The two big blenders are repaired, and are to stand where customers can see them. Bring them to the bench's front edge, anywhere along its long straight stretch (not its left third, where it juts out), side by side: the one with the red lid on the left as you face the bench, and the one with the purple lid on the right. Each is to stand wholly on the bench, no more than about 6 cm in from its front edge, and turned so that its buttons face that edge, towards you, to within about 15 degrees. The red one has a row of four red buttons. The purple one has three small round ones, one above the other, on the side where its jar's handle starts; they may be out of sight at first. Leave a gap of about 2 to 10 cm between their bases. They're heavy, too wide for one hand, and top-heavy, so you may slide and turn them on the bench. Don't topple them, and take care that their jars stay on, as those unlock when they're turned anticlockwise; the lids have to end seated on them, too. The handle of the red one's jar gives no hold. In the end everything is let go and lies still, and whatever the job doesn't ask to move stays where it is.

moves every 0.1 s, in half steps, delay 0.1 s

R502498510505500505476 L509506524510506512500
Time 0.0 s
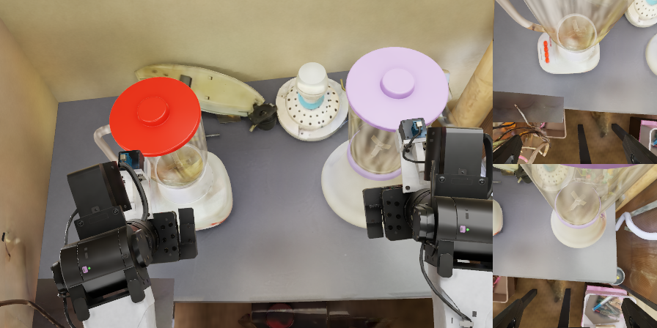C563 R542679322498588547600498509095 L450678317494589545600503507095

R505498521511500510476 L517514547521510521500
R510498526516500515487 L536526558528516527500
R510500528518498517500 L543522563536514528500
R507494523518496515500 L532508555537510524500
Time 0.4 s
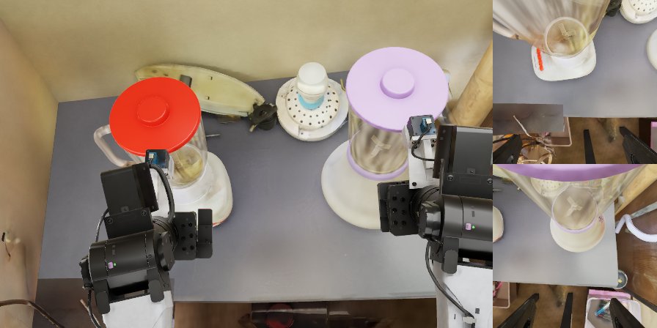C563 R544680325496586550600501506071 L456684321492587549599511497095

R503490523520496513500 L534504558539506522500
R505488523520496513500 L536508558539506520500
R505490519518496513500 L535508550536504516500
R507490519519494511500 L539510548539504512500
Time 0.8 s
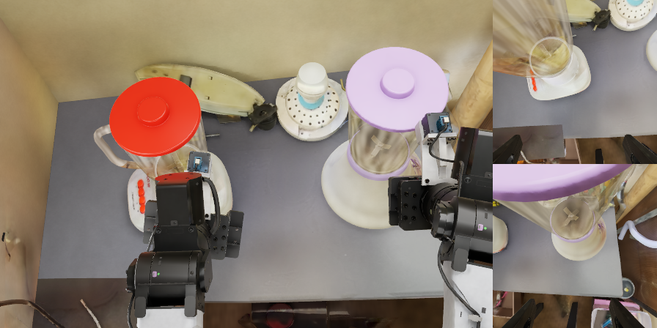C563 R546681328492582556600507505071 L465691327488579560597522489095

R507492521521494511500 L543508551543504511500
R504492517517494509500 L534502542539502510500
R506490517519494509500 L542502543540500506500
R507488519521492509500 L546500545544500505500
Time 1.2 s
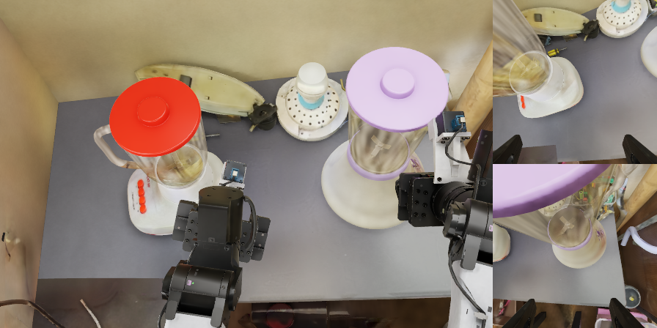C563 R549682331488578561599511505071 L473698331488571570595530486095

R506490515517494509500 L535496536538498502500
R506488517519492509500 L537498534540498500500
R505488519521492509500 L541494537545496499500
R509492520523492510500 L551506534545496497500
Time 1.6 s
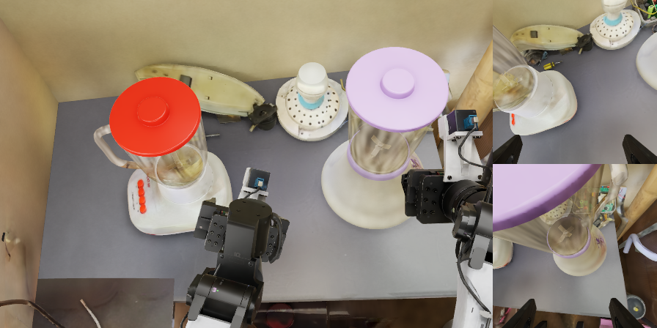C563 R552682333485574566599515505071 L480704335489561578593534487095

R509490520523490508500 L556508533546496493500
R509484522525490508500 L550504534546494489500
R509482522525490506500 L548504530546492487500
R507486521525488506500 L545500525545492485500
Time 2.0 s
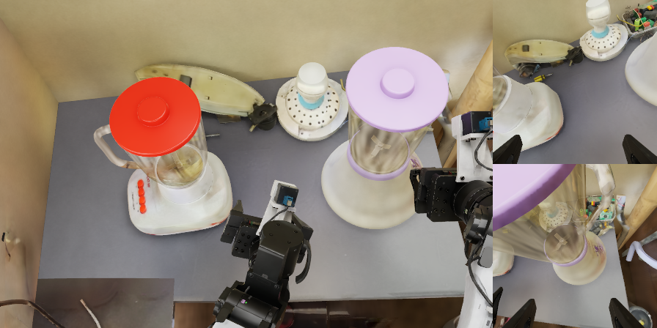C563 R555683336482568571598519507071 L490712337491549587592537488095

R507488519523488506500 L545496521545490483500
R507486519523488506500 L542492518543490480500
R507486519524488504500 L540490514542490478500
R509490520524486504500 L537488512540490476500
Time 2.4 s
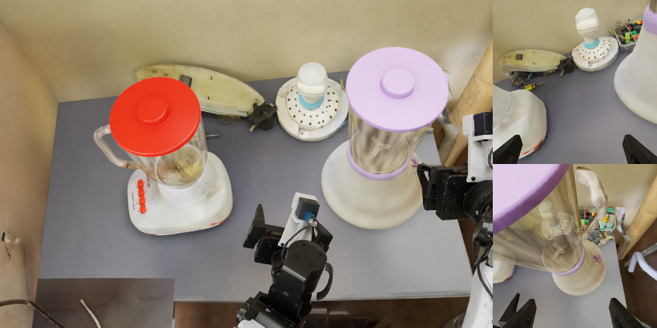C563 R558683339479561577597520511071 L499719338493537593593536493095

R509492520524486504500 L537490510540490476500
R511492520524486504500 L539490508538488473500
R511492522524484504500 L542492506539488471500
R513492524528482504500 L547492507539484469500
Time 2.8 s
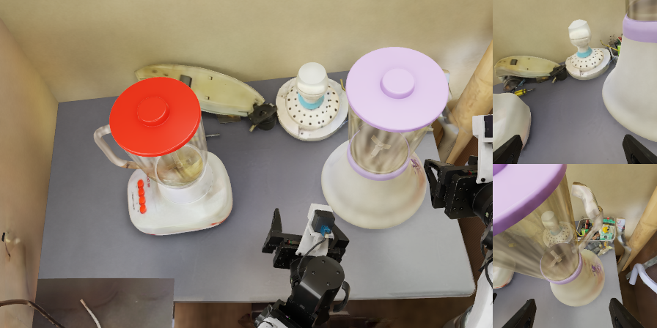C563 R561683341475552582597520516071 L508724339494524597595530499095

R515492524530482503500 L553494508537482467500
R513494522530480503500 L565486514535480467500
R513490520530480501500 L572472521533478467500
R511490518529480498500 L566472520529478468500
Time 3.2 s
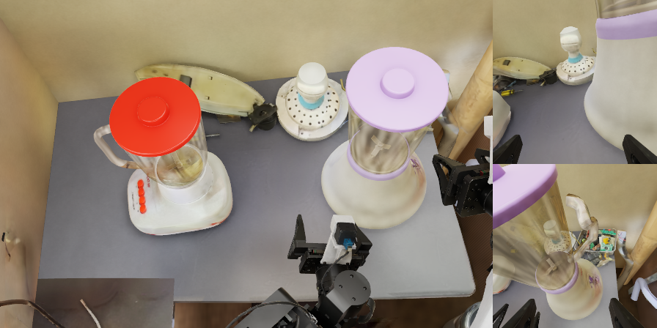C563 R564684344471543585595520523071 L518729340491515599597523505095

R510492514525482498500 L562470519520478477500
R508496511522484499500 L558470519513478484500
R509498509520484499500 L558470519508480489500
R507502507516486500500 L548474515503484494500
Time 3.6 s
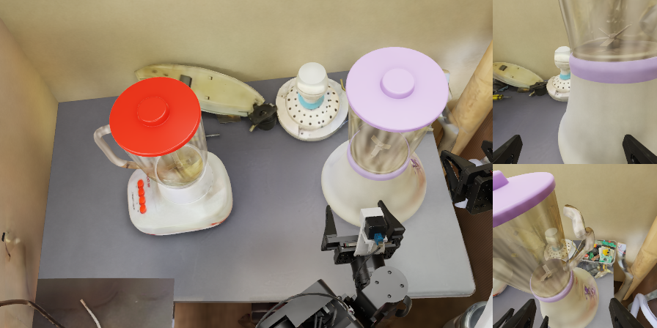C563 R567684347466535587594517530071 L531723343485505599598510515095

R503502505512488502500 L533484511498488500500
R500502502510490501500 L523488510498492502500
R498500500506492501500 L513496506498494502500
R500502500504494503500 L516496504
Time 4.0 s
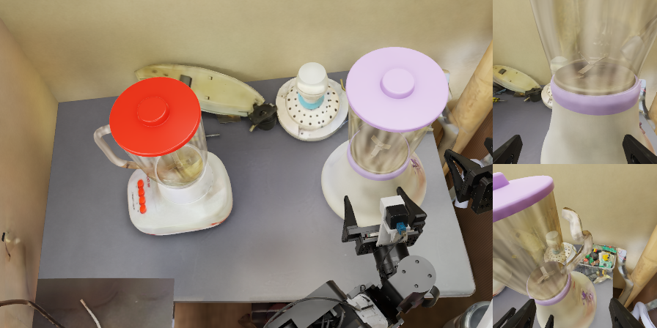C563 R568685348464531588593515533071 L538718346480503598598506520095

R500504500504494503500 L516496502500496500500
R500504500504494503500 L518494503
R500504498504496503500 L517494505
R500504498504496503500 L516498504498498500500
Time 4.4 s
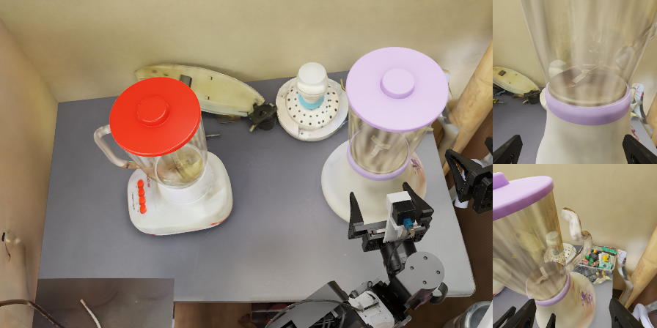C563 R569685348463530588593514534071 L540716347479502598598504521095

R500506498503496505500 L516500504
R500504498501494504500 L516500502
R498504498501494504500 L514500502500498500500
R498504498501496504500 L510502501
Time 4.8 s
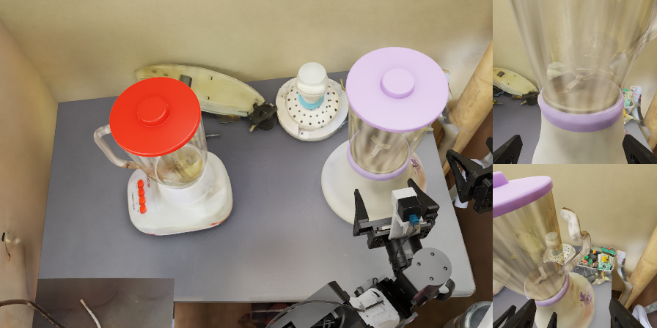C563 R569685348463529588593514534071 L542714347479502598598504521095

R496500497 L506506501
R496500497 L504508501
R496502497 L504508501
R498502498 L504506501
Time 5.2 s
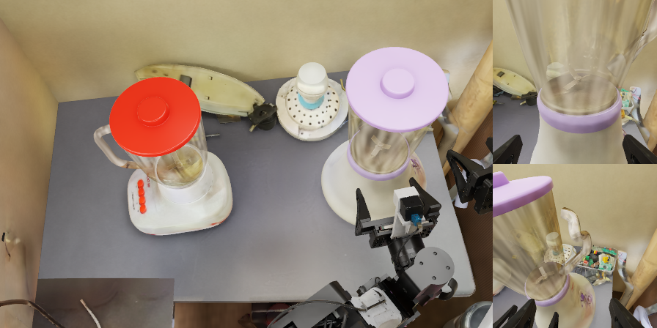C563 R569685348462528588592514535071 L542714347478502598598504522095

hold
hold
hold
hold
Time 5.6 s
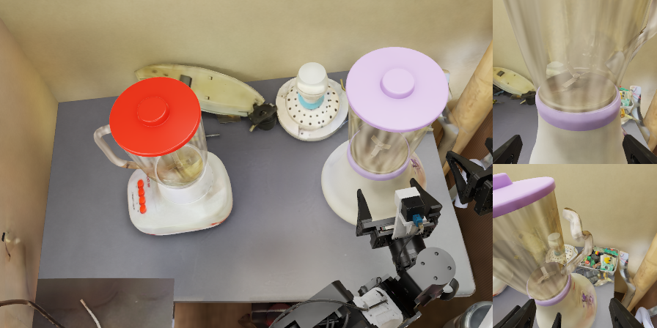C563 R569685348461528588592515536071 L543715347478502598597504522095

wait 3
L500498514
L499496530
L497498544500498500500
L488502551498494502500
L487506547497496504500
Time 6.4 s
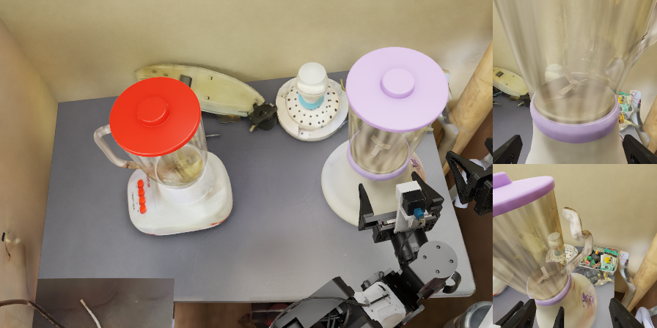C563 R569685348461528588592515536071 L543713351476502597597502524095

L490508537495498503500
L492510527495498505500
L490510525495498505500
L487510520497498504492
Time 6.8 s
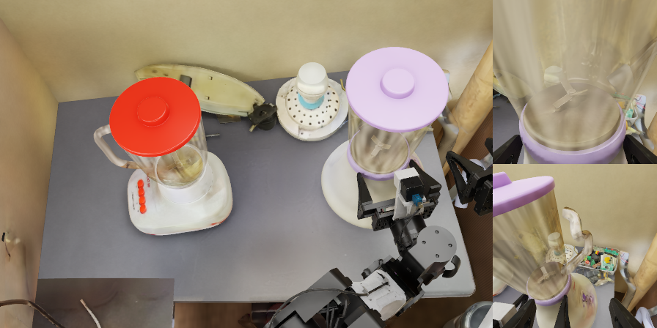C563 R569685348461528588592515536071 L543713355475502597597502525095

L487512518497498504492
L461506531497490504493
L437504543495482505500
L417500552495476505500
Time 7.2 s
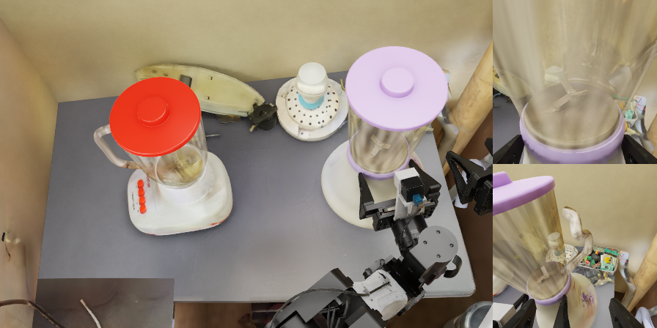C563 R569685348461528588592515536071 L543713355474501597597500526091

L398498561495470505500
L404496560497484504506
L413498554497496504500
L415504540497514508500
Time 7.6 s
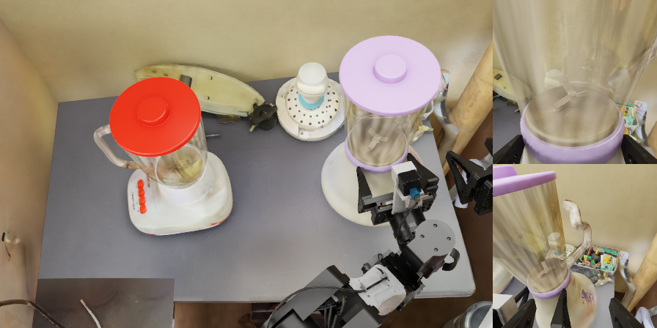C563 R569685348461528588592515536071 L542710358474500597597498526091

L421510528497526510500
L428512521495534509500
L436512521495536509500
L443510518497540510500
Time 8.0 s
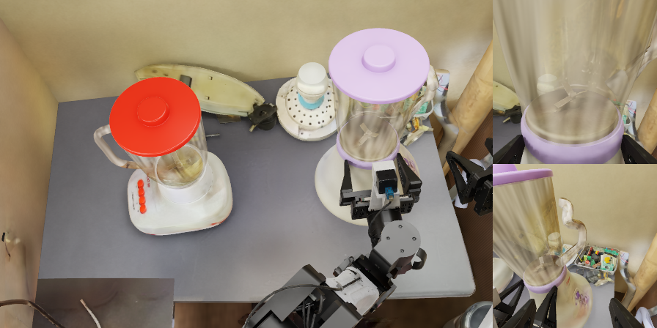C563 R569685348461528588592515536071 L537709359492499600600497508090

L451510515497542510500
L458510512496544512500
L464510509496546512500
L469510507496544512500
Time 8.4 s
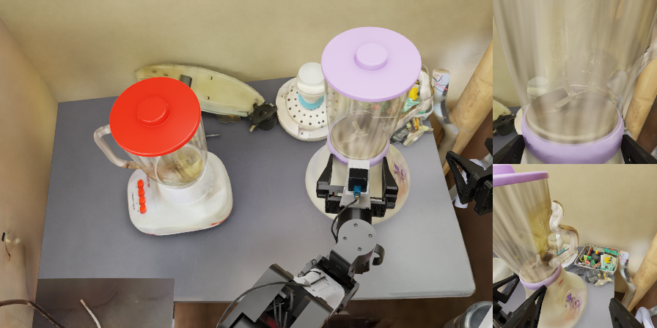C563 R569685348461528588592515536071 L531709360513498599599498487090

L473512506497542510500
L473512506497532510500
L473512506495524509500
L481512503495514509500
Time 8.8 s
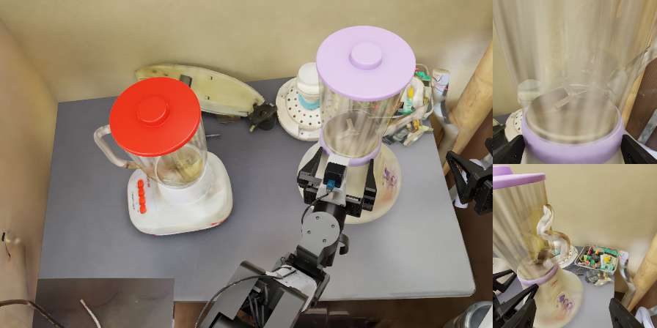C563 R569685348461528588592515536071 L526710362531498595595499469090

L486514498495508509500
L489518494493504509500
L487522490493502509500
L488524488493502509500
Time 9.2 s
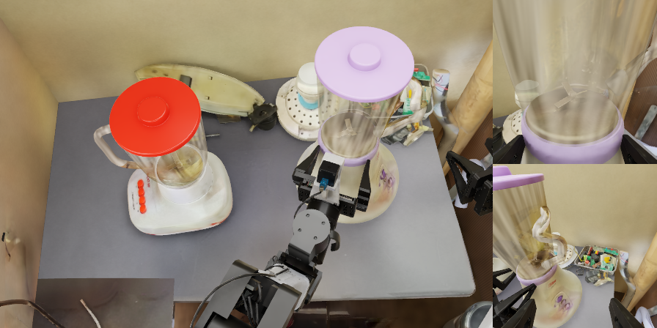C563 R569685348461528588592515536071 L525710362534498594594499466090

L488526486493502509500
L488526486493502509500
L490528486491502509500
L492526489491502509500
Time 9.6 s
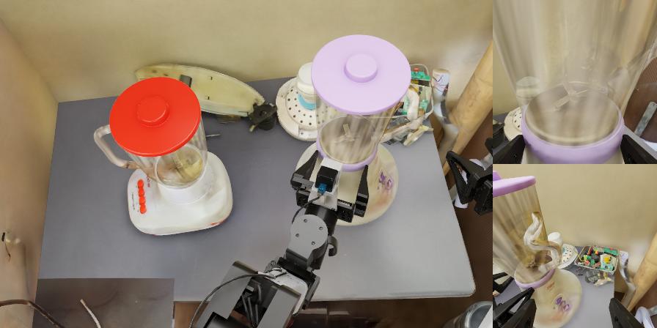C563 R569685348461528588592515536071 L524711360535499594594500465090

L493522493493502509500
L495520495493502507500
L494518497493502507500
L496518497493502507500
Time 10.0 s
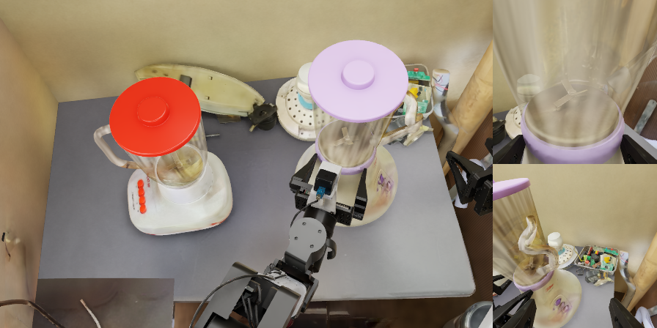C563 R569685348461528588592515536071 L524712359535500594594500465089

L496518497493502507500
L496518497493502507500
L496518497493502507500
L496518497493502507500
L496518497493502507500
L496518497493502507500
L496518497493502507500
L496518497493502507500
L496518497493502507500
L493518493493504507514
L492518487493506507506
L489514476493508507500
L485506465497512506500
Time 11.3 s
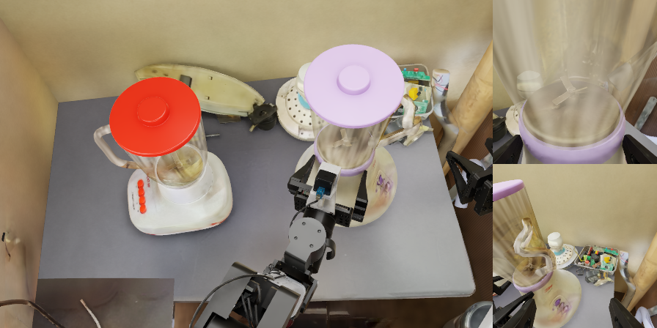C563 R569685348461528588592515536071 L523714358535502594594500465094

L476496446499516504500
L472480433504522501500
R498502502 L477478438503522505500
R495502503500498498500 L487482454501524508500
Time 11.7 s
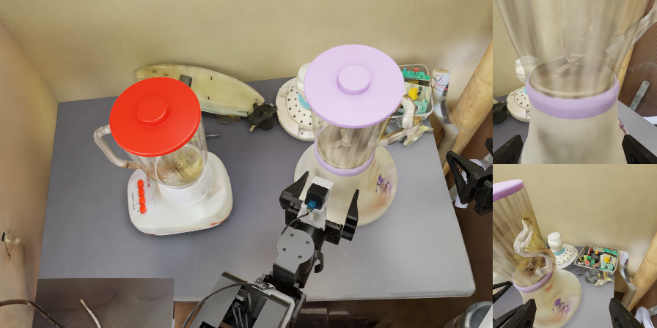C563 R569685348461528588592515536071 L519719351540509591592501460094

R495502505 L493492465496524512500
R493502505 L493510467491522517500
R491504509502496498500 L479520454485524522460
R486506510503496496500 L466522442480528525460
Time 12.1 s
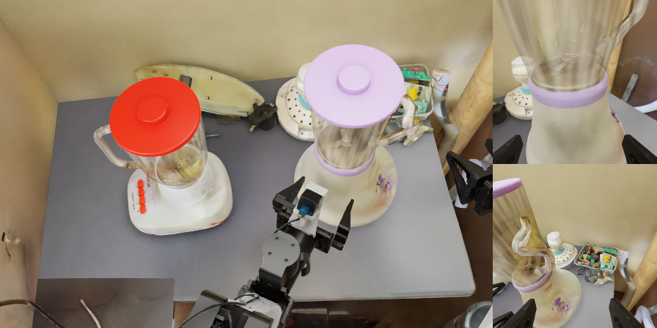C563 R569686348461528588592515536071 L517718347547513587588505452084

R482508513503494496500 L453516434478528525460
R480506513503494496500 L454516430476530523460
R482506513503494496500 L459528423473532520460
R482508513503494496500 L460538419469532516475
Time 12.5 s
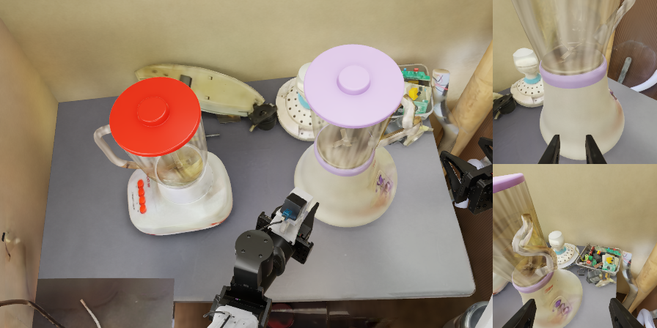C563 R567687349460528587591514538071 L509716342552524582583510445017

R480508513503494496500 L459538411470530512493
R476508515502494498500 L459534407471530508500
R473508516505492497500 L460528401471528502500
R471508516505492497500 L461524399472526496500
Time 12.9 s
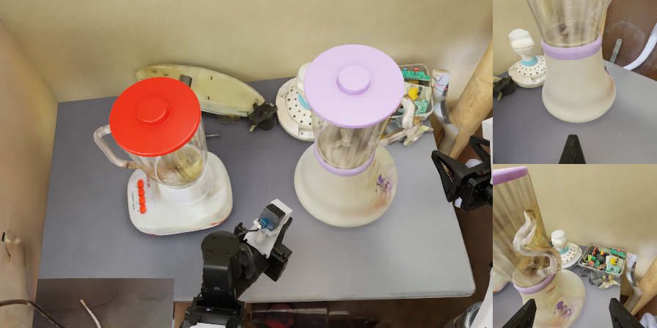C563 R564689351457528586590513541071 L499717333557536574577508437000

R471508516504492499500 L465524398473522490500
R473504516502494498500 L474522403476518486500
R478502515502494498500 L485518411478516485500
R486500512 L498514433484516487500
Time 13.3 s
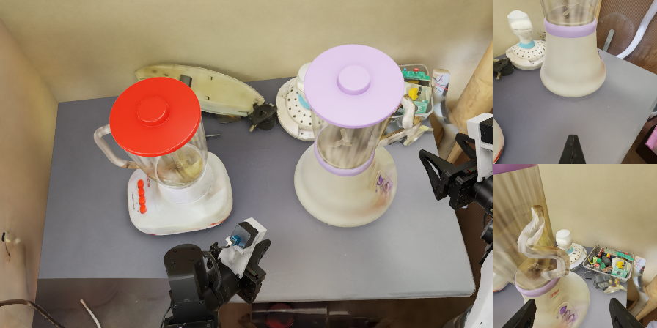C563 R560691353454527584589512545071 L490718323560542569576500435000

R487500508 L498510445490510488500
R487502508502496500500 L495506455494506489500
R483502507 L490498460500502490500
R485502508 L493498465500502490500
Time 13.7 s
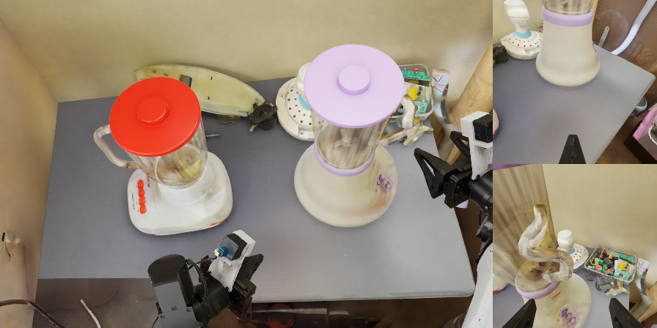C563 R558692354453527584588511546071 L487719318561543567576494435000

R485500506 L497500467500504490500
R487500506500496500500 L499500469500504490500
R489500506 L498500471501502492500
R489500506 L498498471501502492500
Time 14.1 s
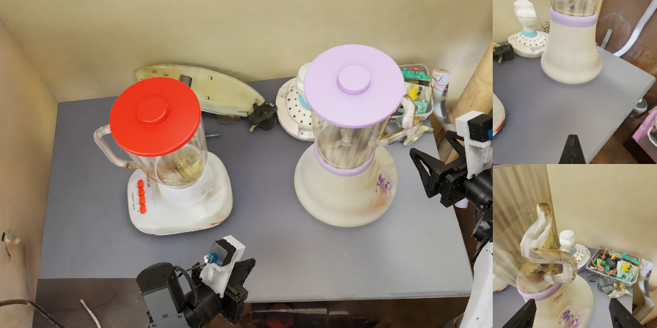C563 R557692354452527583588511547071 L484719316560542568577492437000

R489498504 L502498474501504492500
R491496505 L506500477501506492500
R493496503 L511502479501506492500
R493496503 L511500481501506494500
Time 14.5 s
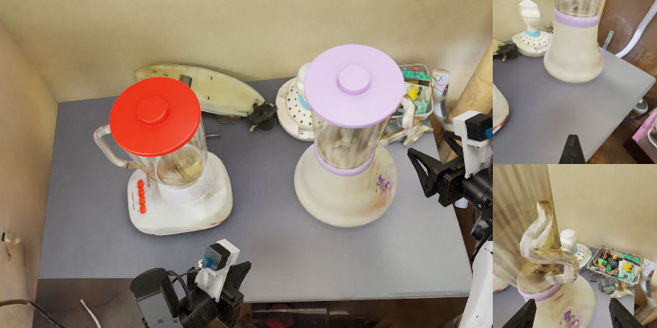C563 R556693355451527583587512547071 L482718314559541569578492439000

R493496503 L511500481501506494500
R493496503 L511500483501506494500
R495496503 L510500485501506494500
R498496502 L507502491
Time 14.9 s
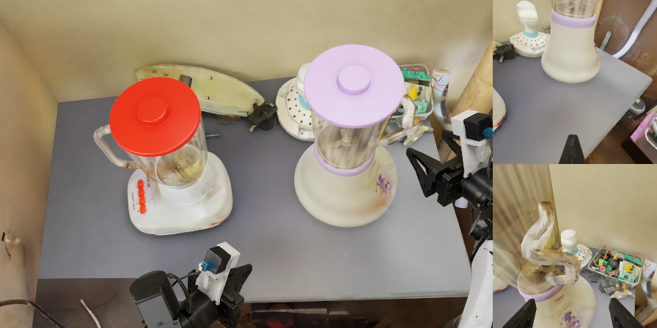C563 R556693355451527583587511548071 L483718313561540569577491437000

L503500496
hold
hold
hold
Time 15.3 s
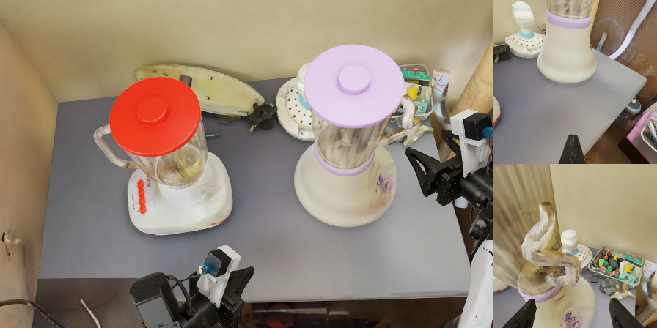C563 R555693355451527583587511548071 L483718312562539568576489436000

hold
R486498512502494498500
R474500522502490498500
R466506537502488498500
R467506546504488499500
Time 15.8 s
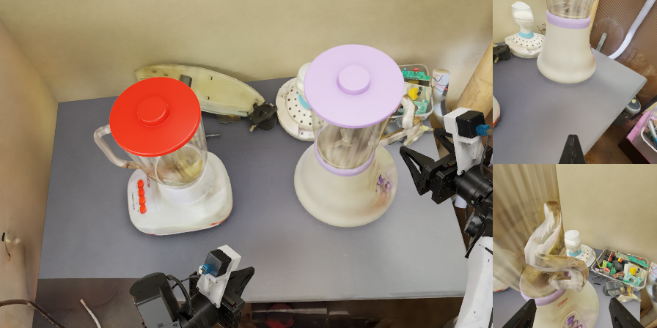C563 R552694357448527581585512551071 L483718312562539568576489436000

R480500535505492497500
R487496532505494497500
R492492529505496497500
R492492525505496497489
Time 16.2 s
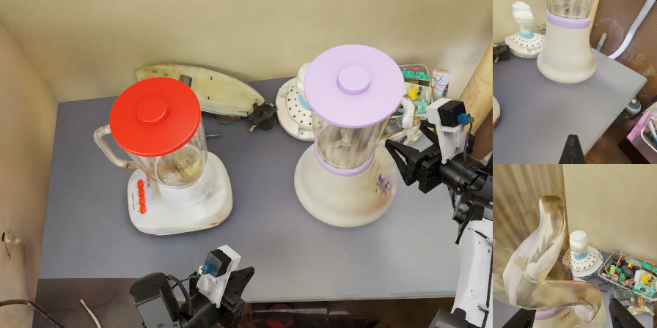C563 R548696362444528578582512556071 L483718312562539568576489436000

R495496517502498498489
R500494510502500498460
R505492507504500499460
R505490507504500499460
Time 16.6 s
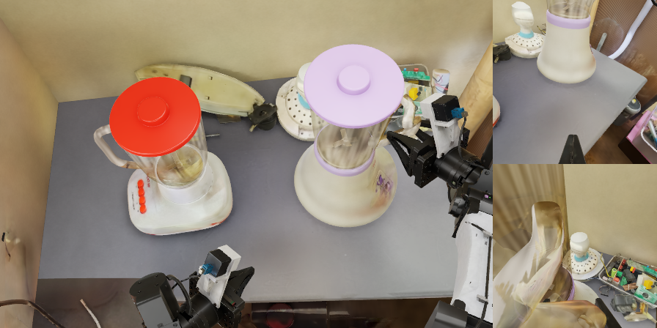C563 R547696364443528577582511556038 L483718312562539568576489436000

R499490504502498500469
R499490504502498500469
R499490504502498500469
R497482506501500496490
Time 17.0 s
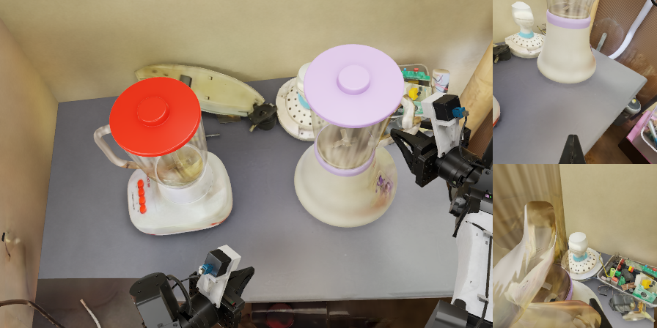C563 R547696364443528577582511556032 L483718312562539568576489436000

R493476505497500491490
R493472507496500487490
R491470505496500487490
R493468503498500488490
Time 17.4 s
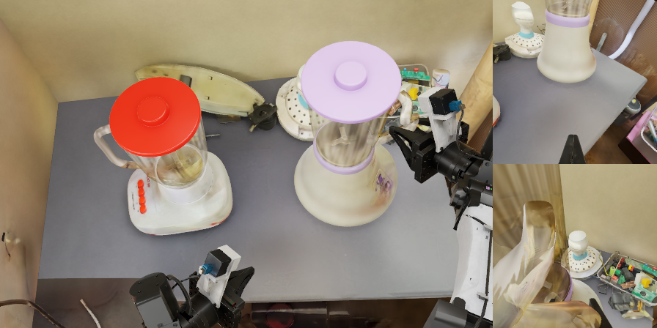C563 R546695365444532576582511556032 L483718312562539568576489436000

R494466501500500488490
R495462503500500488490
R495460503502500488490
R497462504505500491490
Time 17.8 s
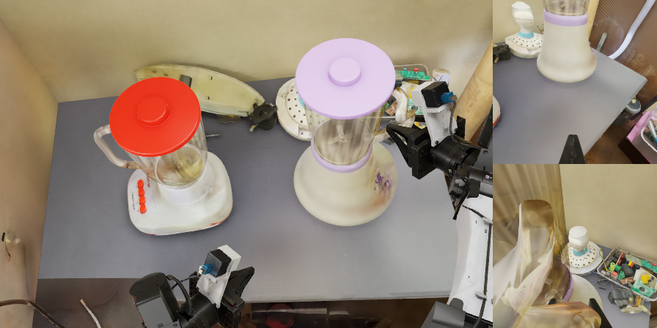C563 R545695366445539574582510556032 L483718312562539568576489436000

R500464500507500493490
R502464500509500495490
R502464500510500498490
R502462502510500498490
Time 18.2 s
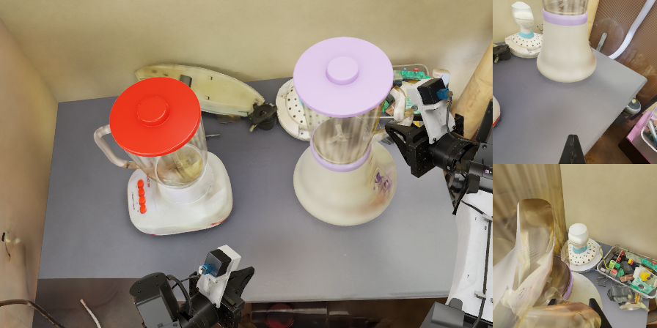C563 R545695366446542573583509556032 L483718312562539568576489436000

R500462502512500498490
R500464502510500498490
R500464502512498498490
R500464502512498498490
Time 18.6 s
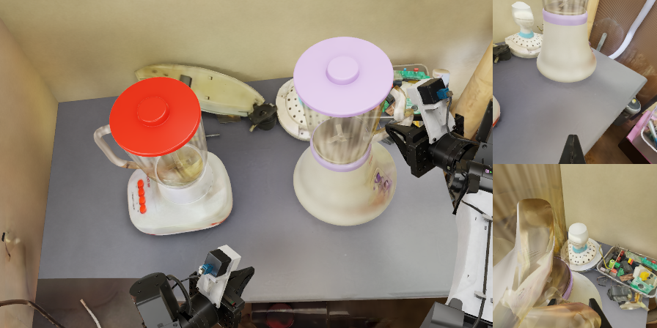C563 R545695366446542573583509555032 L483718312562539568576489436000

R500466502512498498490
R498466502512498498490
R498466502510498498490
R498468502510498500490
R498468502510498500490
R500470500510498500490
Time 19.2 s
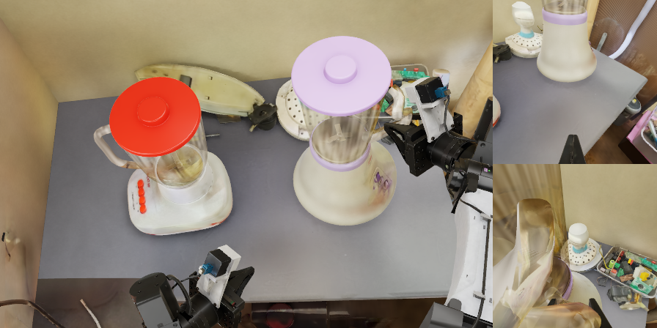C563 R545694366447543573583509555032 L483718312562539568576490436000

R500470500510498500490
R500470500510498500490
R498472500510498500490
R498472500510498500490
R498476500510498500490
R498480500508498501490
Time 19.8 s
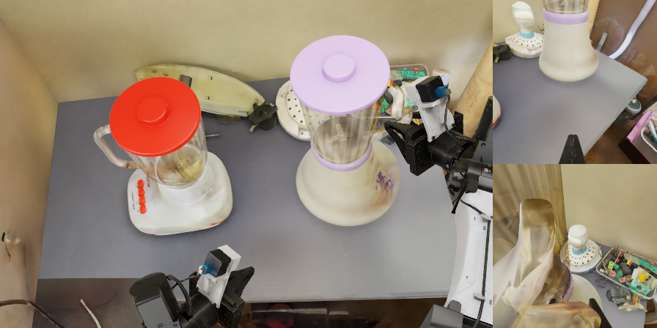C563 R545693366447542574583507556031 L483718312562539568576490436000

R498486502506498501490
R498492502
R498494502
R498494502
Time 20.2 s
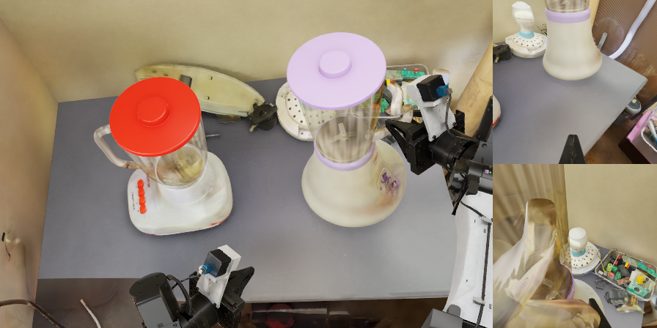C563 R545692366447541574583506555031 L483718312562539568576490436000

R498496502
R498496502
hold
hold
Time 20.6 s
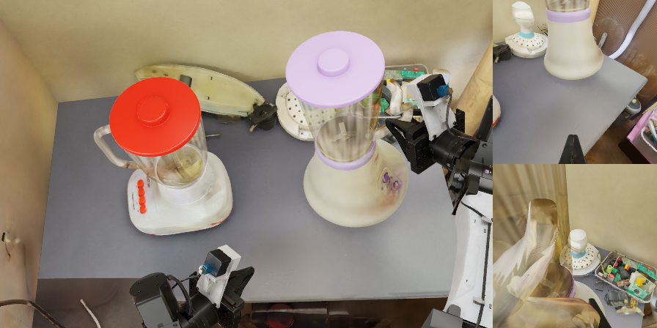C563 R545691366447540575583506556031 L483718312562539568576490436000

hold
hold
R513500494500502502490
R526496488499504504490
R544498474499508506490
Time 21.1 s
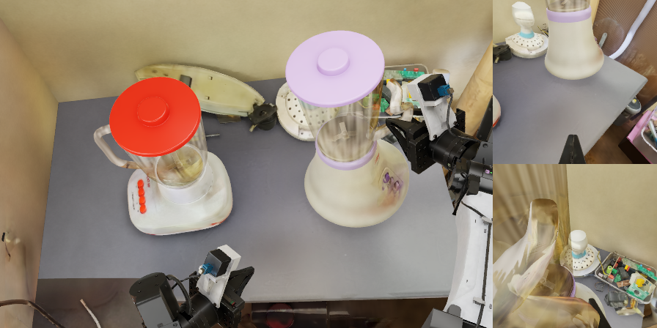C563 R545691366446539575583506556031 L483718312562539568576490436000

R556504464499512506490
R560508452499516504490
R554514439497516504490
R541524431495518505490
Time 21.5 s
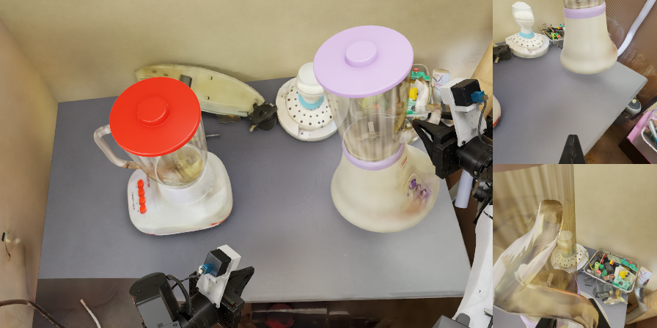C563 R556688362453536580587506549029 L483718312562539568576490436000

R531530430493520505472
R515534429493524505472
R504534434491530507473
R493534442491536507490
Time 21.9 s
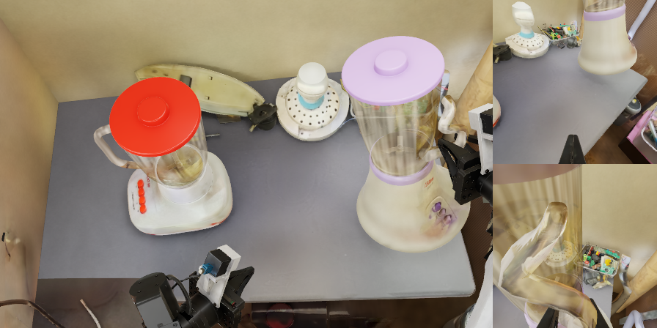C563 R563686351463534587593504538028 L483718312562539568576490436000

R489536452489540508490
R485538463489544508490
R488540472489548506490
R487542480489552506490
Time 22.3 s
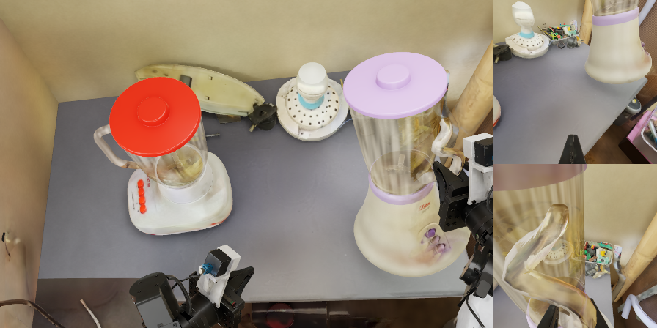C563 R558685341477533592597505523028 L483718312562539568576490436000

R493542483489554506490
R507544495489546508490
R514544498489546508490
R520544503489546506490
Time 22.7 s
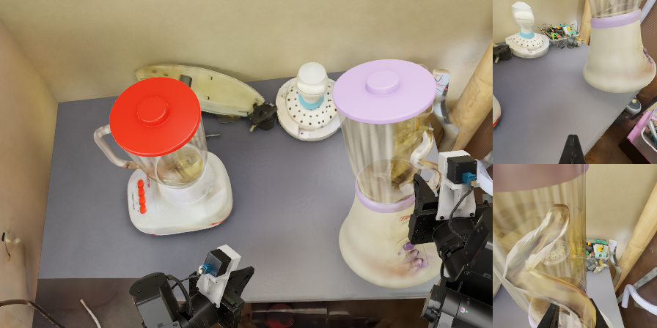C563 R551685337490533594599505509027 L483718312562539568576490436000

R518544501489544504490
R518544501489542504490
R520544503489542504490
R520544503489540504490
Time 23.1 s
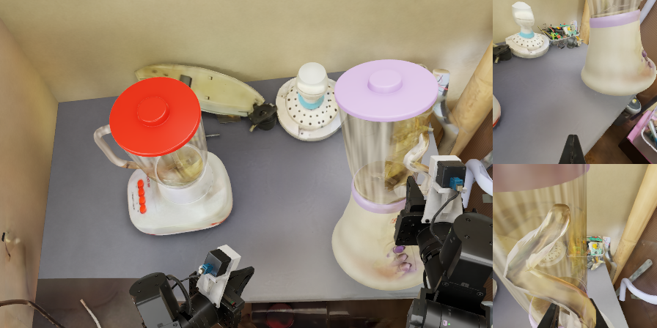C563 R549685335499533594600506499027 L483718312562539568576490436000

R526546504491536503490
R526546504491536503490
R526544504491536503490
R525544508490532500490
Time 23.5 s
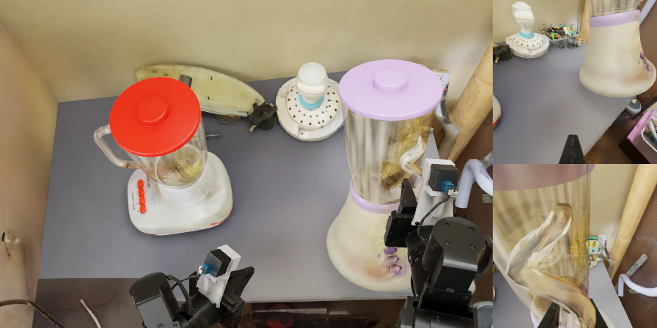C563 R547685334506534594599507492027 L483718312562539568576490436000

R531544509490530500490
R533544509492528501490
R533544511490526499490
R531544511490524497490
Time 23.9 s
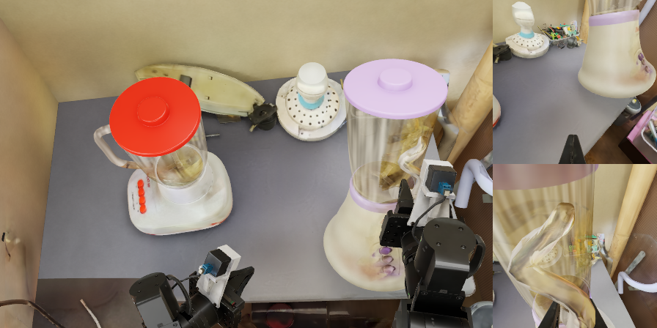C563 R546685334508534594599508488026 L483718312562539568576490436000

R531544511490522497490
R531544511490522497490
R531542509490520497490
R529542506488518496490
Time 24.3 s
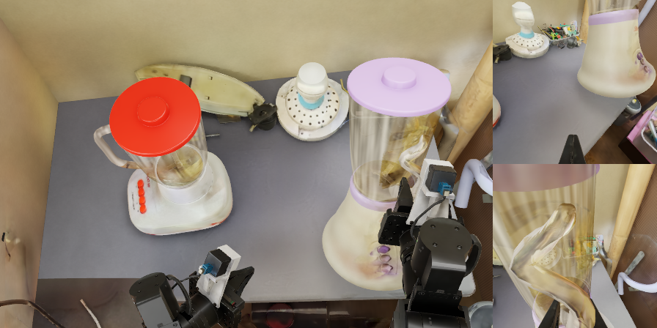C563 R547685335510532594599509486026 L483718312562539568576490436000

R528544500485516494490
R525544494483514493490
R522544491483510493490
R518544491481508493490
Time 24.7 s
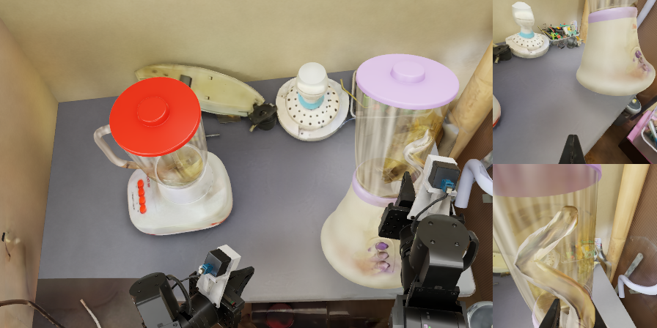C563 R548685337513530595598511483025 L483718312562539568576490436000

R516544490481508493490
R514544490481506493490
R514542488481506493490
R510542489481504493490
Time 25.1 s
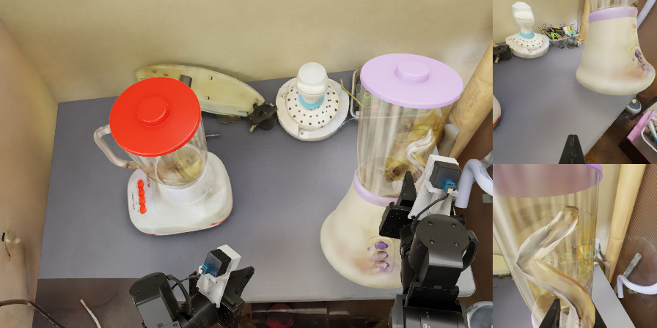C563 R548685337515529594598511481025 L483718312562539568576490436000

R506540489483502495490
R503536490484500496490
R504536488484500498490
R503536490484502500490
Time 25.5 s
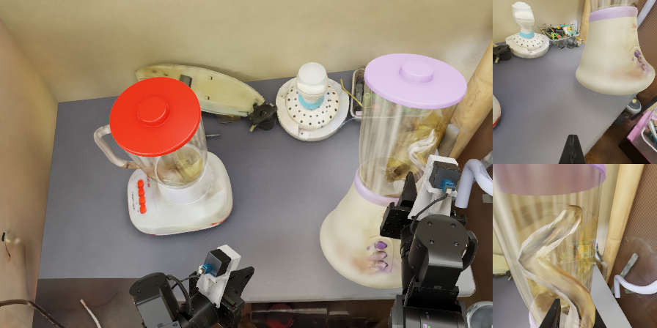C563 R549685337516530594598508481025 L483718312562539568576490436000

R501532490486502500490
R503530492488502502490
R503526494490502502490
R503524494490502502490
R503524494490502502490
R503524494491502503490
R503524496491502503490
R503522496491502503490
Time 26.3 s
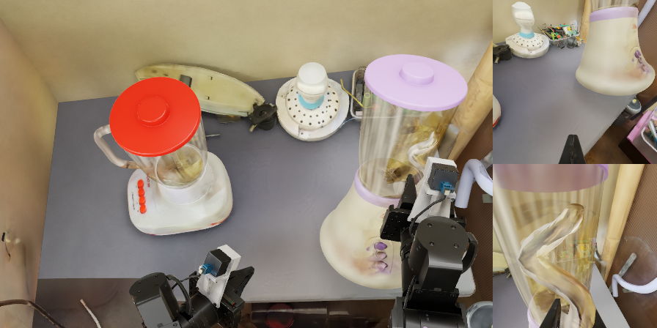C563 R549685336516530594598507481024 L483718312562539568576490436000

R503522496491502503490
R503522496491502503490
R503522496491502503490
R503522496491502503490
R503522496491502503490
R503522496491502503490
R501522496491502503490
R503522496491502503490
R501540492486500502490
R498556490479500503490
R498570486473500502490
R497582481469500503490
R494586471471498502490
R490588460476498500490
R484592445480498499490
R481594436484498498490
R478596432486500496490
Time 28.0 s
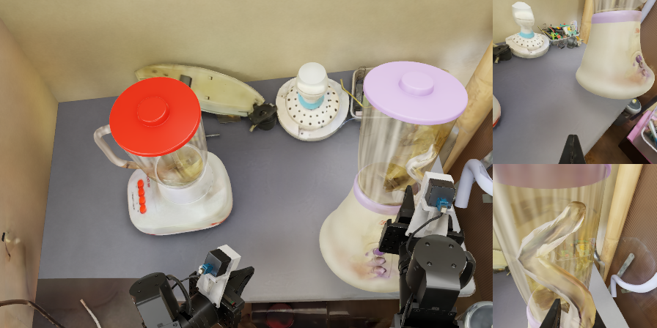C563 R548686331516527595598505482024 L483718312562539568576490436000

R478598432484498496490
R485596451478500497490
R486596457474498498490
R486594459472498496490
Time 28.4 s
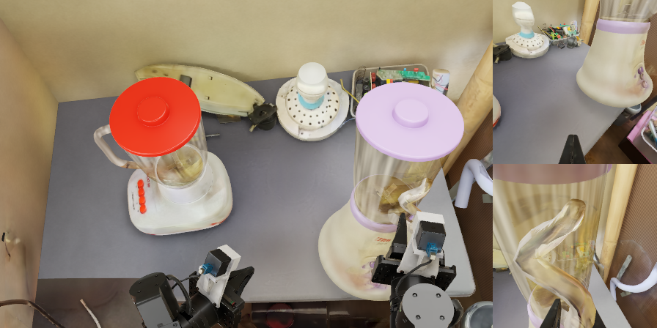C563 R545689322517518597598504482024 L483718312562539568576490436000

R486594459472498496490
R487586464472498496490
R488578470474498496490
R490572474476498496490
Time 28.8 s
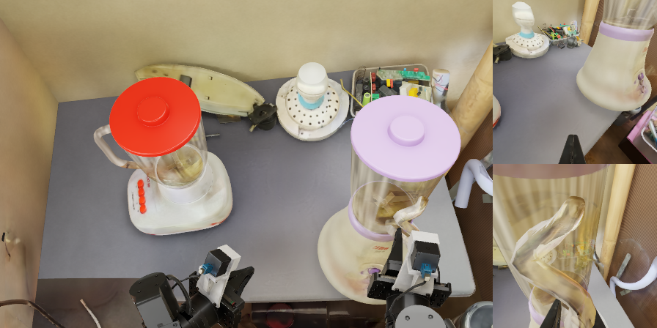C563 R543691317517515597598503482024 L483718312562539568576490436000

R493562481479498495490
R494552487481498495490
R495544491483498495490
R497536491486498496490
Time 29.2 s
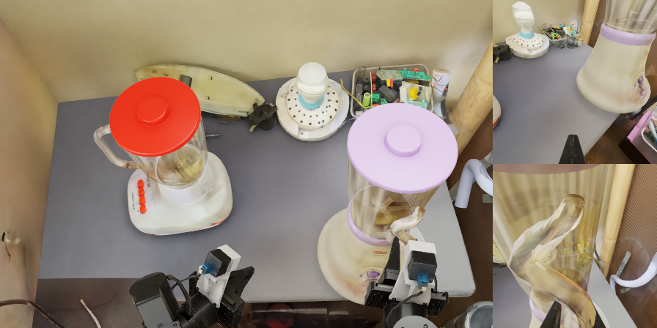C563 R543693315517515597598503482024 L483718312562539568576490436000

R497534493488498496490
R497534493488498496490
R497532495488498496490
R496532497486498496490
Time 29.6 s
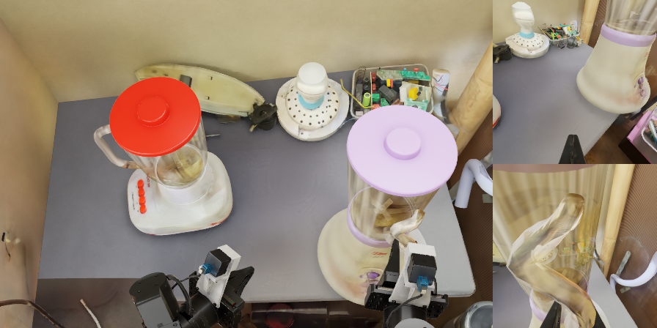C563 R542693314517515597598503482024 L483718312562539568576490436000

R496530497486498496490
R498532498486498496490
R498530498486498496490
R496530497486498496490
R496530497486498496490
R498530498486498496490
R498530498486498496490
R498530498486498496490
R498532498486498496490
R498530498486498496490
R494540487482498497490
R492550474476498496490
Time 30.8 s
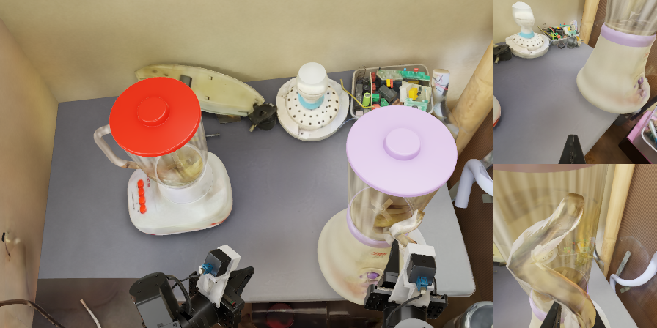C563 R542693314517515597598503482024 L483718312562539568576490436000

R494544475478498497539
R497534479484500496539
R498510490494498499530
R484456502517492509500
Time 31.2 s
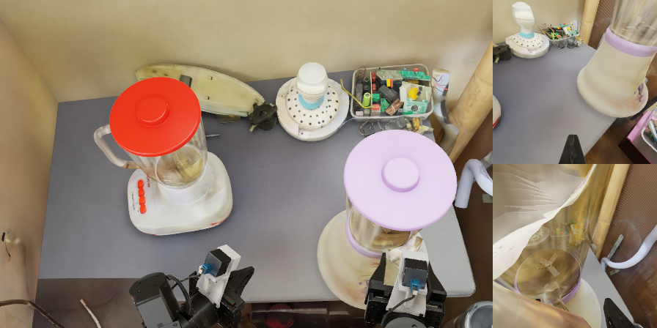C563 R544703310522529593598495478061 L483718312562539568576490436000

R477448494510488514500
R470450485502488516500
R468452469491488521500
R466452460486490524500
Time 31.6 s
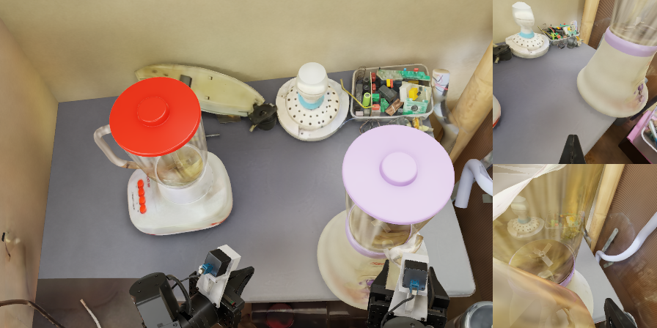C563 R545704306524537590597491478061 L483718312562539568576490436000

R469450451481494530500
R471448449479496531500
R467452463488490528500 L487504506492490499500
R459458474498482524500 L472508514484480496500
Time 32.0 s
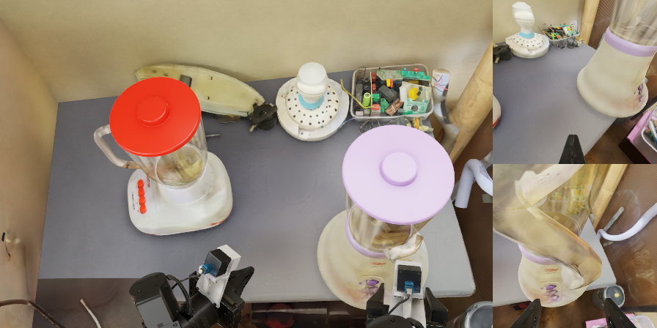C563 R542703297521556580598486485061 L483718312562539568576490436000

R441458487507468521460 L452512523477470494500
R428448495511460522460 L439514529473464492500
R420442504513460524460 L430518532469460489500
R414444507510460526478 L429520530465458489500
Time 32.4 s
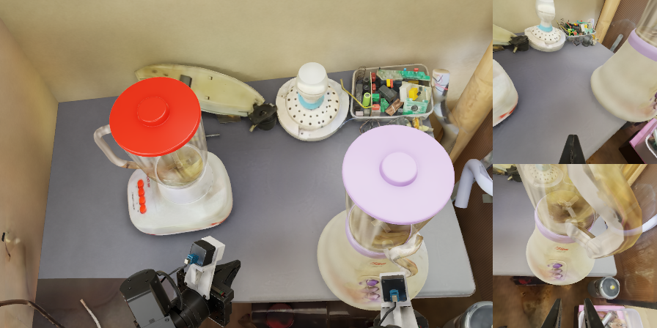C563 R538704291511564576598479503016 L476719316553544572584483449000

R411452513510468526492 L427520529466458487500
R410456517510474528500 L425518527466456487500
R412466521510486530500 L423520527466456487500
R417472526509496534500 L423524525466456485500
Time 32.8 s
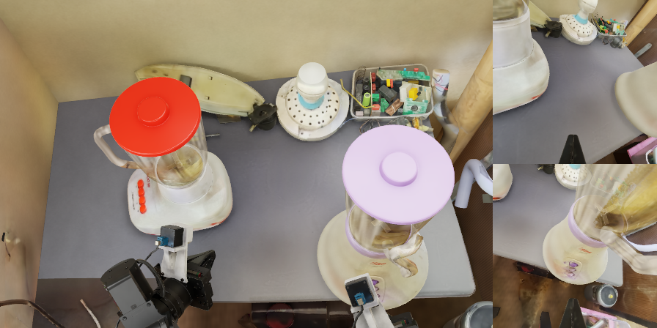C563 R531704291502566575593471523000 L464722321540553575591471471000

R423486531511508536500 L421524525466456485500
R424498535511514536500 L419526524466454485500
R427510540512522538500 L417524526466456485500
R431514544516528543500 L417526528466456485500
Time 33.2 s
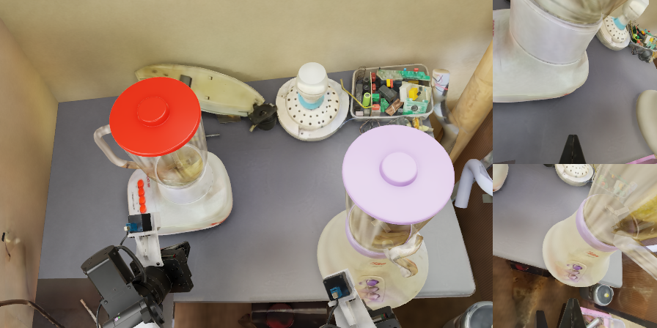C563 R527709294509567574591465521000 L451724326528562574592462496000

R435500539517522547500 L441522517474468488500
R438500537521522548500 L443524518476470486500
R438502537525524548500 L440526521476472486500
R442510538523526546500 L435524527478472487500
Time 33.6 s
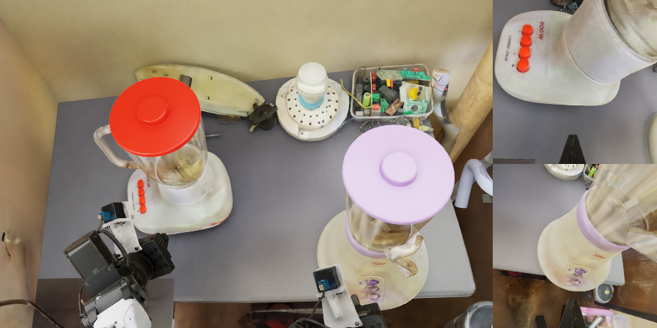C563 R526715297519565574592462510000 L440727331520568570589457516000

R444514536525526546500 L433526530478474485500
R444512534529524549500 L434524533480478485500
R445514532529522549500 L434526537480480483500
R445516530531520549500 L437526541482484483500
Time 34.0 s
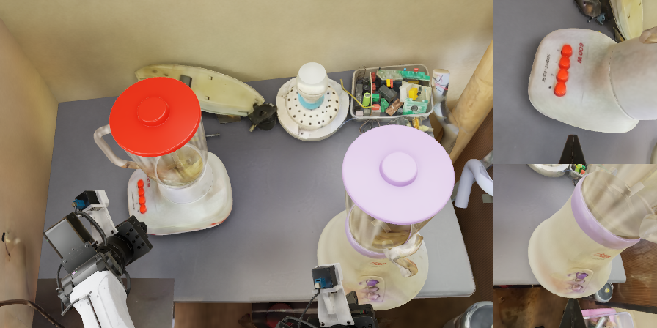C563 R526722300529560575591459497000 L428729338516573567583454530000

R445516526531518549500 L443526542482486483500
R448516524531516549500 L447524543482488483500
R448518521533514549500 L452522547484490483500
R449522519533512548500 L456520550486494486500
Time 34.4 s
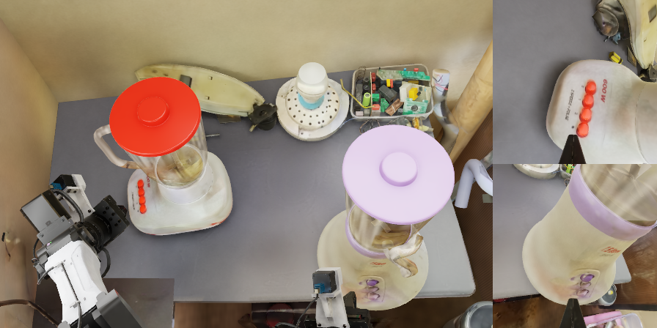C563 R526728301534553577591460487000 L417731348517575564578450537000

R449518517531508547500 L465520543486496486500
R449520515531506549500 L470520548488498486500
R450522513533504551500 L474518553488498486500
R450516511529502551500 L483518544490500486500
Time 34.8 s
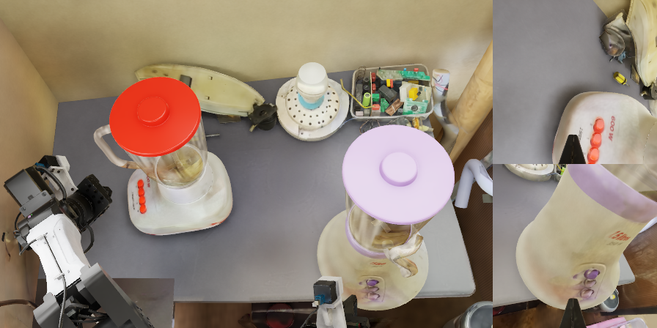C563 R528735301537545581590460482000 L409731359518575563576449540000

R450520509529502551500 L491520549492502487500
R452522507529500551500 L494520554492504487500
R452518507525498550500 L499520544492504489500
R457518504521496548500 L504520543496506489500
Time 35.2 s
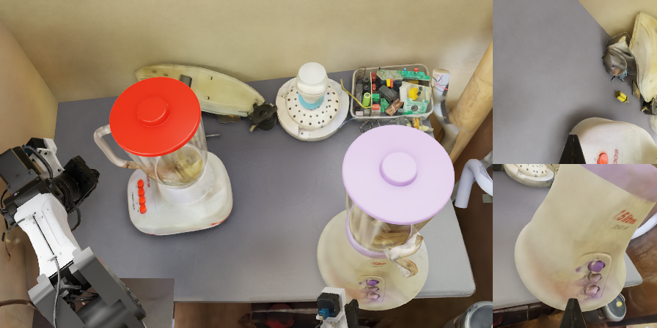C563 R529740301535537586590461480000 L400731370518575564575448540000

R455516503517496545500 L508520538496506489500
R458520500514494541500 L502516543497504491500
R457514504512498540500 L507520531497504491500
R456520508510500544500 L518522513493504491500
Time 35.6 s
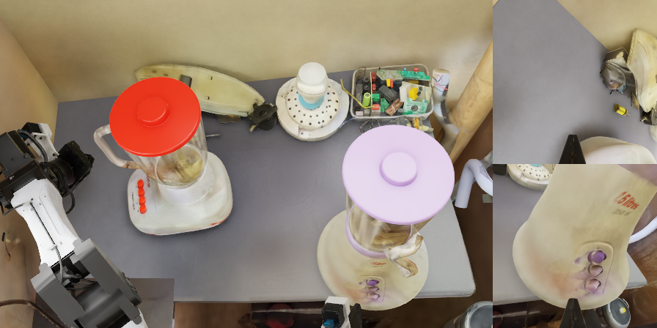C563 R530743300532533589591462481000 L398731376518574565576448539000

R452524509509502546500 L522522499494504489500
R452528511507500546500 L523520497493504491500
R448522510505500545500 L520520499495502491500
R449518515505504545500 L520520499495502491500
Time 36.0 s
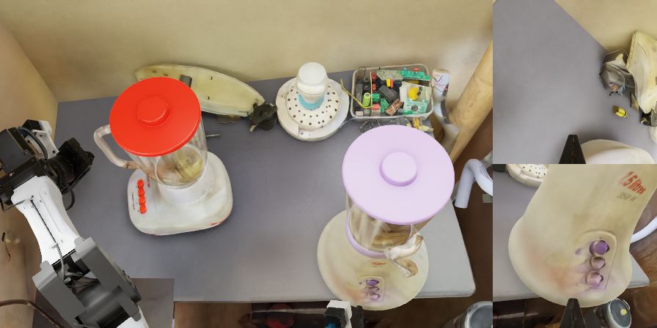C563 R531746300532531590591462481000 L398731377519574564576447539000

R447514518505508545500 L520520499495502491500
R453516517506508541500 L518520499495504493500
R452512521506510541500 L514520498495502493500
R452508525508514544500 L509516497497502495500
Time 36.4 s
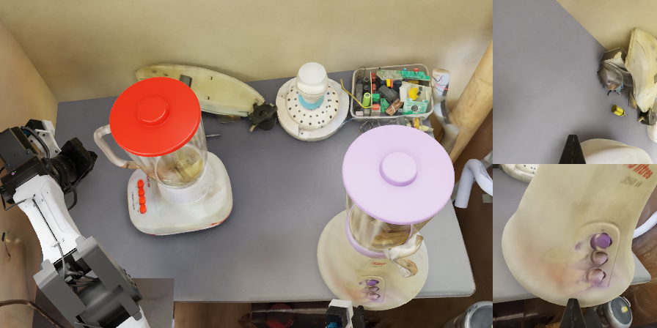C563 R532748300535531588590463478000 L400732378521574564575446538000

R450504525508512544500 L502506498
R444502522508506542500
R445502518508502542500
R447502516508500540500
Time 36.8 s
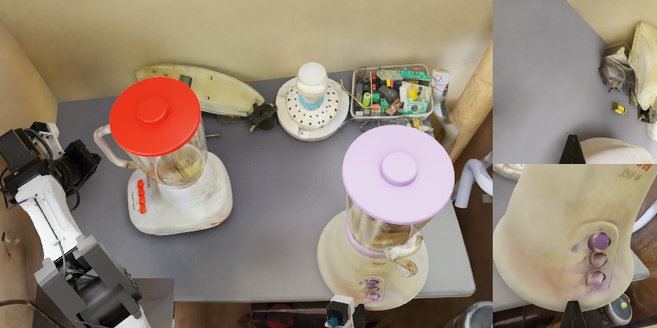C563 R533749302539532587589465473000 L401734377523575563574445539000

R447502516506500539500
R447502516506500537500
R447502514506500537500
R449502515507500535500
R451502515507500535500
R453502515507502535500
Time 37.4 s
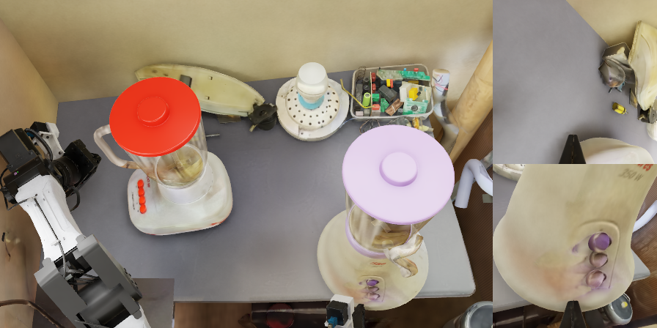C563 R532749302539532586589465472000 L401734377523575563574445539000

R451502515507500535500
R451502515507500535500
R451502515507500535500
R451502515507500535500
R451502515507500535500
R451502515507500535500
R451502515507500535500
R500500500500500500500 L500500500
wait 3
R494494497508490503500
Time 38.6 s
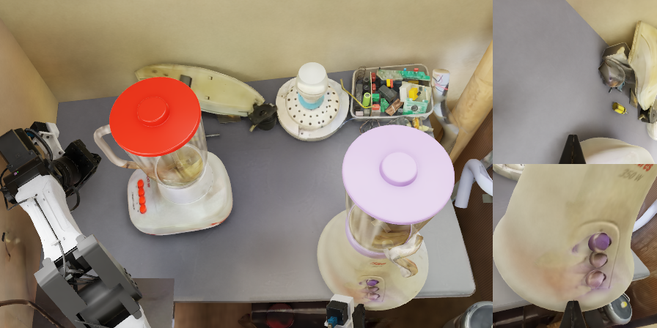C563 R532749302539532586589465472000 L401734377523575563574445538000

R491486493512480502500
R492476497520482501500
R493468505524488502500
R496470516525504508500
R494474523526514516500
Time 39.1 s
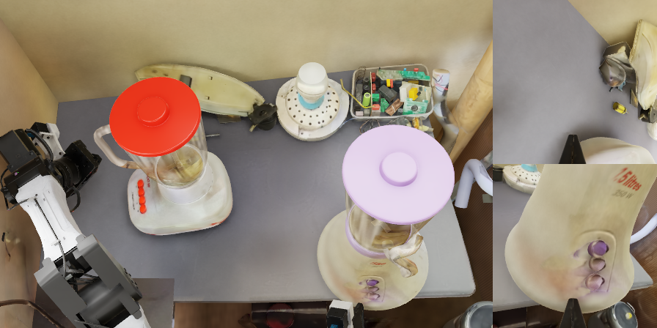C563 R531746302532526591591467477000 L401734377523575562574445539000

R495484532525526524500
R490490537526530530500
R500500500500500500500 L500500500
R500500500500500500500
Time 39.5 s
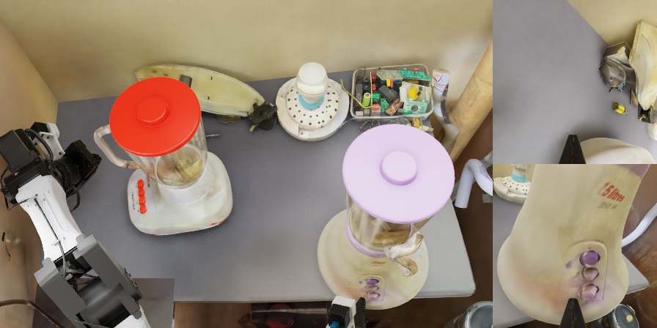C563 R532744303538521590590469470000 L401734377523575563574445538000

hold
hold
L500496502
R499506496492498499500 L500496500
R499510492483498495500 L500496500
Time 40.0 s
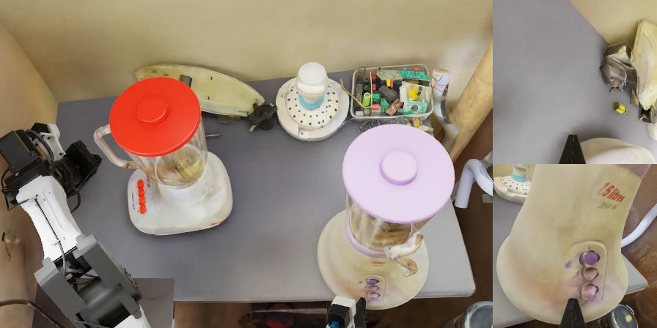C563 R532744303538521590590468470000 L401735377523575562574445539000

R502516486475498494500 L498496500
R505520483469498493500
R502526476458498494500
R498528473452500495500
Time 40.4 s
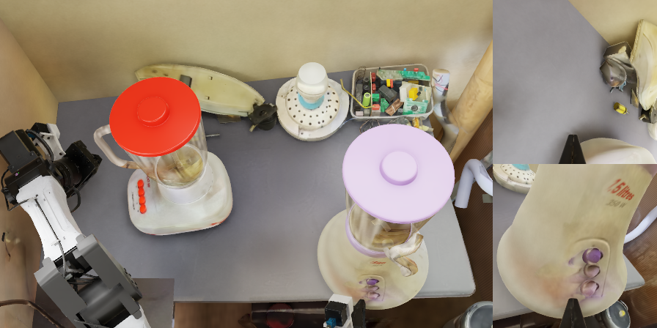C563 R532745302538528588589463474000 L401735377523575562574445539000

R492530474446506496500
R494532473444512496500
R495532477446520498500
R501530482448526498500
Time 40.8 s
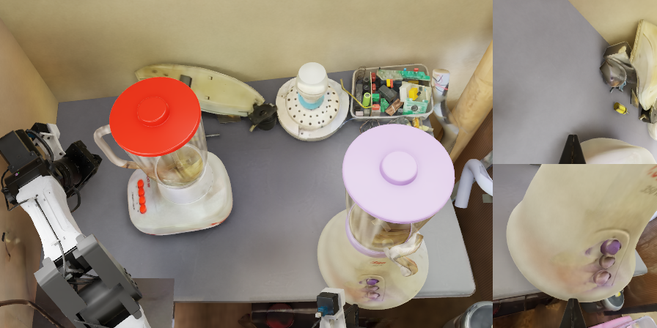C563 R529747300540546579589458479000 L401735377523575562574445539000

R503524490460526500500
R504516499469524501500
R504508501484514500500
R503502505494508499500
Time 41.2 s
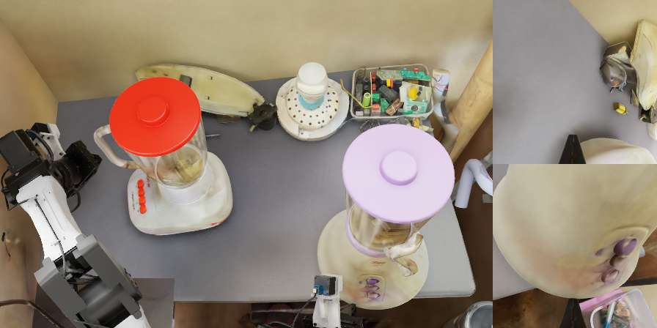C563 R529749300550558564585455474000 L401735377523575562574445539000

R503494509504502499500
R502484516510502498500
R498474524519500497500
R496468530523500495500
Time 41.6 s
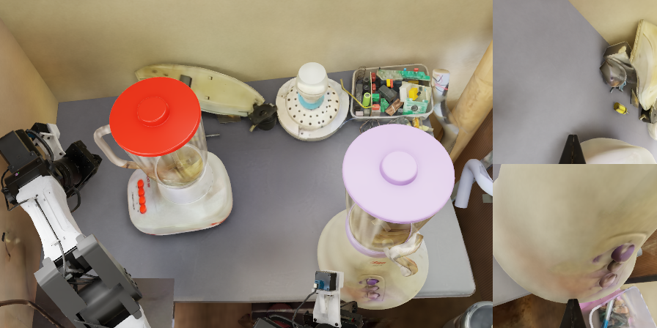C563 R529748301552557563584454472000 L401735377523575562574445539000

R495468532527500498500
R494462540531502499500
R497458548535504499500
R498456554540508500500
R501456561542512502500
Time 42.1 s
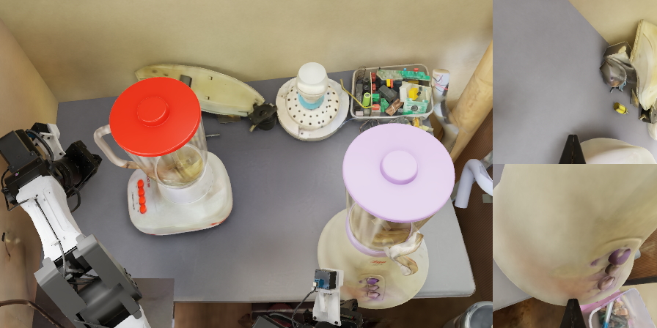C563 R529747302553556564584454471000 L401735377523575562574445539000

R500500500500500500500 L500500500
R500500500500500500500
R496504485
R498504486
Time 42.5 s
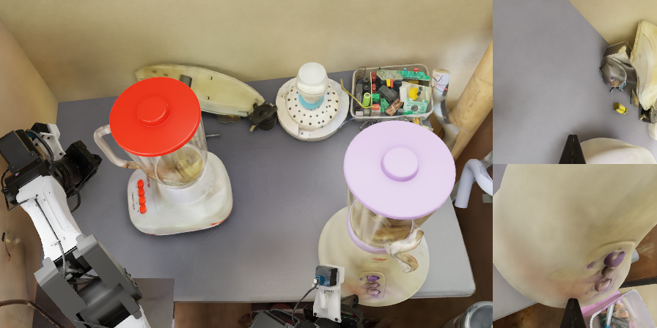C563 R530746304554555564583454469000 L401735377523575562574445539000

R500504488
R501504492
R501504494
R501504496
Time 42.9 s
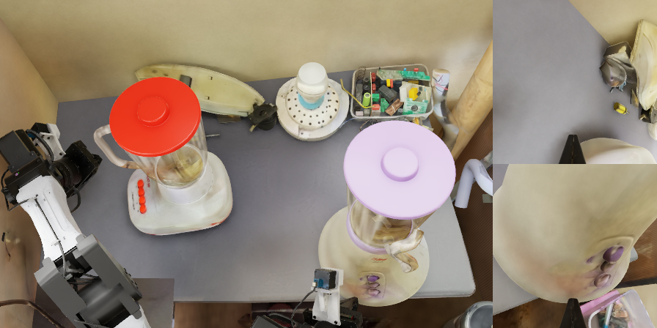C563 R530746303554554565583454470000 L401735377523575562574445539000

R501504496
R499504496
R499516494
R497526491499500504500
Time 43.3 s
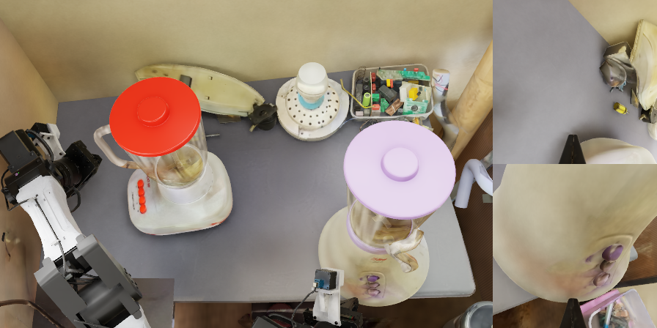C563 R530747302554554564583454469000 L401734377523575562574445538000

R500532498501504504500
R501532504501506506500
R504518515505510505500
R503506523509512505500
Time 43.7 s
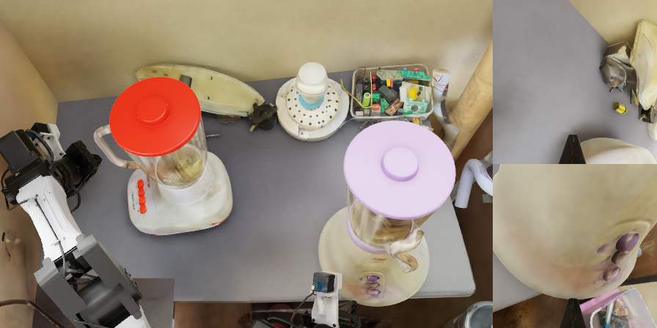C563 R529750302555555564583453469000 L401734377523575562574445538000

R502482529518508503500
R497464536526504502500
R497446548538504500500
R497428558551504500500
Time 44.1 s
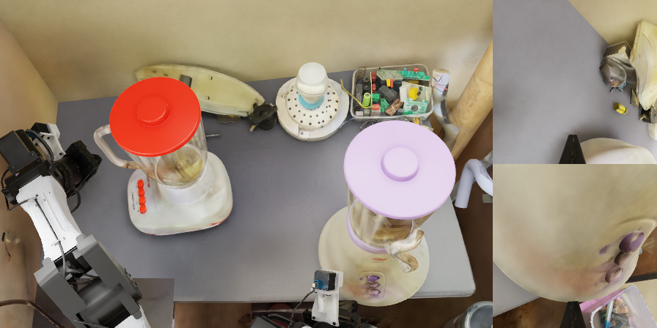C563 R530751302556555562582453467000 L401734377523575563574445538000

R500428567555508500500
R503430573556514502500
R506434580558518505500
R510440582558520505500
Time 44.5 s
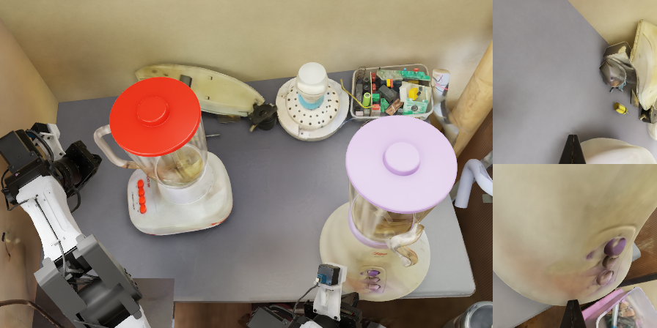C563 R531748306558551564581458459000 L401734377523575563574445538000

R510446578556520504500
R500500500500500500500
R500500500500500500500
R498506486492496497500
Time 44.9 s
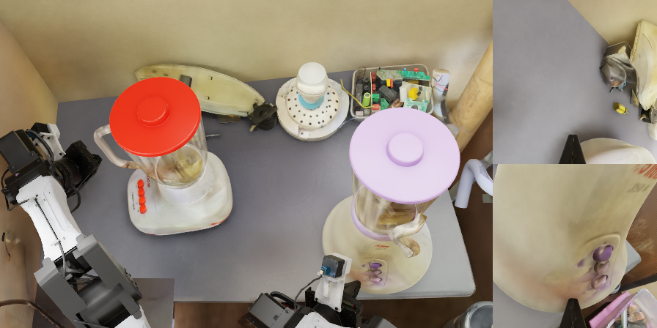C563 R531746310560547565580463453000 L401734377523575563574445538000

R505504493
R507502495
R505502497
R504502499
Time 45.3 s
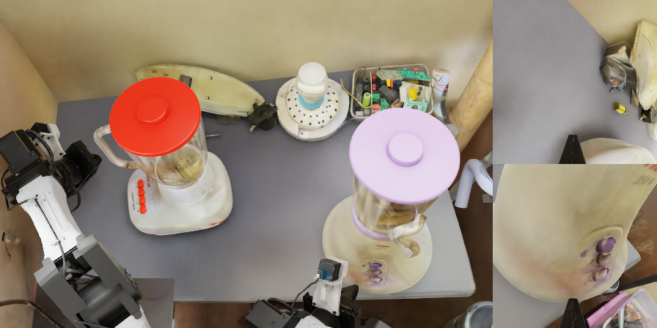C563 R530747309559548565580461455000 L401734377523575563574445538000

R504502499
hold
R507514497500498498500
R509524493503494496500
R510532500503498496500
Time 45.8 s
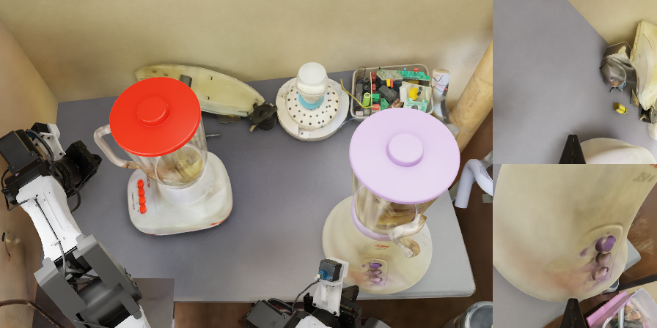C563 R531748308559548565580461455000 L401734377523575563574445538000

R507528509504502499500
R498510524510506501500
R499496530512508502500
R497476536520506499500
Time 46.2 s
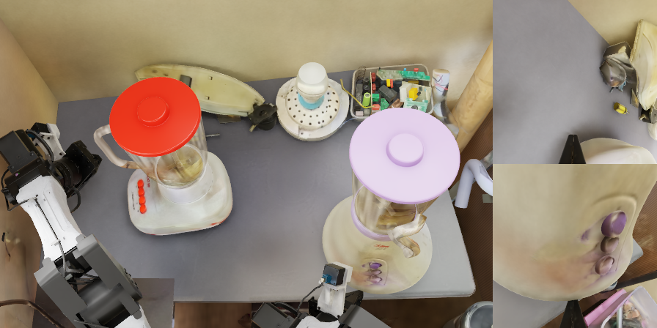C563 R533752308561548563579459454000 L401734377523575563574445538000

R492462541529502496500
R495450546537502494500
R495438558550504493500
R502436569555510496500
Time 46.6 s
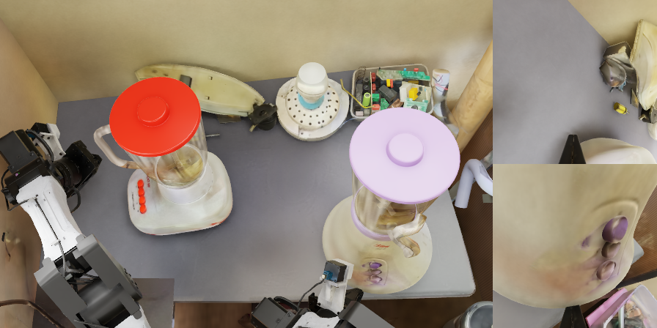C563 R533752309562547562578460452000 L401734377523575563574445538000

R507438576559516499500
R509440576559520501500
R507444574556520502500
R501450561546514503500
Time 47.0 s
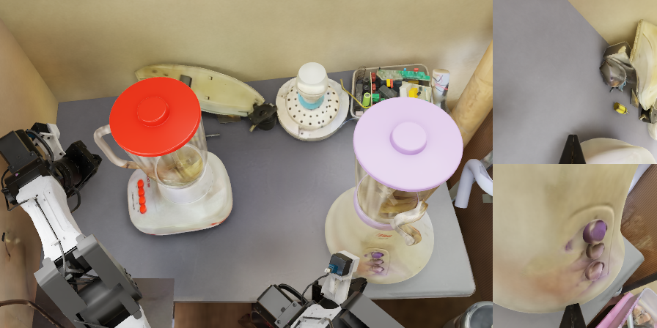C563 R536750314566541563575466443000 L401734377523575563574445538000

R496458550538508502500
R493474531522504501500
R493484521514502502500
R494492513508500503500
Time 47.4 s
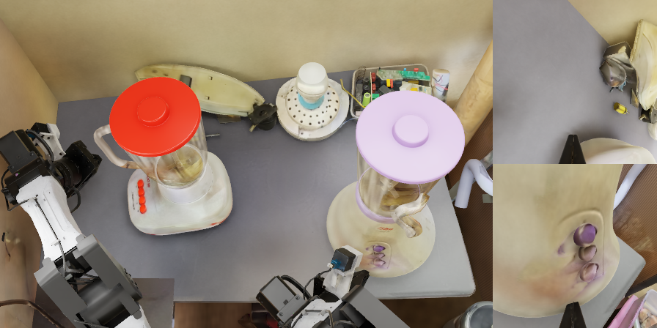C563 R537750317568538563573470439000 L401734377523575563574445538000

R495498509504500503500
R493500505502500502500
R492502499499500504500
R491504495497500504500
R494506489493502503500
R494508485493500503500
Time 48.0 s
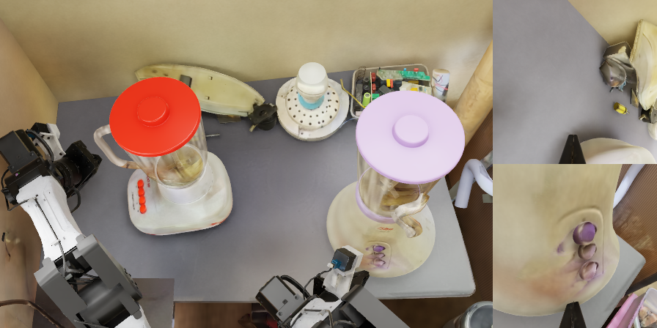C563 R536750316568539562573470439000 L401734377523575563574445538000

R496506489493500503500
R497504491
R496502497
R496500499
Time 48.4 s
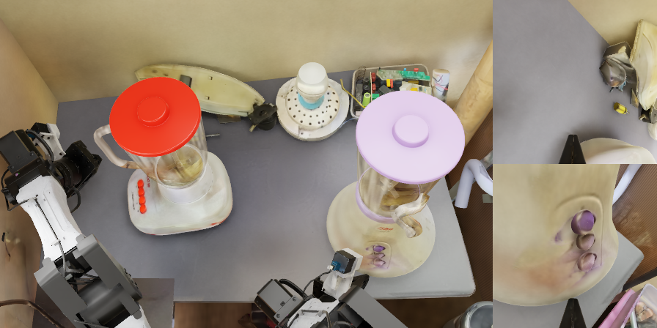C563 R536751315568542560573468439000 L401734377523575563574445538000

R496498501
R493498503
R495498503
R495498503
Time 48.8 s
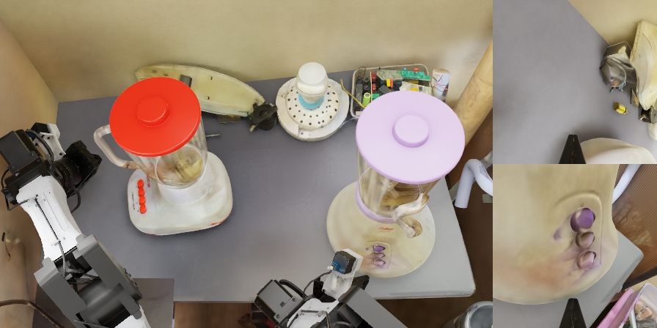C563 R536751314568542560573468440000 L401734377523575563574445538000

hold
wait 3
R494496483498504500500
R487494466496508501500
R478490468498496500500
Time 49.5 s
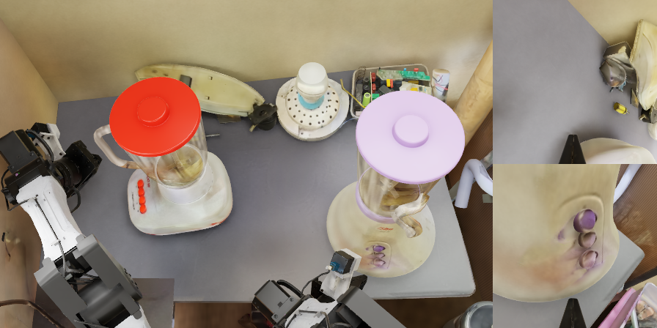C563 R534750314567542561574470439000 L401734377523575563574445538000

R484490475500484498500
R484482485507472497500
R474470496514464500500
R465458515524464500500
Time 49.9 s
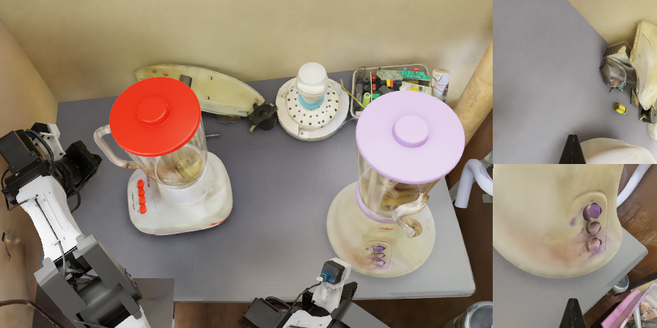C563 R529749311560543567580472447000 L401734377523575563574445538000

R463448529531468499500
R472444538535478497500
R476438541535486497500
R483436544535494497500
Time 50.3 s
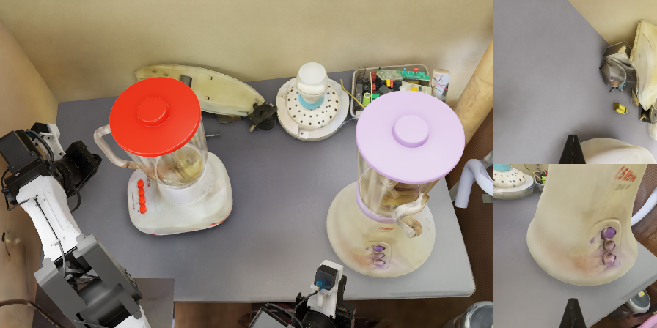C563 R524743314547536581588481457000 L401734377523575563574445538000

R489434543535500497500
R502434541533506497500
R508434538533510499500
R513434536531514499540
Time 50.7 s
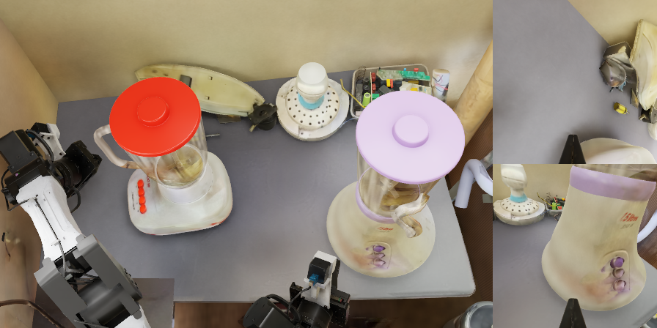C563 R522736320545524586589485457000 L401734377523575563574445538000

R519434535528516500540
R523440532527518498540
R528444530524518500540
R522458517518514499540
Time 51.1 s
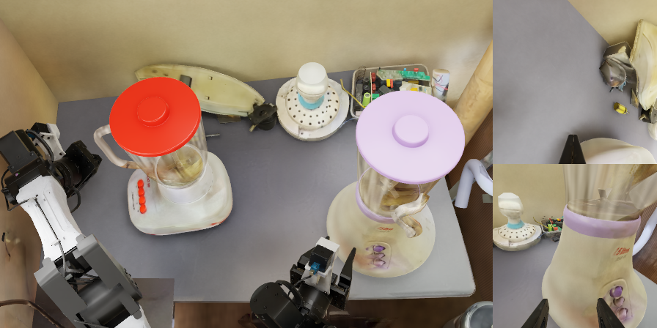C563 R523728326551514585586491450057 L401734377523575563574445538000

R522460515516514500528
R522464513514514500512
R526468514514514500504
R521472511512512500500
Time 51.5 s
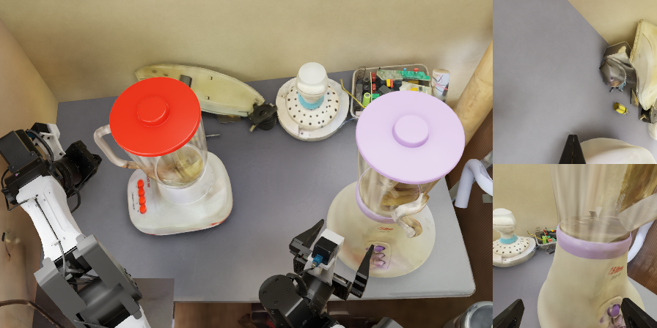C563 R526723329556508583583493445094 L401734377523575563574445538000

R519474511512510502500
R519476509510510501500
R521480511510510501500
R519480511510510501500
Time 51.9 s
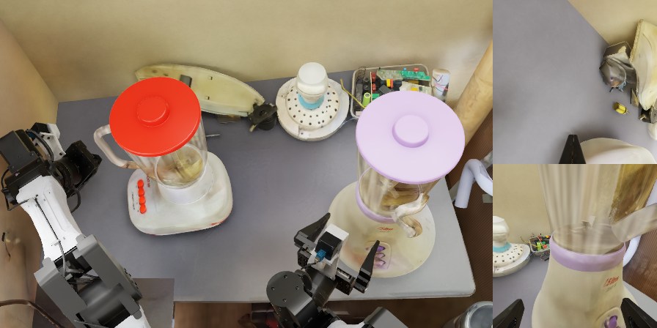C563 R529721330559505581581494441094 L401734377523575563574445538000

R517482511508510501500
R513482508508508503500
R509484505508506503500
R508490503506504503500
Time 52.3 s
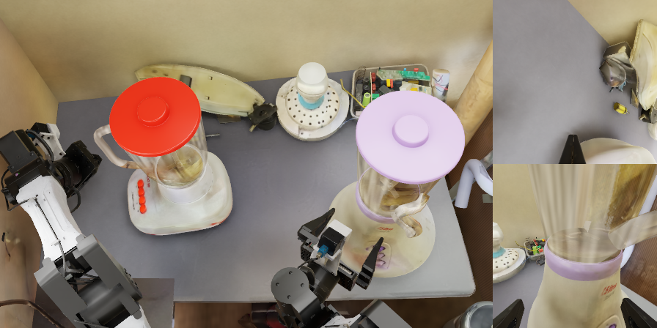C563 R530720332562504579579494438094 L401734377523575563574445538000

R506490503506504503500
R506492503504504501500
R506492503
R506494501
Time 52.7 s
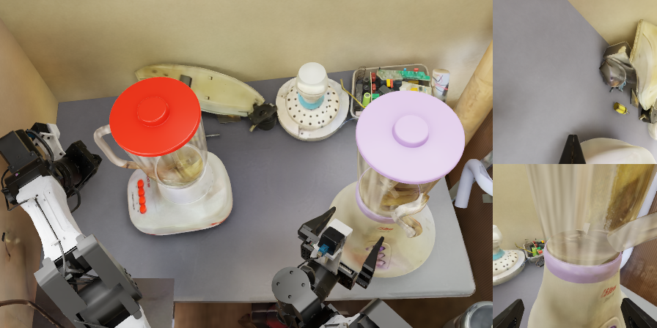C563 R531719332562503578578495438094 L401734377523575563574445538000

R504494501
hold
hold
hold
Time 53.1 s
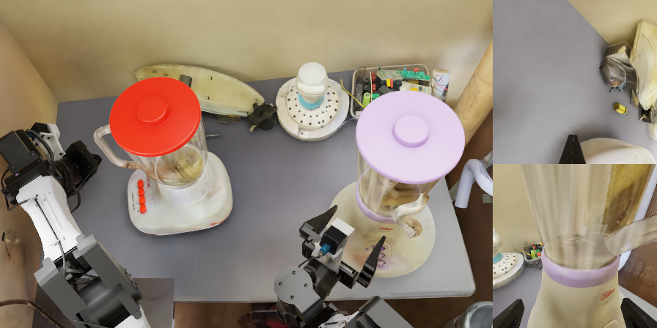C563 R531718332563502577577496437094 L401734377523575563574445538000

hold
hold
R502508512500502502500
R502516525499506504500
R509514532499508504500
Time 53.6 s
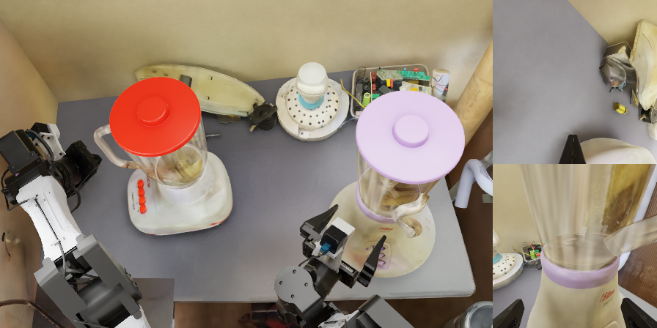C563 R532719333564502577577496436094 L401734377523575563574445538000

R514512530499506504500
R522508530498504502500
R525508534498504502500
R520508531
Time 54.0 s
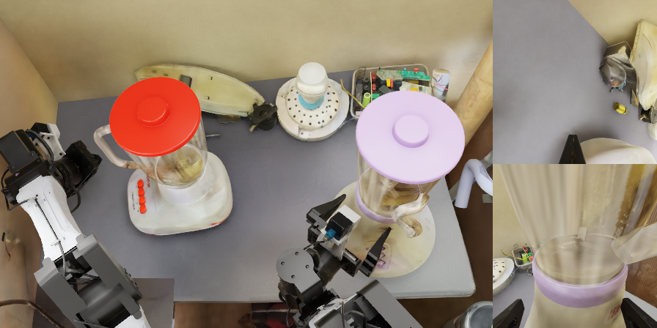C563 R536720337570503571571497430094 L401734377523575563574445538000

R511508532498498500500
R503510531498492502500
R507510533498492502500
R506510529496492501493
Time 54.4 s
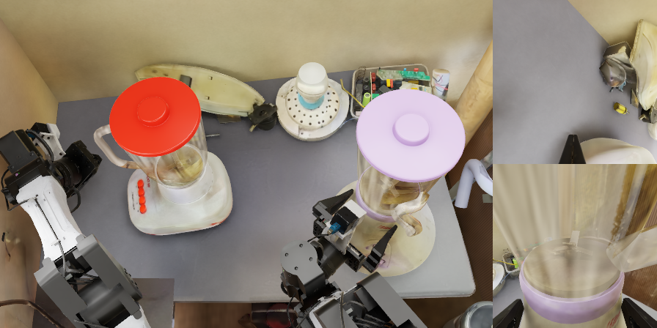C563 R538719339573502568568498427095 L401734377523575563574445538000

R504512529496490501493
R505508531496488501493
R507504535498486502490
R512500542498486502504
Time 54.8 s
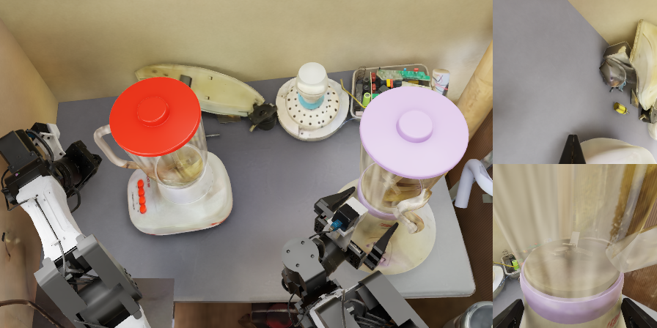C563 R539719340574502568568498426094 L401734377523575563574445538000

R513498546497484504500
R508500540497480504500
R503504533498474502500
R499512522496468501500
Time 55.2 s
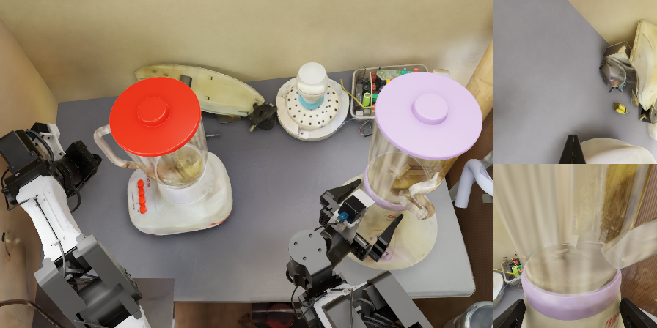C563 R541716342574501567567501426091 L401734377523575563574445538000

R496514516496462499500
R496516512494462499500
R496516512494462499500
R497518510494468499500
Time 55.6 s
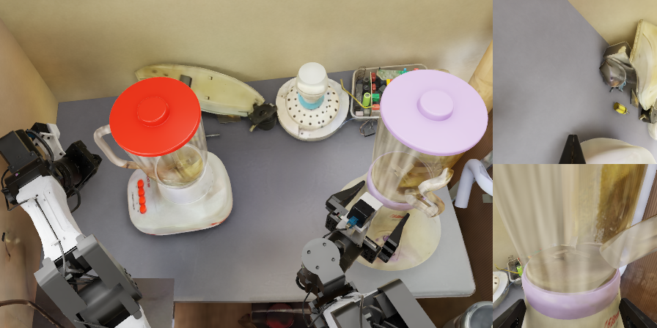C563 R543715341568501573573501432090 L401734377523575563574445538000

R497520510492472499500
R491522507492476499500
R487526506490480499500
R483530504490484499500
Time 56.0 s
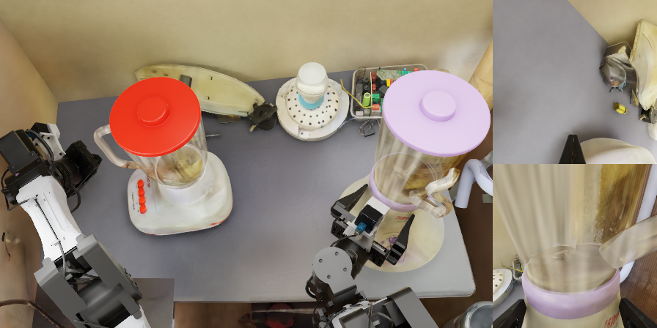C563 R544715340563500577577501437090 L401734377523575563574445538000

R482532501488486498500
R482532499488486498500
R482534497488488498500
R484534498488488498500
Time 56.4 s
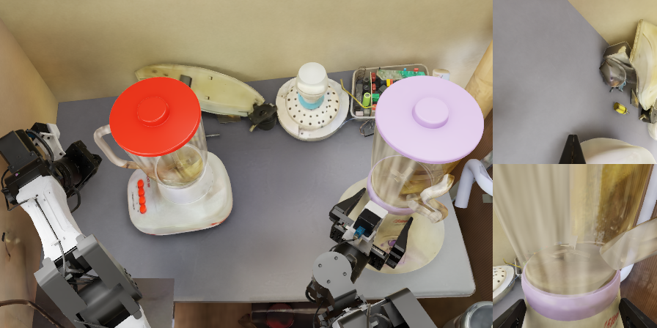C563 R543717339562501578578500438090 L401734377523575563574445538000

R488530500490490499500
R490528502490490500500
R493524505492492501500
R493524507492492501500
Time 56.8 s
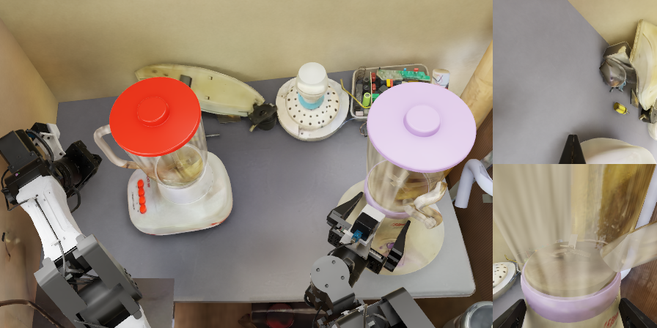C563 R542718338561501579579500439090 L401734377523575563574445538000

R493524507492492499500
R493524507492492499500
R493524507492492499500
R493524507490490499500
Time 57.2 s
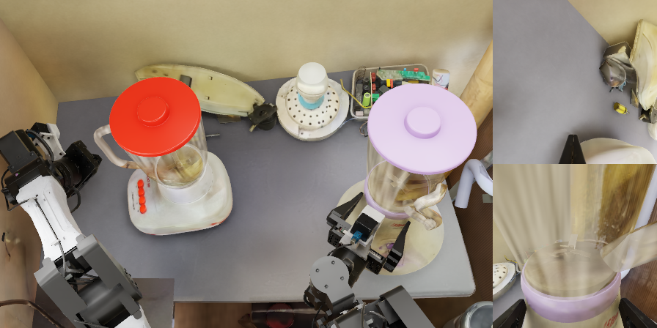C563 R542718338562501579579500438090 L401734377523575563574445538000

R493522509490490499500
R493522509490490499500
R493524509490490499500
R493524509490490499500
R493524509490490499500
R490522502490488499514
R486522498490486499505
R479522489490484499500
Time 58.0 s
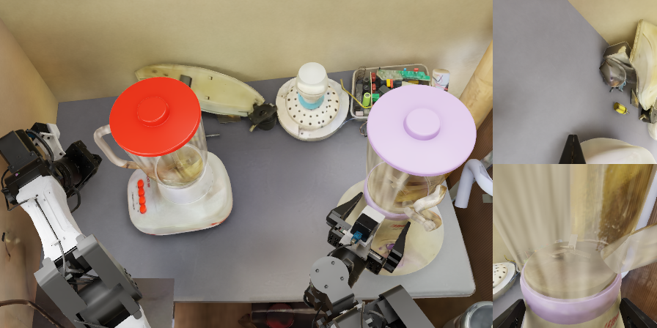C563 R542719338562502579579499438094 L401734377523575563574445538000

R472516482492482499500
R468512473494470501500
R464504470498458502500
R464500468499450504500
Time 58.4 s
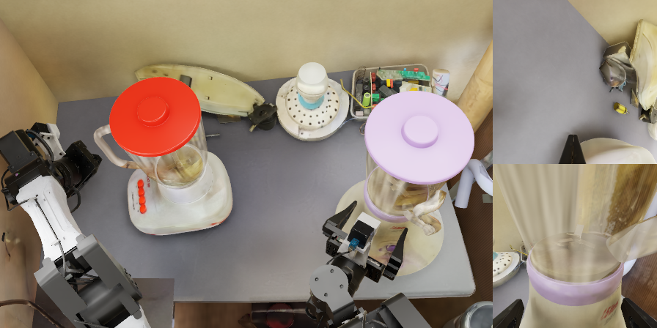C563 R540720335556504583583496445094 L401734377523575563574445538000

R460500472500446502500
R439504499496456501500
R421512525490470500500
R409518541486480498460
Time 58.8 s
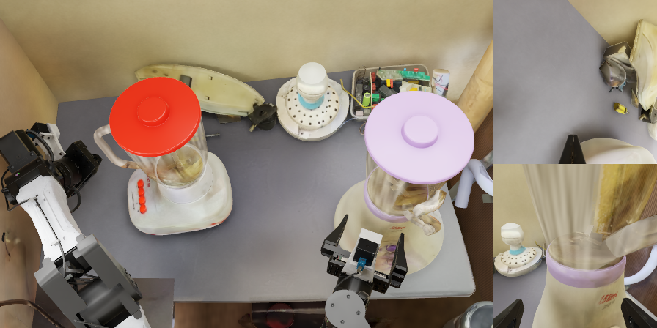C563 R535719331538504592593498462094 L401734377523575563574445538000

R407514543488484500460
R418514536490490502460
R424524523489494504460
R421532516489494504460
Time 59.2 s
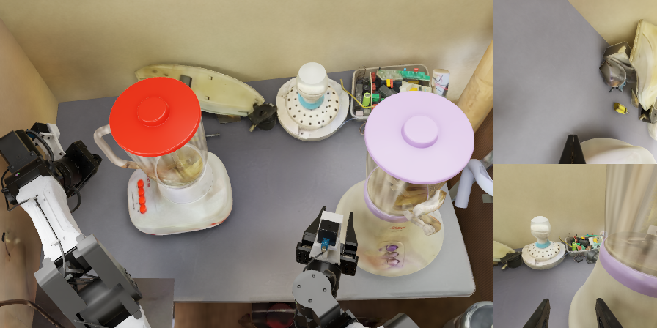C563 R520720339529508595596496472035 L401734377523575563574445538000

R424536511489494506475
R427542499491492507492
R431548488491492507500
R432554480491490507500
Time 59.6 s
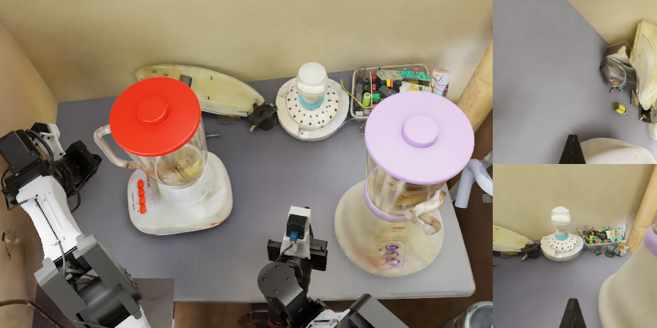C563 R507725341523513596597496477000 L401734377523575563574445538000

R433556478489490504500
R435552478491492505500
R433554478490492502500
R432554482488494500500
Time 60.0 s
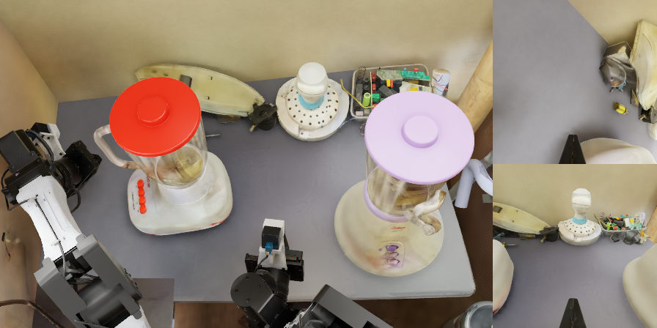C563 R495734338516518597599495484000 L401734377523575563574445538000

R429552487486496498500
R431550490486498496500
R430548493487500494500
R432548494485500492500
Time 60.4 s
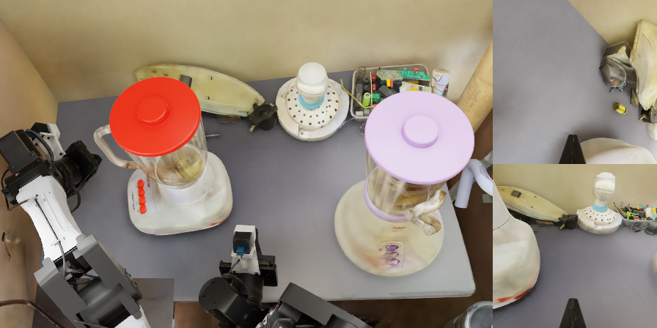C563 R482741337512523596599494489000 L401734377523575563574445538000

R434544496487502492500
R434536496489502492500
R438530495493502495500
R448524494495502495500
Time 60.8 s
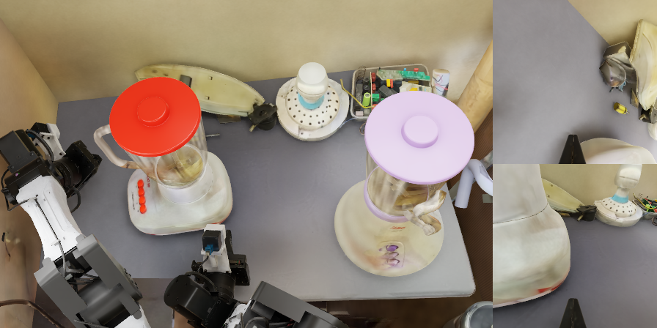C563 R468745338511528595599493491000 L401734377523575563574445538000

R458520494495502495500
R469518493497502495500
R483516493
R492520497497502495500
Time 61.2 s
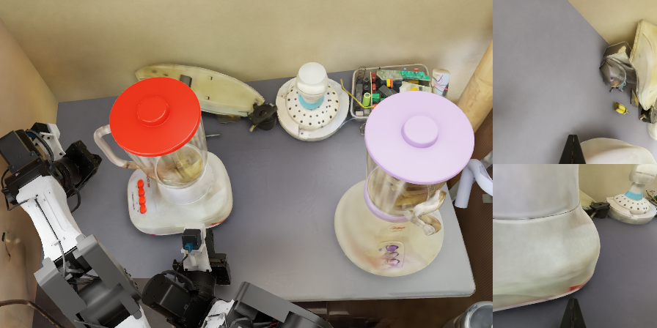C563 R460747339510529595599493491000 L401734377523575563574445538000

R500522502494500497500
R499520506
R497516508
R494514511498496500500
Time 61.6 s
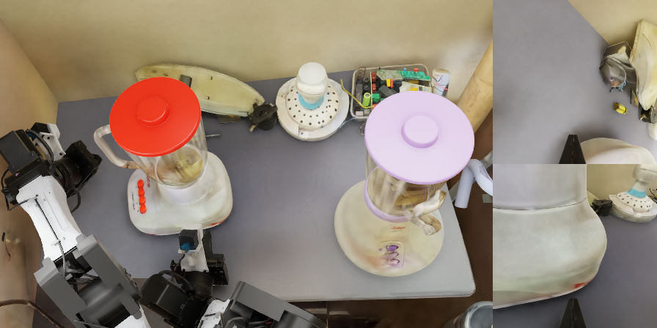C563 R459749339511530595599491492000 L401734377523575563574445538000

R494510511
R492508513
R490506515500496500500
R490504511
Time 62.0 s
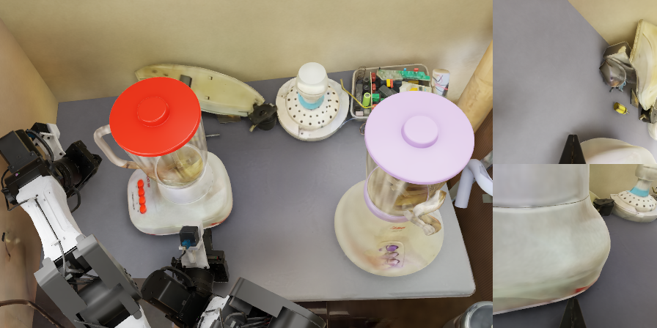C563 R459749341510530595599491492000 L401734377523575563574445538000

R493506505
R494504501
R494506499
R494506499
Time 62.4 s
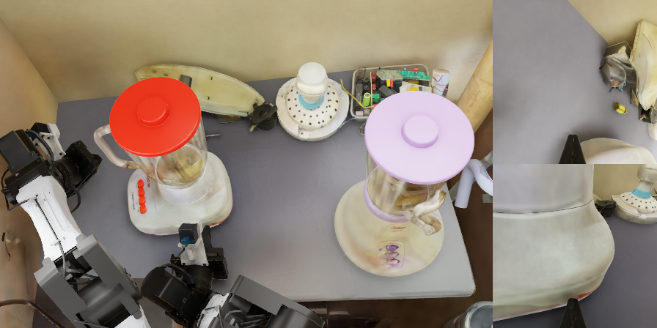C563 R458749342510530595599492492000 L401734377523575563574445538000

R494506499
R496506499
R496504499
hold
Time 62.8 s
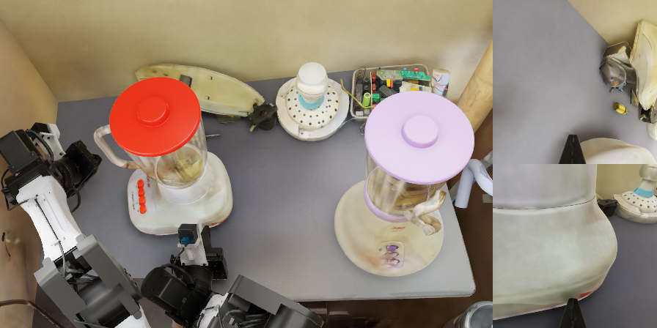C563 R458750342509530595599491493000 L401734377523575563574445538000

hold
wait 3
R495490505503500505500
R492480513506500511500
R489470519508500515500
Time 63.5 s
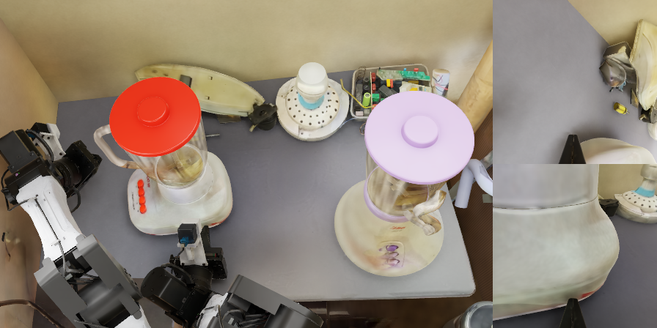C563 R457750342509530595599492493000 L401734377523575563574445538000

R487462522511502520500
R487458532511502522500
R486452542513504524500
R486452554512506526500
R484452564512508526500
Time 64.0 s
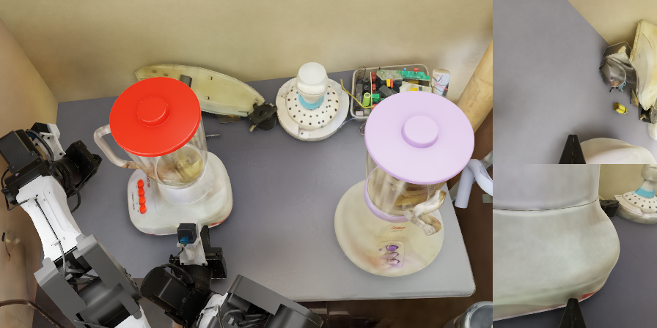C563 R457750343509530595599492493000 L401734377523575563574445538000

R486452569512508526500
R490454565511508524500
R500500500500500500500
R500500500500500500500
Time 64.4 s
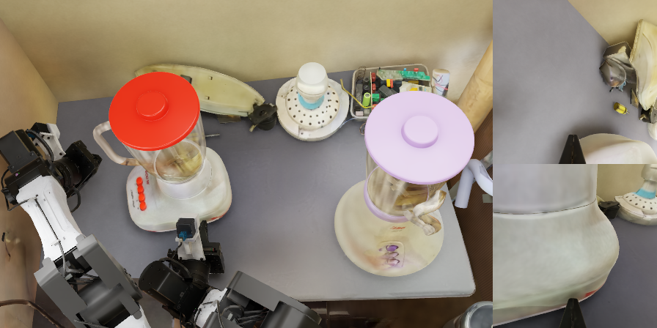C563 R456749345510529595599493492000 L401734377523575563574445538000

R503500496
R506500501
R506500485498500500500
R508500473496502499500
R536500463493500503500 L510504503499502496500
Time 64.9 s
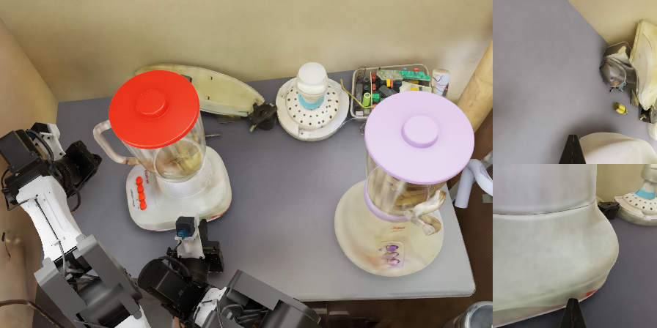C563 R456749346510529595599493491000 L401734377523575563574445538000

R563498457493498507500 L517506505497502493500
R584492456493498507500 L521510507495504491500
R577482461494498511500 L523512512498504490500
R572482466496498514500 L520516513498504488500
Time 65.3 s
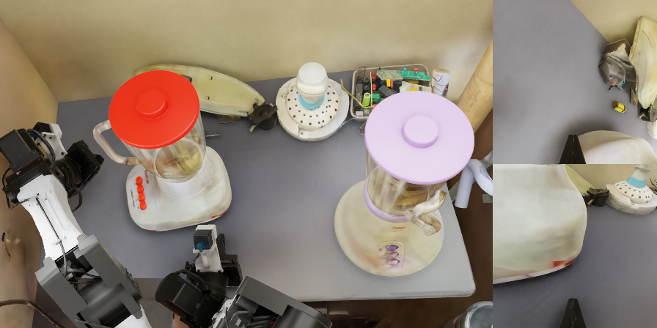C563 R467753338510535593599489494000 L402734378524575562574445538000

R552484478498500514500 L517526509496502487500
R548488477497500508500 L515534506494502485500
R547488471493498505500 L517534507494502485500
R560490463492498501500 L519532511494502483500
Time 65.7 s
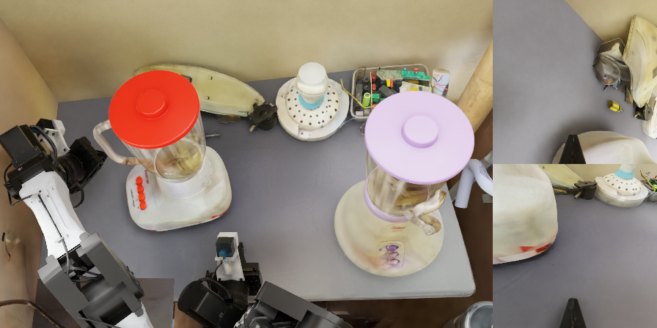C563 R476753333508538592599489495000 L404734379526574561573443537000

R567492460490498499500 L521532511494502483500
R573492456485498492500 L523534512494504483500
R580490451480496487500 L523538510494504483500
R581486447478496485500 L525538512495504481500
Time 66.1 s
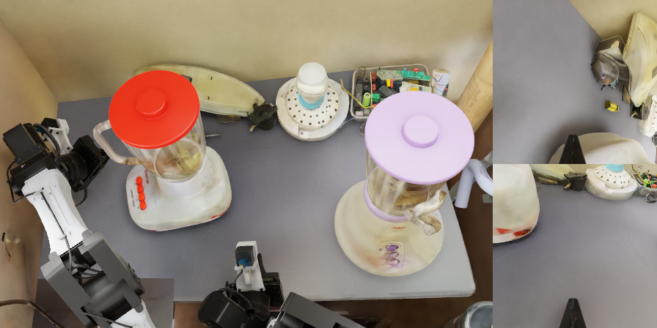C563 R485752327507543590599487498000 L406736381530574561571440537000

R582482450474498482500 L525538512493504481500
R584482452473498480500 L526538512493504481500
R586480454471500479500 L529538510493504481500
R586482452469500477500 L531540507491504478500
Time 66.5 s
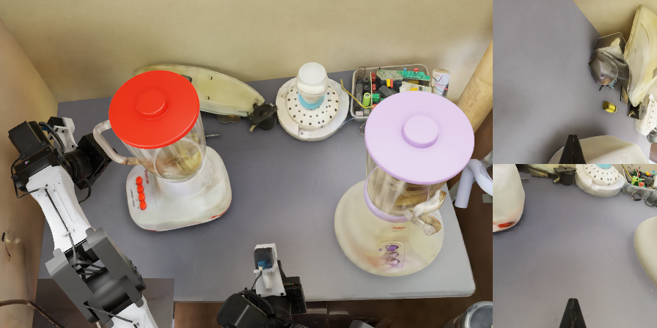C563 R496744321508551586599483501000 L408739383536572559568437536000

R585490448467500477500 L532540505491504478500
R578498449469500477500 L532540503491504480500
R570500452471500479500 L531538499491502480500
R552506463478500483500 L524532500492502485500
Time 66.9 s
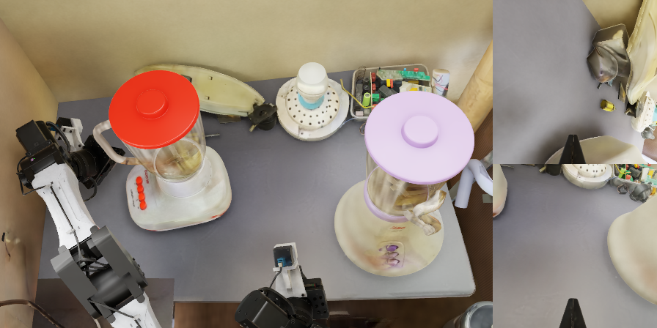C563 R505740316511558580598479502000 L411741384540572557566434536000

R541498472484502487500 L522530499494502485500
R529490480491502493500 L520530499494502487500
R524480485494502499500 L520532499494502487500
R522478489 L520534499494502487500
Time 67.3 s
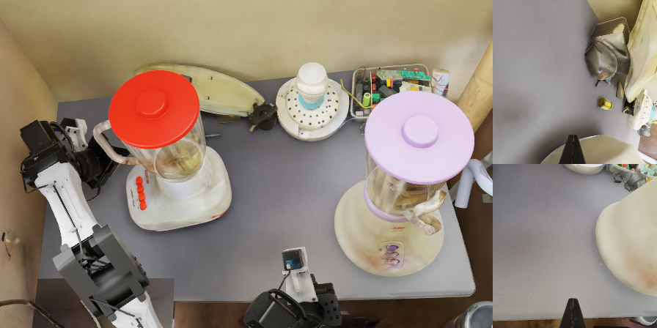C563 R510740312514564576597474504000 L413742384543571556564432537000

R522480491 L520536499492502487500
R520482491498502500500 L520536499492502489500
R520482491498504500500 L518534499492502489500
R515482492 L519530497494502489500
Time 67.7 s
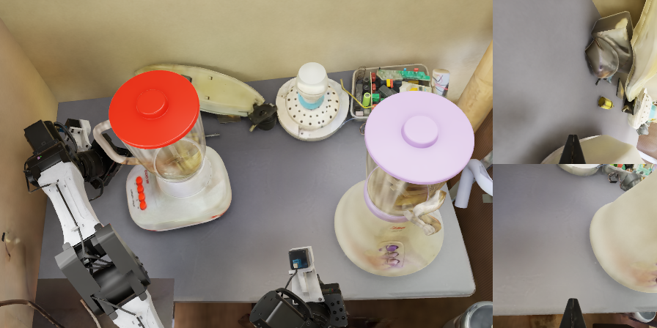C563 R512737311513564576597476504000 L415743384545571555563432537000

R513486494 L514526498496502489500
R511492496 L510526498495500491500
R511494496 L510526498495500491500
R509494497 L509526495495500491500
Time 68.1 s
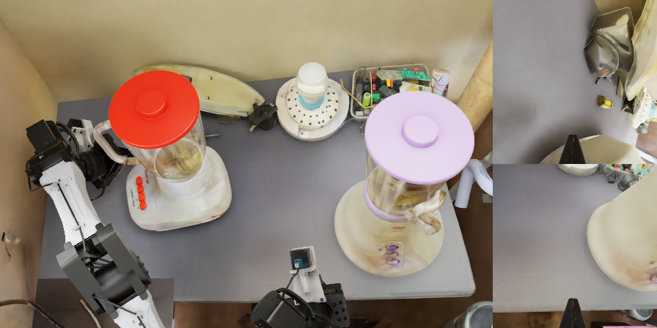C563 R513736311514565575597475504000 L416743385545571554563431537000

R509494497 L509526495495500491500
R506494499 L509526497495500491500
R504496499 L507524497495500493500
L505516497
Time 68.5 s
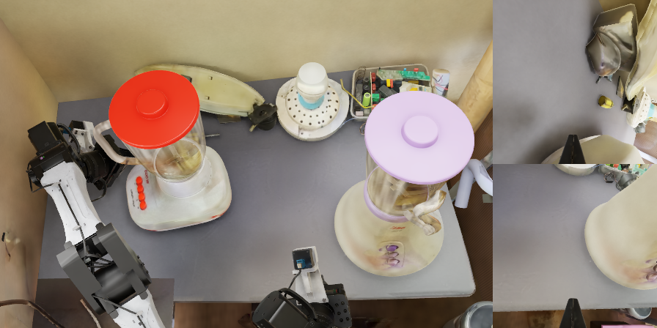C563 R513735310514565575597475503000 L417746384547570553561430538000

hold
L502492500
L500490500
L500492500
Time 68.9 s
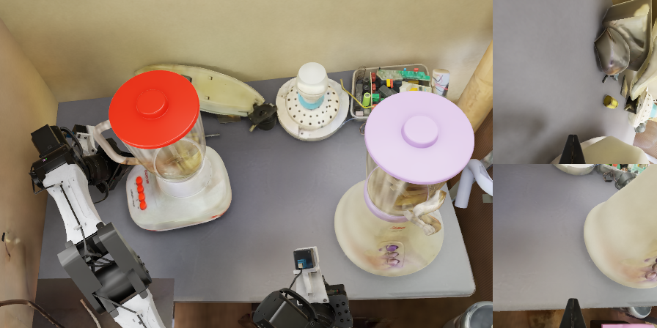C563 R514735310515565575597475502000 L417748384549570552560430539000

L500492500
L500492500
L500492500
L500492500
L500492500
L500492502
L500490502
L498490502
L498490502
L498490502
L511494494501508492500
L522496487501516480500
L536506473497516469500
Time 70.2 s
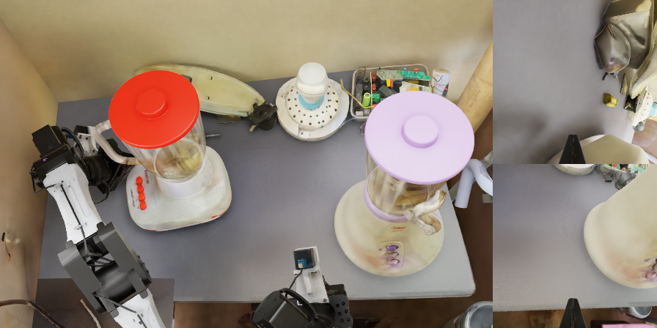C563 R514735310515565575597475502000 L418746384550569552559429538000

L552542451484516459500
L557578432466510458500
L548580438463506466500
L548586436458504471500
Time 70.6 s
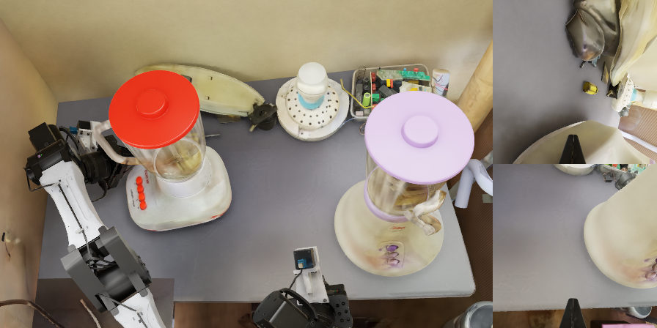C563 R514735310515565575597475502000 L422742383560562551554422531000

L549592429454504473500
L553590415450504472500
L557590403445504474500
L561586388439502473500
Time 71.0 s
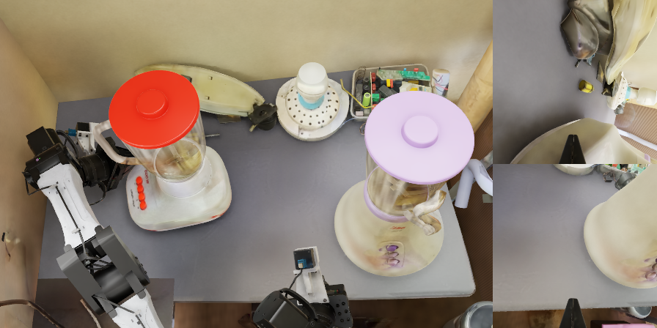C563 R514735310515565575597475502000 L422741382562558553551419528000

L561592394437502472500
L559600406437504474500
L560606414437504474500
L559606416437504474500
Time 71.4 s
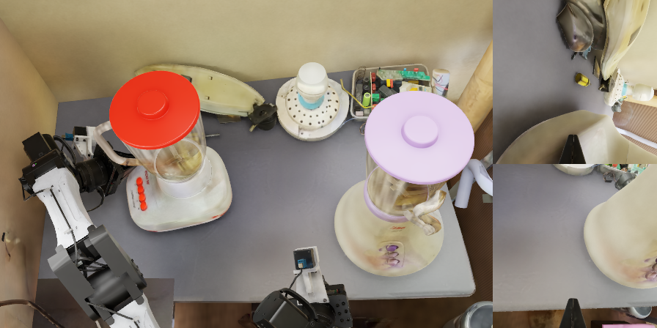C563 R514735310515565575597475502000 L422738378562557554551419528000

L559608416437504474500
L559606416435504474500
L559606416435504474500
L559606416435504474500
L559606416435504474500
L559606416435504474500
L559606416435504474500
L559606416435504474500
L559606416435504474500
L500500500500500500500
hold
L500506498
L503508496
L496510516507500497528
L491512531515500494528
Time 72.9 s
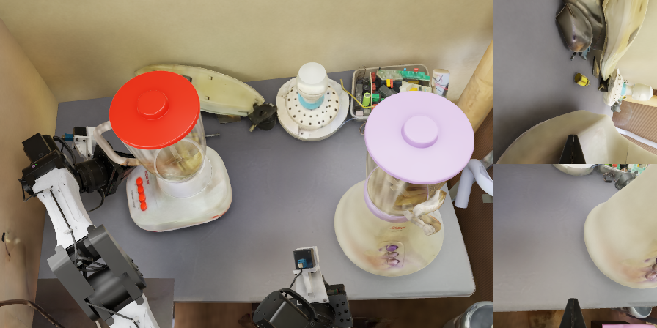C563 R514735310515565575597476502000 L422738379562556555550418527005

L490518539517500493518
L494532540518504491529
L499546534516506488529
L504548527514508486514
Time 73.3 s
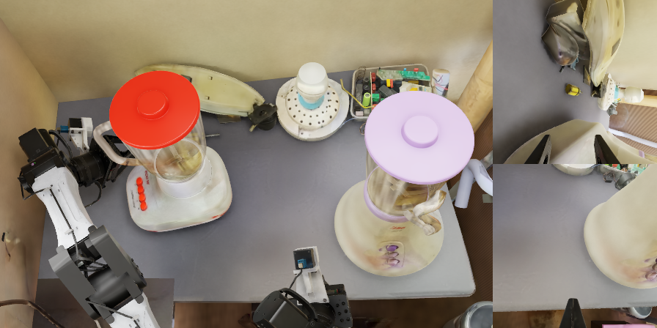C563 R514735310515565575597476502000 L421736384563549560549415517056

L505544523512508488500
L505536523514508490500
L504532515509506491500
L510538503503506490500
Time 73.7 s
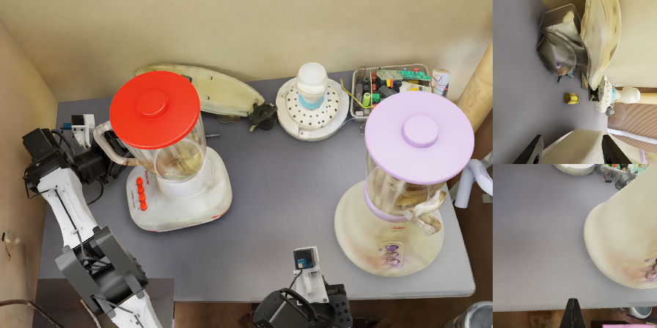C563 R514735310515565575597476502000 L421738388566543561547412511056

L512542498501508492500
L510544498499506494500
L509544495499506496500
L507542495497504495500
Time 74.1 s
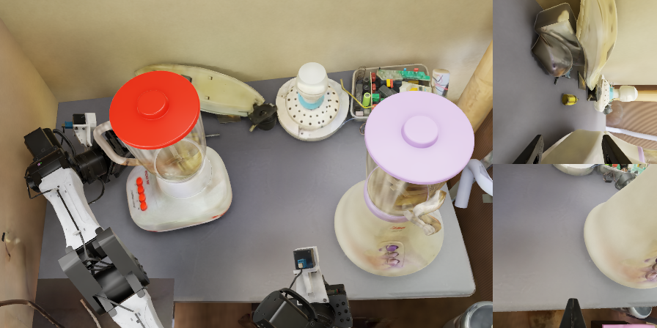C563 R514735310515565575597476502000 L421738388568541561546412509056

L507540495497504495500
L505540497499502496500
L505540497499502496500
L504538499
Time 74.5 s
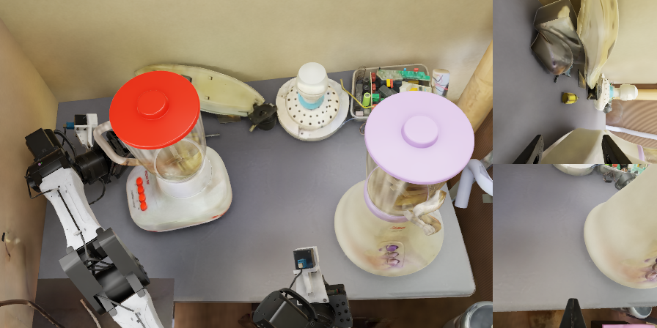C563 R514735310515565575597476502000 L422739388569541560545411509056

L502522500
L500510502
hold
hold
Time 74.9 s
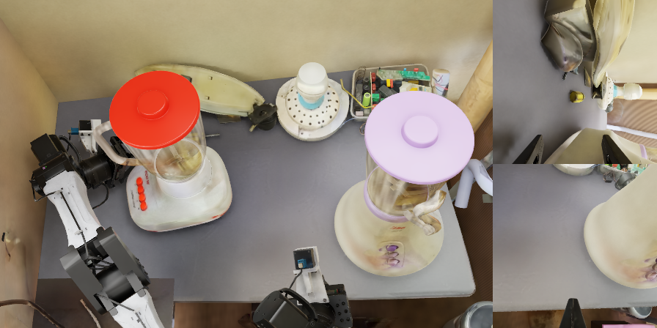C563 R514735310515565575597476502000 L422743387570541559544411509056

hold
hold
L507500495498504498500
L516500490497508495500
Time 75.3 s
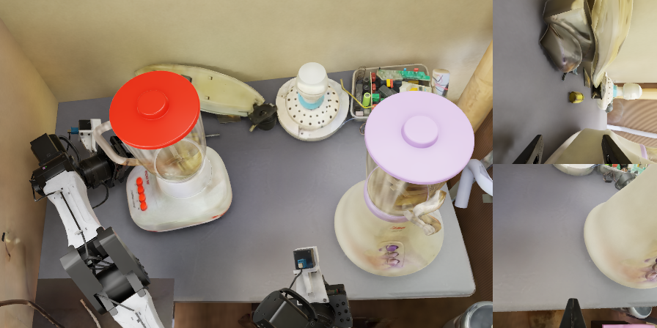C563 R514735310515565575597476502000 L422743388570540559544411508056

L536500479488510486500
L556502466475510476500
L561502471474508472500
L558502478476508474500
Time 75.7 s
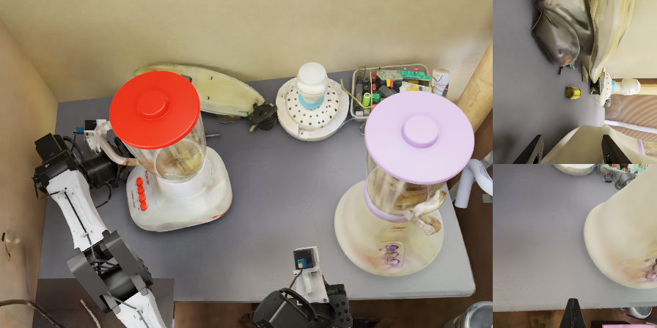C563 R514735310515565575597476502000 L425743387573539556543410507056

L563502469472506471500
L571500460468506469500
L573496442462504468500
L500500500500500500500
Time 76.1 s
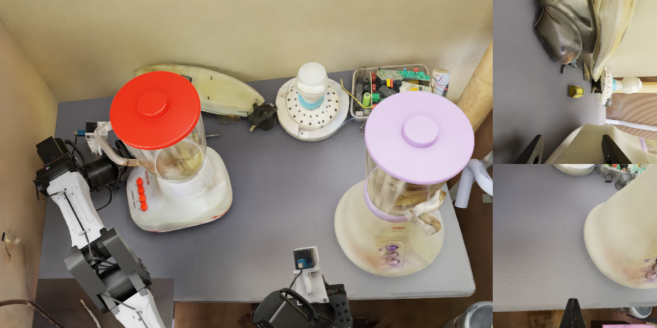C563 R514735310515565575597476502000 L425745386573538556542410506056

L500500500500500500500
L503498523
L506492517
L505490505
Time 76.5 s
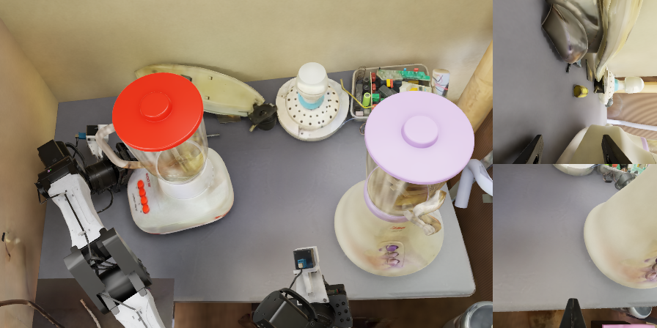C563 R514735310515565575597476502000 L425747387573537557543410504056

L505496493491498495500
L503500492491498495500
L501500494491498495500
L499494496493498495500
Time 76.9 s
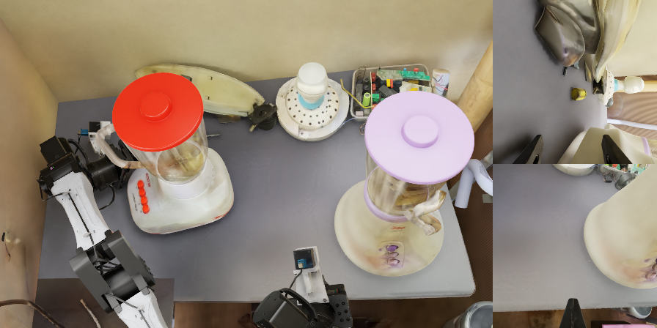C563 R514735310515565575597476502000 L426747387574537556543410504056

L499494496494498497500
hold
L500504498
L498504498
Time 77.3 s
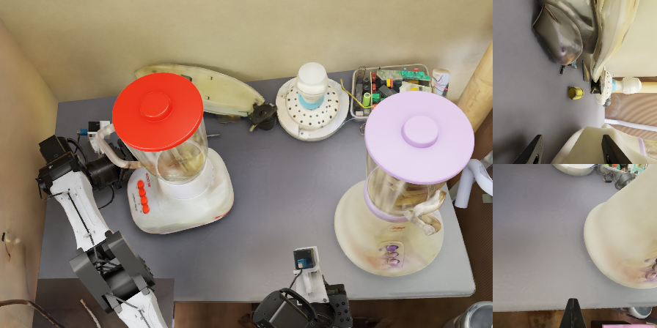C563 R514735310515565575597476502000 L426746387574537556541409506056

L498504498
hold
hold
L502496500
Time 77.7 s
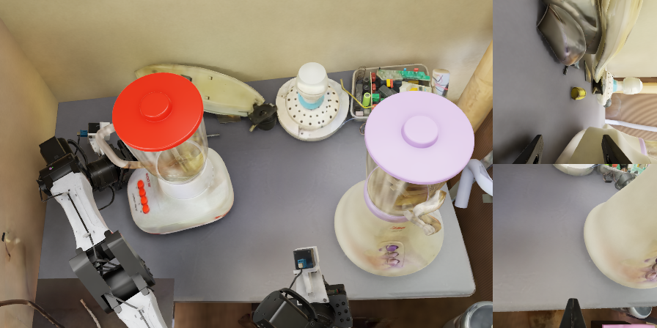C563 R514735310515565575597476502000 L426747387574537556541409506056

L502492500
L502490500
L500490500
L496474497500500500494
L492460497502500500494
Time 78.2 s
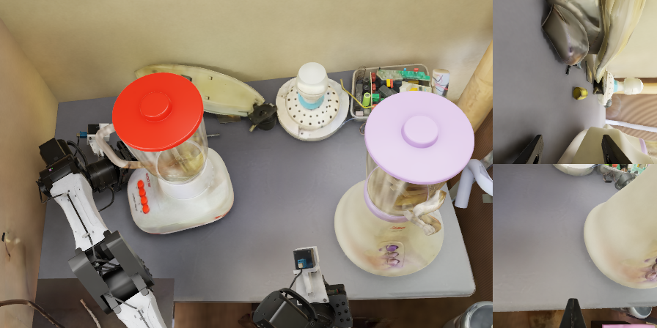C563 R514735310515565575597476502000 L425747387574537556541409507055

L488452498506498501500
L488454502512498504500
L490466497512496502500
L495468491514494502500
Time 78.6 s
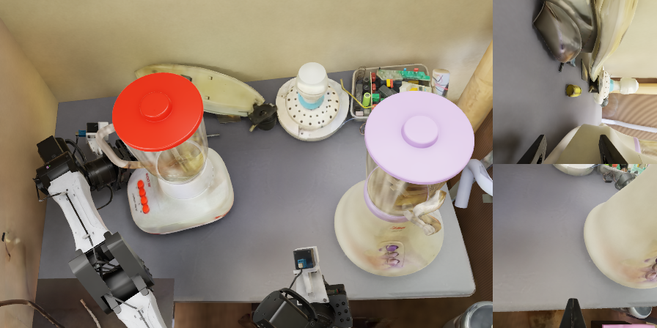C563 R514735310515565575597476502000 L426745386574537555539408509051

L510460485509496493500
L530460488501500482500
L552472494494506475500
L564476491489510468500
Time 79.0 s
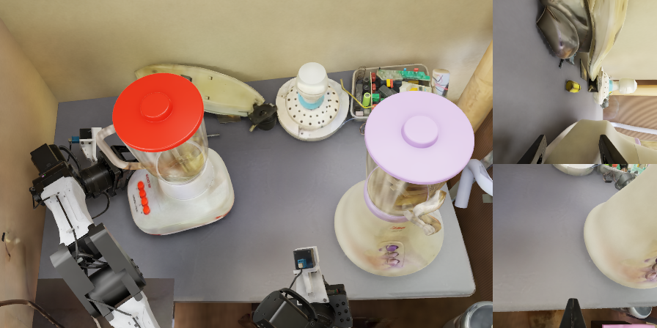C563 R514735310515565575597476502000 L424743382571537559541409508051

L569476484483510465500
L574476477481510465500
L575476469477510462500
L576476465475510464500
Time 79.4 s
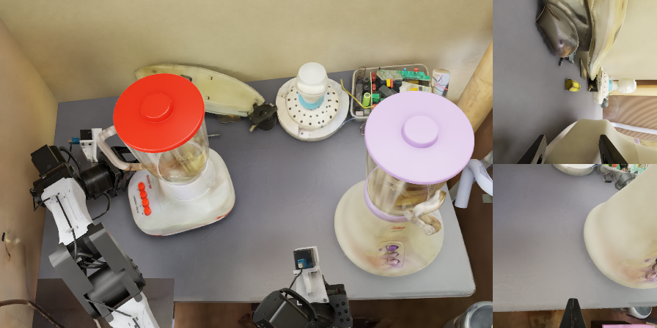C563 R514735310515565575597476502000 L424743381572537559540409509051

L572476462475510466500
L573476456473508466500
L572478450469506465500
L571478448469506467500
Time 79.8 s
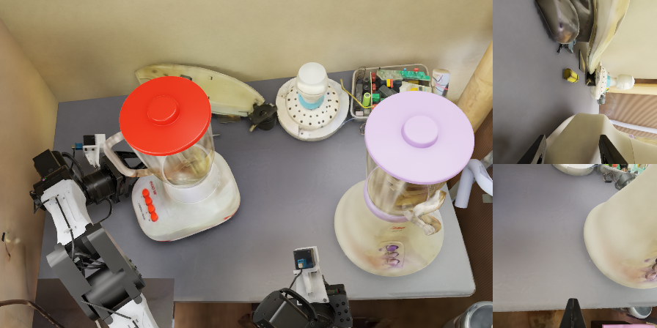C563 R514735310515565575597476502000 L427742377573537557537408513051

L568480450466506469500
L565486447466504469500
L565492443464504468500
L564494439462502470500
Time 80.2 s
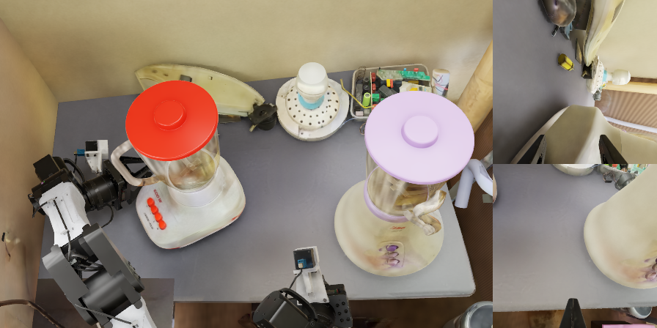C563 R514735310515565575597476502000 L430739372574537555534407517050

L561498443466502473500
L559500442467502475500
L559504442469502475500
L560506440473502476500
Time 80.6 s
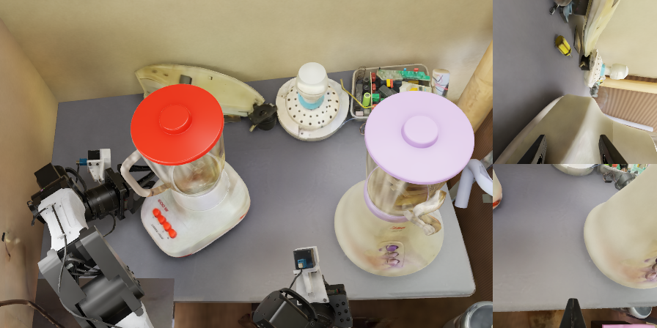C563 R514735310515565575597476502000 L432737366575538554532407521050

L559508442471500475500
L561508445471502475500
L552510461473502478500
L544512474477504480500
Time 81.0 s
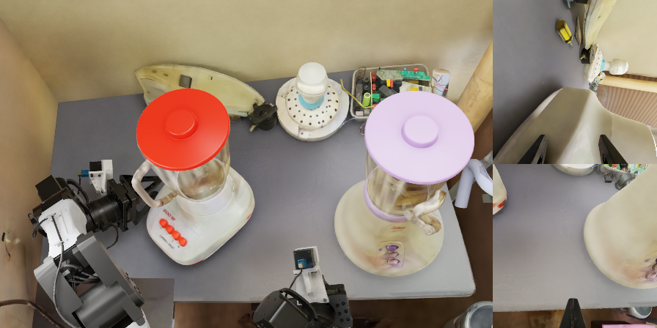C563 R514735310515565575597476502000 L435736360574538555531408523050

L535512483480504483500
L529514484482502487500
L524514487483502489500
L520516489487502492500
L513516492489502494500
L509516493490500499500
L505518495492500499500
L507518495492500499500
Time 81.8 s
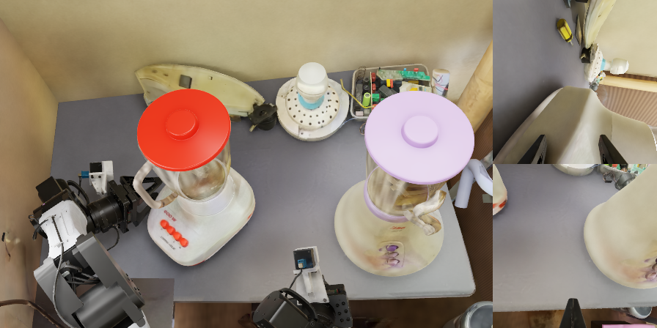C563 R514735310515565575597476502000 L435737360574538555531408523050

L507514495492500499500
L507514495492500499500
L507514495492500499500
L507512495492500499500
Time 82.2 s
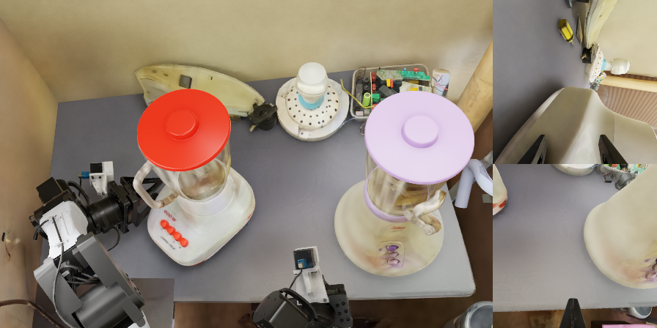C563 R514735310515565575597476502000 L435737360574538555531408522050

L507512495492500499500
L507510495492500497500
L507508497492502497500
L507506497494502497500
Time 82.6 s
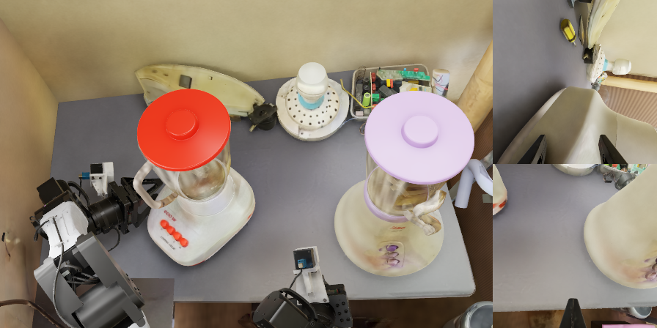C563 R514735310515565575597476502000 L434738360574539555532408523050

L507506497494502497500
L507506497495500495500
L507506497495500495500
L507504497
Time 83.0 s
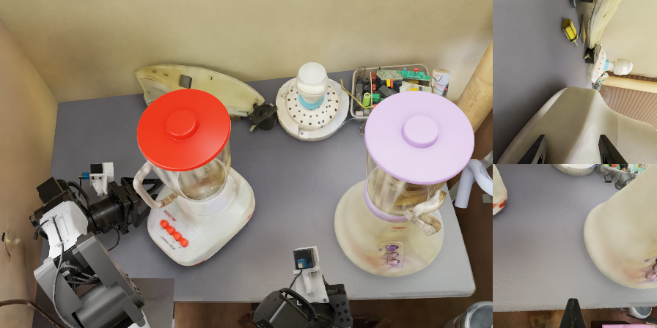C563 R514735310515565575597476502000 L434738360573540555532408524050

L507504497
L507504497
L507504497
L507504497
L507504497
L505504497
L505504497
L497504493495498493508
L488504488493496491508
L505502481487496482505
L524502473480498473500
L534498473478498470500
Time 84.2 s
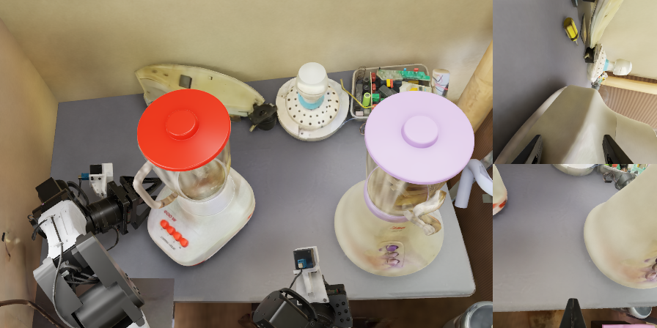C563 R514735310515565575597476502000 L434738359574540554530408527058

L543496470477500466500
L548496467480500469500
L552494463482500469500
L553492455488498474500
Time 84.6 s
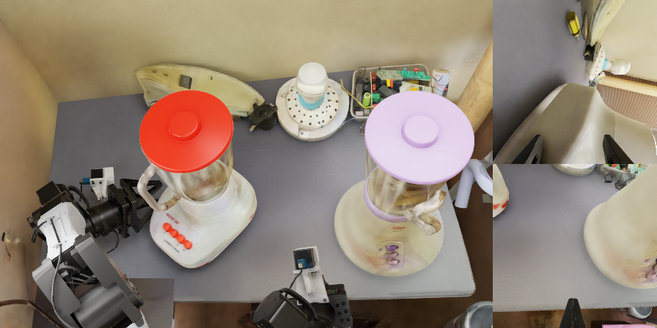C563 R514735310515565575597476502000 L435738357575538554525408530058

L554484452493498479500
L552474451500498486500
L543466458509496491500
L538460461517496496500
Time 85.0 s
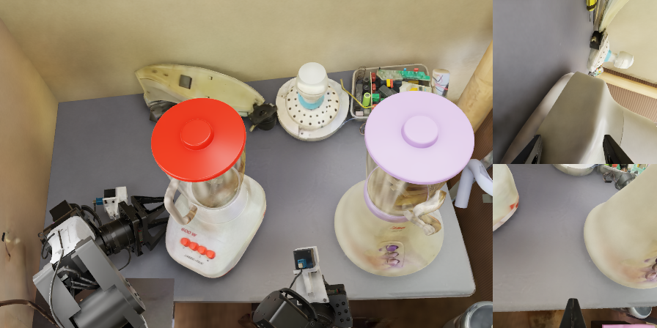C563 R514735310515565575597476502000 L442741348578536552517409537058

L536456463520494499500
L535456467524496500500
L535456471528496502500
L534456473530496503500
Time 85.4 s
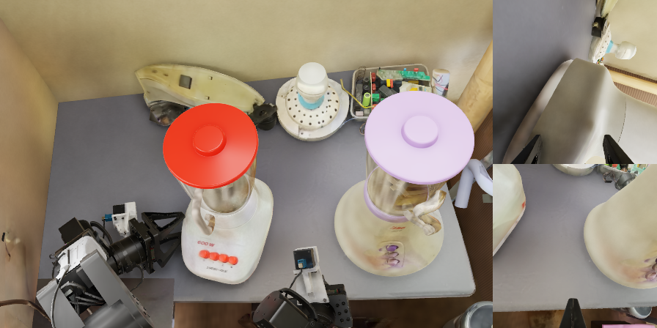C563 R514735310515565575597476502000 L448740340576535554517408536058

L536456473530498503500
L526458488526498500500
L523460493524500500500
L523462493524502500500
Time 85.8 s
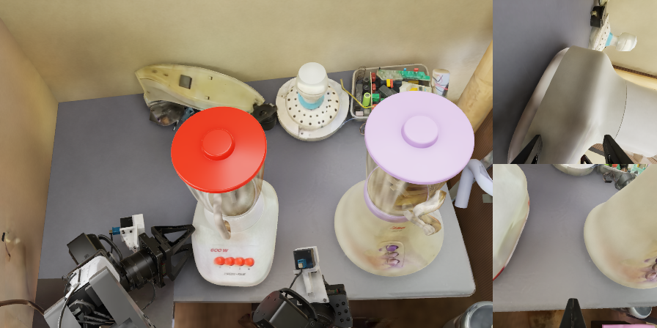C563 R514735310515565575597476502000 L453739334574535557518407533058

L523462495523502497500
L514464502522502499500
L502466510522502501500
L494468515523502506500
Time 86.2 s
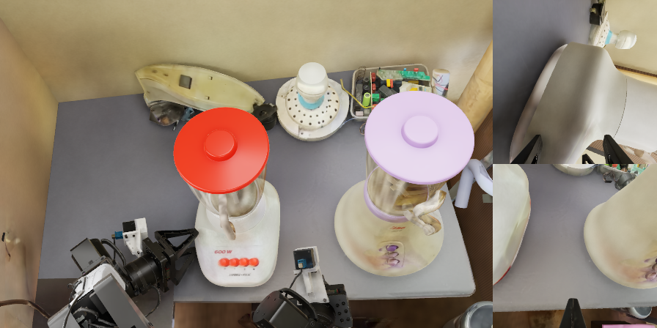C563 R514735310515565575597476502000 L455738332573535558519407532058

L489470517523502510500
L483472518524500514500
L479474521524500516500
L472476522525498520500
L468478523527498522500
L466478523527498522500
L468478523527498522500
L468478525527498522500
L468478525527498522500
L468478525527498522500
L468478525527498522500
L468478523527498522500
L472480522525500520500
L475484520520498517500
L480490515514498512500
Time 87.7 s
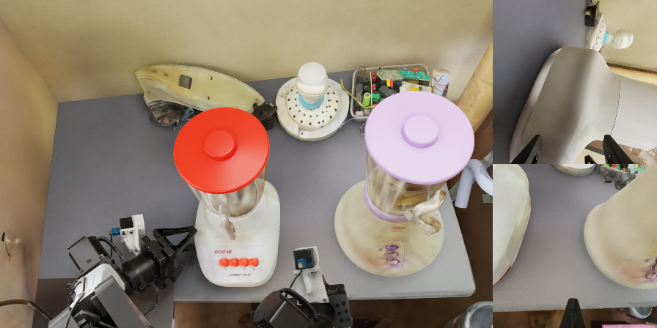C563 R514735310515565575597476502000 L453737333572535560523406527058

L486496510509498507500
L493500505503500505500
L496502501
hold
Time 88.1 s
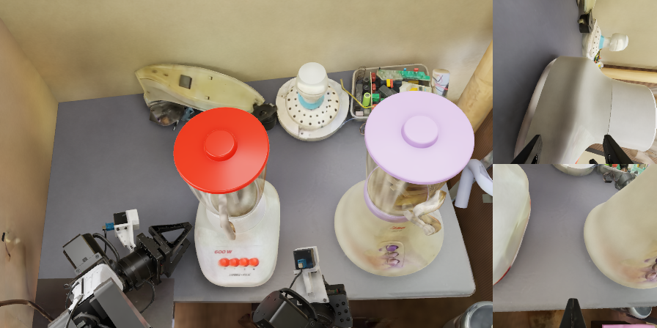C563 R514735310515565575597476502000 L451735335570535562528406522058

hold
L503504496
L503504496
L502504498
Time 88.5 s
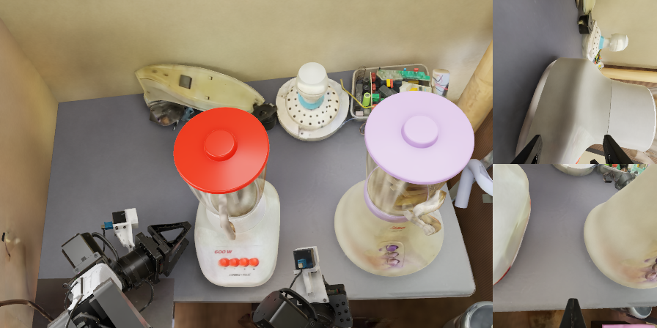C563 R514735310515565575597476502000 L451735335570535562528406521058

hold
hold
hold
L498514512501502508460
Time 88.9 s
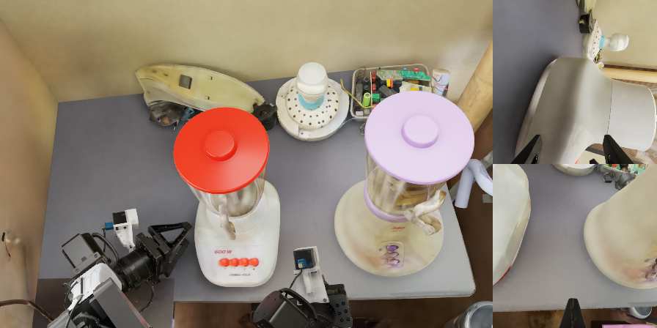C563 R514735310515565575597476502000 L451735335570535562528407522058

L494526523504506517460
L491544535506508529462
L490556541507512535481
L492562537506512537495
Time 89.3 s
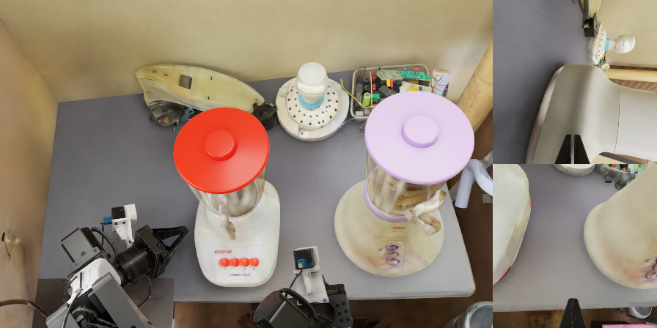C563 R514735310515565575597476502000 L449739338568540561536409520003

L491560533508510538500
L503544521506510525500
L517526511504510513500
L536510501502512498500
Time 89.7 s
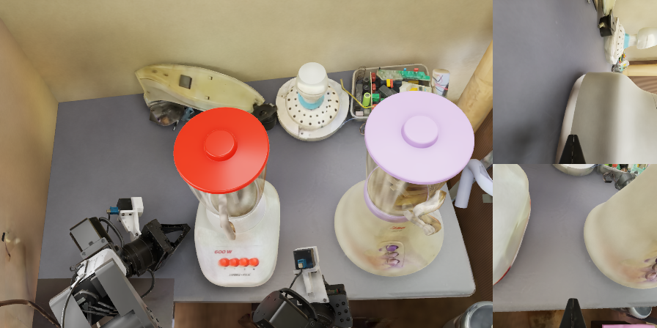C563 R514735310515565575597476502000 L449746342565549559549415516000

L547500495501514490500
L552494492501514482500
L555488486500514476500
L557488484505516481500
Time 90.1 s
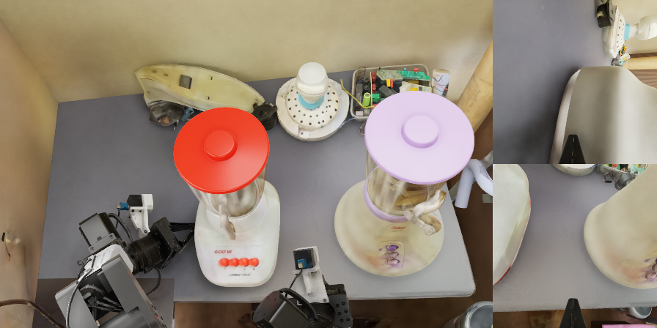C563 R514735310515565575597476502000 L453746342568548556550415513000

L569486482508520485500
L584488480514524490500
L599488476517530494500
L609486472513530494500
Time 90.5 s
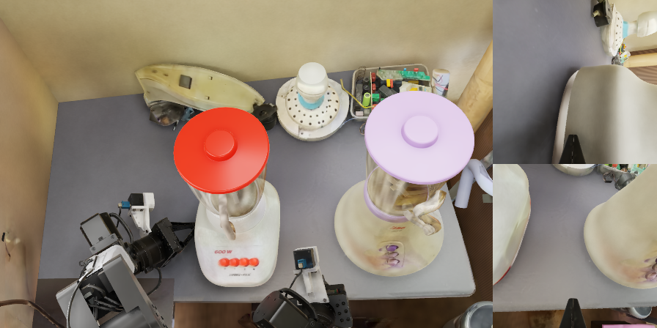C563 R514735310515565575597476502000 L453746343567548557554416508000

L617484465508532489500
L609484464501528482500
L590484465497524477500
L565488473497516481500
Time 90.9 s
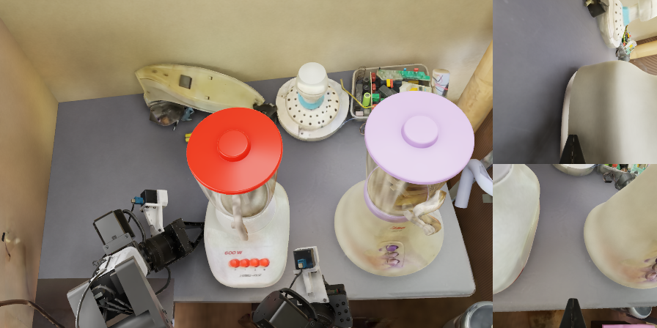C563 R514735310515565575597476502000 L458747343566551555562421500000

L552490478496512485500
L543494480498510488500
L539496482497510491500
L533498483497508491500
L529498484497506493500
L522500485497504495500
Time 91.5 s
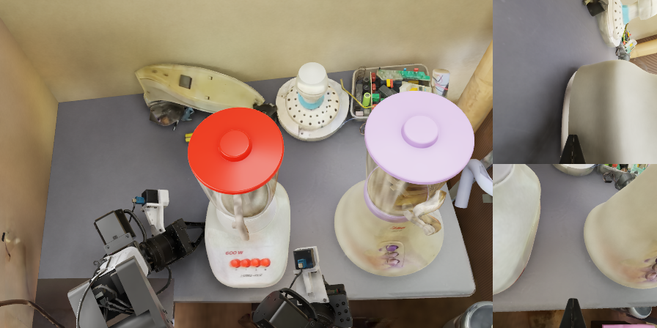C563 R514735310515565575597476502000 L458747343566551555562422499000

L516500486496504497500
L512502488496502499500
L514500488
L514500490
L514498490
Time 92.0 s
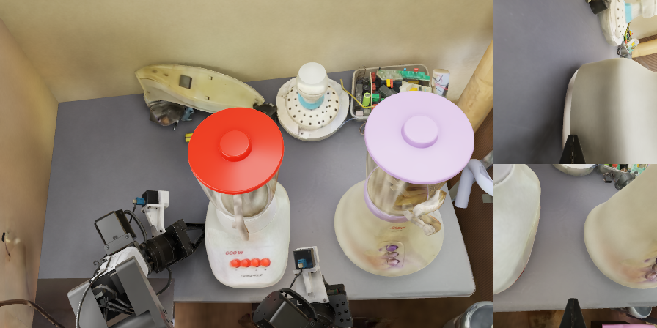C563 R514735310515565575597476502000 L458747342566552555562422500000

L514498490
L514496490
L514496490
L514496490
L513496492
L513496494
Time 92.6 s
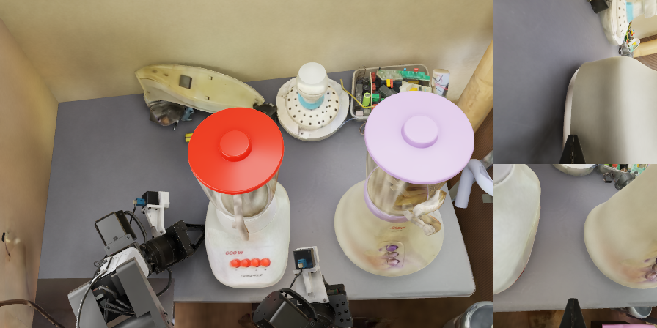C563 R514735310515565575597476502000 L458747342565553555563422500000

L513496496
L513496496
L513496496501504494500
L510496498501502494500
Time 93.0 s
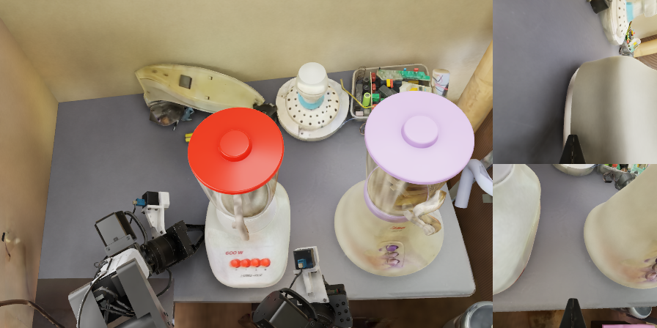C563 R514735310515565575597476502000 L458747342564553555564423500000

L511498496499502494500
L510498498499502494500
L510498498499502494500
L510498498499502494500
L510498498499502494500
L509498497
L509498497
L509498497
L510498498
L507490493498502488500
L506482489499500482500
L520474487500504474500
L533468483499508469500
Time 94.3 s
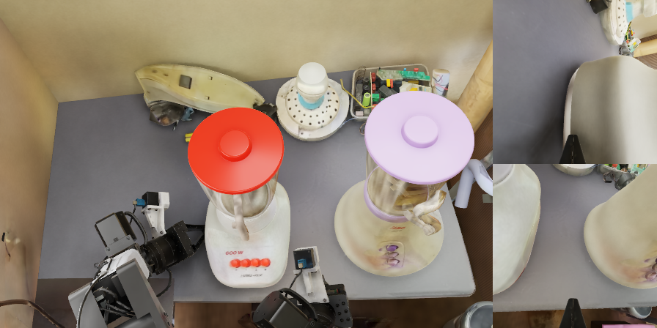C563 R514735310515565575597476502000 L458747342565553555563423500000

L547468485503512470500
L557468486504516472500
L566470490509518481500
L574472491510522487500
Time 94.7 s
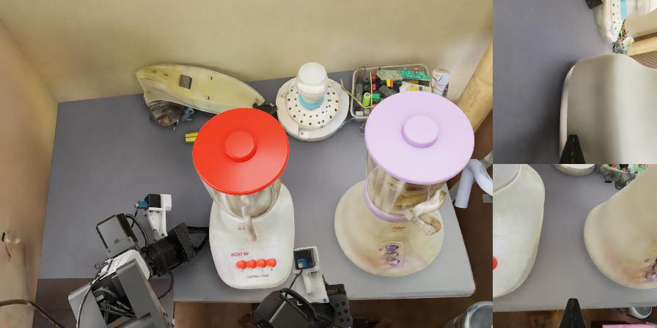C563 R514735310515565575597476502000 L461746340568550553559419499000

L572474493512522490500
L563474499511520492500
L538478504511514494500
L519480507510508498500
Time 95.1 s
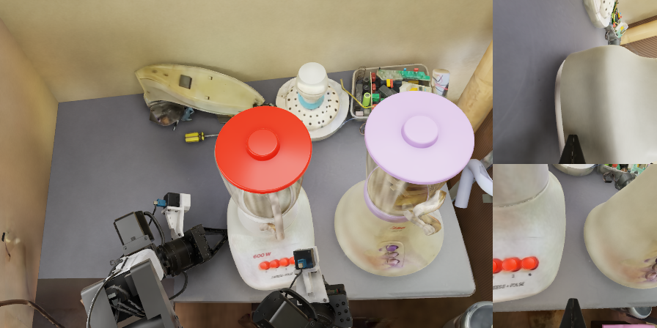C563 R514735310515565575597476502000 L470746338574548548557418494000

L498488512510502503500
L490494515509498507500
L481496517509496509500
L477500519508496511500
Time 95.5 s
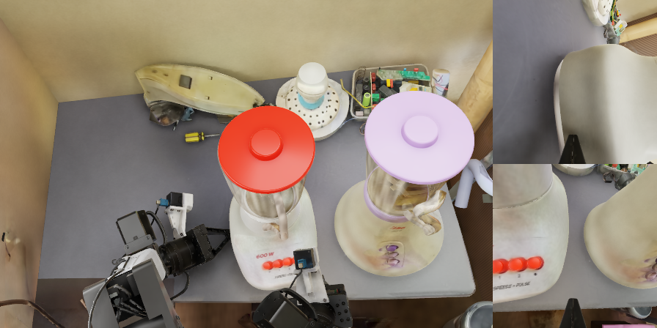C563 R514735310515565575597475502000 L471746338574548548557418493000

L473500520508494513500
L467502519508492515500
L461504520507490517500
L456504522507490519500
L452506521505488521500
L452506521505488521500
L452506521507488521500
L452506521507490519500
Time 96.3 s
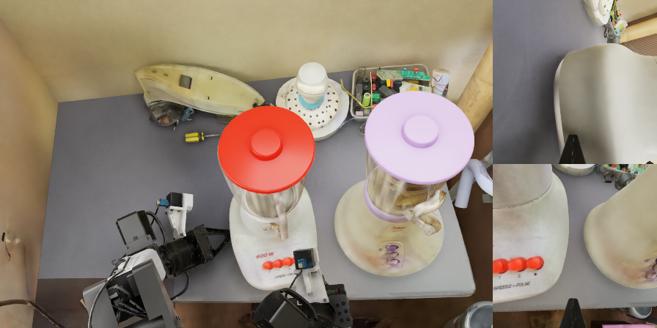C563 R514735310515565575597475502000 L471746338574548548557418494000

L454506521507490519500
L454506523507490519500
L454506523507490519500
L456506524507490519500
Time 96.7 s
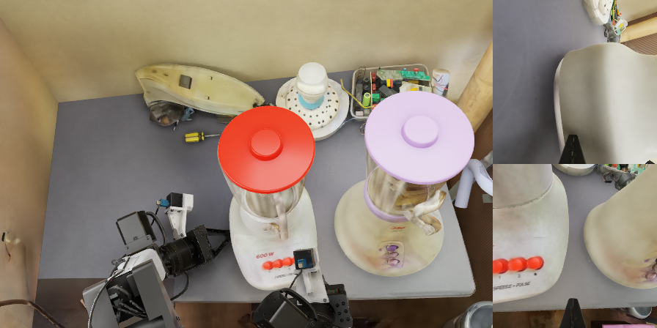C563 R514735310515565575597475502000 L470746338574548548558419493000

L462506523506490517500
L473504518506494515500
L484504512502496510500
L491502507503498507500
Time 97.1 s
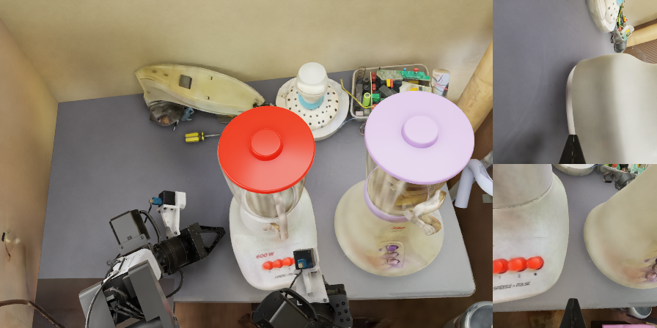C563 R514735310515565575597475502000 L466746340569552551563422494000

L495500503
hold
hold
hold
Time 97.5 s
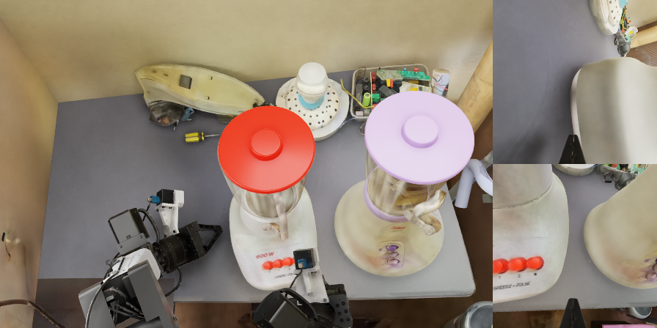C563 R514735310515565575597475502000 L465746341567553552565424493000

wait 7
R510506485488496498500 L491500480491492509500
R521514471476490496500 L479500462485486518500
R530514460466488499500 L472494441480480527500
R533512454461486502500 L468494428475476533500
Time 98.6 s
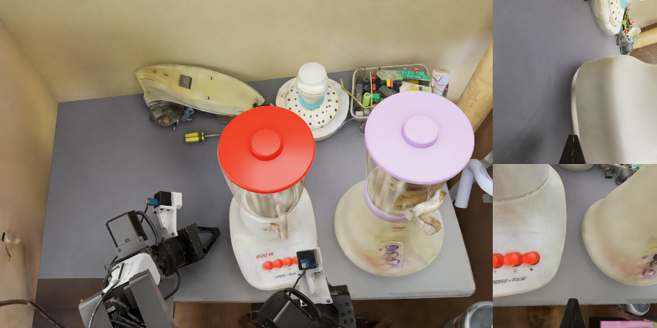C563 R517735308514569571597476505000 L463743337561558555570429497000

R524510459457486504500 L474498417472476536500
R514506464457484506500 L479500412470476538500
R509510465458484510540 L482504408468478538540
R510514461460484512540 L482506406468478538540
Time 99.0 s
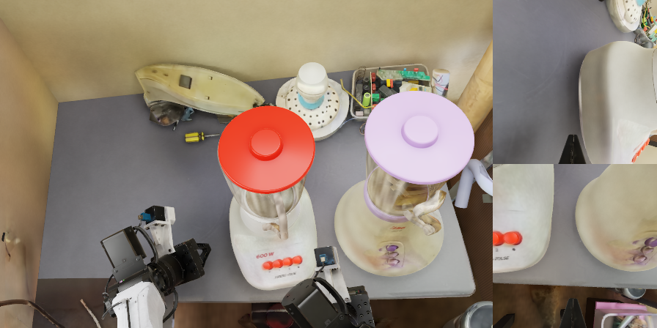C563 R521735304511579561597480509008 L460738327544570556581442507008

R503516466468484509540 L486516429472482526540
R499510465474484512540 L490520432474484524540
R499506465480488513540 L491522436474486522540
R505506468481492515528 L494516434477486521527
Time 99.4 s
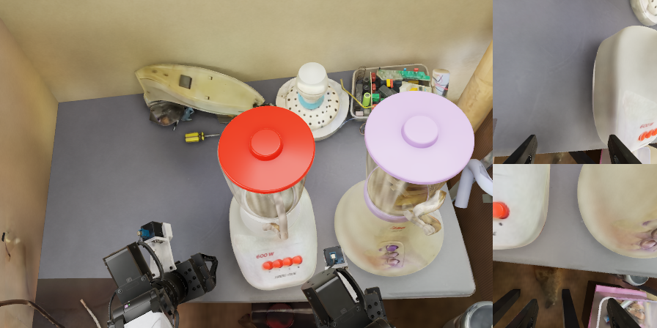C563 R524737300506587548598485515075 L457736318528579554589457517075

R500506472484492512512 L492512448481488517512
R502506474486494512500 L493512454483490516500
R501504478490496511500 L498514461486492512500
R505504481493498509500 L499512464488494510500
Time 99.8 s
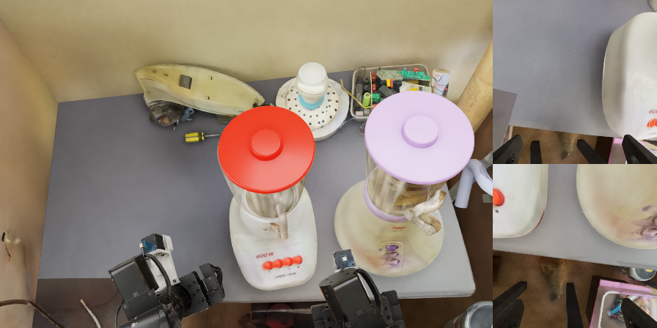C563 R526737297502590544598491515094 L456734311517583553592467522094

R503506482493498509500 L499508469491494509500
R503506482493500509500 L498508471491494509500
R505508481491500509500 L500508474491494509500
R503510480491500509500 L500508474491494509500
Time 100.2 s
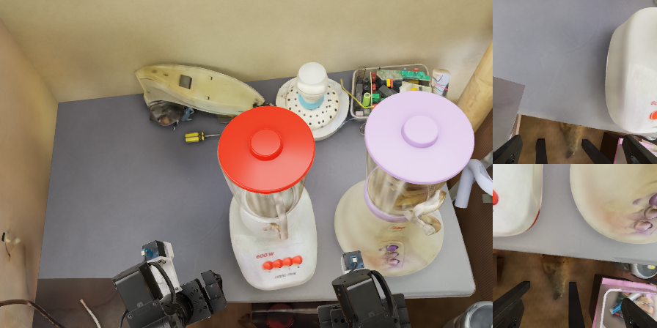C563 R528736296500590544599494513094 L456733308512584553593472524094

R500510484493498507500 L499512478491494507500
R494510485493496505500 L498516484491494503500
R492510487493496505500 L500518488490496500500
R494510487493496503500 L500518490490496500500
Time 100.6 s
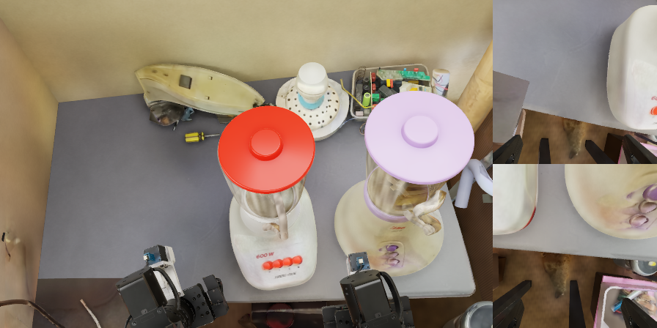C563 R529736295499590543599495511094 L456732306509584554594475524094

R494510489495496503500 L499516492492496501500
R493510491495496503500 L499514494492496501500
R493508491495496503500 L499512494492498499500
R495504493 L499510496494498499500
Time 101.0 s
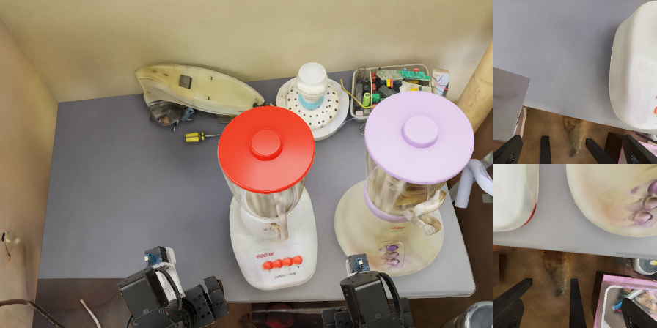C563 R529737294498591542599496512094 L456733305508585552594476526094

R496502497 L498504498
hold
hold
hold
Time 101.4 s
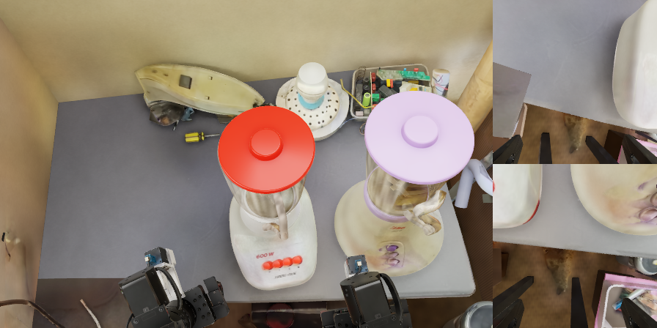C563 R528737293497591541599497513094 L456734305508586550593476527094

hold
hold
hold
hold
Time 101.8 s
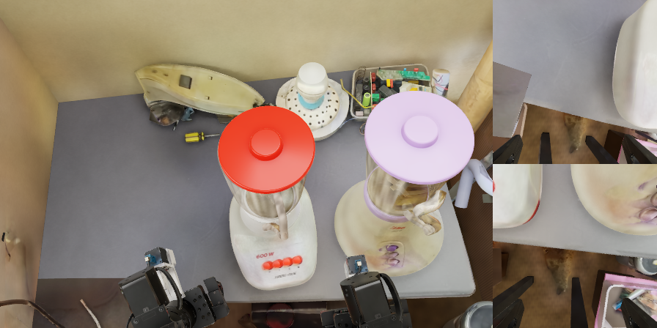C563 R528737293497591541599497513094 L456734305508586550593476527094

hold
hold
hold
hold
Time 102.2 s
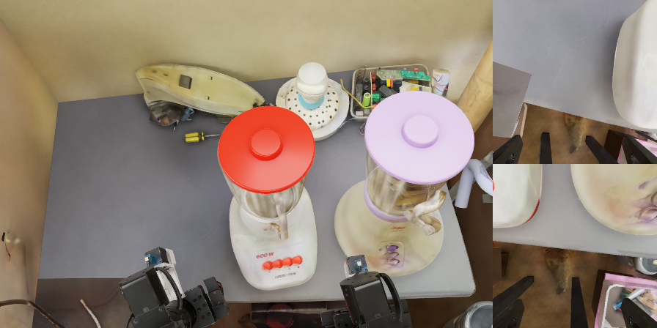C563 R528737293497591541599497513094 L456734305508586550593476527094

hold
hold
hold
hold
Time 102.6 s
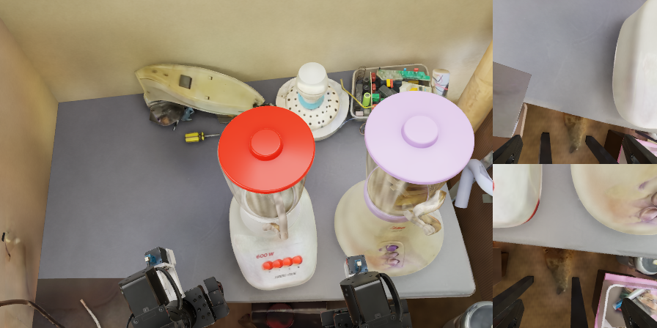C563 R528737293497591541599497513094 L456734305508586550593476527094

done
